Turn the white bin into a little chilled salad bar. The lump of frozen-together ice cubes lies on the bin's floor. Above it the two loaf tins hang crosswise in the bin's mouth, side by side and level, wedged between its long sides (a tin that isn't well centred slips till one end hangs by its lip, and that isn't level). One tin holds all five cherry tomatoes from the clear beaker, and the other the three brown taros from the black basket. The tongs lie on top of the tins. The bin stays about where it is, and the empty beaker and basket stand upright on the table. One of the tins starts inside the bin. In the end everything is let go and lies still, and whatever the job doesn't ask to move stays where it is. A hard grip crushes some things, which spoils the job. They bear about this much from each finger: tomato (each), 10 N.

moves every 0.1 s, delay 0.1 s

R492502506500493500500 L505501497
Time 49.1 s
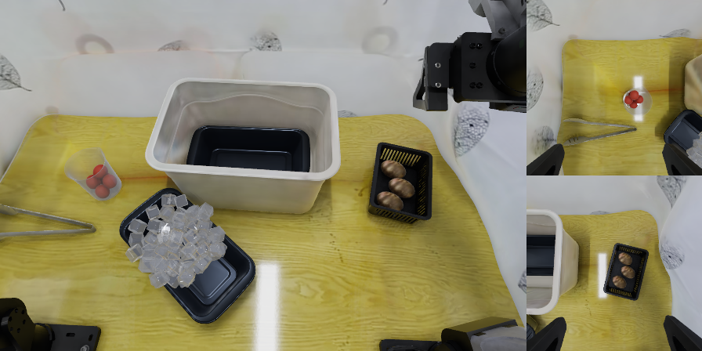C557 R556569322501588548600501495092 L394570328502589545600500496092

R483505511499486499500 L511503494501499500500
R469512520498474498487 L524508486502499499500
R457517528497465497487 L536509479504500499500
R443524534498455498473 L547511473507502497495
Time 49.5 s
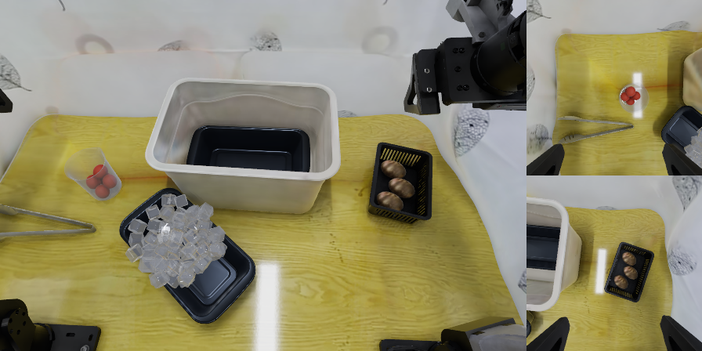C557 R552573324497590544600499508083 L399574325503591542600499493092

R435528536499448498479 L552515472508502496495
R429529535501445500466 L556522476508502494493
R426530532503443502476 L558525481509502492500
R425529529506443504470 L561527488509502491495
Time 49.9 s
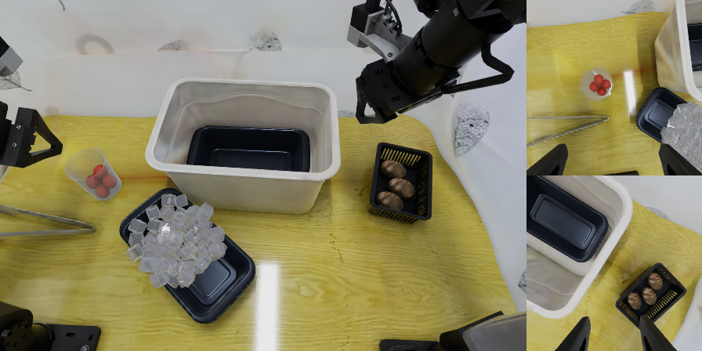C557 R532588334481594527581500558036 L421584312513589544598496479084

R424529527508443507482 L564526492509503489500
R424530523509446509484 L564526495508503489500
R424532522510448510492 L562526496507502489500
R430538516509456510495 L549523497506501491500
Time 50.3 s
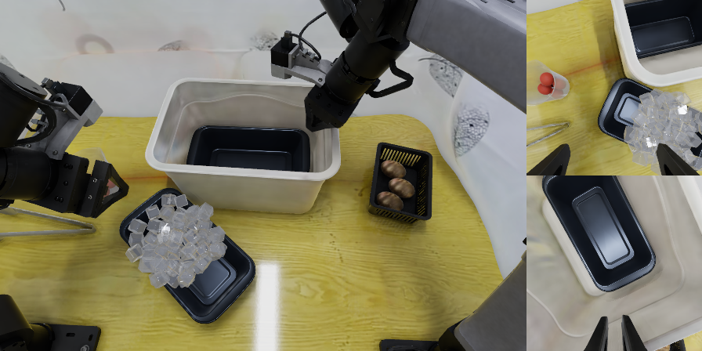C557 R514601339468593515547502588013 L439595306522588543594492468081

R436543513509463510500 L539522499504500493500
R446545510507474509500 L522515501503499495500
R453549507505483507500 L512509502503499497500
R462550503502491505500 L505502503503498497500
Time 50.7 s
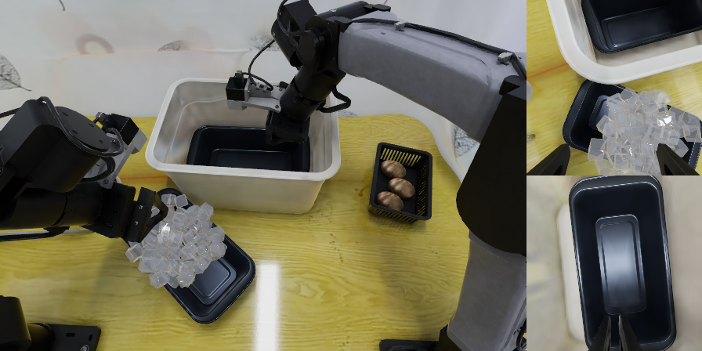C557 R497616342459591507516499599010 L450604303527586542592488464081

R467549502501495504500 L503499503503498498500
R473540500500497503508 L502498503503499498500
R478533500500498503508 L502497502
R484523499499499502507 L501498502
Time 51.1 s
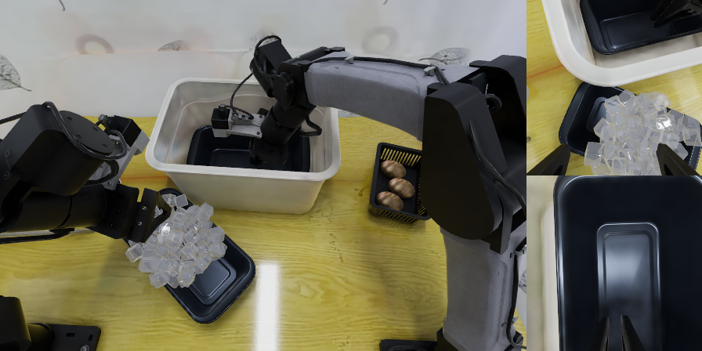C557 R489631342458591505509499600015 L451604303528586543593488464081

R488517498 L501497502
R491508496498501502515 L501497502
R492502493498501503514 L501497501
R493502484495500502530 L500498500
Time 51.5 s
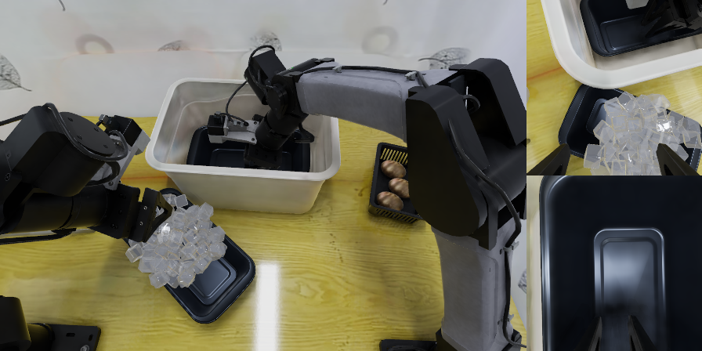C557 R487635343457590506509498600029 L451604304528585544593488464081

R494500477492500502524
R492497474489500503525
R491495470486500504514
R492495469483500504507
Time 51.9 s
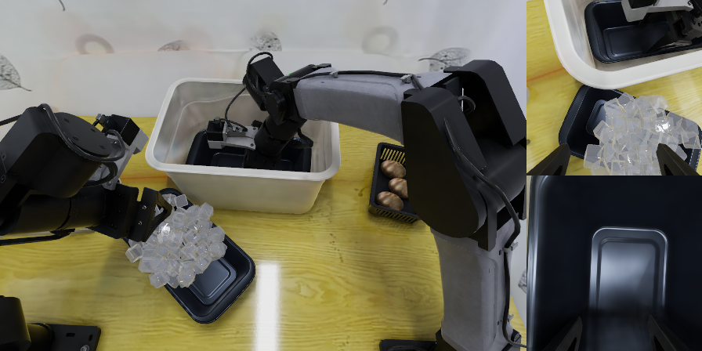C557 R486636339457590502509502600069 L451604304529584545593487464081

R493496468481500503500
R496496473484500502500
R497496480488500501500
R497497485491500501500
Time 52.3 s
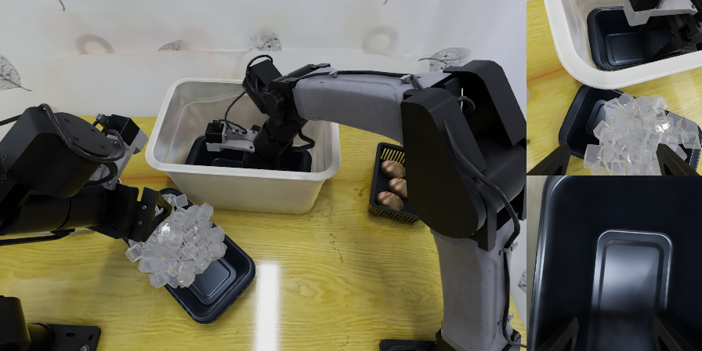C557 R485636335455589495509511599069 L451604304529584545593487464081

R497497486492500501500
R498496487492500501500
R499495487492500501500
R503488488492499500495
R508481490493499500495
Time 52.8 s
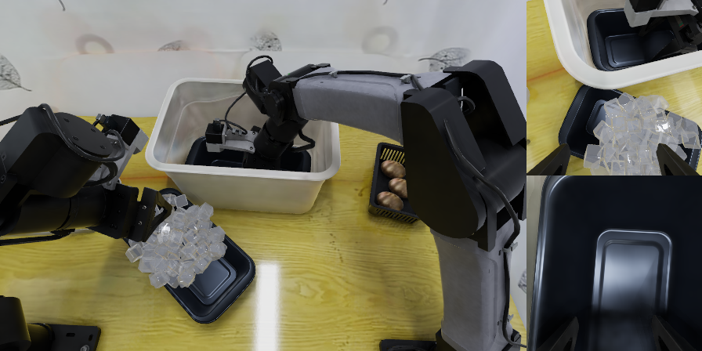C557 R485635334455589493509512599069 L451604304529584545593487464081

R515470496495499499486
R520461502497499499488
R522454519505499500484
R521450532512499501490
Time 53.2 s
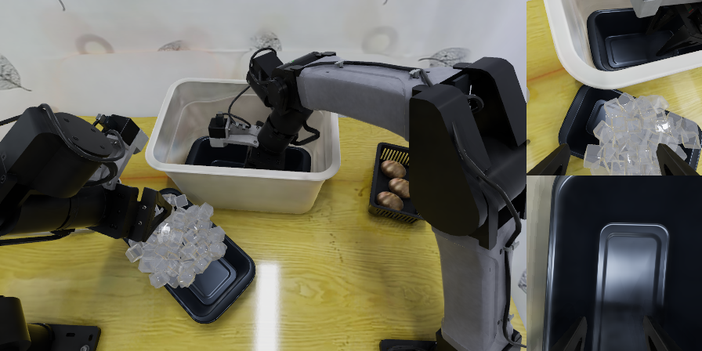C557 R489631336457590491510515598051 L451604304529584545593487464081

R515462538517499500493
R510473542520499499500
R504489531516498498500
R498499525514498499500
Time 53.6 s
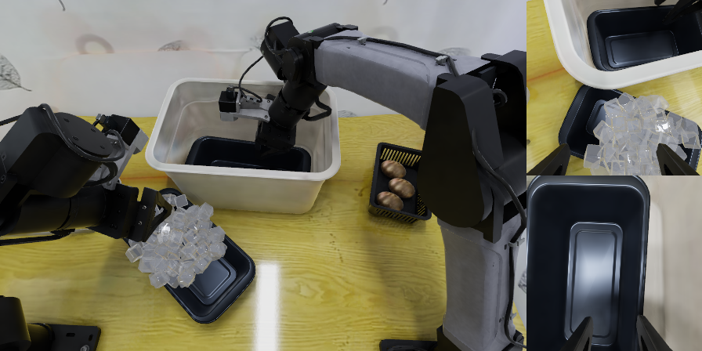C557 R493624347458590504510501599042 L451604304529584545593487464081

R492502516509498500500
R489504507504498501500
R492505503
R494506501
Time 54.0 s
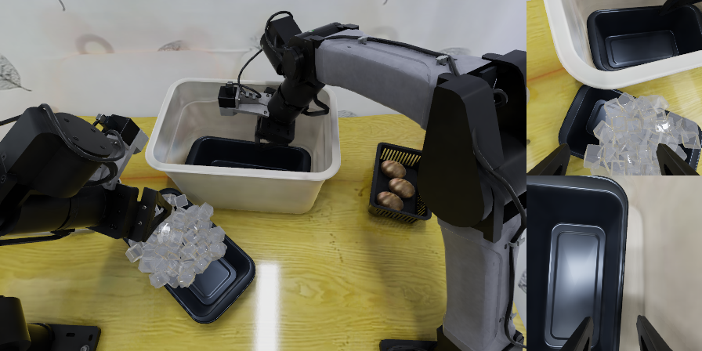C557 R493624351457590509510495599042 L451604304529584545593487464081

R494505501
R494504501
R494504501
R494504501
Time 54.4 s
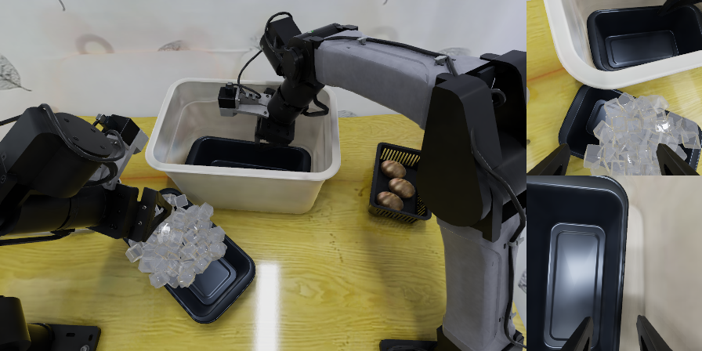C557 R492625351457590509510495599042 L451604304529584545593487464081

R495503501
R496500501
R497497502
R498496502
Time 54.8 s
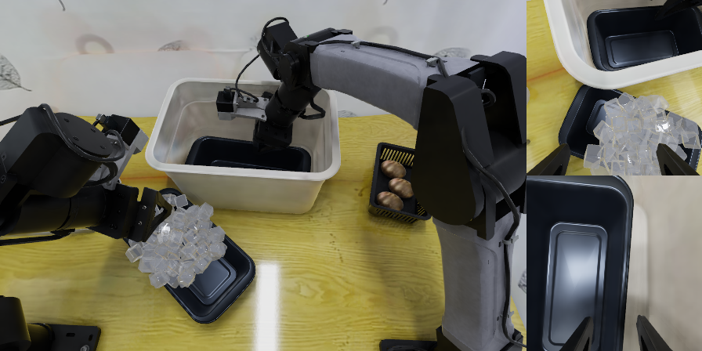C557 R492626350458590508509495599042 L451604304529584545593487464081

R499497502
hold
hold
hold
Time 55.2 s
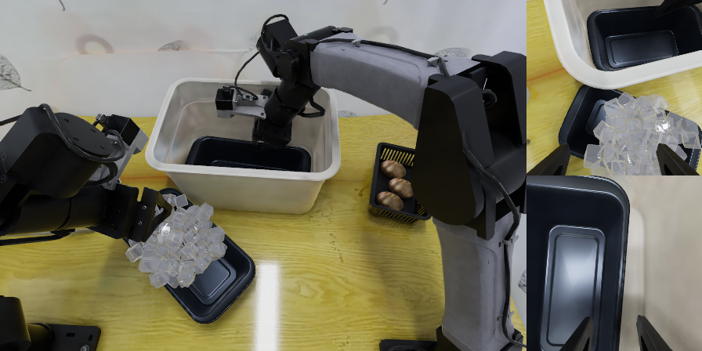C557 R491625351457590509509494599042 L451604304529584545593487464081

hold
R499501499498503501500 L501501500
R497503499497505501500 L502502501501500499500
R495507499496507502500 L503509501
R493511499496508502500 L504515502501500498500
R492517499495508502500 L504520505501500497500
R492523498494508501500 L506523507502500497500
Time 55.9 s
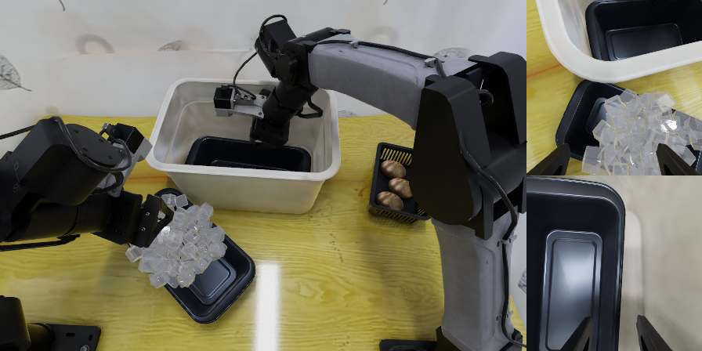C557 R489626352456589511512494599042 L450610303528585544593489464081

R494526496494506500500 L506521509501500496500
R495526494494505500500 L508518509501501496500
R498521494495504499500 L507513509501500498500
R501518494496503499500 L505511507
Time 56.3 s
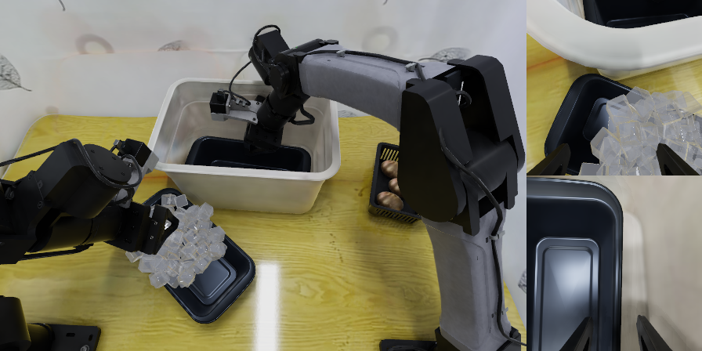C557 R487631352456589510515496599042 L451617304528585545593488464081

R502514494496503499500 L504507506
R503512494496503499500 L502505504
R503511494496503499500 L501504503
R503511494496503499500 L500503502
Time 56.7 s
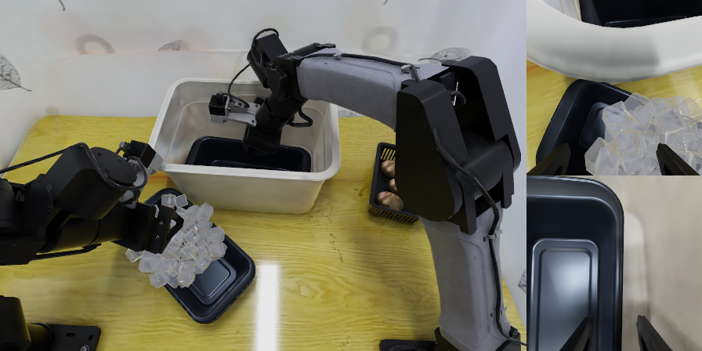C557 R486632352456589510515496599042 L452618305529584546592487464081

R504512493495503499460 L500503502499500501460
R503510494496503499460 L500503502499500501460
R502506496497502499481 L498504501498500502460
R503507497498501498485 L497504499498501503460
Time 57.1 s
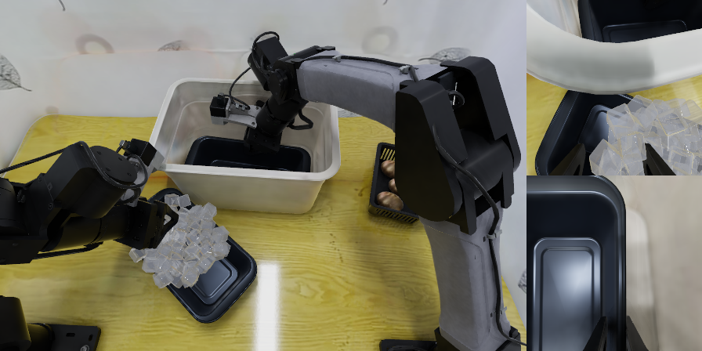C557 R487633352455589509517499599015 L453617306531583546592486464053

R503507497499501498485 L497504499498501503460
R503507497499501498485 L497504499498500503460
R503507497 L497504499498500503490
R503507497 L497503499498500502490
R503507497 L497502499
R503507497 L497503499
R503507497 L497503498498500502490
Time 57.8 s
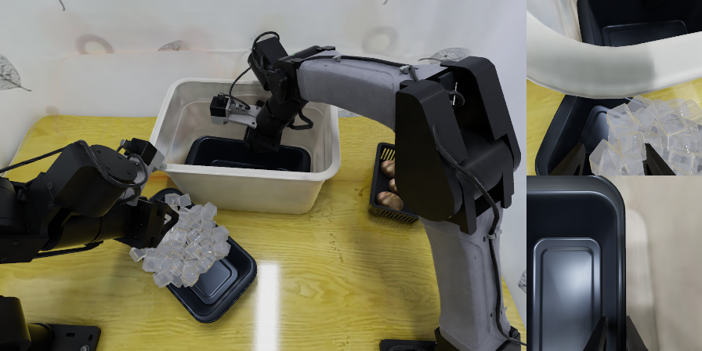C557 R487633352455589509517499598015 L453617306531583546592486464053

R503507497 L497503498
R503507497 L497502498
R503507497 L497502498
R503500497 L497502498
R503493496 L497502498
R504484495498500498490 L497502498
R506475493498500498490 L497502498
R507462492497500497490 L497502498
R509454490497500496487 L497502498
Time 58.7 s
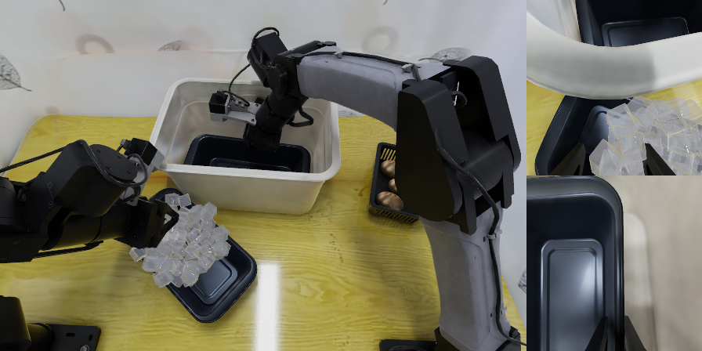C557 R486630351455589507517500598012 L453617306531583546592486464053

R510442490498500495489 L497500498
R511437492499501495493 L497497498
R511422497503503498494 L495493496
R512414499505505502494 L494490494499499503490
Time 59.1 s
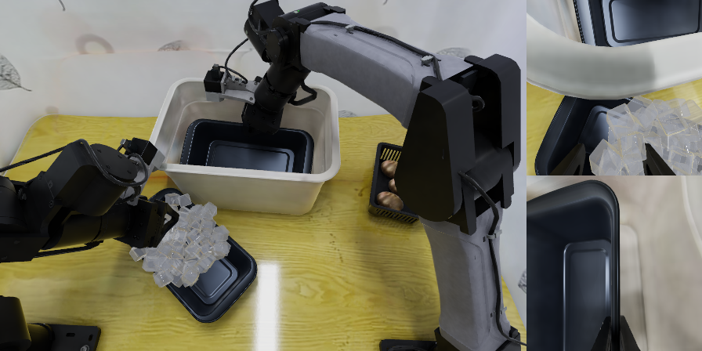C557 R487612353456589509518499598007 L453617306531583546592486464053

R515411501507509506494 L492481489499498504490
R519408504509512510494 L489472485498498504490
R524405506511516515494 L489457482499498504490
R530398509514519519494 L491445479500498502490
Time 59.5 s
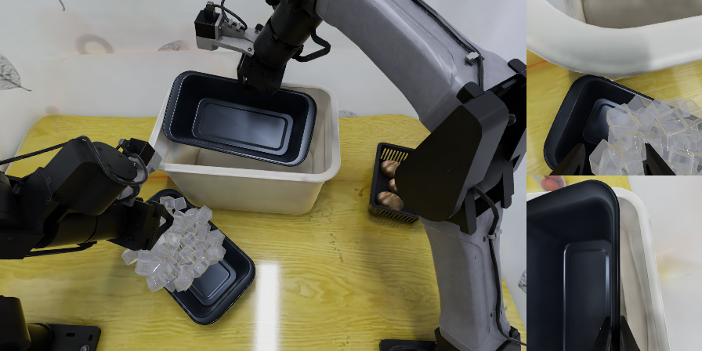C557 R486592355451585519524492597007 L450616303525587542593491465053

R538394505514521522494 L500430476500500498490
R541385502516522524494 L508422474500501495490
R546384497515524526494 L516419475500500493490
R550389494512526527494 L521422477498500494490
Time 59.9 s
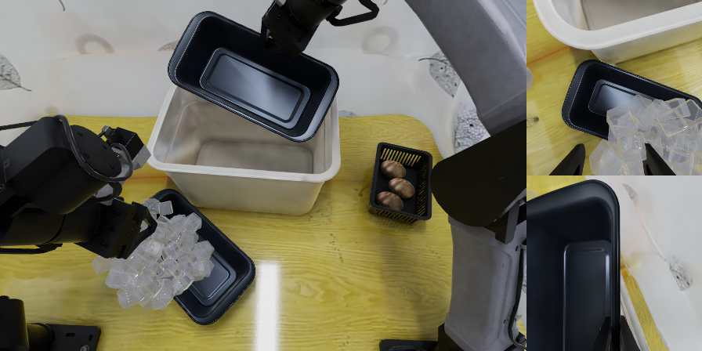C557 R499569359446575539549491587007 L452597294523590536591493459053

R558406489506529527494 L528426496499492493490
R565420486502532527494 L533426513502486490490
R570444480495535526494 L534431536506478485490
R572463476491536524494 L533435552509473483490
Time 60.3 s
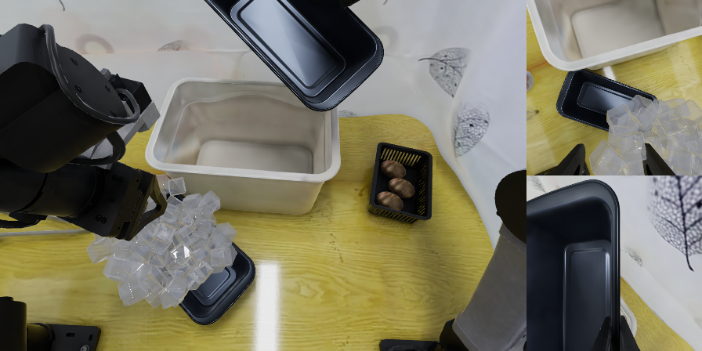C557 R519553358448566554576506565007 L464578295524590535593489464053

R568489473486536521494 L525444568510469483490
R564507471483536518494 L521449578512467483490
R556522467482534514494 L516461582511467484490
R551528465482532511494 L513469583511468485490
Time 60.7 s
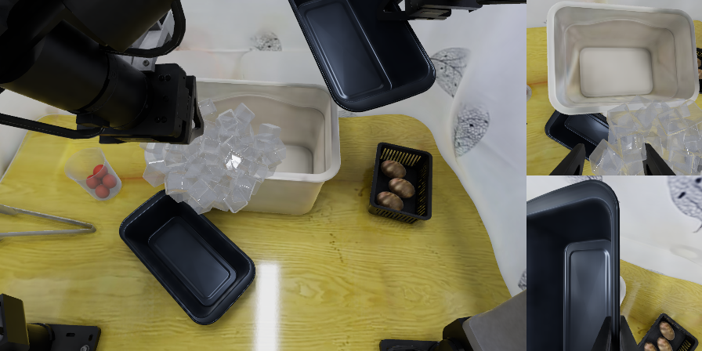C557 R539560352458573554591528532007 L472569315520587545598483489053

R542525464485527508494 L510479575509472486490
R536521466489524506494 L508485567509475488490
R524511473494517503494 L507487547508483489490
R515504481498511502494 L509486533507488490490
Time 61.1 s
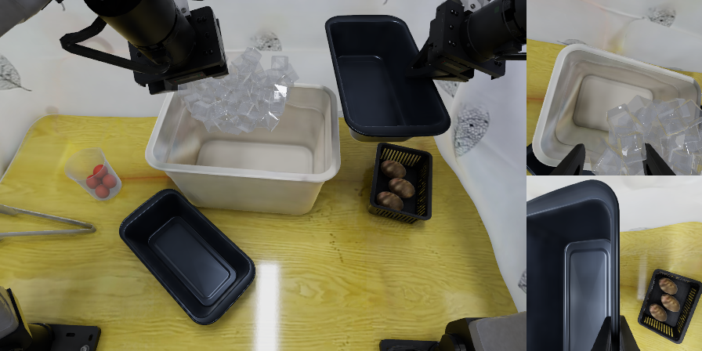C557 R551577342466583544593538499007 L475573339511586550597480514053

R509491491503506501494 L507478518508493490490
R508486494506504500494 L507471512510495489490
R507480496508503500494 L505468507510496489490
R506480496508503499494 L504467506510496489490
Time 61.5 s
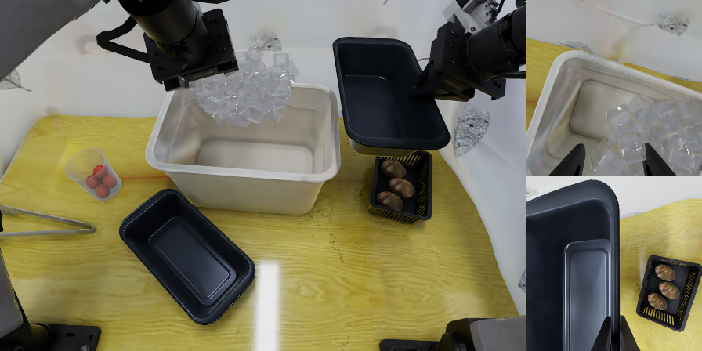C557 R553581339468586540592539491007 L476576343507587548597481518053

R505479497508502499494 L504467506510496489490
R505478497508502499494 L504467506510496489490
R505480497508502499494 L504468506510496489490
R504485499506502500494 L504470506509497490490
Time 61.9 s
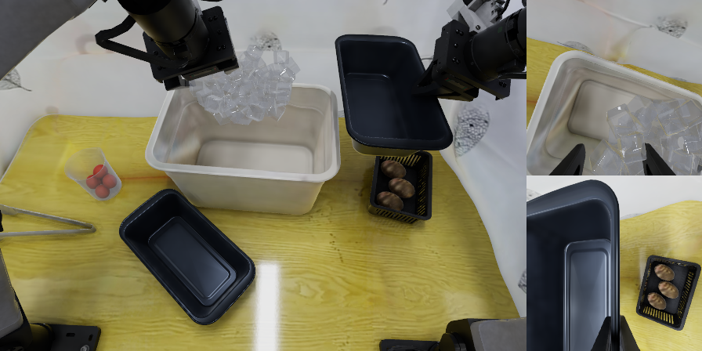C557 R554579338468585543592539491007 L477575344509587549596479520053

R502491501504501500494 L502475504508498493490
R501497503 L500479502506499495490
R500500504 L499486501504499497490
R500500503 L500494500
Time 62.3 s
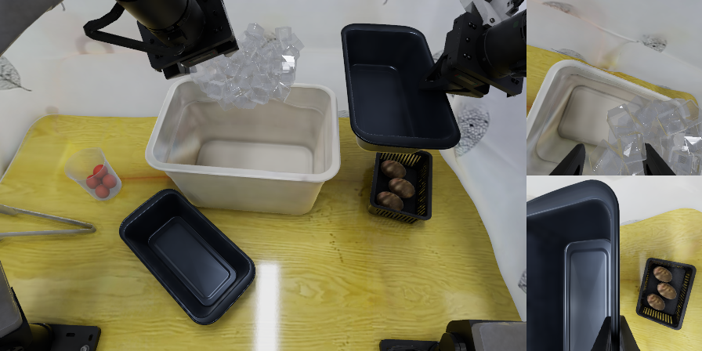C557 R554576338469583547592539492007 L477569345513582555594471520053

R500500503
R500501502 L501505500
L502505500
L502505500
L501505500
L501505500
L501505500
L501505500
L500505500
L500505500
L500505500
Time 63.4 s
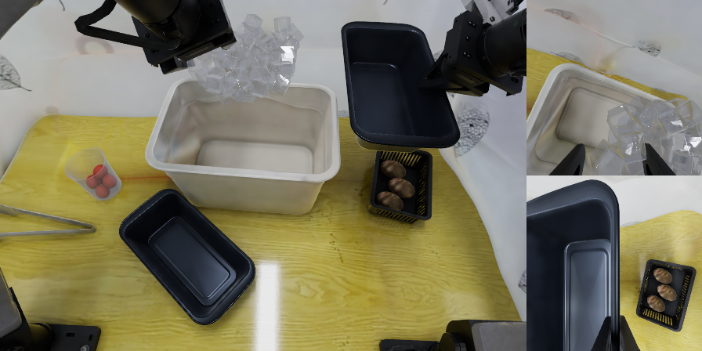C557 R554576338469582547592539492007 L477568345514581557593470520053

L500503500
L500502500
hold
hold
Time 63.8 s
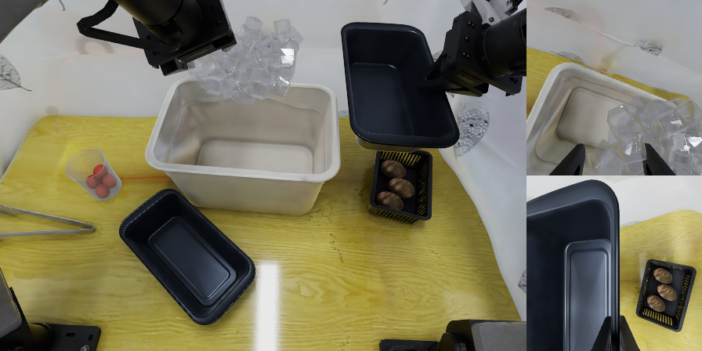C557 R554576338469583547592539492007 L477568345514581556593470521053

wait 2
L504503501501503500490
L507505503502506498490
L509516505502508499490
L508519505503510499490
L506526504503512499490
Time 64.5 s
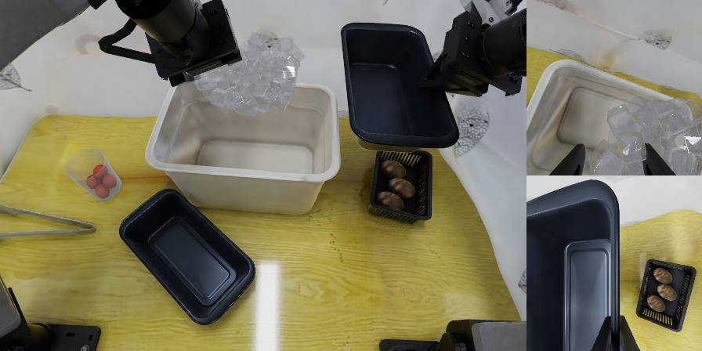C557 R554576338469583547592539492007 L478578346512583554595475517053

L505533505503513499490
L503541505502512499490
L504545506501510499490
L505549506500508499490
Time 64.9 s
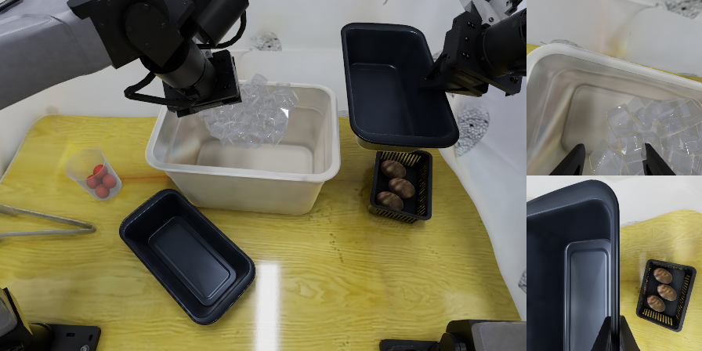C557 R554576338469583547592539492007 L477593346511585551598481510053

L507550506499506499490
L507548505499504498490
L507549505499503497490
L505551503498502498490
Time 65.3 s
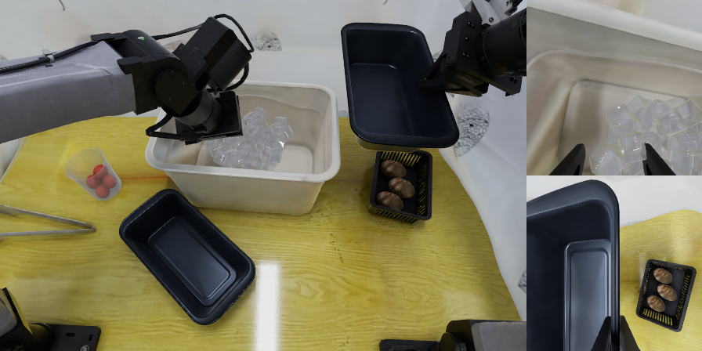C557 R554576338469583547592539492007 L477612346511586549598484506053

L504552501497502499490
L503545500497502500490
L502538499496502500490
L501526500497501500490
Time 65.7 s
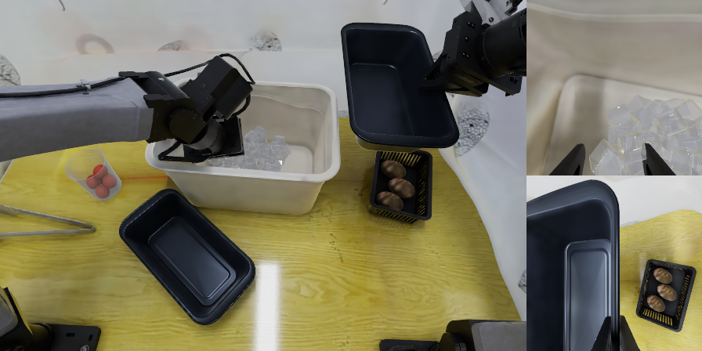C557 R554576338469583547592539492007 L476624345510587549599485506053

L500518501497500501490
L499514500497500501490
L498514499497501501490
L498514499496501502490
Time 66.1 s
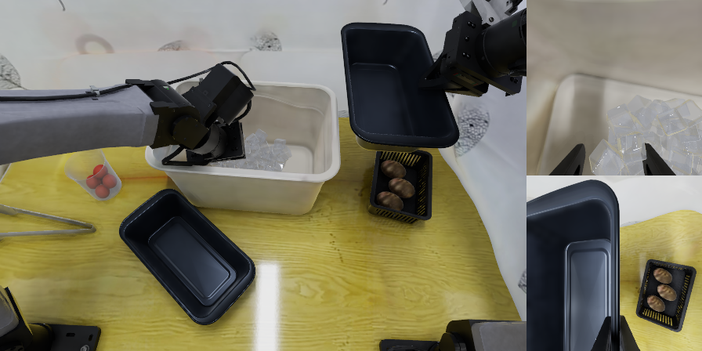C557 R554576338469583547592539492007 L477625346511586549599484506053

L497514499496501502490
L497514498496500502520
L497514498496500502520
L497512498496500502518
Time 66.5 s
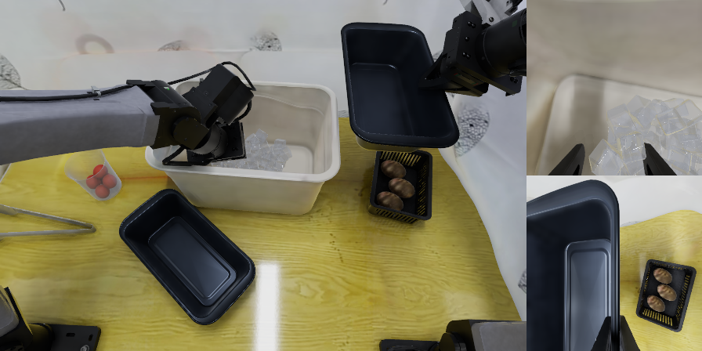C557 R554576338469583547592539492007 L478625347512585551598482506072

L494514494495501504500
L494514493494501504500
L495511493495501504500
L495508493496501503500
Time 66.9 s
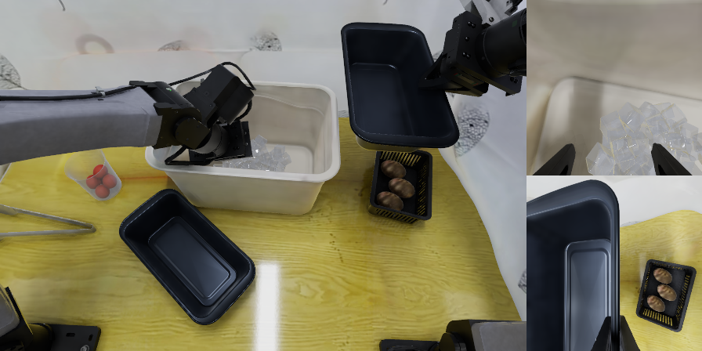C557 R554576338469583547592539492007 L477627347512586549598482506072

L495505494497500503500
L495503495498500503500
L496502496
L498498498
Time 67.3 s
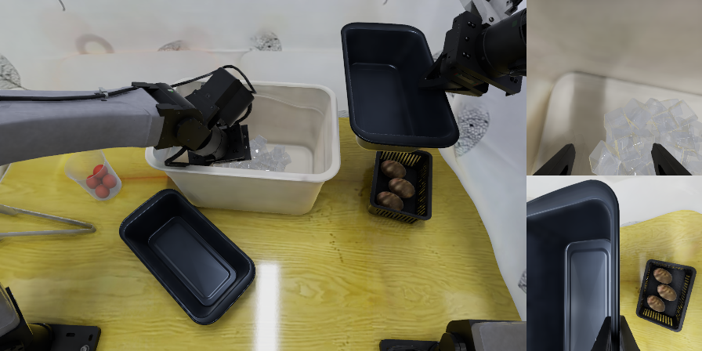C557 R554576338469583547592539492007 L476629346511588547599485507072

L499495499
L500488500
L500481500
L500469500501500499500
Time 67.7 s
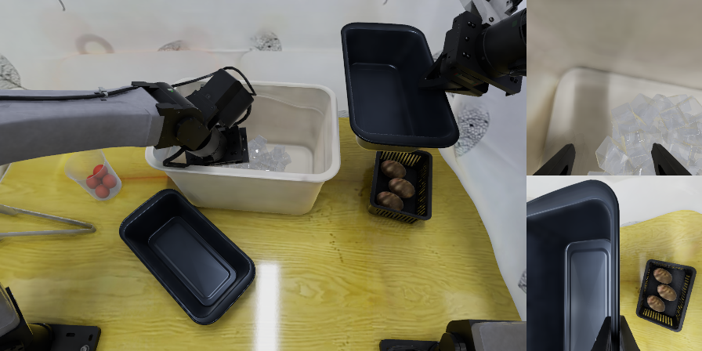C557 R554576338469583547592539492007 L475629345509589545599487507072

L498459498500499499500
L496441497500497499500
L493426496501495498500
R499500502 L487416488500489497500
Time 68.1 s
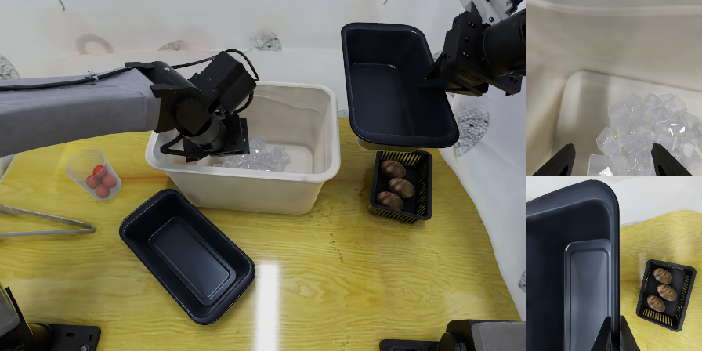C557 R554576338469583547592539492007 L476620346507590543599488508072

R498500504 L480413479499484496500
R491503508500501499494 L472426462497479497506
R485506510500503499494 L467441448496476499506
R468509514500505499494 L465460432496477500507
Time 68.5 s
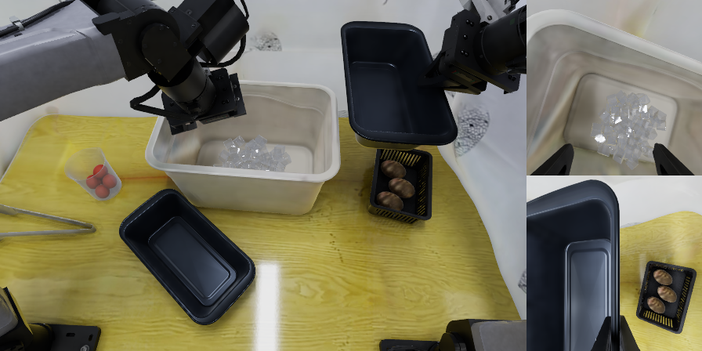C557 R553576340469583547592539492007 L472596340505590543595483524077

R454511515500506498494 L469469425499478500500
R438516514500506499494 L467481422501480498505
R430518511501507499494 L462494423502481498500
R437521506502507499494 L461509428503483496500
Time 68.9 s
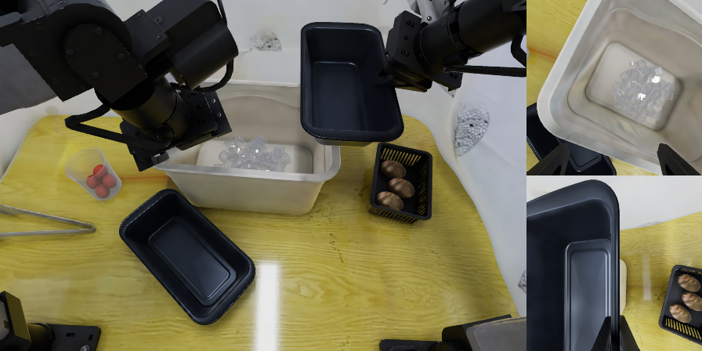C557 R533579343469582547592538494007 L466590316501592539590482539084

R448524503502507500494 L464517434504484493500
R472526501501507499494 L466528439504486490500
R487524502501506498494 L469534445504487486500
R500520501501506498494 L475542456503490485500
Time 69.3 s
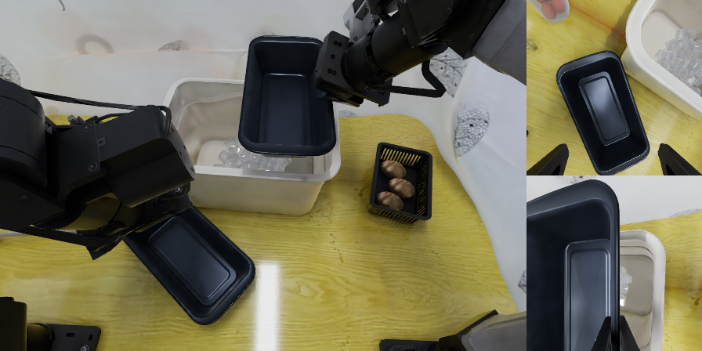C557 R518584342467582547592540495007 L456598294500593537587482546084

R506516499500505497494 L481546464502492483500
R506511498501504497494 L488543477502493486500
R505505498502504498494 L493539484501495488500
R504503499502503498494 L498528495502496492500
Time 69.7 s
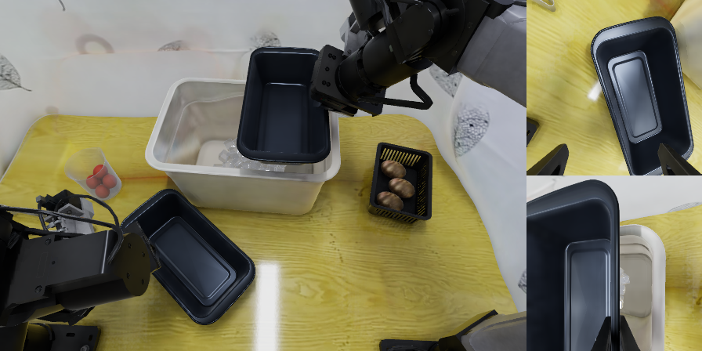C557 R518589342469583546592539492007 L446614281505593537583476550084

R504502498502503498494 L499522500502498496500
R504501498502503498494 L501511502502499496500
R504501498502503498494 L502506502502499496500
R503500497 L502503502502500497500
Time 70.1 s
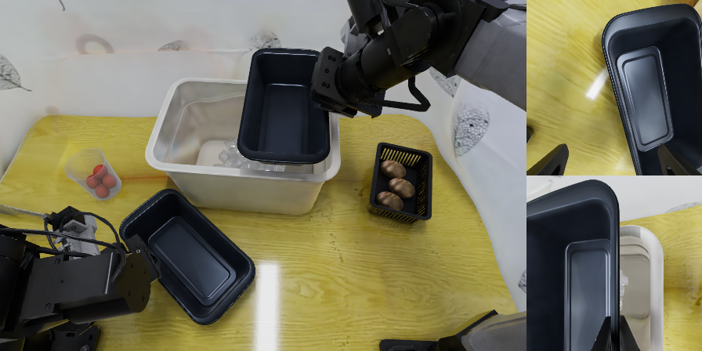C557 R519590342470583547592538491007 L445620280506593537582474551084

R502496497 L501502501502500497500
R501494498 L500502501
R501494499 L499502501
R500497500 L499501501
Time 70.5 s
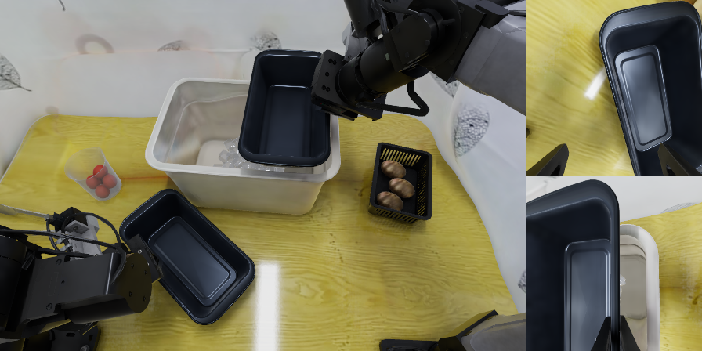C557 R519589342472583549592537490007 L446621280507593537582473551084

hold
R499502500
R499502500
hold
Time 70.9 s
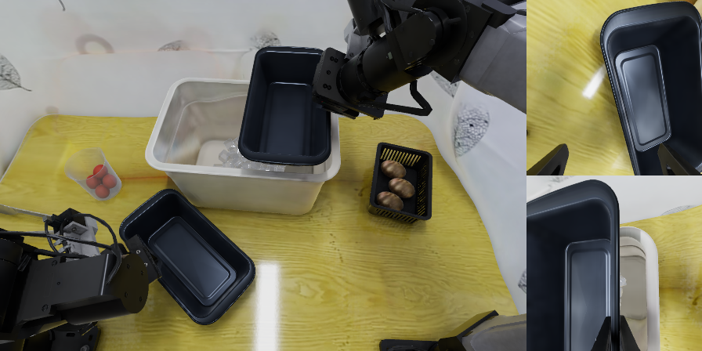C557 R519589342472583549592537490007 L446621280509592537581471552084

hold
hold
hold
hold
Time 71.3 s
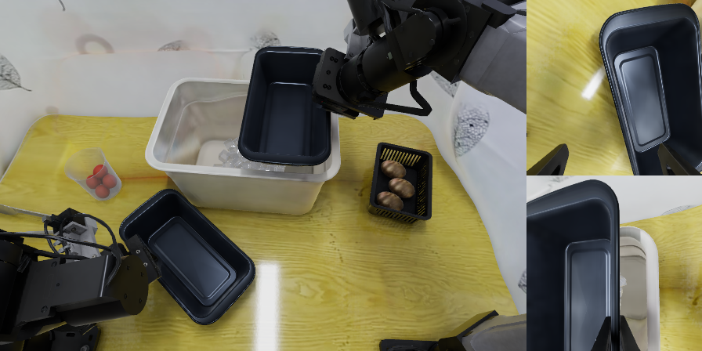C557 R519589342472583549592537490007 L446621281509592538581471551084

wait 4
R499502500500499501494 L501503502
R499502500 L502505503500501499500
R499506500 L503512505
R500508500 L504518506
R500508500 L503524508500502500500
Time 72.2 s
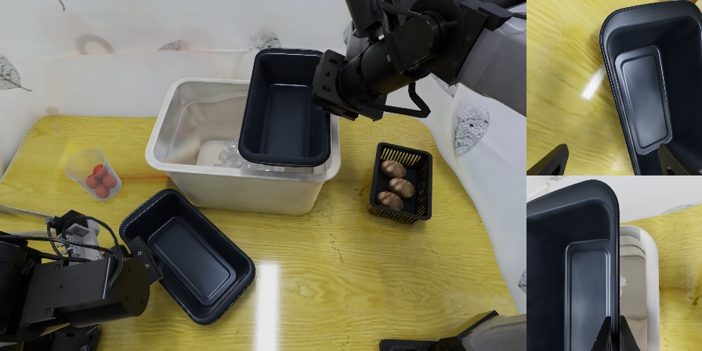C557 R519591341472583548592537490007 L445624281509592538581471551084

R500505500501498501494 L504528510
R500501501 L503527509
R500499501 L503525507499502500500
R500498500 L504517504
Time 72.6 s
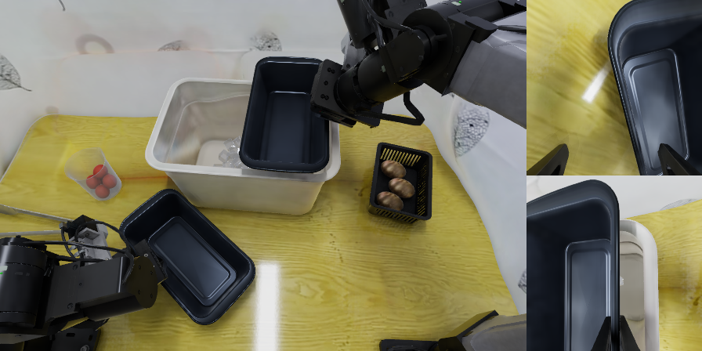C557 R519593341472583548593536490007 L444633283508592539581471551084

R501498500 L504512502
R501498500 L504506501
R502498500 L503504500
R502501500501500501494 L501503500
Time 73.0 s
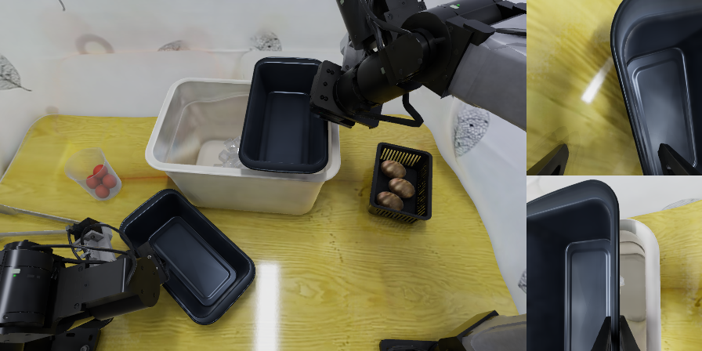C557 R519594341472583548592537490007 L444635284509591539581470550084

R502503500500500500494 L501504500
R502503500 L500504500498500502460
R503503500 L500504500498500502460
R503502500 L500503499498500501460
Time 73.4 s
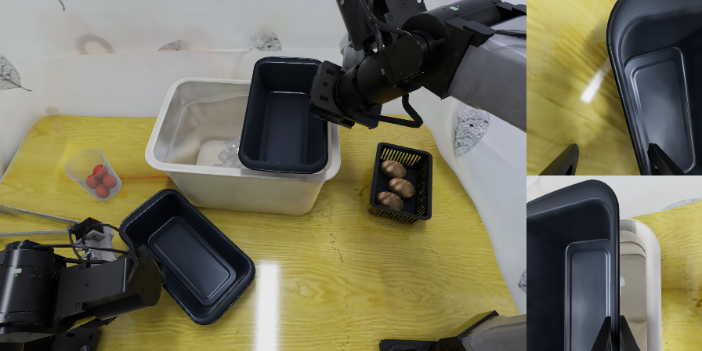C557 R519594341472583548592537490007 L445635284510591540581469550045

R502502500 L498502498498501502460
R502502500 L498501498498501501466
R502503500 L498501498498501501488
R502503500 L493504496497501504495
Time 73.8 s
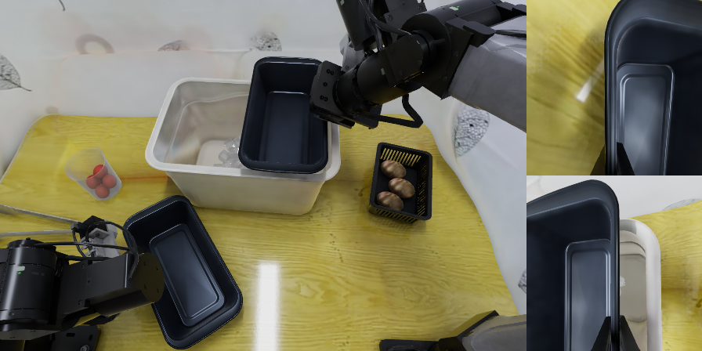C557 R519594341472583548592537490007 L447635285512591541580467550006

R501502499 L492504495497501505495
R501502499 L492504495497501505495
R501502499 L492504495497501505495
R501502499 L492504495497501505495
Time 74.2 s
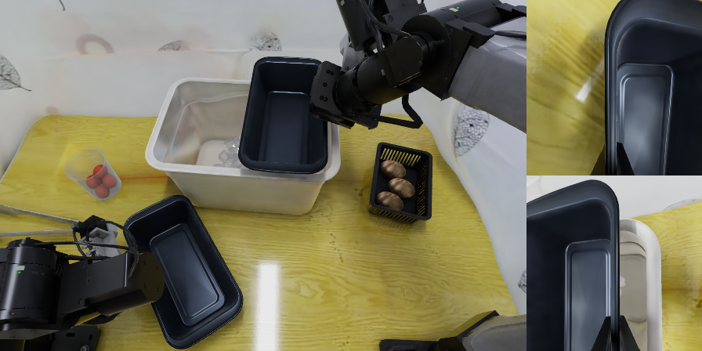C557 R519594341471583548592538491007 L447635285512591541580466550006

R501502499500500499524 L492504495497501505495
R501502499499500499524 L492504495497501504495
R501501499499500499517 L492504495498501504495
L492504495498501505495
L492504495497501505495
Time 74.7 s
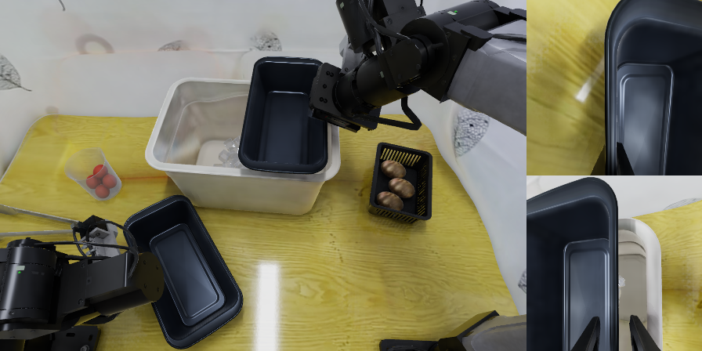C557 R519594341471583548592538491029 L447635285512591541580466550006

L492504495497501505495
L492504495497501505495
L492504495497501505495
L492504495498501505495
L492504495498501504495
R501499498 L492501495498501504495
R502500497 L493499495497501504495
R503497495 L489494492497501505495
R504493494499499499500 L486490491497501506495
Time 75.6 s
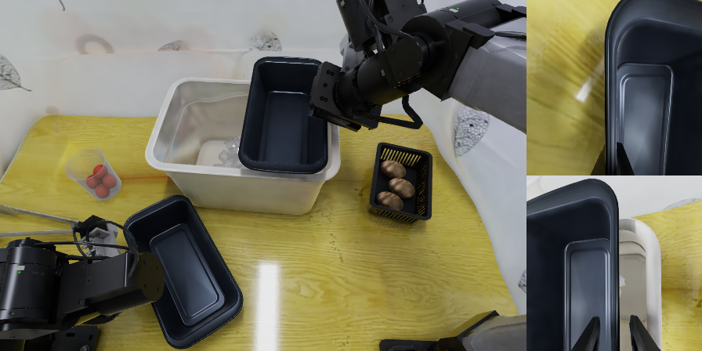C557 R519594341471583548592537490029 L447635285512591541580467550006

R507485490499498499500 L480479487497503508495
R511480486499497498500 L478469484497505509495
R520480483500492493500 L485453480497514512495
R528481480500487489500 L495440480498522513495
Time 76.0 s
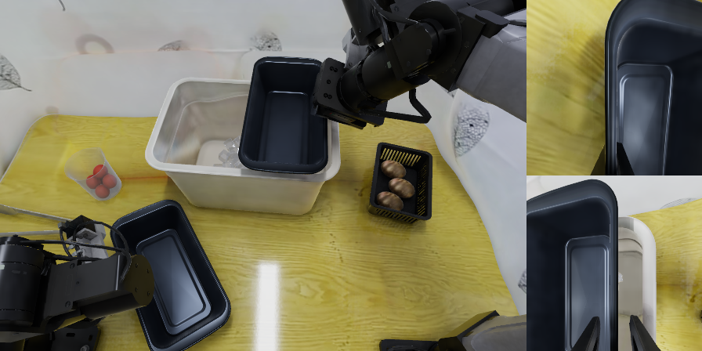C557 R521591339473584546593535492029 L442631282506593536584476549006

R539494483499478482505 L510427481497532512495
R548508486497471475505 L515422482495540513495
R559527486492462470509 L519421491494542510495
R565538486488456467506 L521421498493543505495
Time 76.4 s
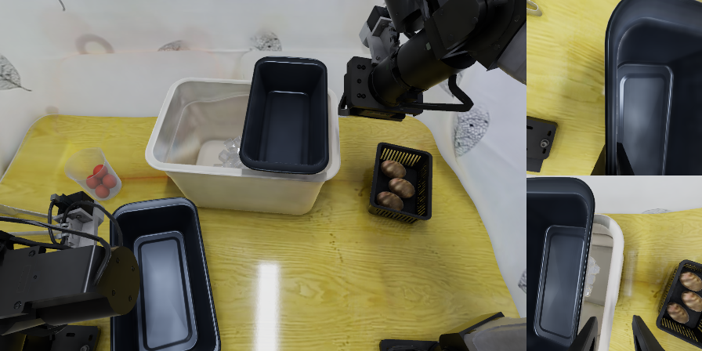C557 R535590337481590540598515513037 L449605276508595529598486516006

R566548485483452469507 L520425516495536497495
R564556483478450471505 L520428531497531491495
R558558481476453478500 L520437548501523487495
R553559479476457483500 L524442558504519484495
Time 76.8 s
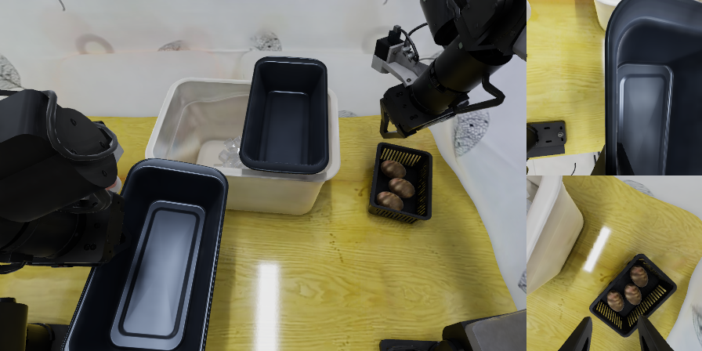C557 R555603336493597522586494551044 L455583287521595521598481492006

R541554480479467488500 L524453567506514484495
R531549481482475492500 L525460572506511484495
R516535484487484496500 L522471578506508485495
R506525486492492498500 L521477582507506485495
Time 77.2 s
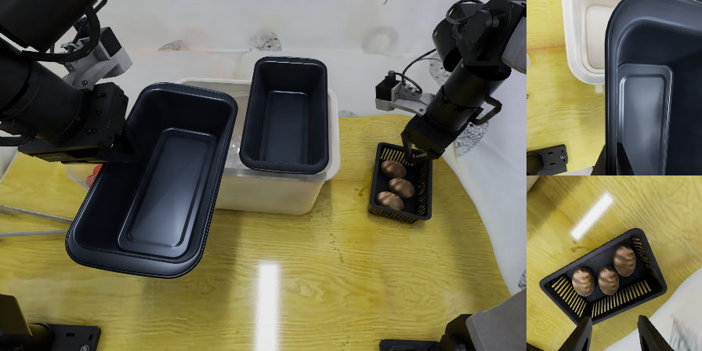C557 R566615333498600505569497572044 L457574312529593521596473489006

R502517489495496499500 L518486584507504485495
R502514491496498499500 L517490586508503485495
R502510493497499499500 L515499575508502487495
R502510493497500499500 L514506565508501488495
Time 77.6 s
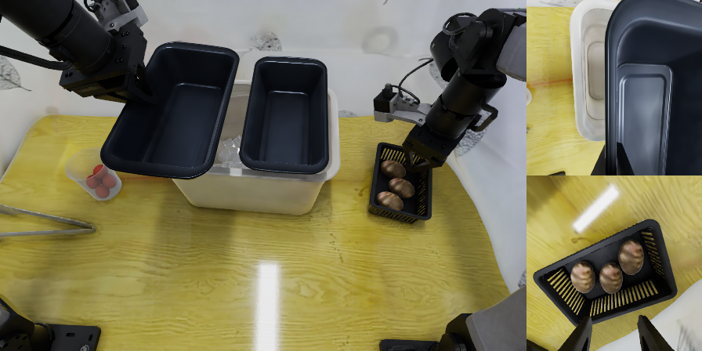C557 R566617332498600503567499575044 L456578334532593520595469492006

R502510493497500499500 L513504543508502489495
R502510493497500499500 L514499531509501489495
R502508494497500499500 L514497519508502491495
R502504497 L513500512506501492495
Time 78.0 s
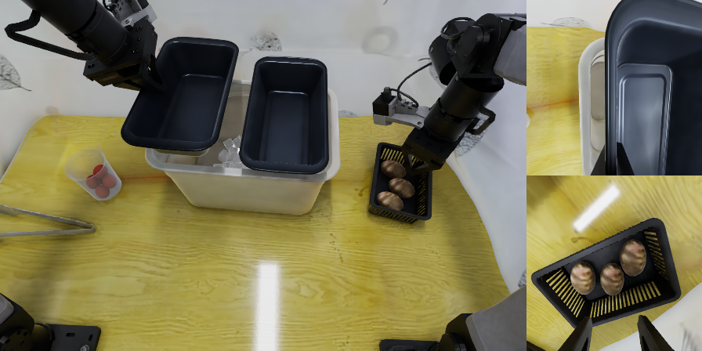C557 R566619331499600502566500575044 L456586346534592520594467493006

R502503498 L513494510506501493495
R501502499 L513489510507501492495
R501502499 L513483511508501492495
L513483510507501492495
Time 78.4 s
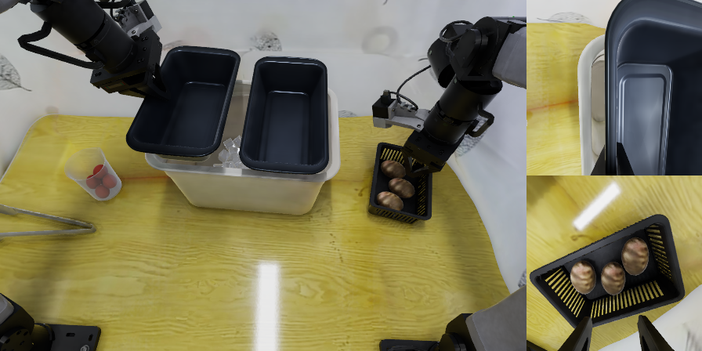C557 R567619330499600501566500575044 L456588346534592519594467494006

L512484509507501492495
L512483509507501492495
L510484509507500493495
L508486507506500495495
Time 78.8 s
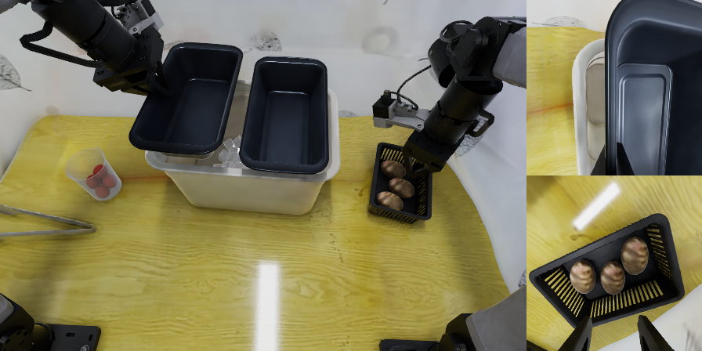C557 R567619330499600501566500575044 L457587347537591520593464492006

L505488504504500496495
L503490502503499498495
L501491500
L500491500
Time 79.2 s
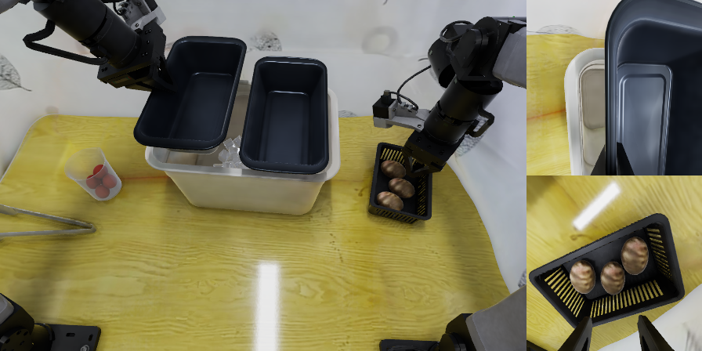C557 R567620330499600501566500575044 L459586348539589522592462491006

L500492499
L500493500
L500496500
hold
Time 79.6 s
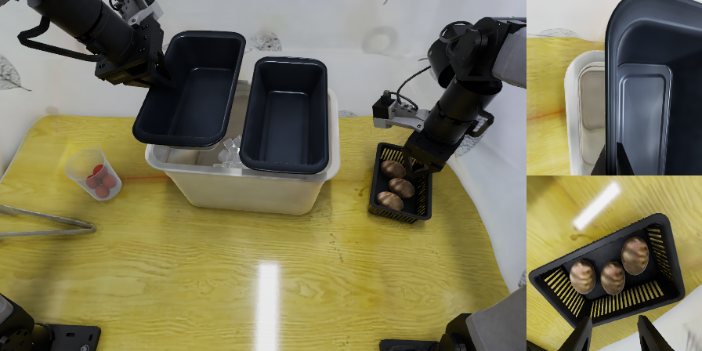C557 R567620330499600501566500575044 L459584348540588524591461491006

L499502499
L498503499
L498503499
L498503500
L498503499
L498503499
L498503499
L498503499
L498503499
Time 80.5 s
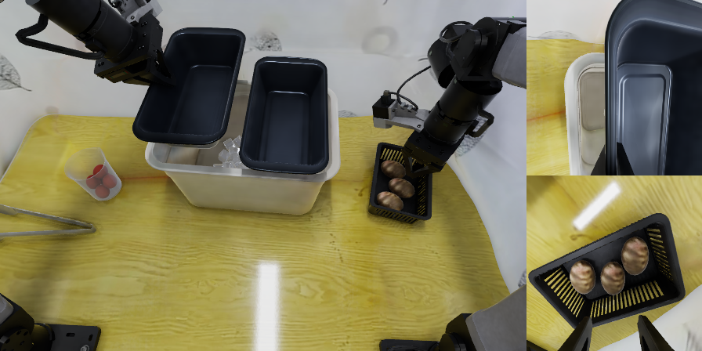C557 R567620330499600501566500575044 L459584349540588525591461491006

R500503502501500500500 L499504500
R500507505502500500500 L500504500500500500495
R500516506 L501508500
R500523508503501500500 L502511501
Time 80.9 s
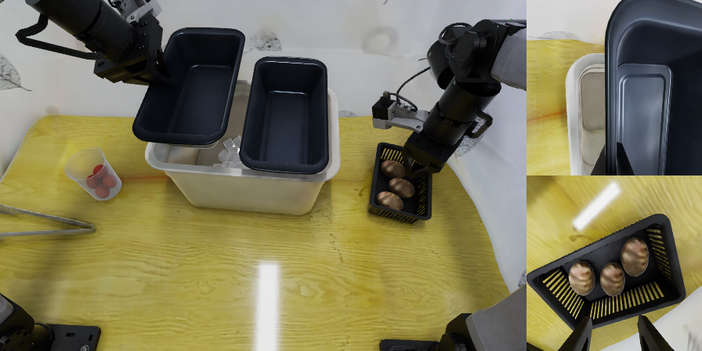C557 R567622331499600501566500575044 L458584349540588525592461491006

R501532507503501500500 L503515501
R501536507504501500500 L504516503
R501534506503500500500 L504516502
R500530506503500500500 L504513502502501499495
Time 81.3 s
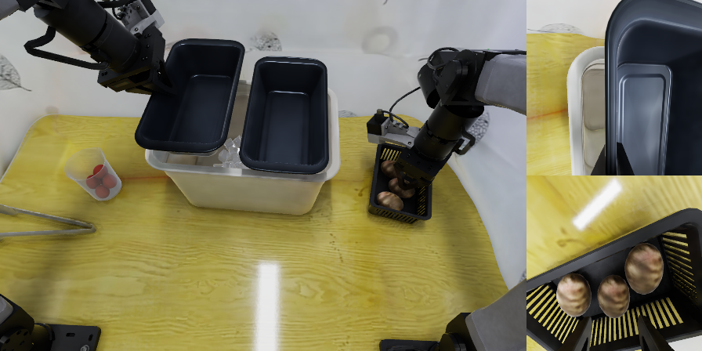C557 R567632329499600500567501574044 L458588348539589523592462492006

R500521506 L504509502
R500515503502500500500 L504507502502501499495
R499509502 L504504502
R499504503 L504503502
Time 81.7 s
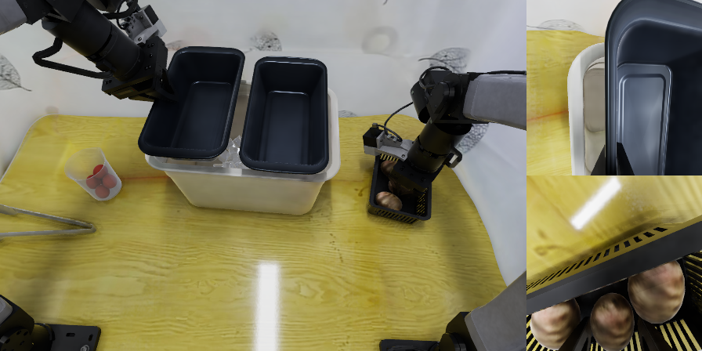C557 R567639329500600500567500574044 L458591348539589523592462493006

R499501503 L504502502
R499501502 L504502501
R499501502501500500460 L503502501
R499501501501500500460 L503502501
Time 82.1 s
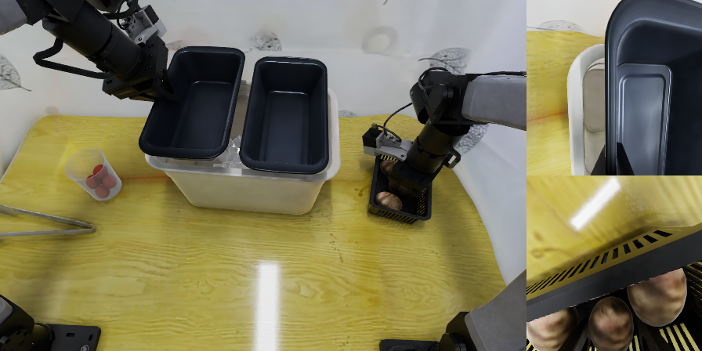C557 R567639330500600500567500574041 L458592348539589523592462492006

R499501501500500500462 L503502500
R499501500500500500462 L503501500
R499501500500500500462 L502500500
hold
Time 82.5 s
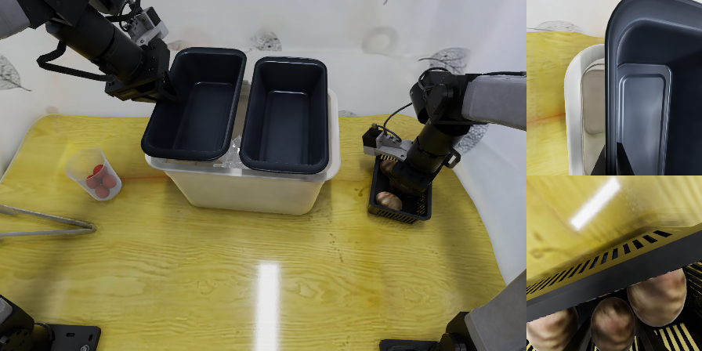C557 R567639330500600500567500574038 L459592348539589523592462492006

hold
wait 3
L501503500
L502505501
R500497501 L502507501500501500495
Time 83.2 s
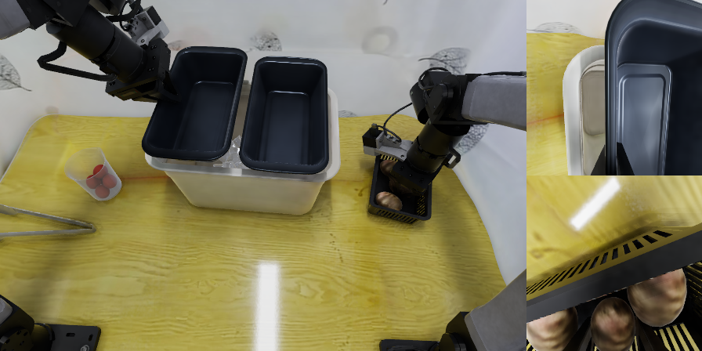C557 R567639330500600500567500574038 L459593348539589524592462491006

R500494501 L502508501
R499487499 L501507500
R499481498 L501505500
R497467498499500500490
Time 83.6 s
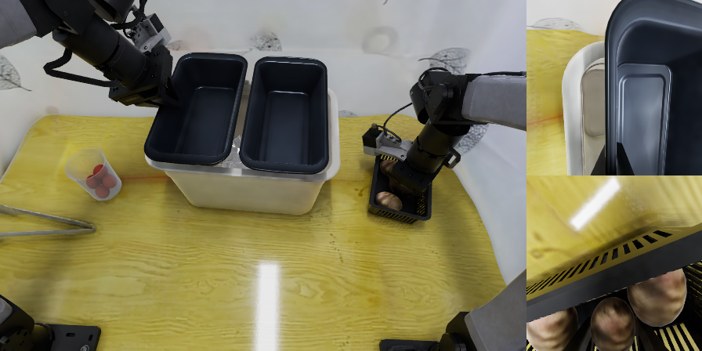C557 R567639330500600500567500574038 L459596348539589523592462492006

R496453497 L502500501
R491434499503501500490 L502500501
R485422498506501500490 L502500501
R475413498511501501490 L502502501
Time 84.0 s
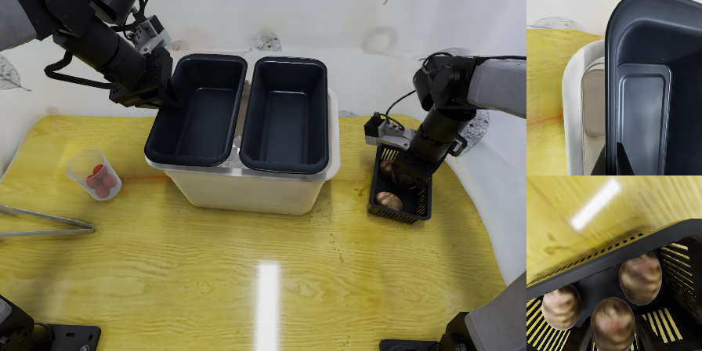C557 R566629332500600503566498575038 L459596348539589523592462492006

R469410499515502502490 L501503501
R461413499517502504490 L501503501
R457416499517502505490 L501503500
R453422503516502507490 L501503500
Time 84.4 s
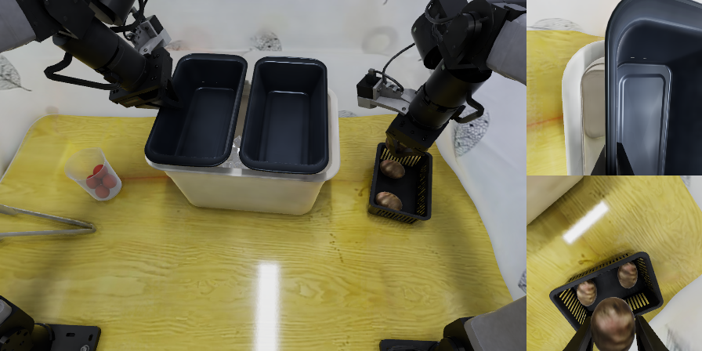C557 R556609336498598518565488575038 L459596348540589524592461491006

R450426505514502508490 L501503500
R447431508512502508490 L501503500499501500525
R444437511510502509490 L501503500499501500525
R440453517507502509490 L501503500499501500518
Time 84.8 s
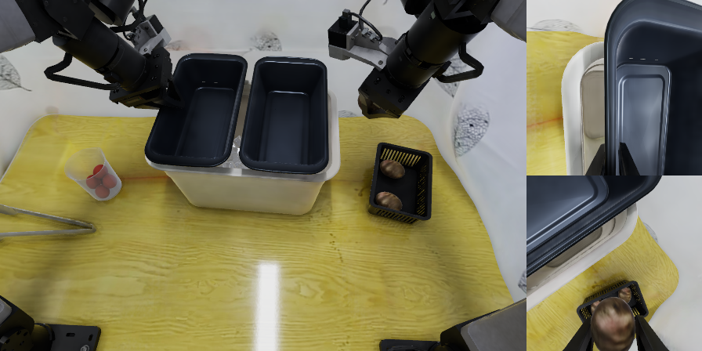C557 R537587341489593534563480575038 L459595348540588525592461491021

R439464519505502509490 L500504498
R441478520505502509490 L500504498
R445487521505502509490 L500504498
R460500517505502507490 L499502498
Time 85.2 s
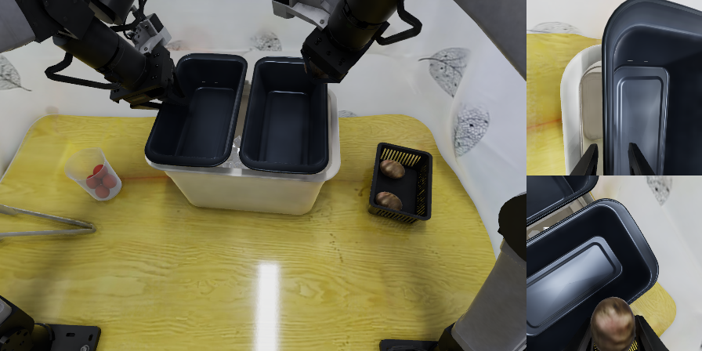C557 R516580350480590539562481576038 L459595349540588525592461490030

R469505518507502507490 L498501497
R481510515508503506490 L495497495497500501500
R487515514507502505490 L493493494496500502500
R491510511507502505490 L486485490495498502500
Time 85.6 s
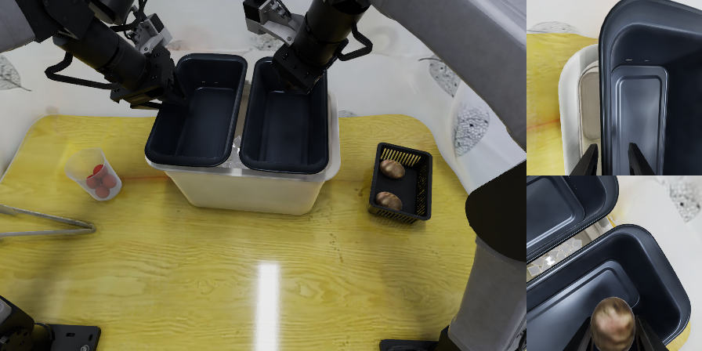C557 R508590353479591537562483576038 L459595348541588524591461490030

R493499510509502505490 L482477488495497502500
R496492510508502505490 L468479487492490504506
R499490509507502504490 L454482487489484505506
R499489508506502503490 L436496484482473508521
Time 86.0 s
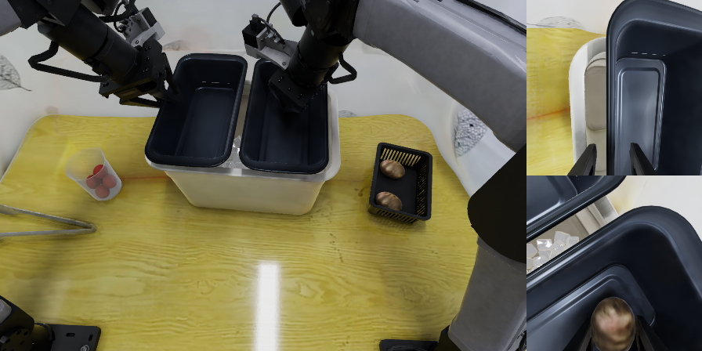C557 R507599354480591536562484577038 L456591346539590522592462493034

R500488505505502503490 L425510482477464510518
R499488504505502502490 L415525479472457513533
R500488503504502502490 L409536476469452516525
R500488503504502502514 L411542472468452516525
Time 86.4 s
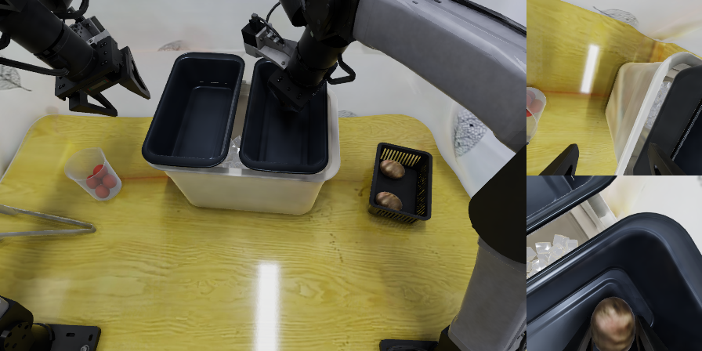C557 R507599354479590537562483576038 L433595345526595515589470535077

R501488503504502502514 L415542470470453516513
R500489503504502502513 L429540474475460514508
R500487502504502502500 L441539477478467512500
R500486502504501502500 L463530480483479508500
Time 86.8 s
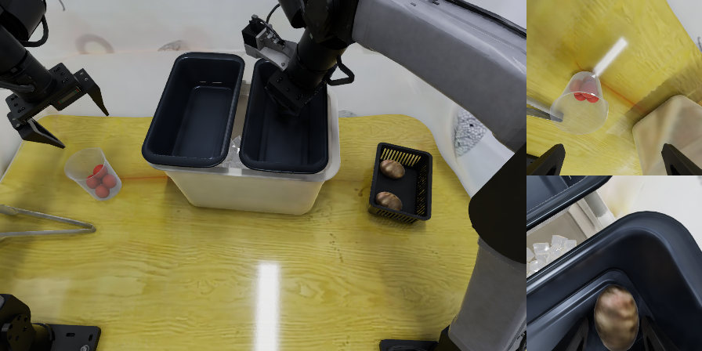C557 R507599355480590538563483576051 L413603341515599505571486569091

R501487501503501502500 L477522483487488506500
R501487499 L487515487490493504500
R501489498 L489512490492495504500
R502490497499499500500 L489510492493495504500
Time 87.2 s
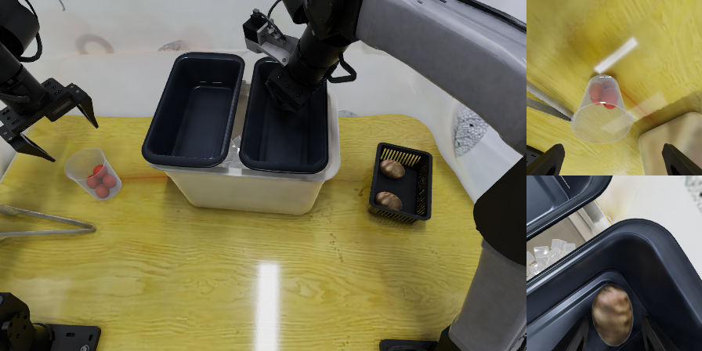C557 R507597355479589540564482574051 L409608338513599500564492576091

R503491495497499498500 L489510492493495504500
R507479492497499499500 L489509492493495504500
R511470488496498498500 L489509492493495504500
R523471481495498498500 L490509492493496504500
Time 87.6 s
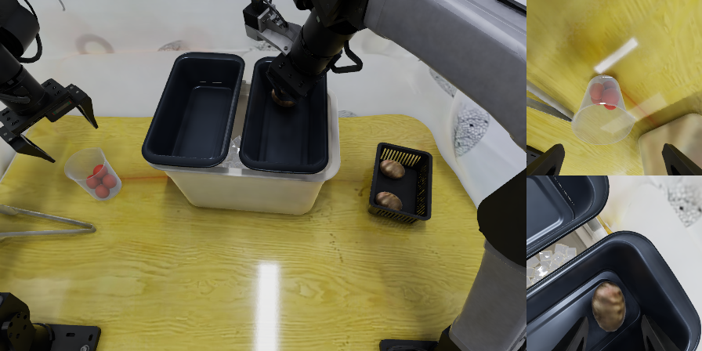C557 R507590355477588543565481574051 L408608338513599499563493577091

R533473476493497497500 L493507492494497503500
R549485468491496496500 L496504492495499502500
R557488464492495496500 L498501493496500501500
R562504457488493496500 L499500494497500500500
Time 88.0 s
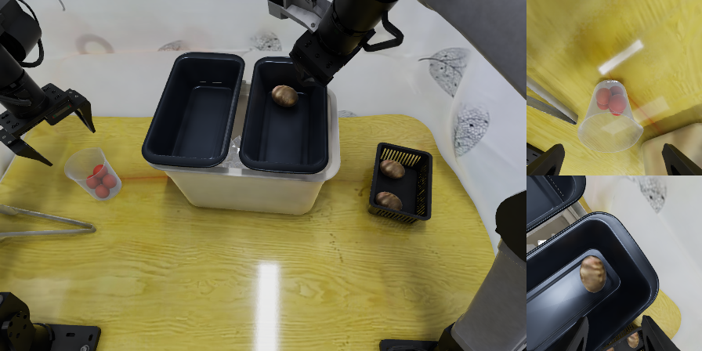C557 R521580352480588543567480571051 L406610337510599496561497579091

R561522452483492495500 L500500496
R554547454475491495496 L500499498
R548563456469491495500
R543569458465491498500
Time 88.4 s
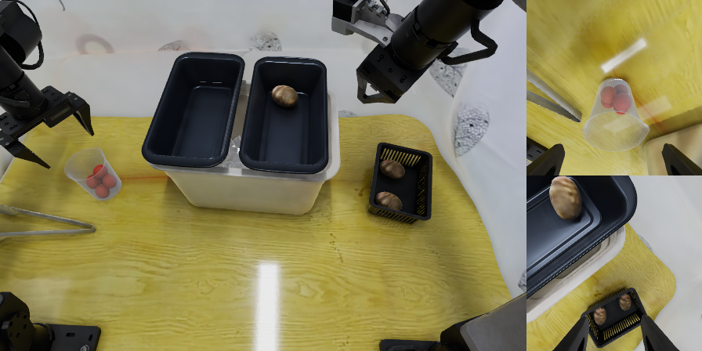C557 R540585342485593533567485572049 L406610336510599494560499580091

R541568460463492501500
R536568464463494505500
R532571466462496508500
R521564469468497509500 L501499502
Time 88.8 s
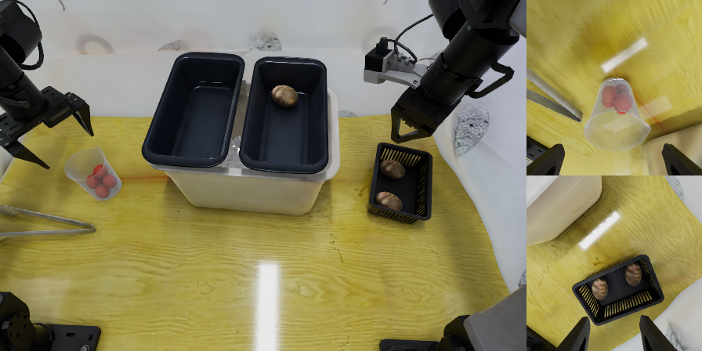C557 R558607335487599504569506573048 L405610336510599493560500580091

R513554473474497510500 L501499502
R502536476482496508500 L501499502
R495524480487496506500 L501499502
R492515484490496505500 L501499501
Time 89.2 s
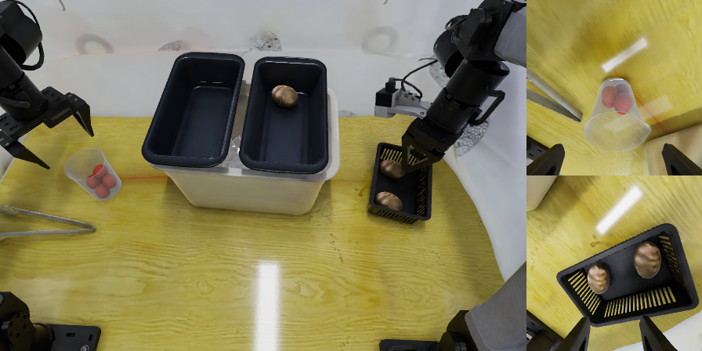C557 R564618330485598489569518570048 L405611336510599493560500580091

R492511487491497505500 L501499501
R493509488492497505500 L501499501
R493509488491497505500 L501499501
R493509487491497505500 L501499501
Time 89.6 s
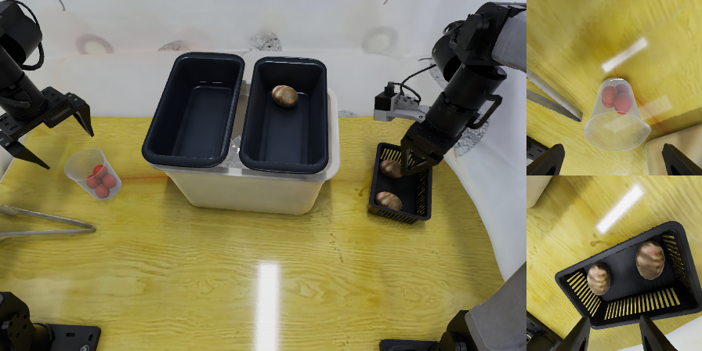C557 R564619330485598489569518570048 L405611336510599493560500580091

R493509487491497505500 L500499501
R494508487491497505500 L500499501
R495507488492498504500
R496503489493499503500
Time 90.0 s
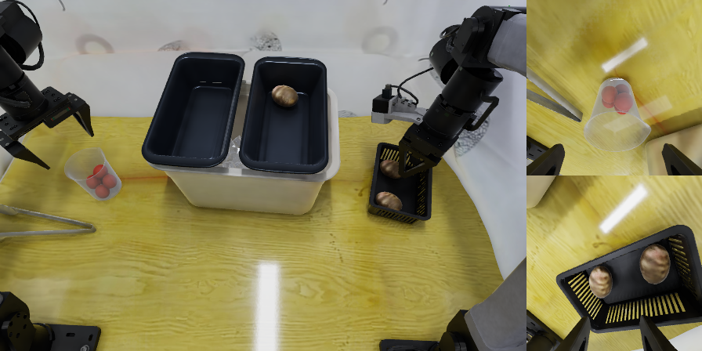C557 R563620329483597486567522570048 L405611336510599493560500580091

R497500491495499501500
R499499494
R500499497
hold
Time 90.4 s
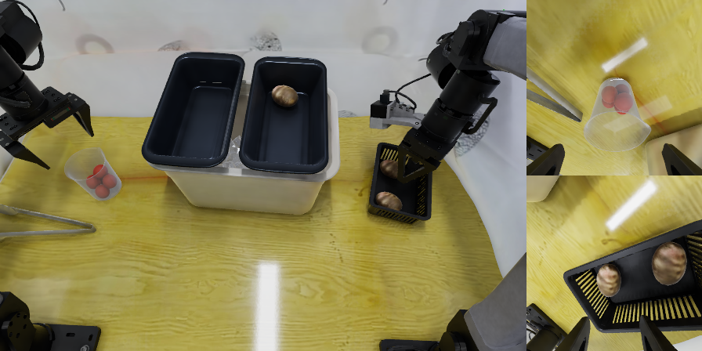C557 R562621327481596481566527570048 L405611336510599493560500580091

hold
hold
hold
hold
hold
R501500502
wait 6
R498502503503500500500 L504501499499507497500
R495504504504500500500 L508502497497514494500
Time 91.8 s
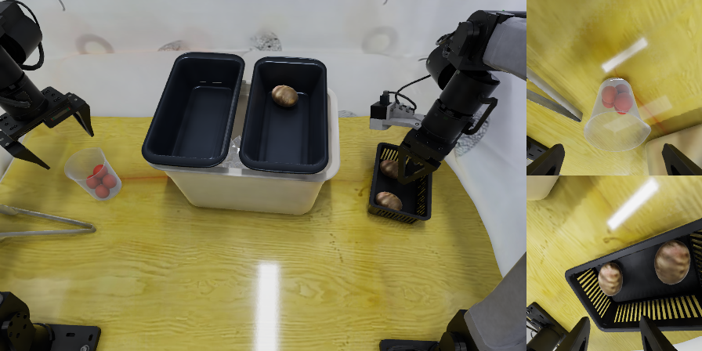C557 R562621326481596480566528570048 L405611336510599493561500579091

R493513503505500500500 L512510496493519490500
R490521502506499499500 L515518494489522486500
R488530500506499500500 L516530489482520483500
R488534501507500500500 L515537484478517481500
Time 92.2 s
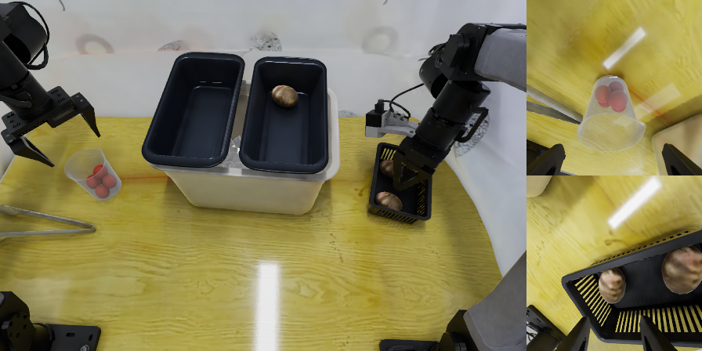C557 R560626325481596479565528570048 L408613337515598489573497568091

R490533501506501500500 L512534483478510482500
R491530501505502500500 L511530483479504483500
R493522502505502500500 L508523484482501488500
R496518501503502500500 L505518485485500492500
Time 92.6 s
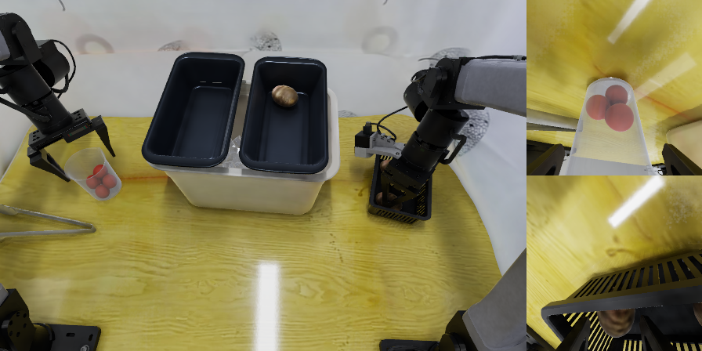C557 R558636321482596478564528571048 L409626335527591469580497561091

R497512502503502500500 L505510486488499494500
R497508503503501500500 L505504487490499496500
R497506502 L505502487491499496500
R497505501 L505502487491499496500
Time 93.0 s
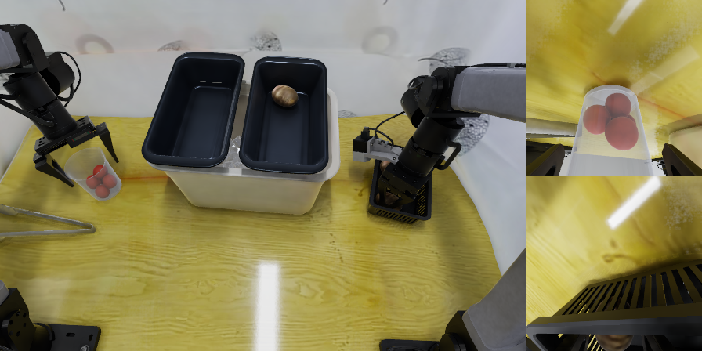C557 R558638322482596480564527571048 L409628335528590466580497560091

R497505501501501500460 L504502487491499496500
R497505501501501500460 L504502487491499497500
R498504501501501500462 L503502489492499497500
R498504501501501500462 L503500492494499498500
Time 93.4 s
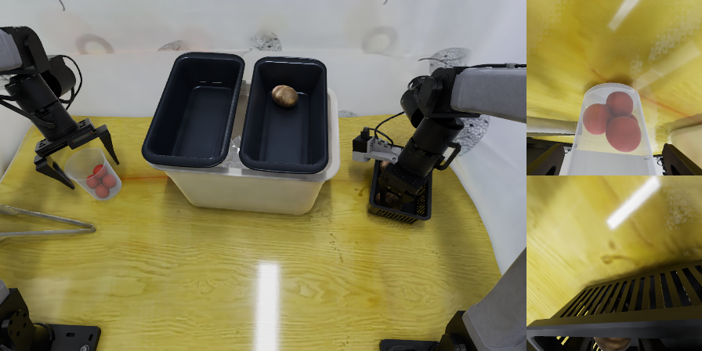C557 R558638322482596480565527571038 L410629333530588463580498561091

R498504501501501501462 L502499495497499499500
R498504501 L501499497499500500460
R498504501 L500499499500500500460
R498504501 L500499500500500500460
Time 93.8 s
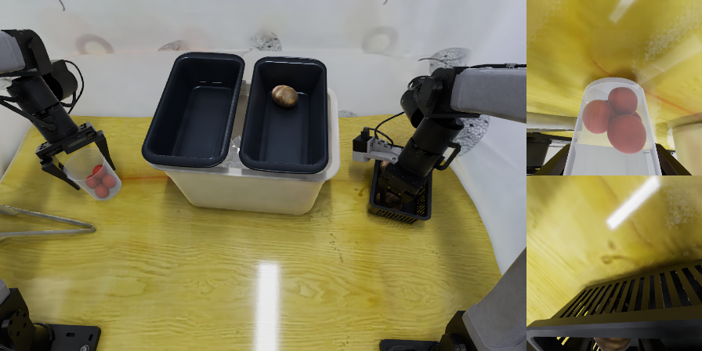C557 R558638322482596480565527571038 L411628332532586460579499561071

R498504501 L499500500500500500460
R498504501 L499500500500500501460
R498504501 L500500500500500500460
R498504501
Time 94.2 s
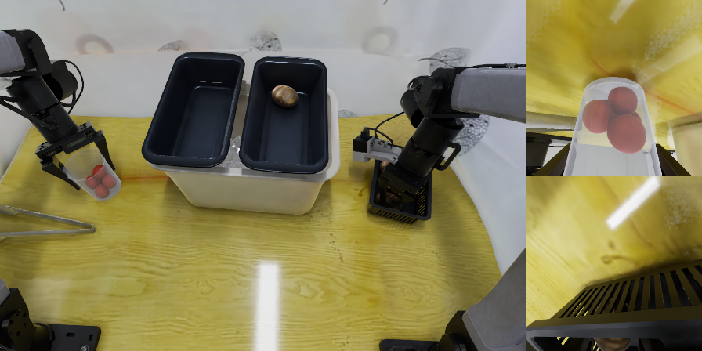C557 R558638322482596480565527571038 L411628332532586460579499561071

R498504500
R498504501
R498504501
R498504501
R498504501
R498504501
R498504501
R498493499
R499482498
R500465498500502501490
R501449498
R500427502504505501490
R498412503508507502490
R491405501513509503490
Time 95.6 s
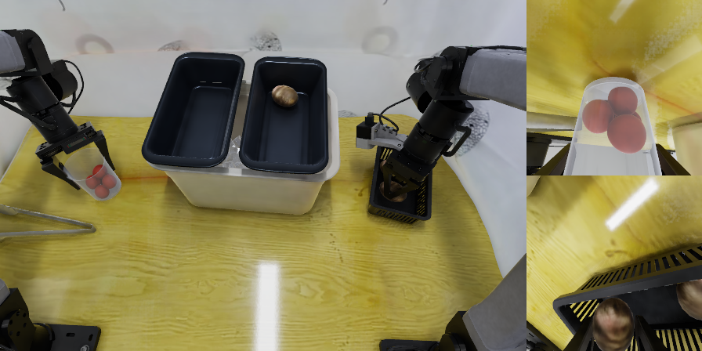C557 R558625326482597485567523570038 L411628332532586460579499561071

R485404499516510504490
R470409496517508506490
R459413496518505507490
R447425496516501507490
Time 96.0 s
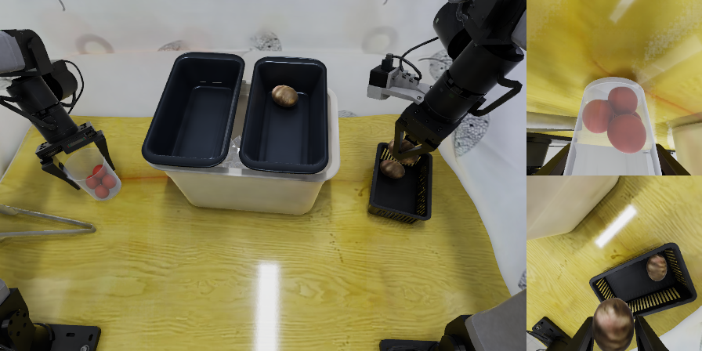C557 R550599329479598506570511570038 L411628332532586460579499561071

R441435497515498506490
R433444498515497506490
R428448500516496507490
R431463501514497506490
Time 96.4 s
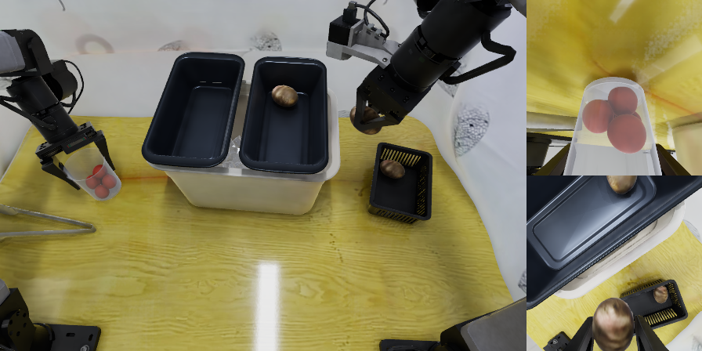C557 R530584329472595517564505577038 L411628332532586460579499561071

R436477505512499505490
R449495511511501504490
R457501519513502506490
R473510522513503506490
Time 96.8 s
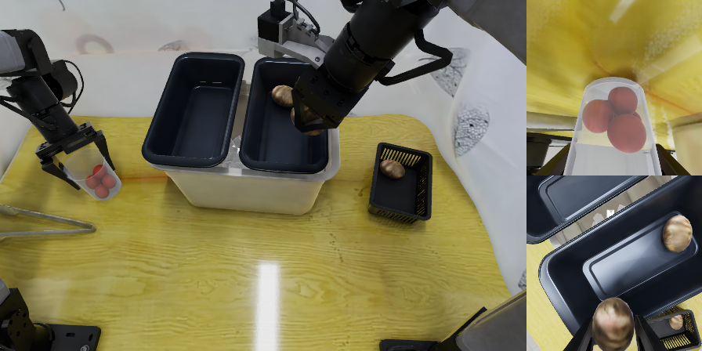C557 R509581325467592520557503582038 L411628332532586460579499561071

R483521522511503505490
R491519519510503504490
R492510517510503504490
R492499515510502505490
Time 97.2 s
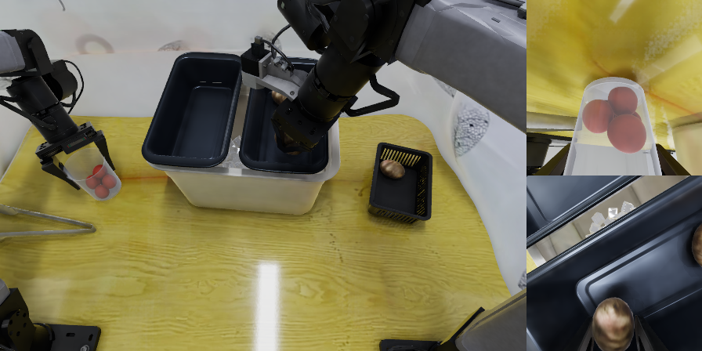C557 R505595326470593518558503582038 L411628332532586460579499561071

R492496512508501505490
R494491511508501505490 L499498500501500501490
R495488510508501505490 L499497500
R495488510508501505490 L498494502504500504490
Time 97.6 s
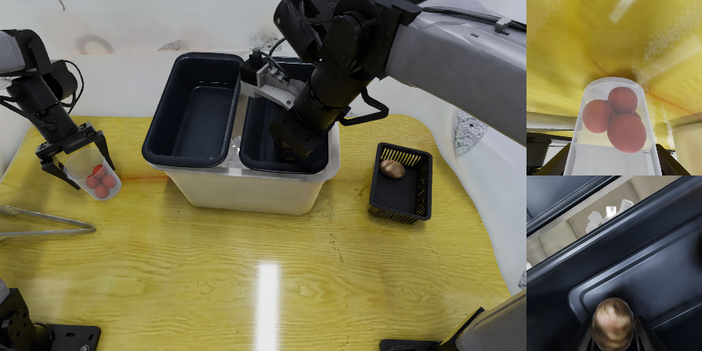C557 R504598327469593519558502581038 L411628332532586460579499561071

R495488510507501505490 L498492503506501506490
R495488510507501504514 L499482509513502510490
R495488510507501504514 L500471515520504513490
R496488509507501504512 L508453526531508515490
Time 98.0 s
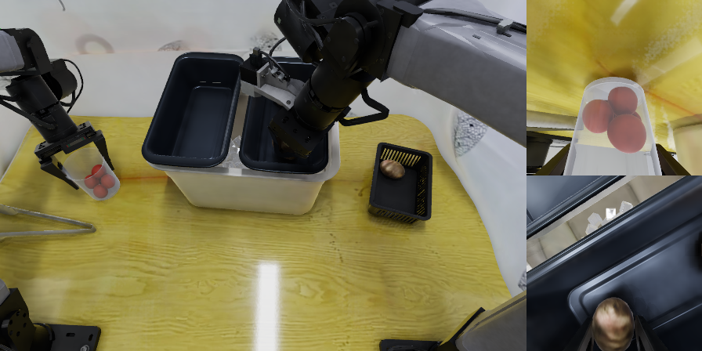C557 R504598328468592521558502581051 L410626332528589463580500560071

R498489506505501503500 L515441535538511516490
R500490503503501502500 L524431544544514514490
R501492501 L529424552547516512490
R502492499 L533420553549516511490
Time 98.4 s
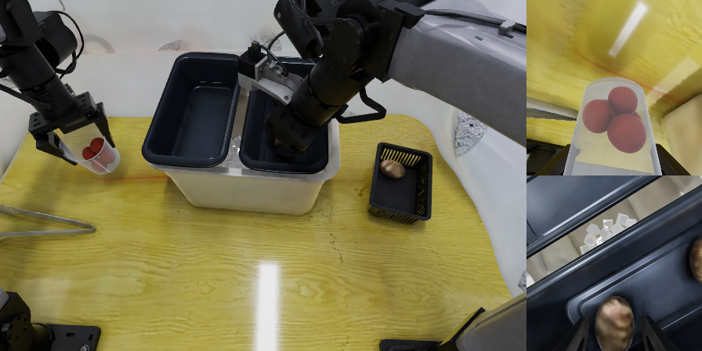C557 R503596329466591524559501581051 L417611338515598485587494548071

R503493499 L536417552549516510490
R505491498499500498500 L540416549549515509490
R507489497498500497500 L543414549550514508490
R512475497499499497500 L551418547549513508490
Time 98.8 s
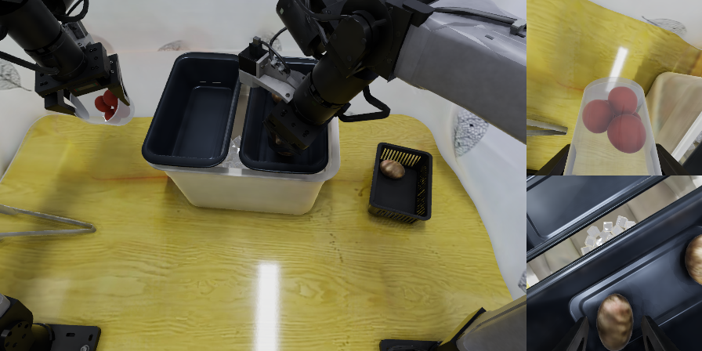C557 R503594329465590525559500581051 L430592347508598518596488527071

R517465496500499497500 L557420546548513507490
R530458502505499496500 L565431540544512507490
R541457508508499494500 L571443537540511507490
R560468515512501491500 L570466531532510507490
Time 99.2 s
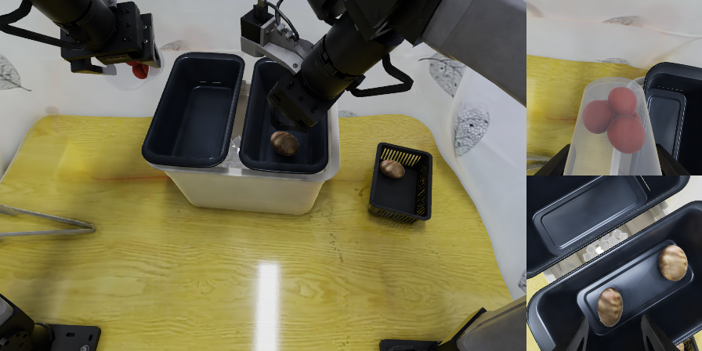C557 R505582331463588531559496580051 L448576352506588546600491504071

R570477520514501489500 L567482526526508506490
R578499517510502485500 L549488522520505503490
R579519516506502483500 L536484520518503500490
R572543514498501482500 L522476521517500496490
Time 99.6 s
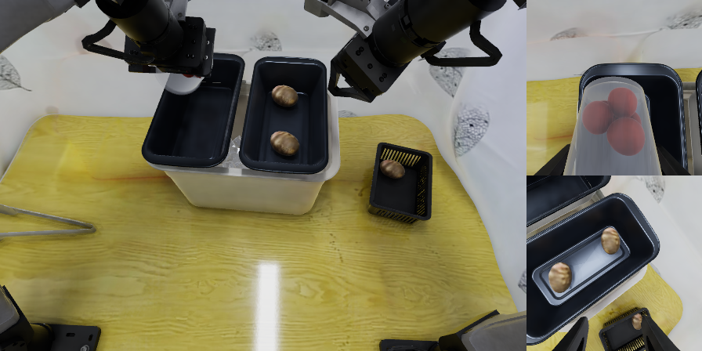C557 R527574337472584546565482574051 L466580352503585552599503489071

R567555515494501483500 L516471522518499494490
R559564510490500484500 L515469521517498493490
R555570505488499486500 L515470521517499493490
R548573499486499489500 L515470520517499493490
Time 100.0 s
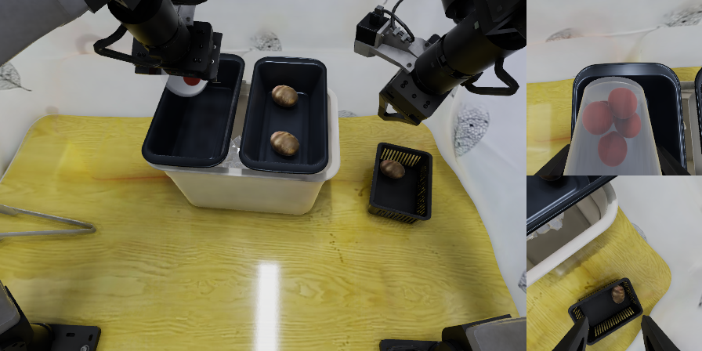C557 R551593339489592538566478571051 L467580353503585553599504489071

R544575496484499490500 L515472520516499493490
R534570495485499493500 L514473518515499493490
R526563494486498495500 L513476516513499493490
R514545495491497497500 L510481513510499494490
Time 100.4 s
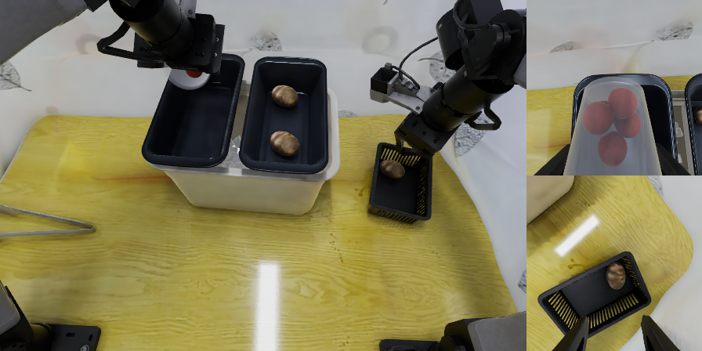C557 R562613336497597525567483572051 L469577355503580560599504489071

R507530496494497498500 L508486510507499495490
R503519498495497498500 L506489507505500496490
R503515498495498499500 L504494504503500497490
R503514497495498499500 L502498502
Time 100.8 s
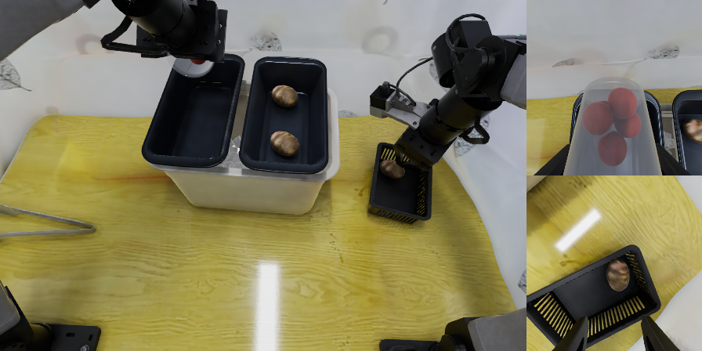C557 R563617336497597525567483572051 L471574358506576565600501490071

R503514495494498499500
R502514495494498499500
R502514494493498499500 L499502498
R502513494494498499500 L499502498
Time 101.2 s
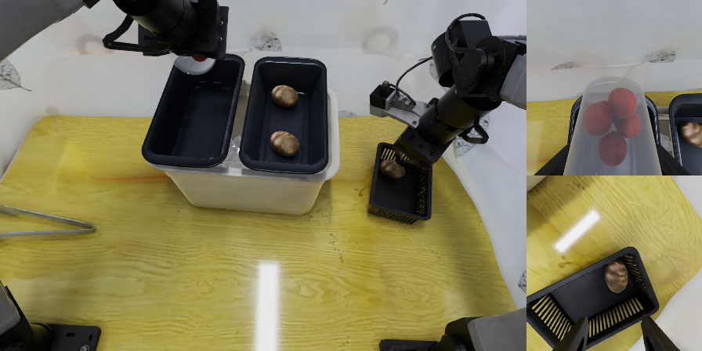C557 R563618337497597525567483572051 L471573358506576565600500490071

R502510494495498499500 L500502498
R502505495497499499500 L499502498
R502502496 L499502498
R502501497 L499502498
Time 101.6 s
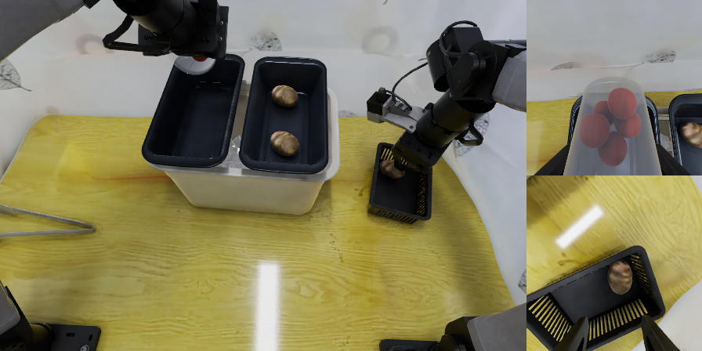C557 R564620336498598522565485574051 L471573358506576565600500490071

R501501497 L499502498
R500501497
hold
hold
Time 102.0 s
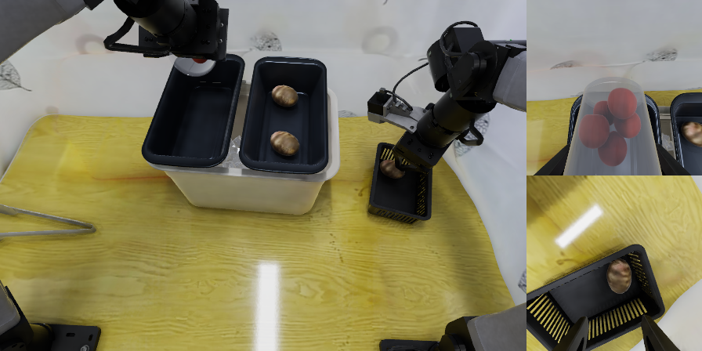C557 R564620336498598522565485574051 L471574358506576565600501490071

L500498499
L500498499
L500498499
L500498499
L500498499
L500498499
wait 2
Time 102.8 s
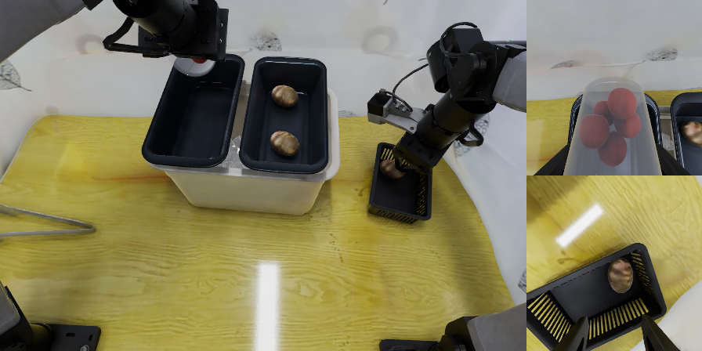C557 R564621336498598521565485574051 L471574358506576565600501490071

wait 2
R501502504 L502495502505500498490
R501506507502500500500 L503489505511500496490
R502514510503501500500 L505486506519499495490
R503522514503501501500 L507481509526498494490
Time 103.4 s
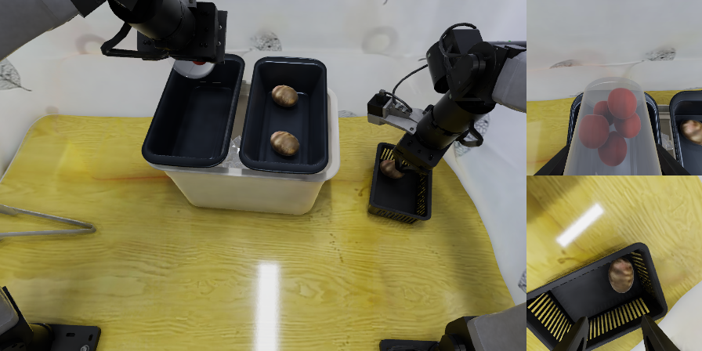C557 R564621335498598520565486575051 L471574357508574567599499490071

R503530519504501501500 L505483506532497494490
R503534523506501500500 L503484504536497494490
R502532522506501500500 L498489501533496495490
R502528520506501500500 L497488500530496496490
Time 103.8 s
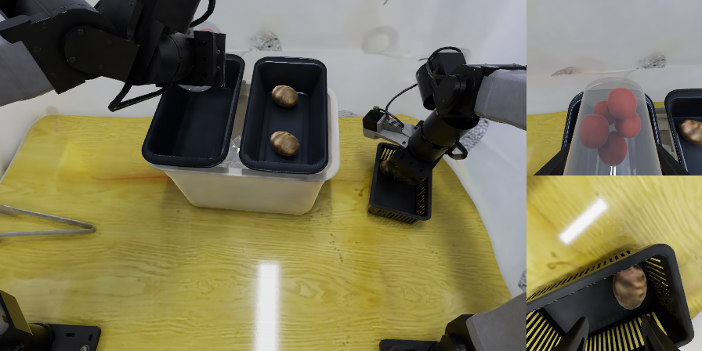C557 R565632335498599516566489574051 L471577353511558581599499487071

R501519519506500500500 L498485504524495496490
R499521511503500501500 L499485505518496497490
R498515508 L499483506517496496490
R496511504 L498486503517496496490
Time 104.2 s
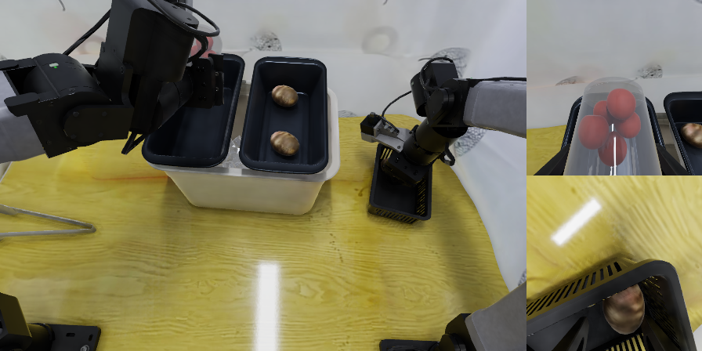C557 R566638339502598520566484573051 L470577351512540591599500487071

R495508504501499503500 L497489500517496497490
R495504505501499503500 L498489500517496497490
R495502506502499503460 L498488500518496496490
R495502507502499503460 L497487500518496496490
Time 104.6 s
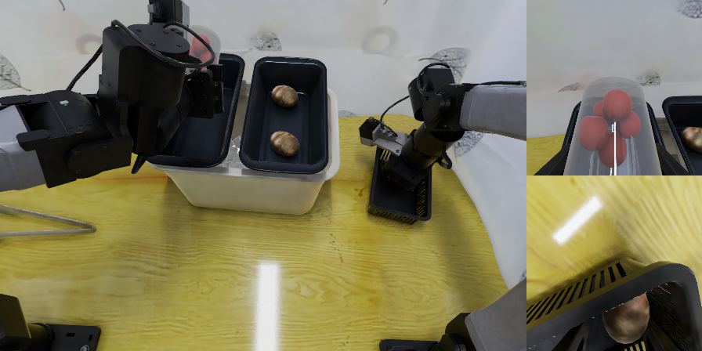C557 R566639338501598518566485574035 L470578349512529595599500487071

R496501506502499503466 L497487499517496496490
R496501506502499503466 L498485499517496496490
R496501506502500503466 L498488499517496496490
R497501506 L498491499516497496490
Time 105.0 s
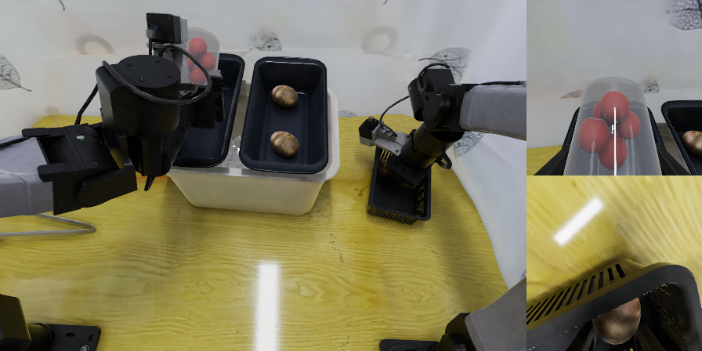C557 R566639338500598519566486574035 L470578348512516598599501488071

R498501505 L498494499515497497490
R499501504 L498495498514497497490
R499501504 L501497499511497498490
R499501503 L502502501508498499490
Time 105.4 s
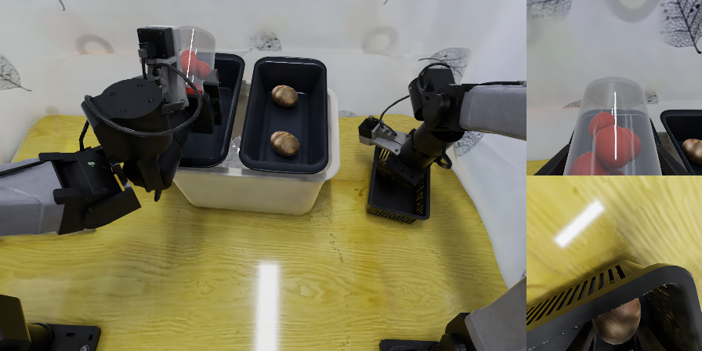C557 R565639338499598519566487573035 L469576346512504599599500488071

R500500503 L503505503505498501490
R500500503 L503511503502498502490
R500500503 L503514504500498503490
R500500503 L503517504499498504490
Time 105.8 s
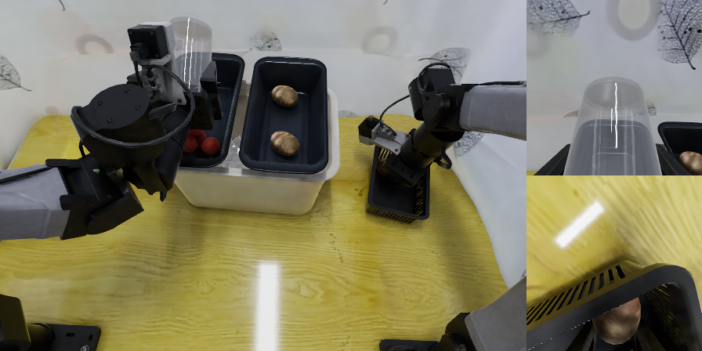C557 R565640339499598519566487573035 L469573346511497599599497489071

R500500503 L503518504498499505490
R500500503 L504519504498499505490
R500500502 L503517503498499504490
R500500503 L501511501498499503490
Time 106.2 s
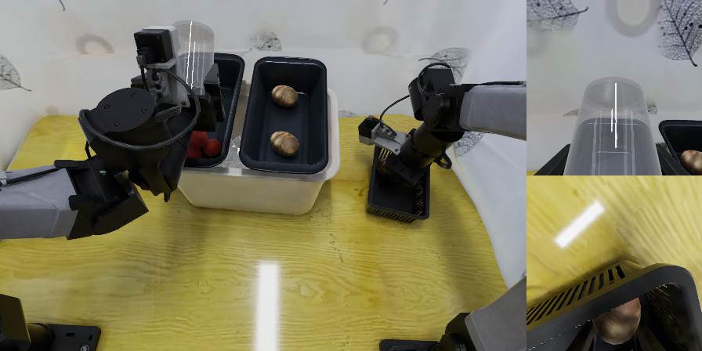C557 R565640339499598519566487573035 L470575346511497599599499489071

R500500503 L500503500
R500500502
R500500502
R500500503
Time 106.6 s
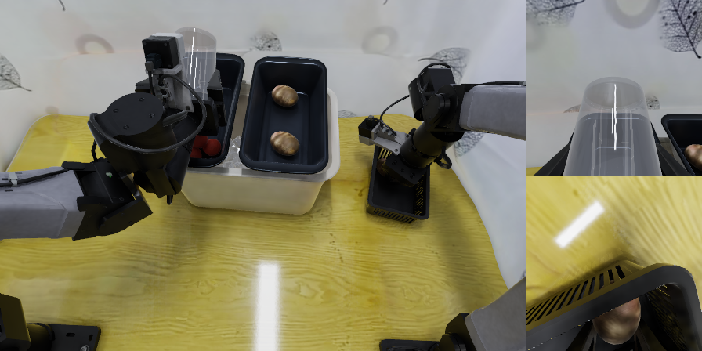C557 R565640339499598519566487573035 L470577347510499600600501490071

R500500503
R500500502
R500500502
R500500502
R500491501 L500498502496501501490
R500481499 L500497505492502501490
R498467497499501500490 L501494507486502502490
R497453494 L501486509482502501490
R495434496502504499490 L491483511475502499490
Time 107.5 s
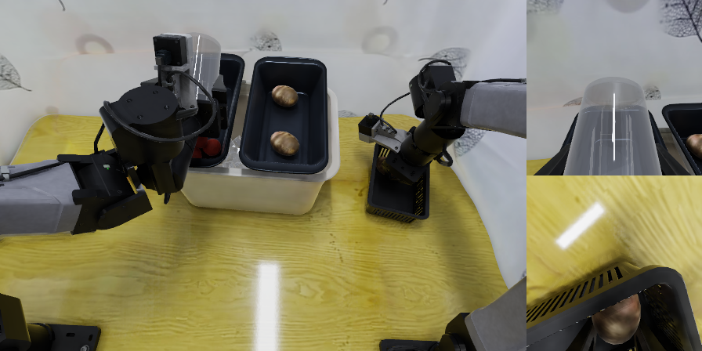C557 R565637340497598519566487574035 L471579347510508599599505490071

R493422494504507499490 L479488513469501500490
R484411497508511500490 L460501510460498497490
R479409498511514501490 L448513505454496494490
R471413495511517503490 L436528492448493489490
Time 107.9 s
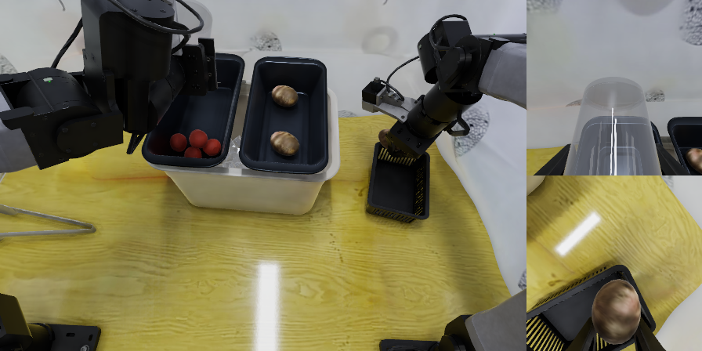C557 R560618344496596527569484570035 L466570354509532594600499491071

R468418492511519504490 L431539481444490486490
R462424488509520505490 L437552469442487482490
R459428486508520505490 L446559462441485479490
R454434481506521506490 L458564458441483476490
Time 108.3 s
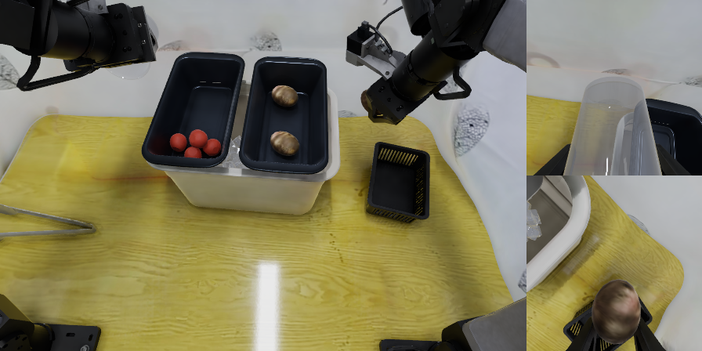C557 R542594346490592538578483560035 L441576354506573568598481512071

R452442479505522506490 L466562457443482474490
R449458477501522506490 L474558457446479473490
R447471478499522505490 L479555457447476472490
R451487481499521504490 L483550461450474471490
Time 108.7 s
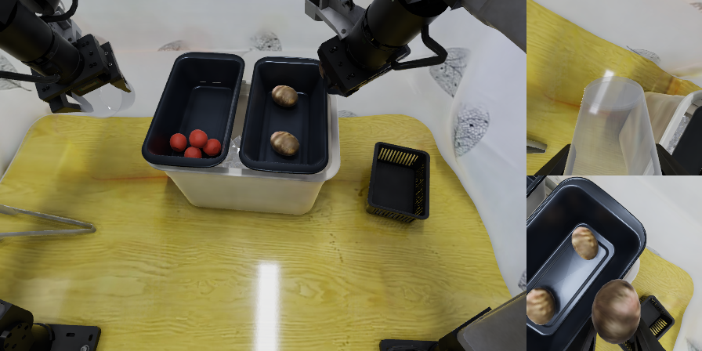C557 R518579342484589544586490551035 L427595346514596525586476544071

R457496485501519504490 L485546465452471471490
R473505492503516503490 L487543469456472474490
R484507501506513503490 L490544470458473476490
R497513509508511501490 L495540471462479482490
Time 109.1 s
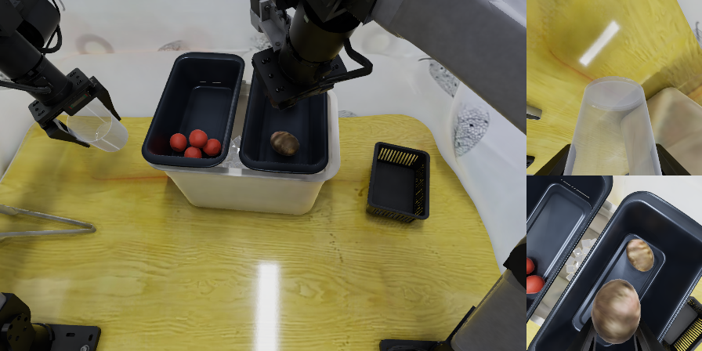C557 R502583337484590541590496544035 L419610343533594496565481574071

R504519514508508500490 L498535473466483486490
R507515513509507500490 L502524478475490491490
R508506512510506501490 L504517480481494494490
R509497511510506500490 L504508481485496496490
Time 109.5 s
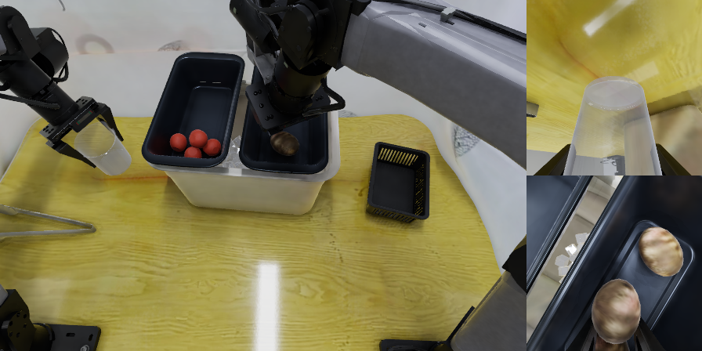C557 R501598337488592537591495542035 L418621341540590482557491582071

R511492511509506499490 L504503481487496496490
R512486509508505499490 L504502481487496496490
R513485507508505499490 L504501481487496496490
R513484507508505498490 L504501482487496496490
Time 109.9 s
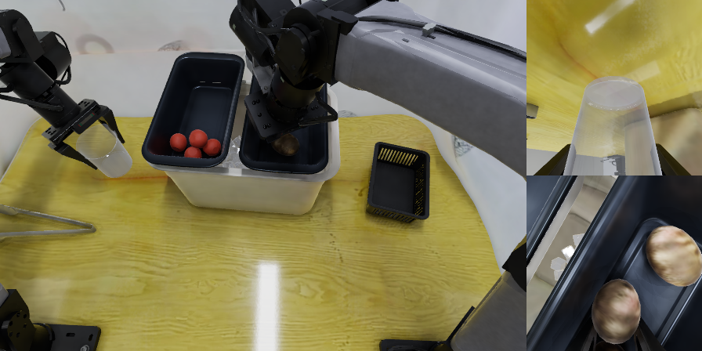C557 R501600338487591539591495542035 L418621341540590482557492582071

R513484506508505498490 L504501482487496496490
R514483505507505498514 L504500483489496496490
R513483505507505498514 L502498485491497497490
R513483505507505498513 L501497489494498498490
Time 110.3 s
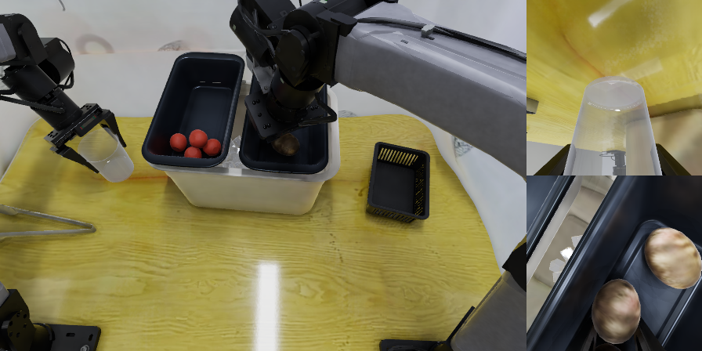C557 R501600339488591540591494541047 L419622339543587476555496584071

R510485503506504499500 L499498492496499499490
R507488501504503500500 L499499496
R503495500 L499500498
hold
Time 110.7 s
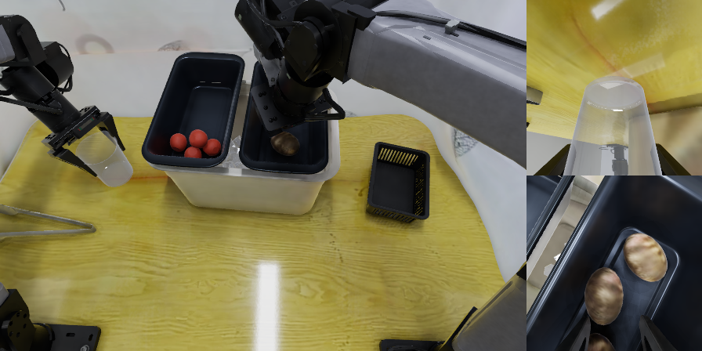C557 R504595340490588546592491537047 L419622337544586473554499584071

R499503500
R499503500
R499503500
R499501499
R500500498
R501496496497499499500
R501493493496499498500
R505481488495498498500
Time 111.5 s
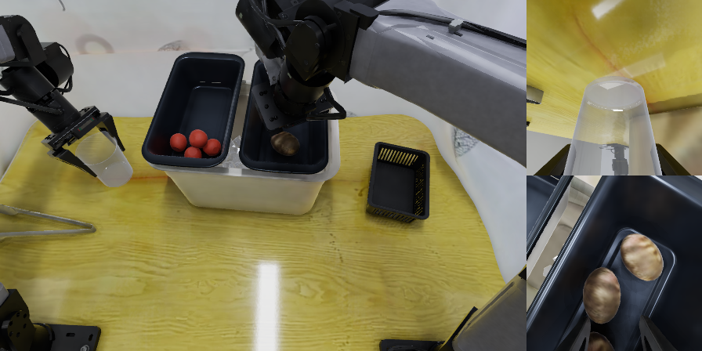C557 R504595340491588546593491537047 L419622337544586473553499584071

R507471484494497499500
R517472474492496499500
R527477464489494498500
R542483452487492499500
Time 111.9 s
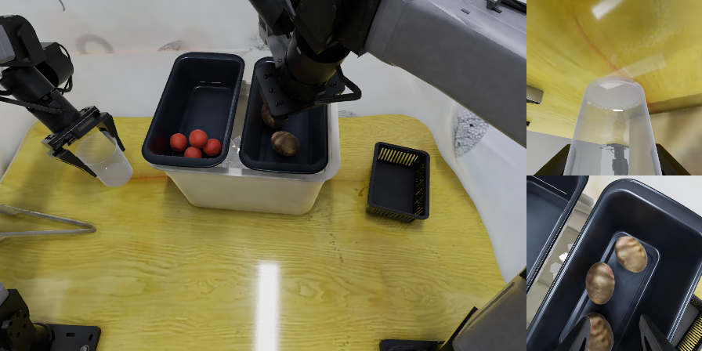C557 R507587338490589545593492536047 L419622337544586473553499584071

R551482445489490502500
R560485440492491504500
R562488439494492505500
R553491446497494505500
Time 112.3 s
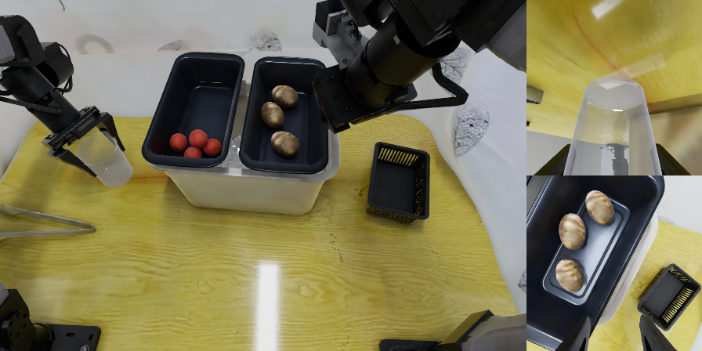C557 R526580325488590541593496537047 L419622337544586473553499584071

R544494453500495504500
R528497465500495503500
R519500476501496502500
R506502486499495501500
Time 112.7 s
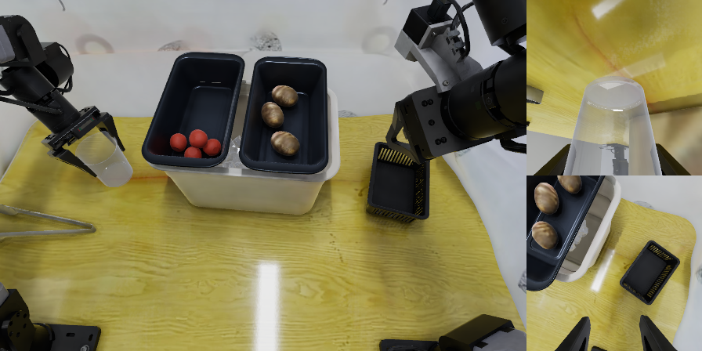C557 R543575312485587547595498532047 L419622337544586473553499584071

R499505491497494500500
R494503494497494500500
R494504495497494501500
R494504495496494501500
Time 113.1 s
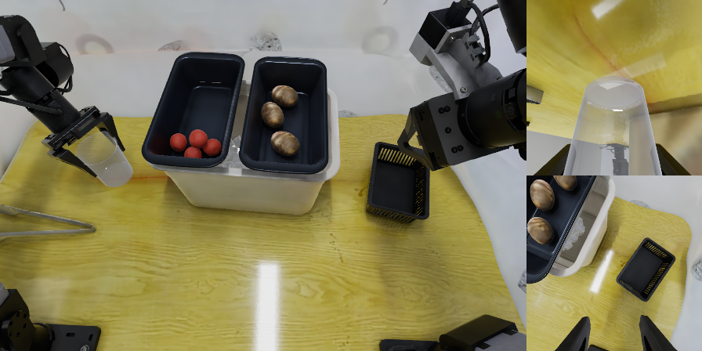C557 R545575312486587548595498532047 L419622337544586473553499584071

R494503495497494501500
R495503495497495500500
R497503496497497500500
R498503497497498500500
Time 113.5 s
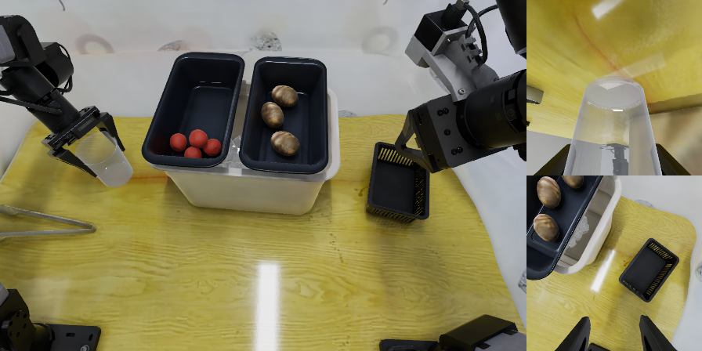C557 R543576311483587546593499536047 L419622337544586473553499584071

R499502498
hold
hold
hold
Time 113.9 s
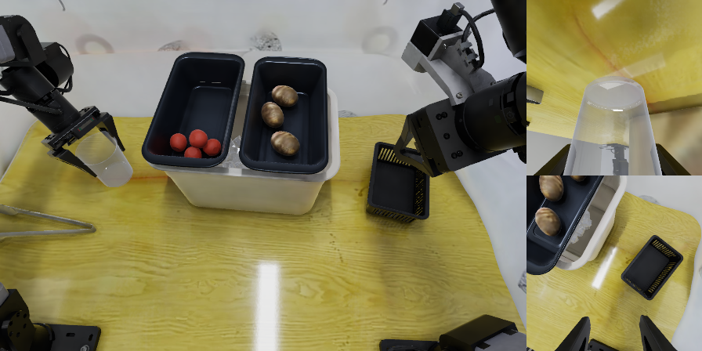C557 R543577310482588544593500538047 L419622337544586473553499584071

R500498501
R500498501
R500498501
R500498501
R500498501
R500498501
R500498501
R500498501
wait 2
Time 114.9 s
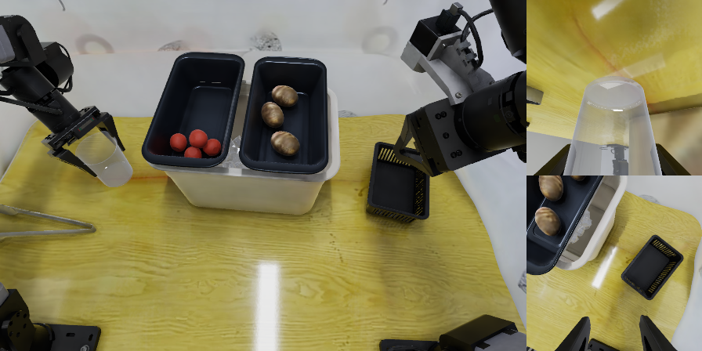C557 R543576310482588544593500538047 L419622337544586473554499584071

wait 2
L500503501
L500505503502500500490
L500509503
L500512503
L500513503
L500513502
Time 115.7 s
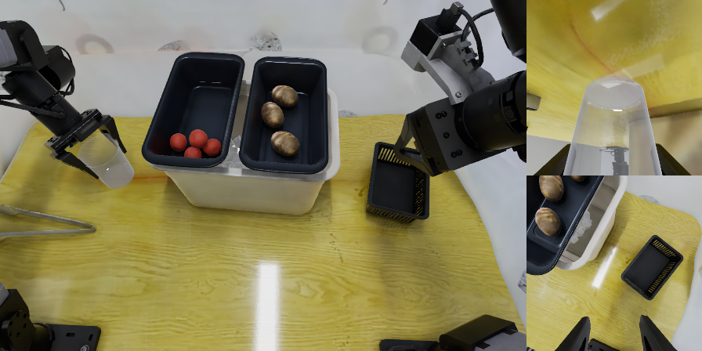C557 R543576310482588544593500538047 L419624337544586475554498584071

L500511500499500499490
L500508499
L500505499
L501503499
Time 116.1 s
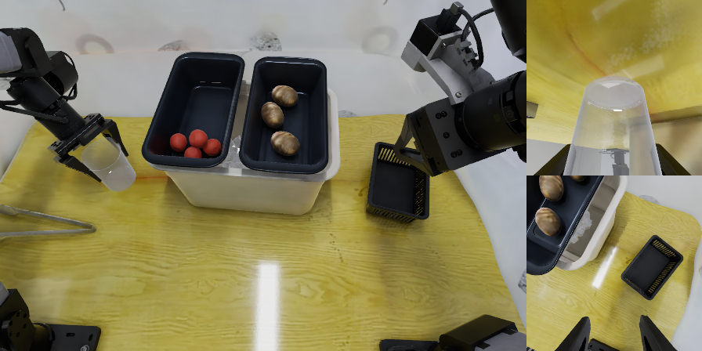C557 R543576310482588544593500538047 L418627337544586474553498584071

hold
hold
L501501500499500499522
L501501500499500499522
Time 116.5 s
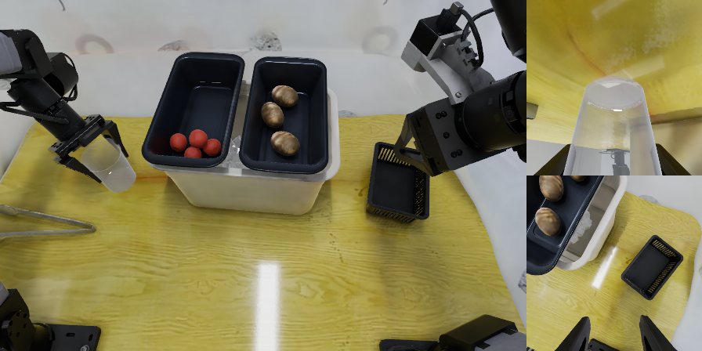C557 R543576310482588544593500538047 L418627337544586474553498585071

L501501500499500499520
hold
hold
hold
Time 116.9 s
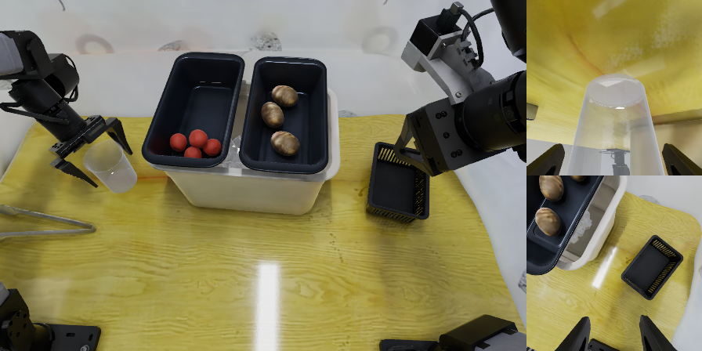C557 R543576310482588544593500538047 L418628336544586473553499585092

L500497501501500501500
L499495501502501502500
L498492501503500505500
L497489501504500509500
L495480502508499517500
L492470503512498524500
L495454502519498532500
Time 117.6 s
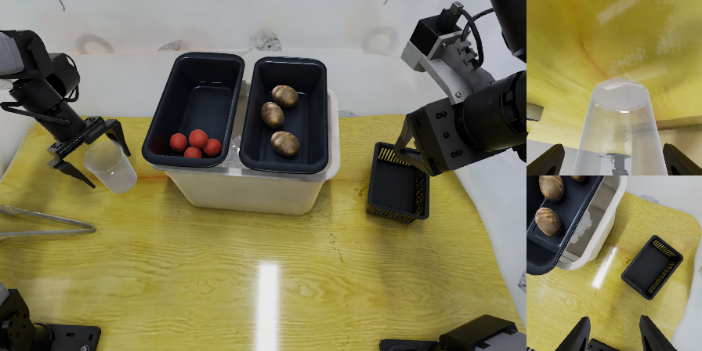C557 R543576310482588544593500538047 L417627336537589474553503585092

L495445501523498538500
L492444500527495541500
L488445499529492542500
L471457497528486540500
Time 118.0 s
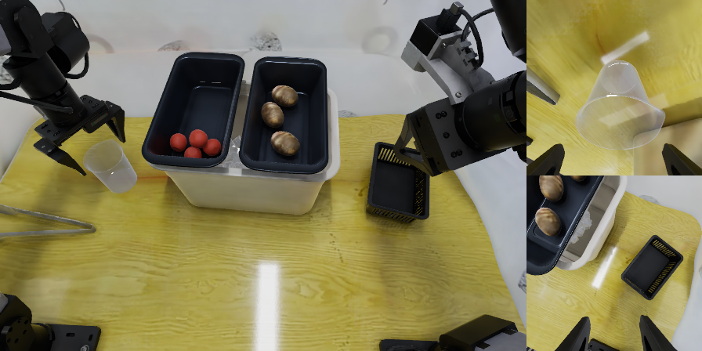C557 R543576310482588544593500538047 L420611335502600496554502584092

L456467495526482537500
L436485488522477534491
L427495487521475532491
L422501481520473530491
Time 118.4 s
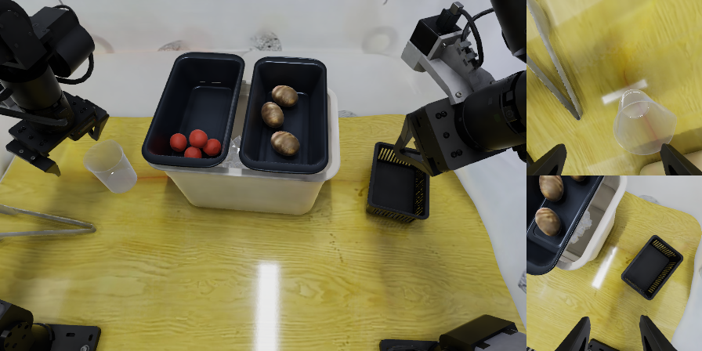C557 R543576310482588544593500538047 L410608329474596506543505590086

L420501478521473529495
L428503476520475527495
L437505475519478526500
L453506482517484522500
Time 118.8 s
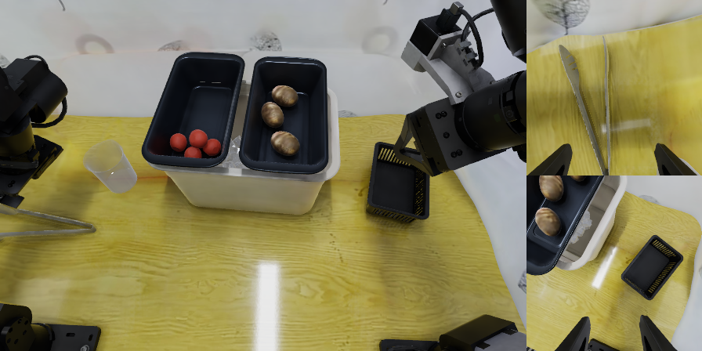C557 R543576310482588544593500538047 L386616315448585502514507599077

L463507487515488518500
L477505496512493513500
L486504500509496509500
L491498506509498507500
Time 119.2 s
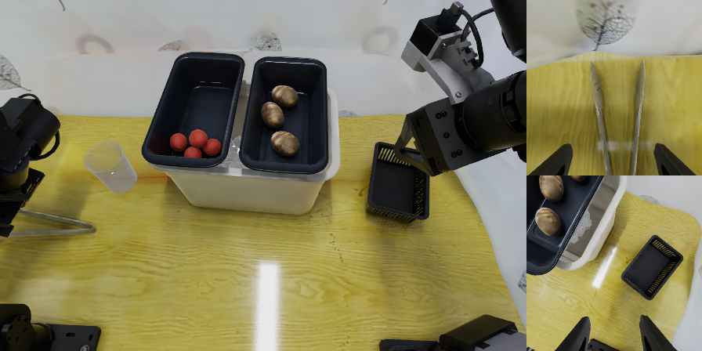C557 R543576310482588544593500538047 L379622308440580498505506600077

L492494507508498506500
L492492507508498506500
L492492506507498506500
L492492506507498506500
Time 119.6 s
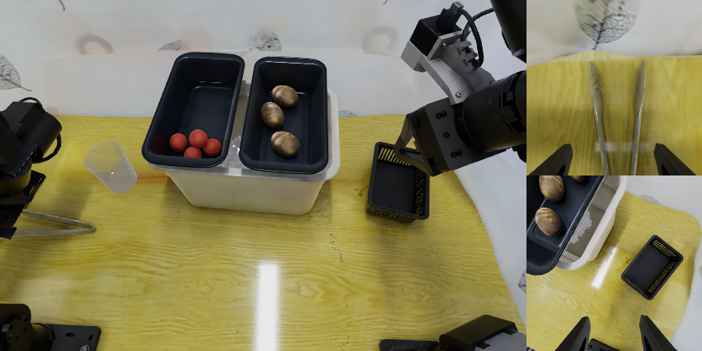C557 R543576310482588544593500538047 L379623309440580499505505600077

L493492505507499506500
L493492504506499506500
L495493503505499505500
L497494502503500503500
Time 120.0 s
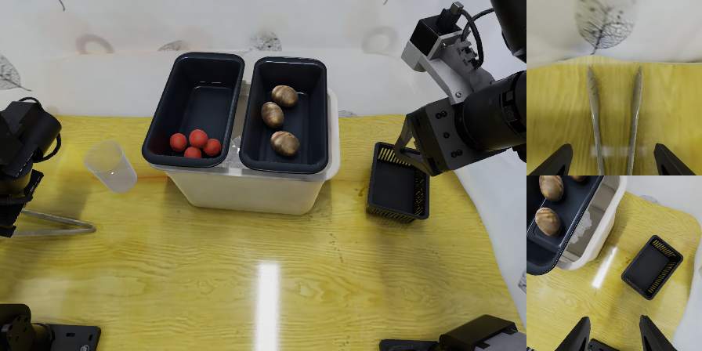C557 R543576310482588544593500538047 L378621310436577502503501600077

L499497501
hold
hold
hold
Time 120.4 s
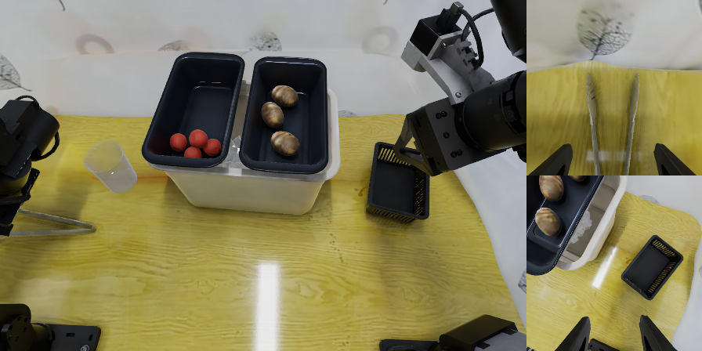C557 R543576310482588544593500537047 L377620310435576503503499600077

hold
L501505501
L500509503
L500516504501500499500
L500522505
L500530504
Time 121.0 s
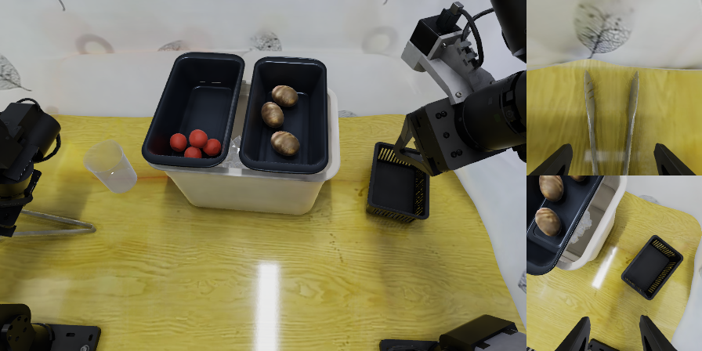C557 R543576310482588544593500537047 L377623310435576504503497600077

L500535504
L500534502
L500531501499500499500
L500522502
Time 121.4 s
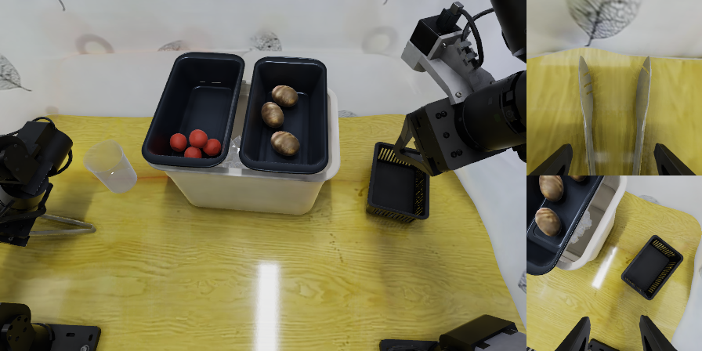C557 R543576310482588544593500537047 L377632309435576503503499600077

L500516501
L500509501
L500507500
L500506500498500499460
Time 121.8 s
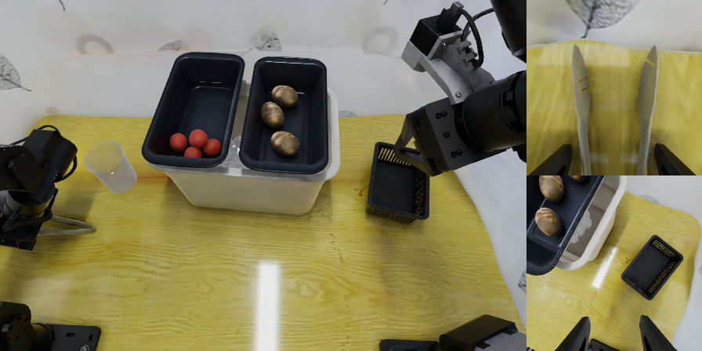C557 R543576310482588544593500537047 L377636310435576504503497600077

L500505499498500499460
L500505498497500499460
L500506498497500499463
L500505498497500499474
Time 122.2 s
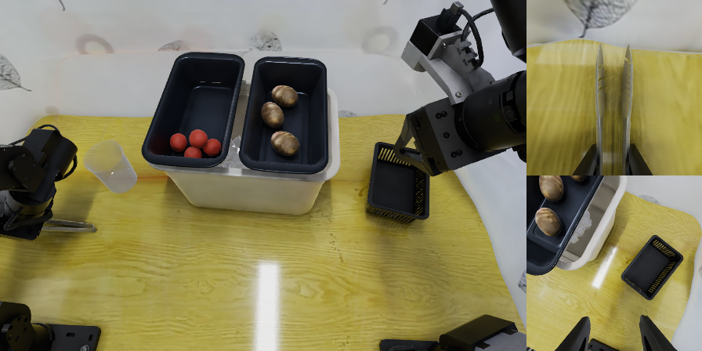C557 R543576310482588544593500537047 L377636310435576505503496600019

L500505498497500499489
L500505498497500499489
L500505498497500499489
L500505498
L500505498
L500505498
L500505498
L500505498
L500505498
L501505498
L501505498
L503498497497500498490
L505491497496501497490
L510479497494504496490
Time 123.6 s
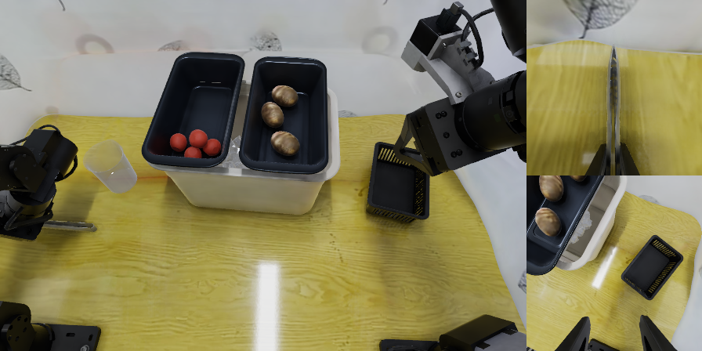C557 R543576310482588544593500537047 L377636310435575505503497600012

L514468497493507494490
L523451505494516491490
L532440510494525488490
L543433513494536486490
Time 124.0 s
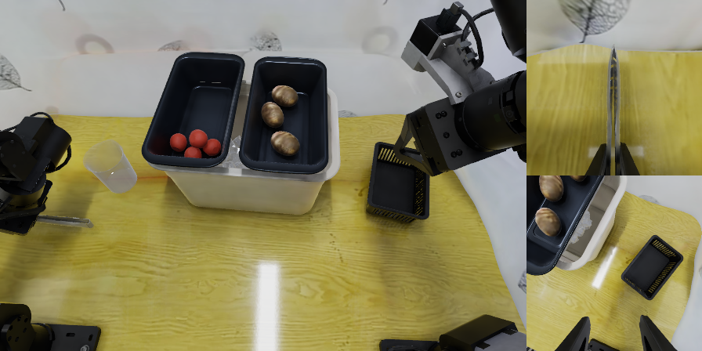C557 R543576310482588544593500537047 L381625312440580509513498599012

L551431513494545485490
L558431510495552485490
L563432509496556486490
L568436509497558488490
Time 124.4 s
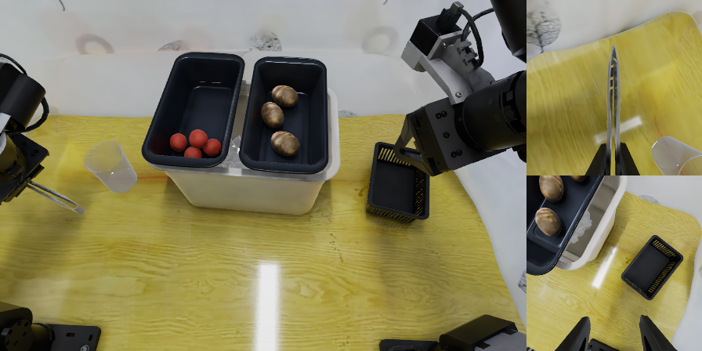C557 R543576310482588544593500537047 L396603319461586533554493584012

L572439510499560489490
L576441509501561491490
L579440509504562491490
L584443508506563493490
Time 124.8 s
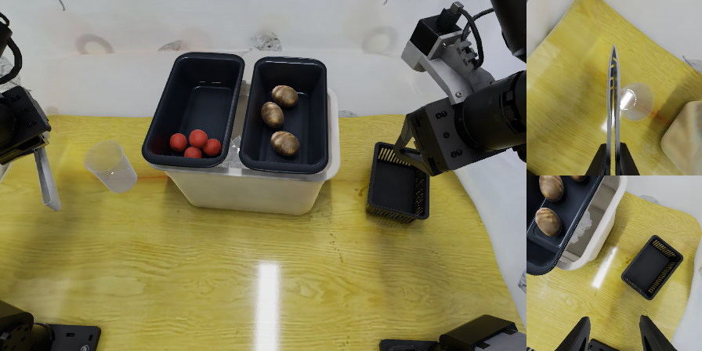C557 R543576310482588544593500537047 L416585324491588547590487542012

L586445507508563493490
L590448505510563494490
L592449504512563493490
L595452501513564493490
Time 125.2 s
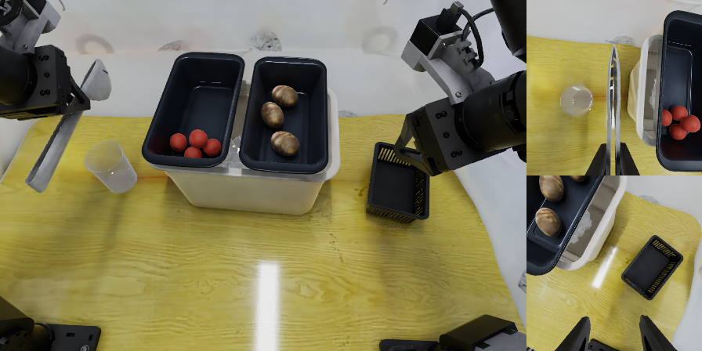C557 R543576310482588544593500537047 L440572328522585548597483485012

L597454499515565492490
L599460494516565492490
L599466489517565491490
L599474486517565490490
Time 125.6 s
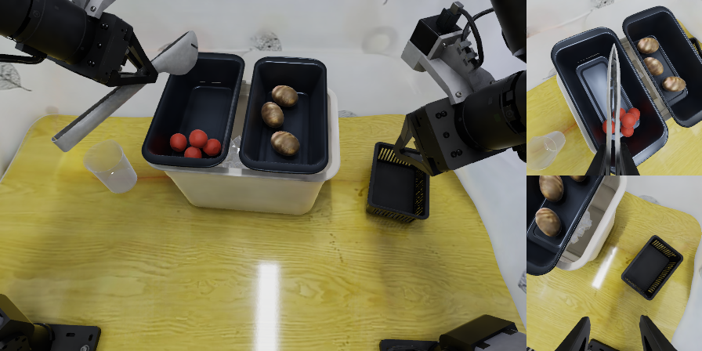C557 R543576310482588544593500537047 L463566332545581538577486438012

L599480484518565488490
L591490482516560487490
L584498479514555487490
L567500480511544487490
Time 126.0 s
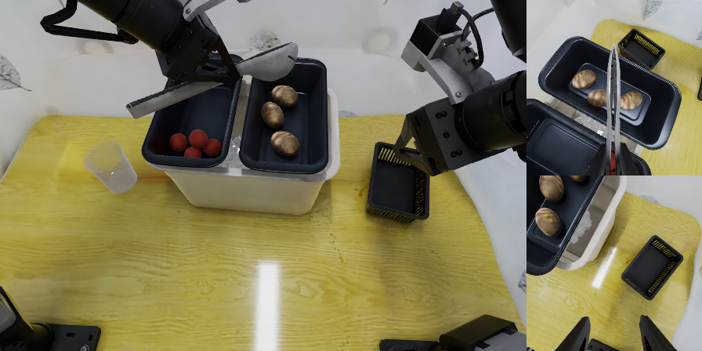C557 R543576310482588544593500537047 L490568332562577515531493405012

L554500483508534487490
L532497487505522490490
L521493493503513491490
L516484494503509490490
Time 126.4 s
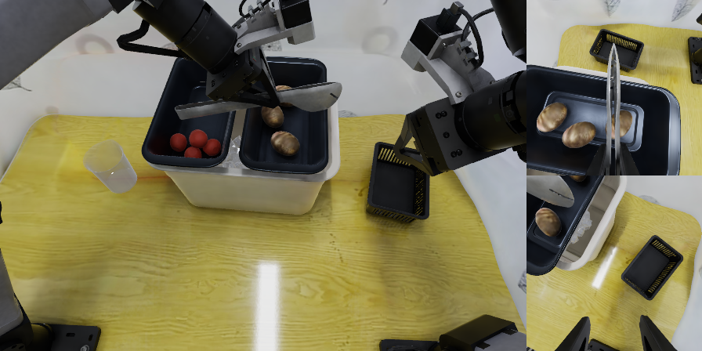C557 R543576310482588544593500537047 L501577331564577500506495400012

L515481493502507490490
L516481493502507490490
L516481493502507489490
L516481493502506490490
L516482493502506490490
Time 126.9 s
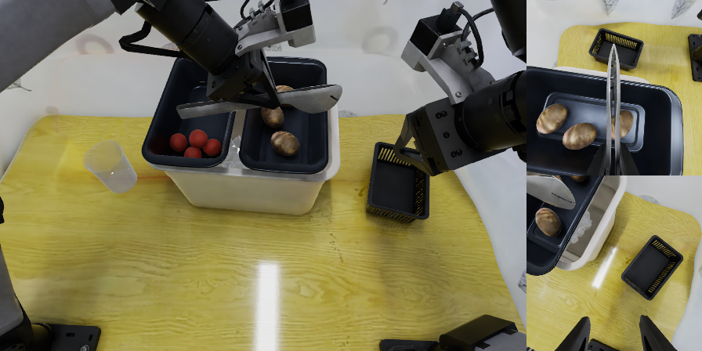C557 R543576310482588544593500537047 L501577331564577500504497400012

L514483493501506491490
L512485493501505492490
L508487494501504494490
L504491497501502496490
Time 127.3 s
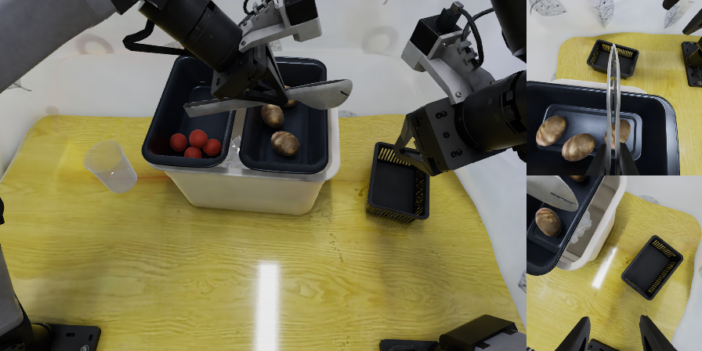C557 R543576310482588544593500537047 L504575330569572498499497400012

L501493498
L499495500
L498496500
L498497500
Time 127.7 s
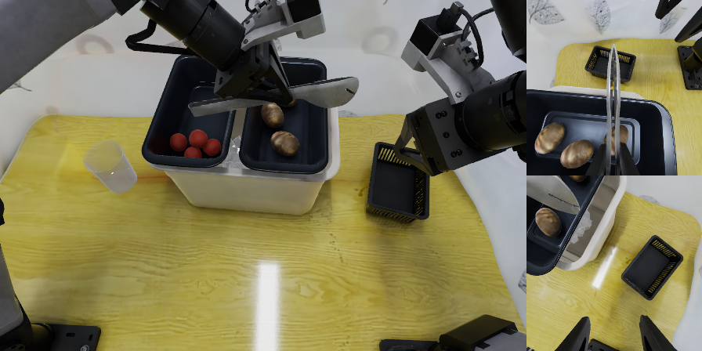C557 R543576310482588544593500537047 L505574329570571497498497400012

L498498500
L498498500
L498498500
L498498500
L498498500
L498498500
L498498500
L498498500
L498498500
L499498500
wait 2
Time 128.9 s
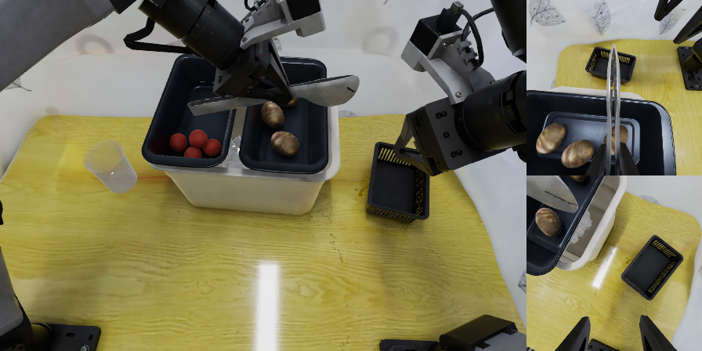C557 R543576310482588544593500537047 L505573329571571497498498400012

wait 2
L499499501501499500490
L500498502503499499490
L501507502503499499490
L502519503503498500490
L502530502501499503490
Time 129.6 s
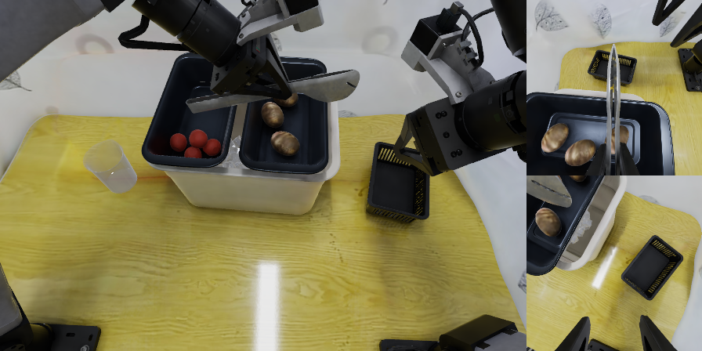C557 R543576310482588544593500537047 L504572329572570499499500400012

L504533502500499503490
L505530501499500503490
L504527499497501503490
L504518500
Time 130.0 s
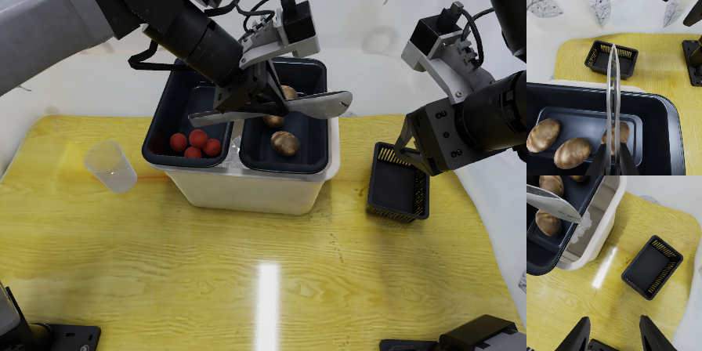C557 R543576310482588544593500537047 L504579329570572499499499400012

L504514500
L504514499
L503515499
L503515499498500501540
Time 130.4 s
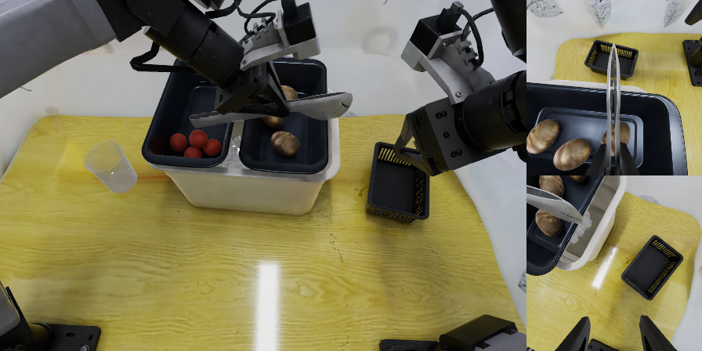C557 R543576310482588544593500537047 L504580329570572499499499400012

L503515499498500501540
L502513498498500502540
L502506498499500501518
L500506498498500501511
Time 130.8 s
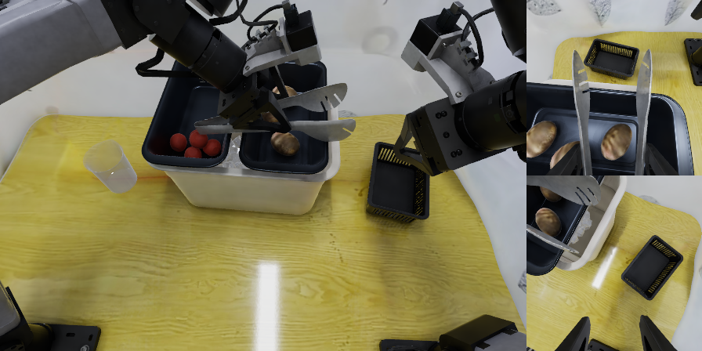C557 R543576310482588544593500537047 L505582329570572498498499400066

L499506499
L499505500
L499503500
L499502500
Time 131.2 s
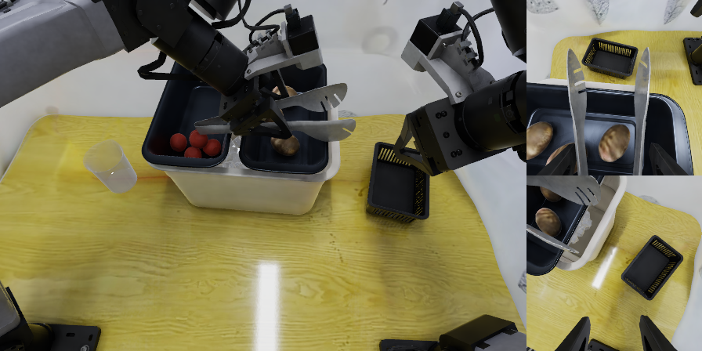C557 R543576310482588544593500537047 L505583328569572498498499400068

L499502500
L499502500498500502500
L498501499498500502500
L498499499497500503500
L495485498498500502500
L494471497499500500500
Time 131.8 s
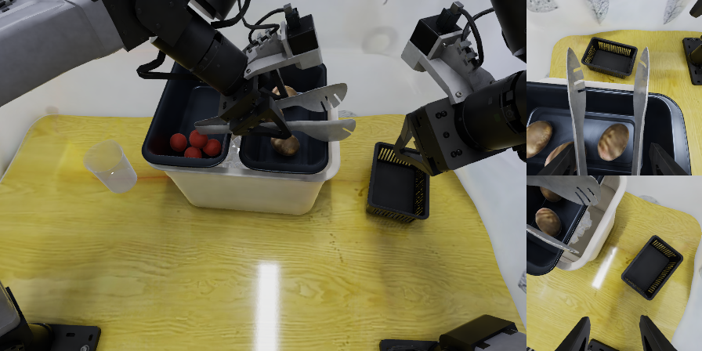C557 R543576310482588544593500537047 L505582328569572498499498400068

L487468494500501497500
L482473489501501496500
L465479477501501497500
L450475468503501495500
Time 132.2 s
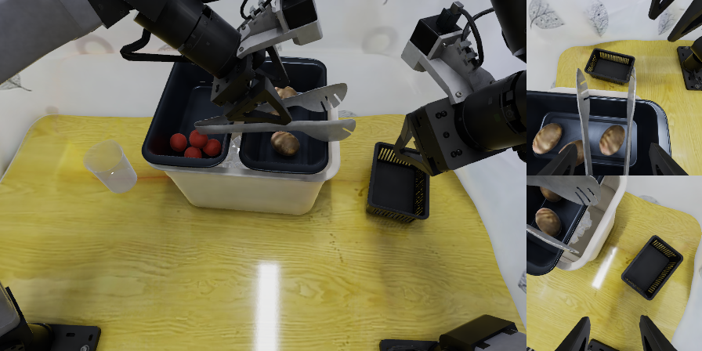C557 R543576310482588544593500537047 L502574325571570498498499400068

L438473459503501495500
L435476455504502495500
L442485458503503497500
L447495461501503499500
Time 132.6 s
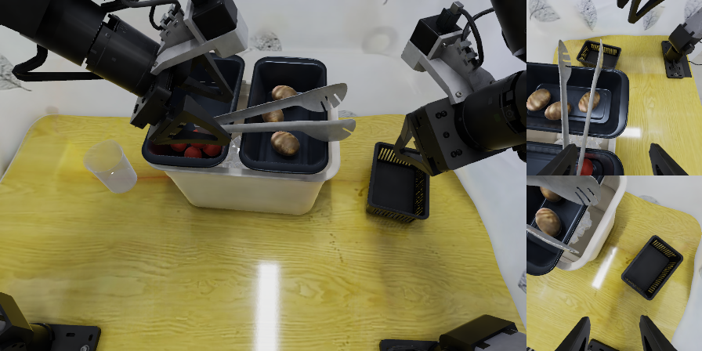C557 R543576310482588544593500537047 L481566311574567501500502400068

L462501472500502500500
L472504480500501501500
L485503489
L491503494
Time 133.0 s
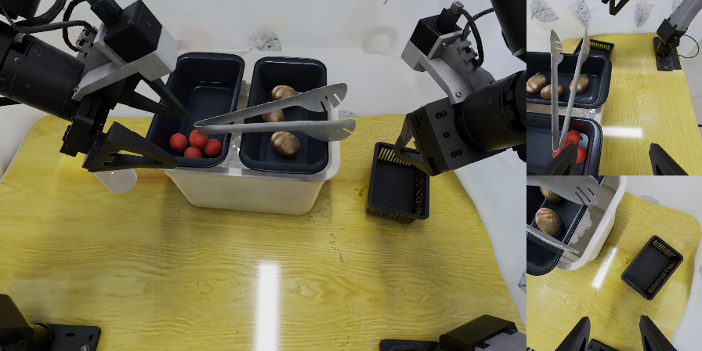C557 R543576310482588544593500537047 L473565304575566502500503400068

L494503496
L494504497
L494504497
L495503497
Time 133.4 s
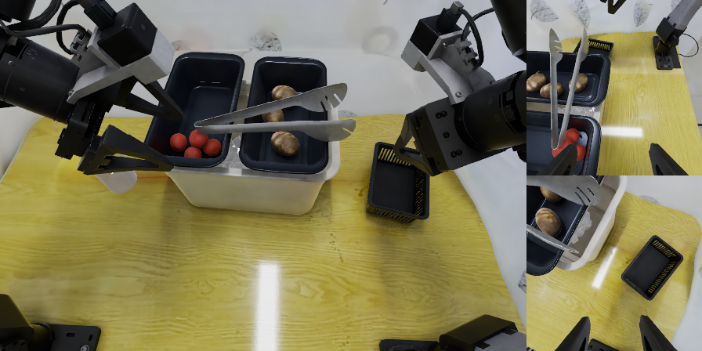C557 R543576310482588544593500537047 L472566304575566502499503400068

L496501496
L498500497
L499499498
hold
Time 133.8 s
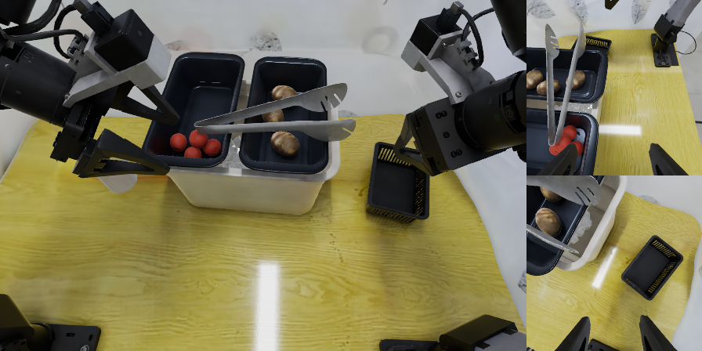C557 R543576310482588544593500537047 L471566303574567501498503400068

hold
hold
hold
hold
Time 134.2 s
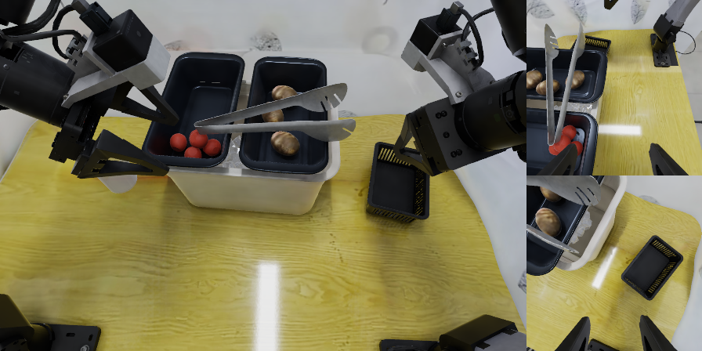C557 R543576310482588544593500537047 L471566303574567501498503400068

hold
hold
hold
hold
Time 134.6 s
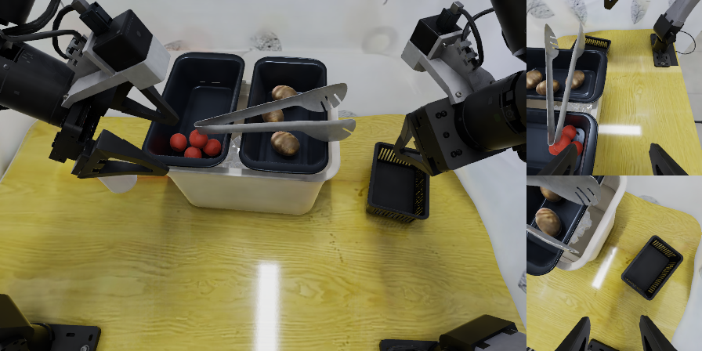C557 R543576310482588544593500537047 L471566303574567501498503400068

hold
hold
hold
hold
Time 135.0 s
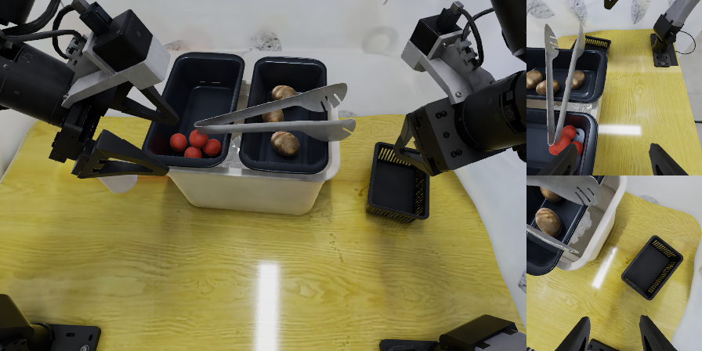C557 R543576310482588544593500537047 L471566303574567501498503400068

done
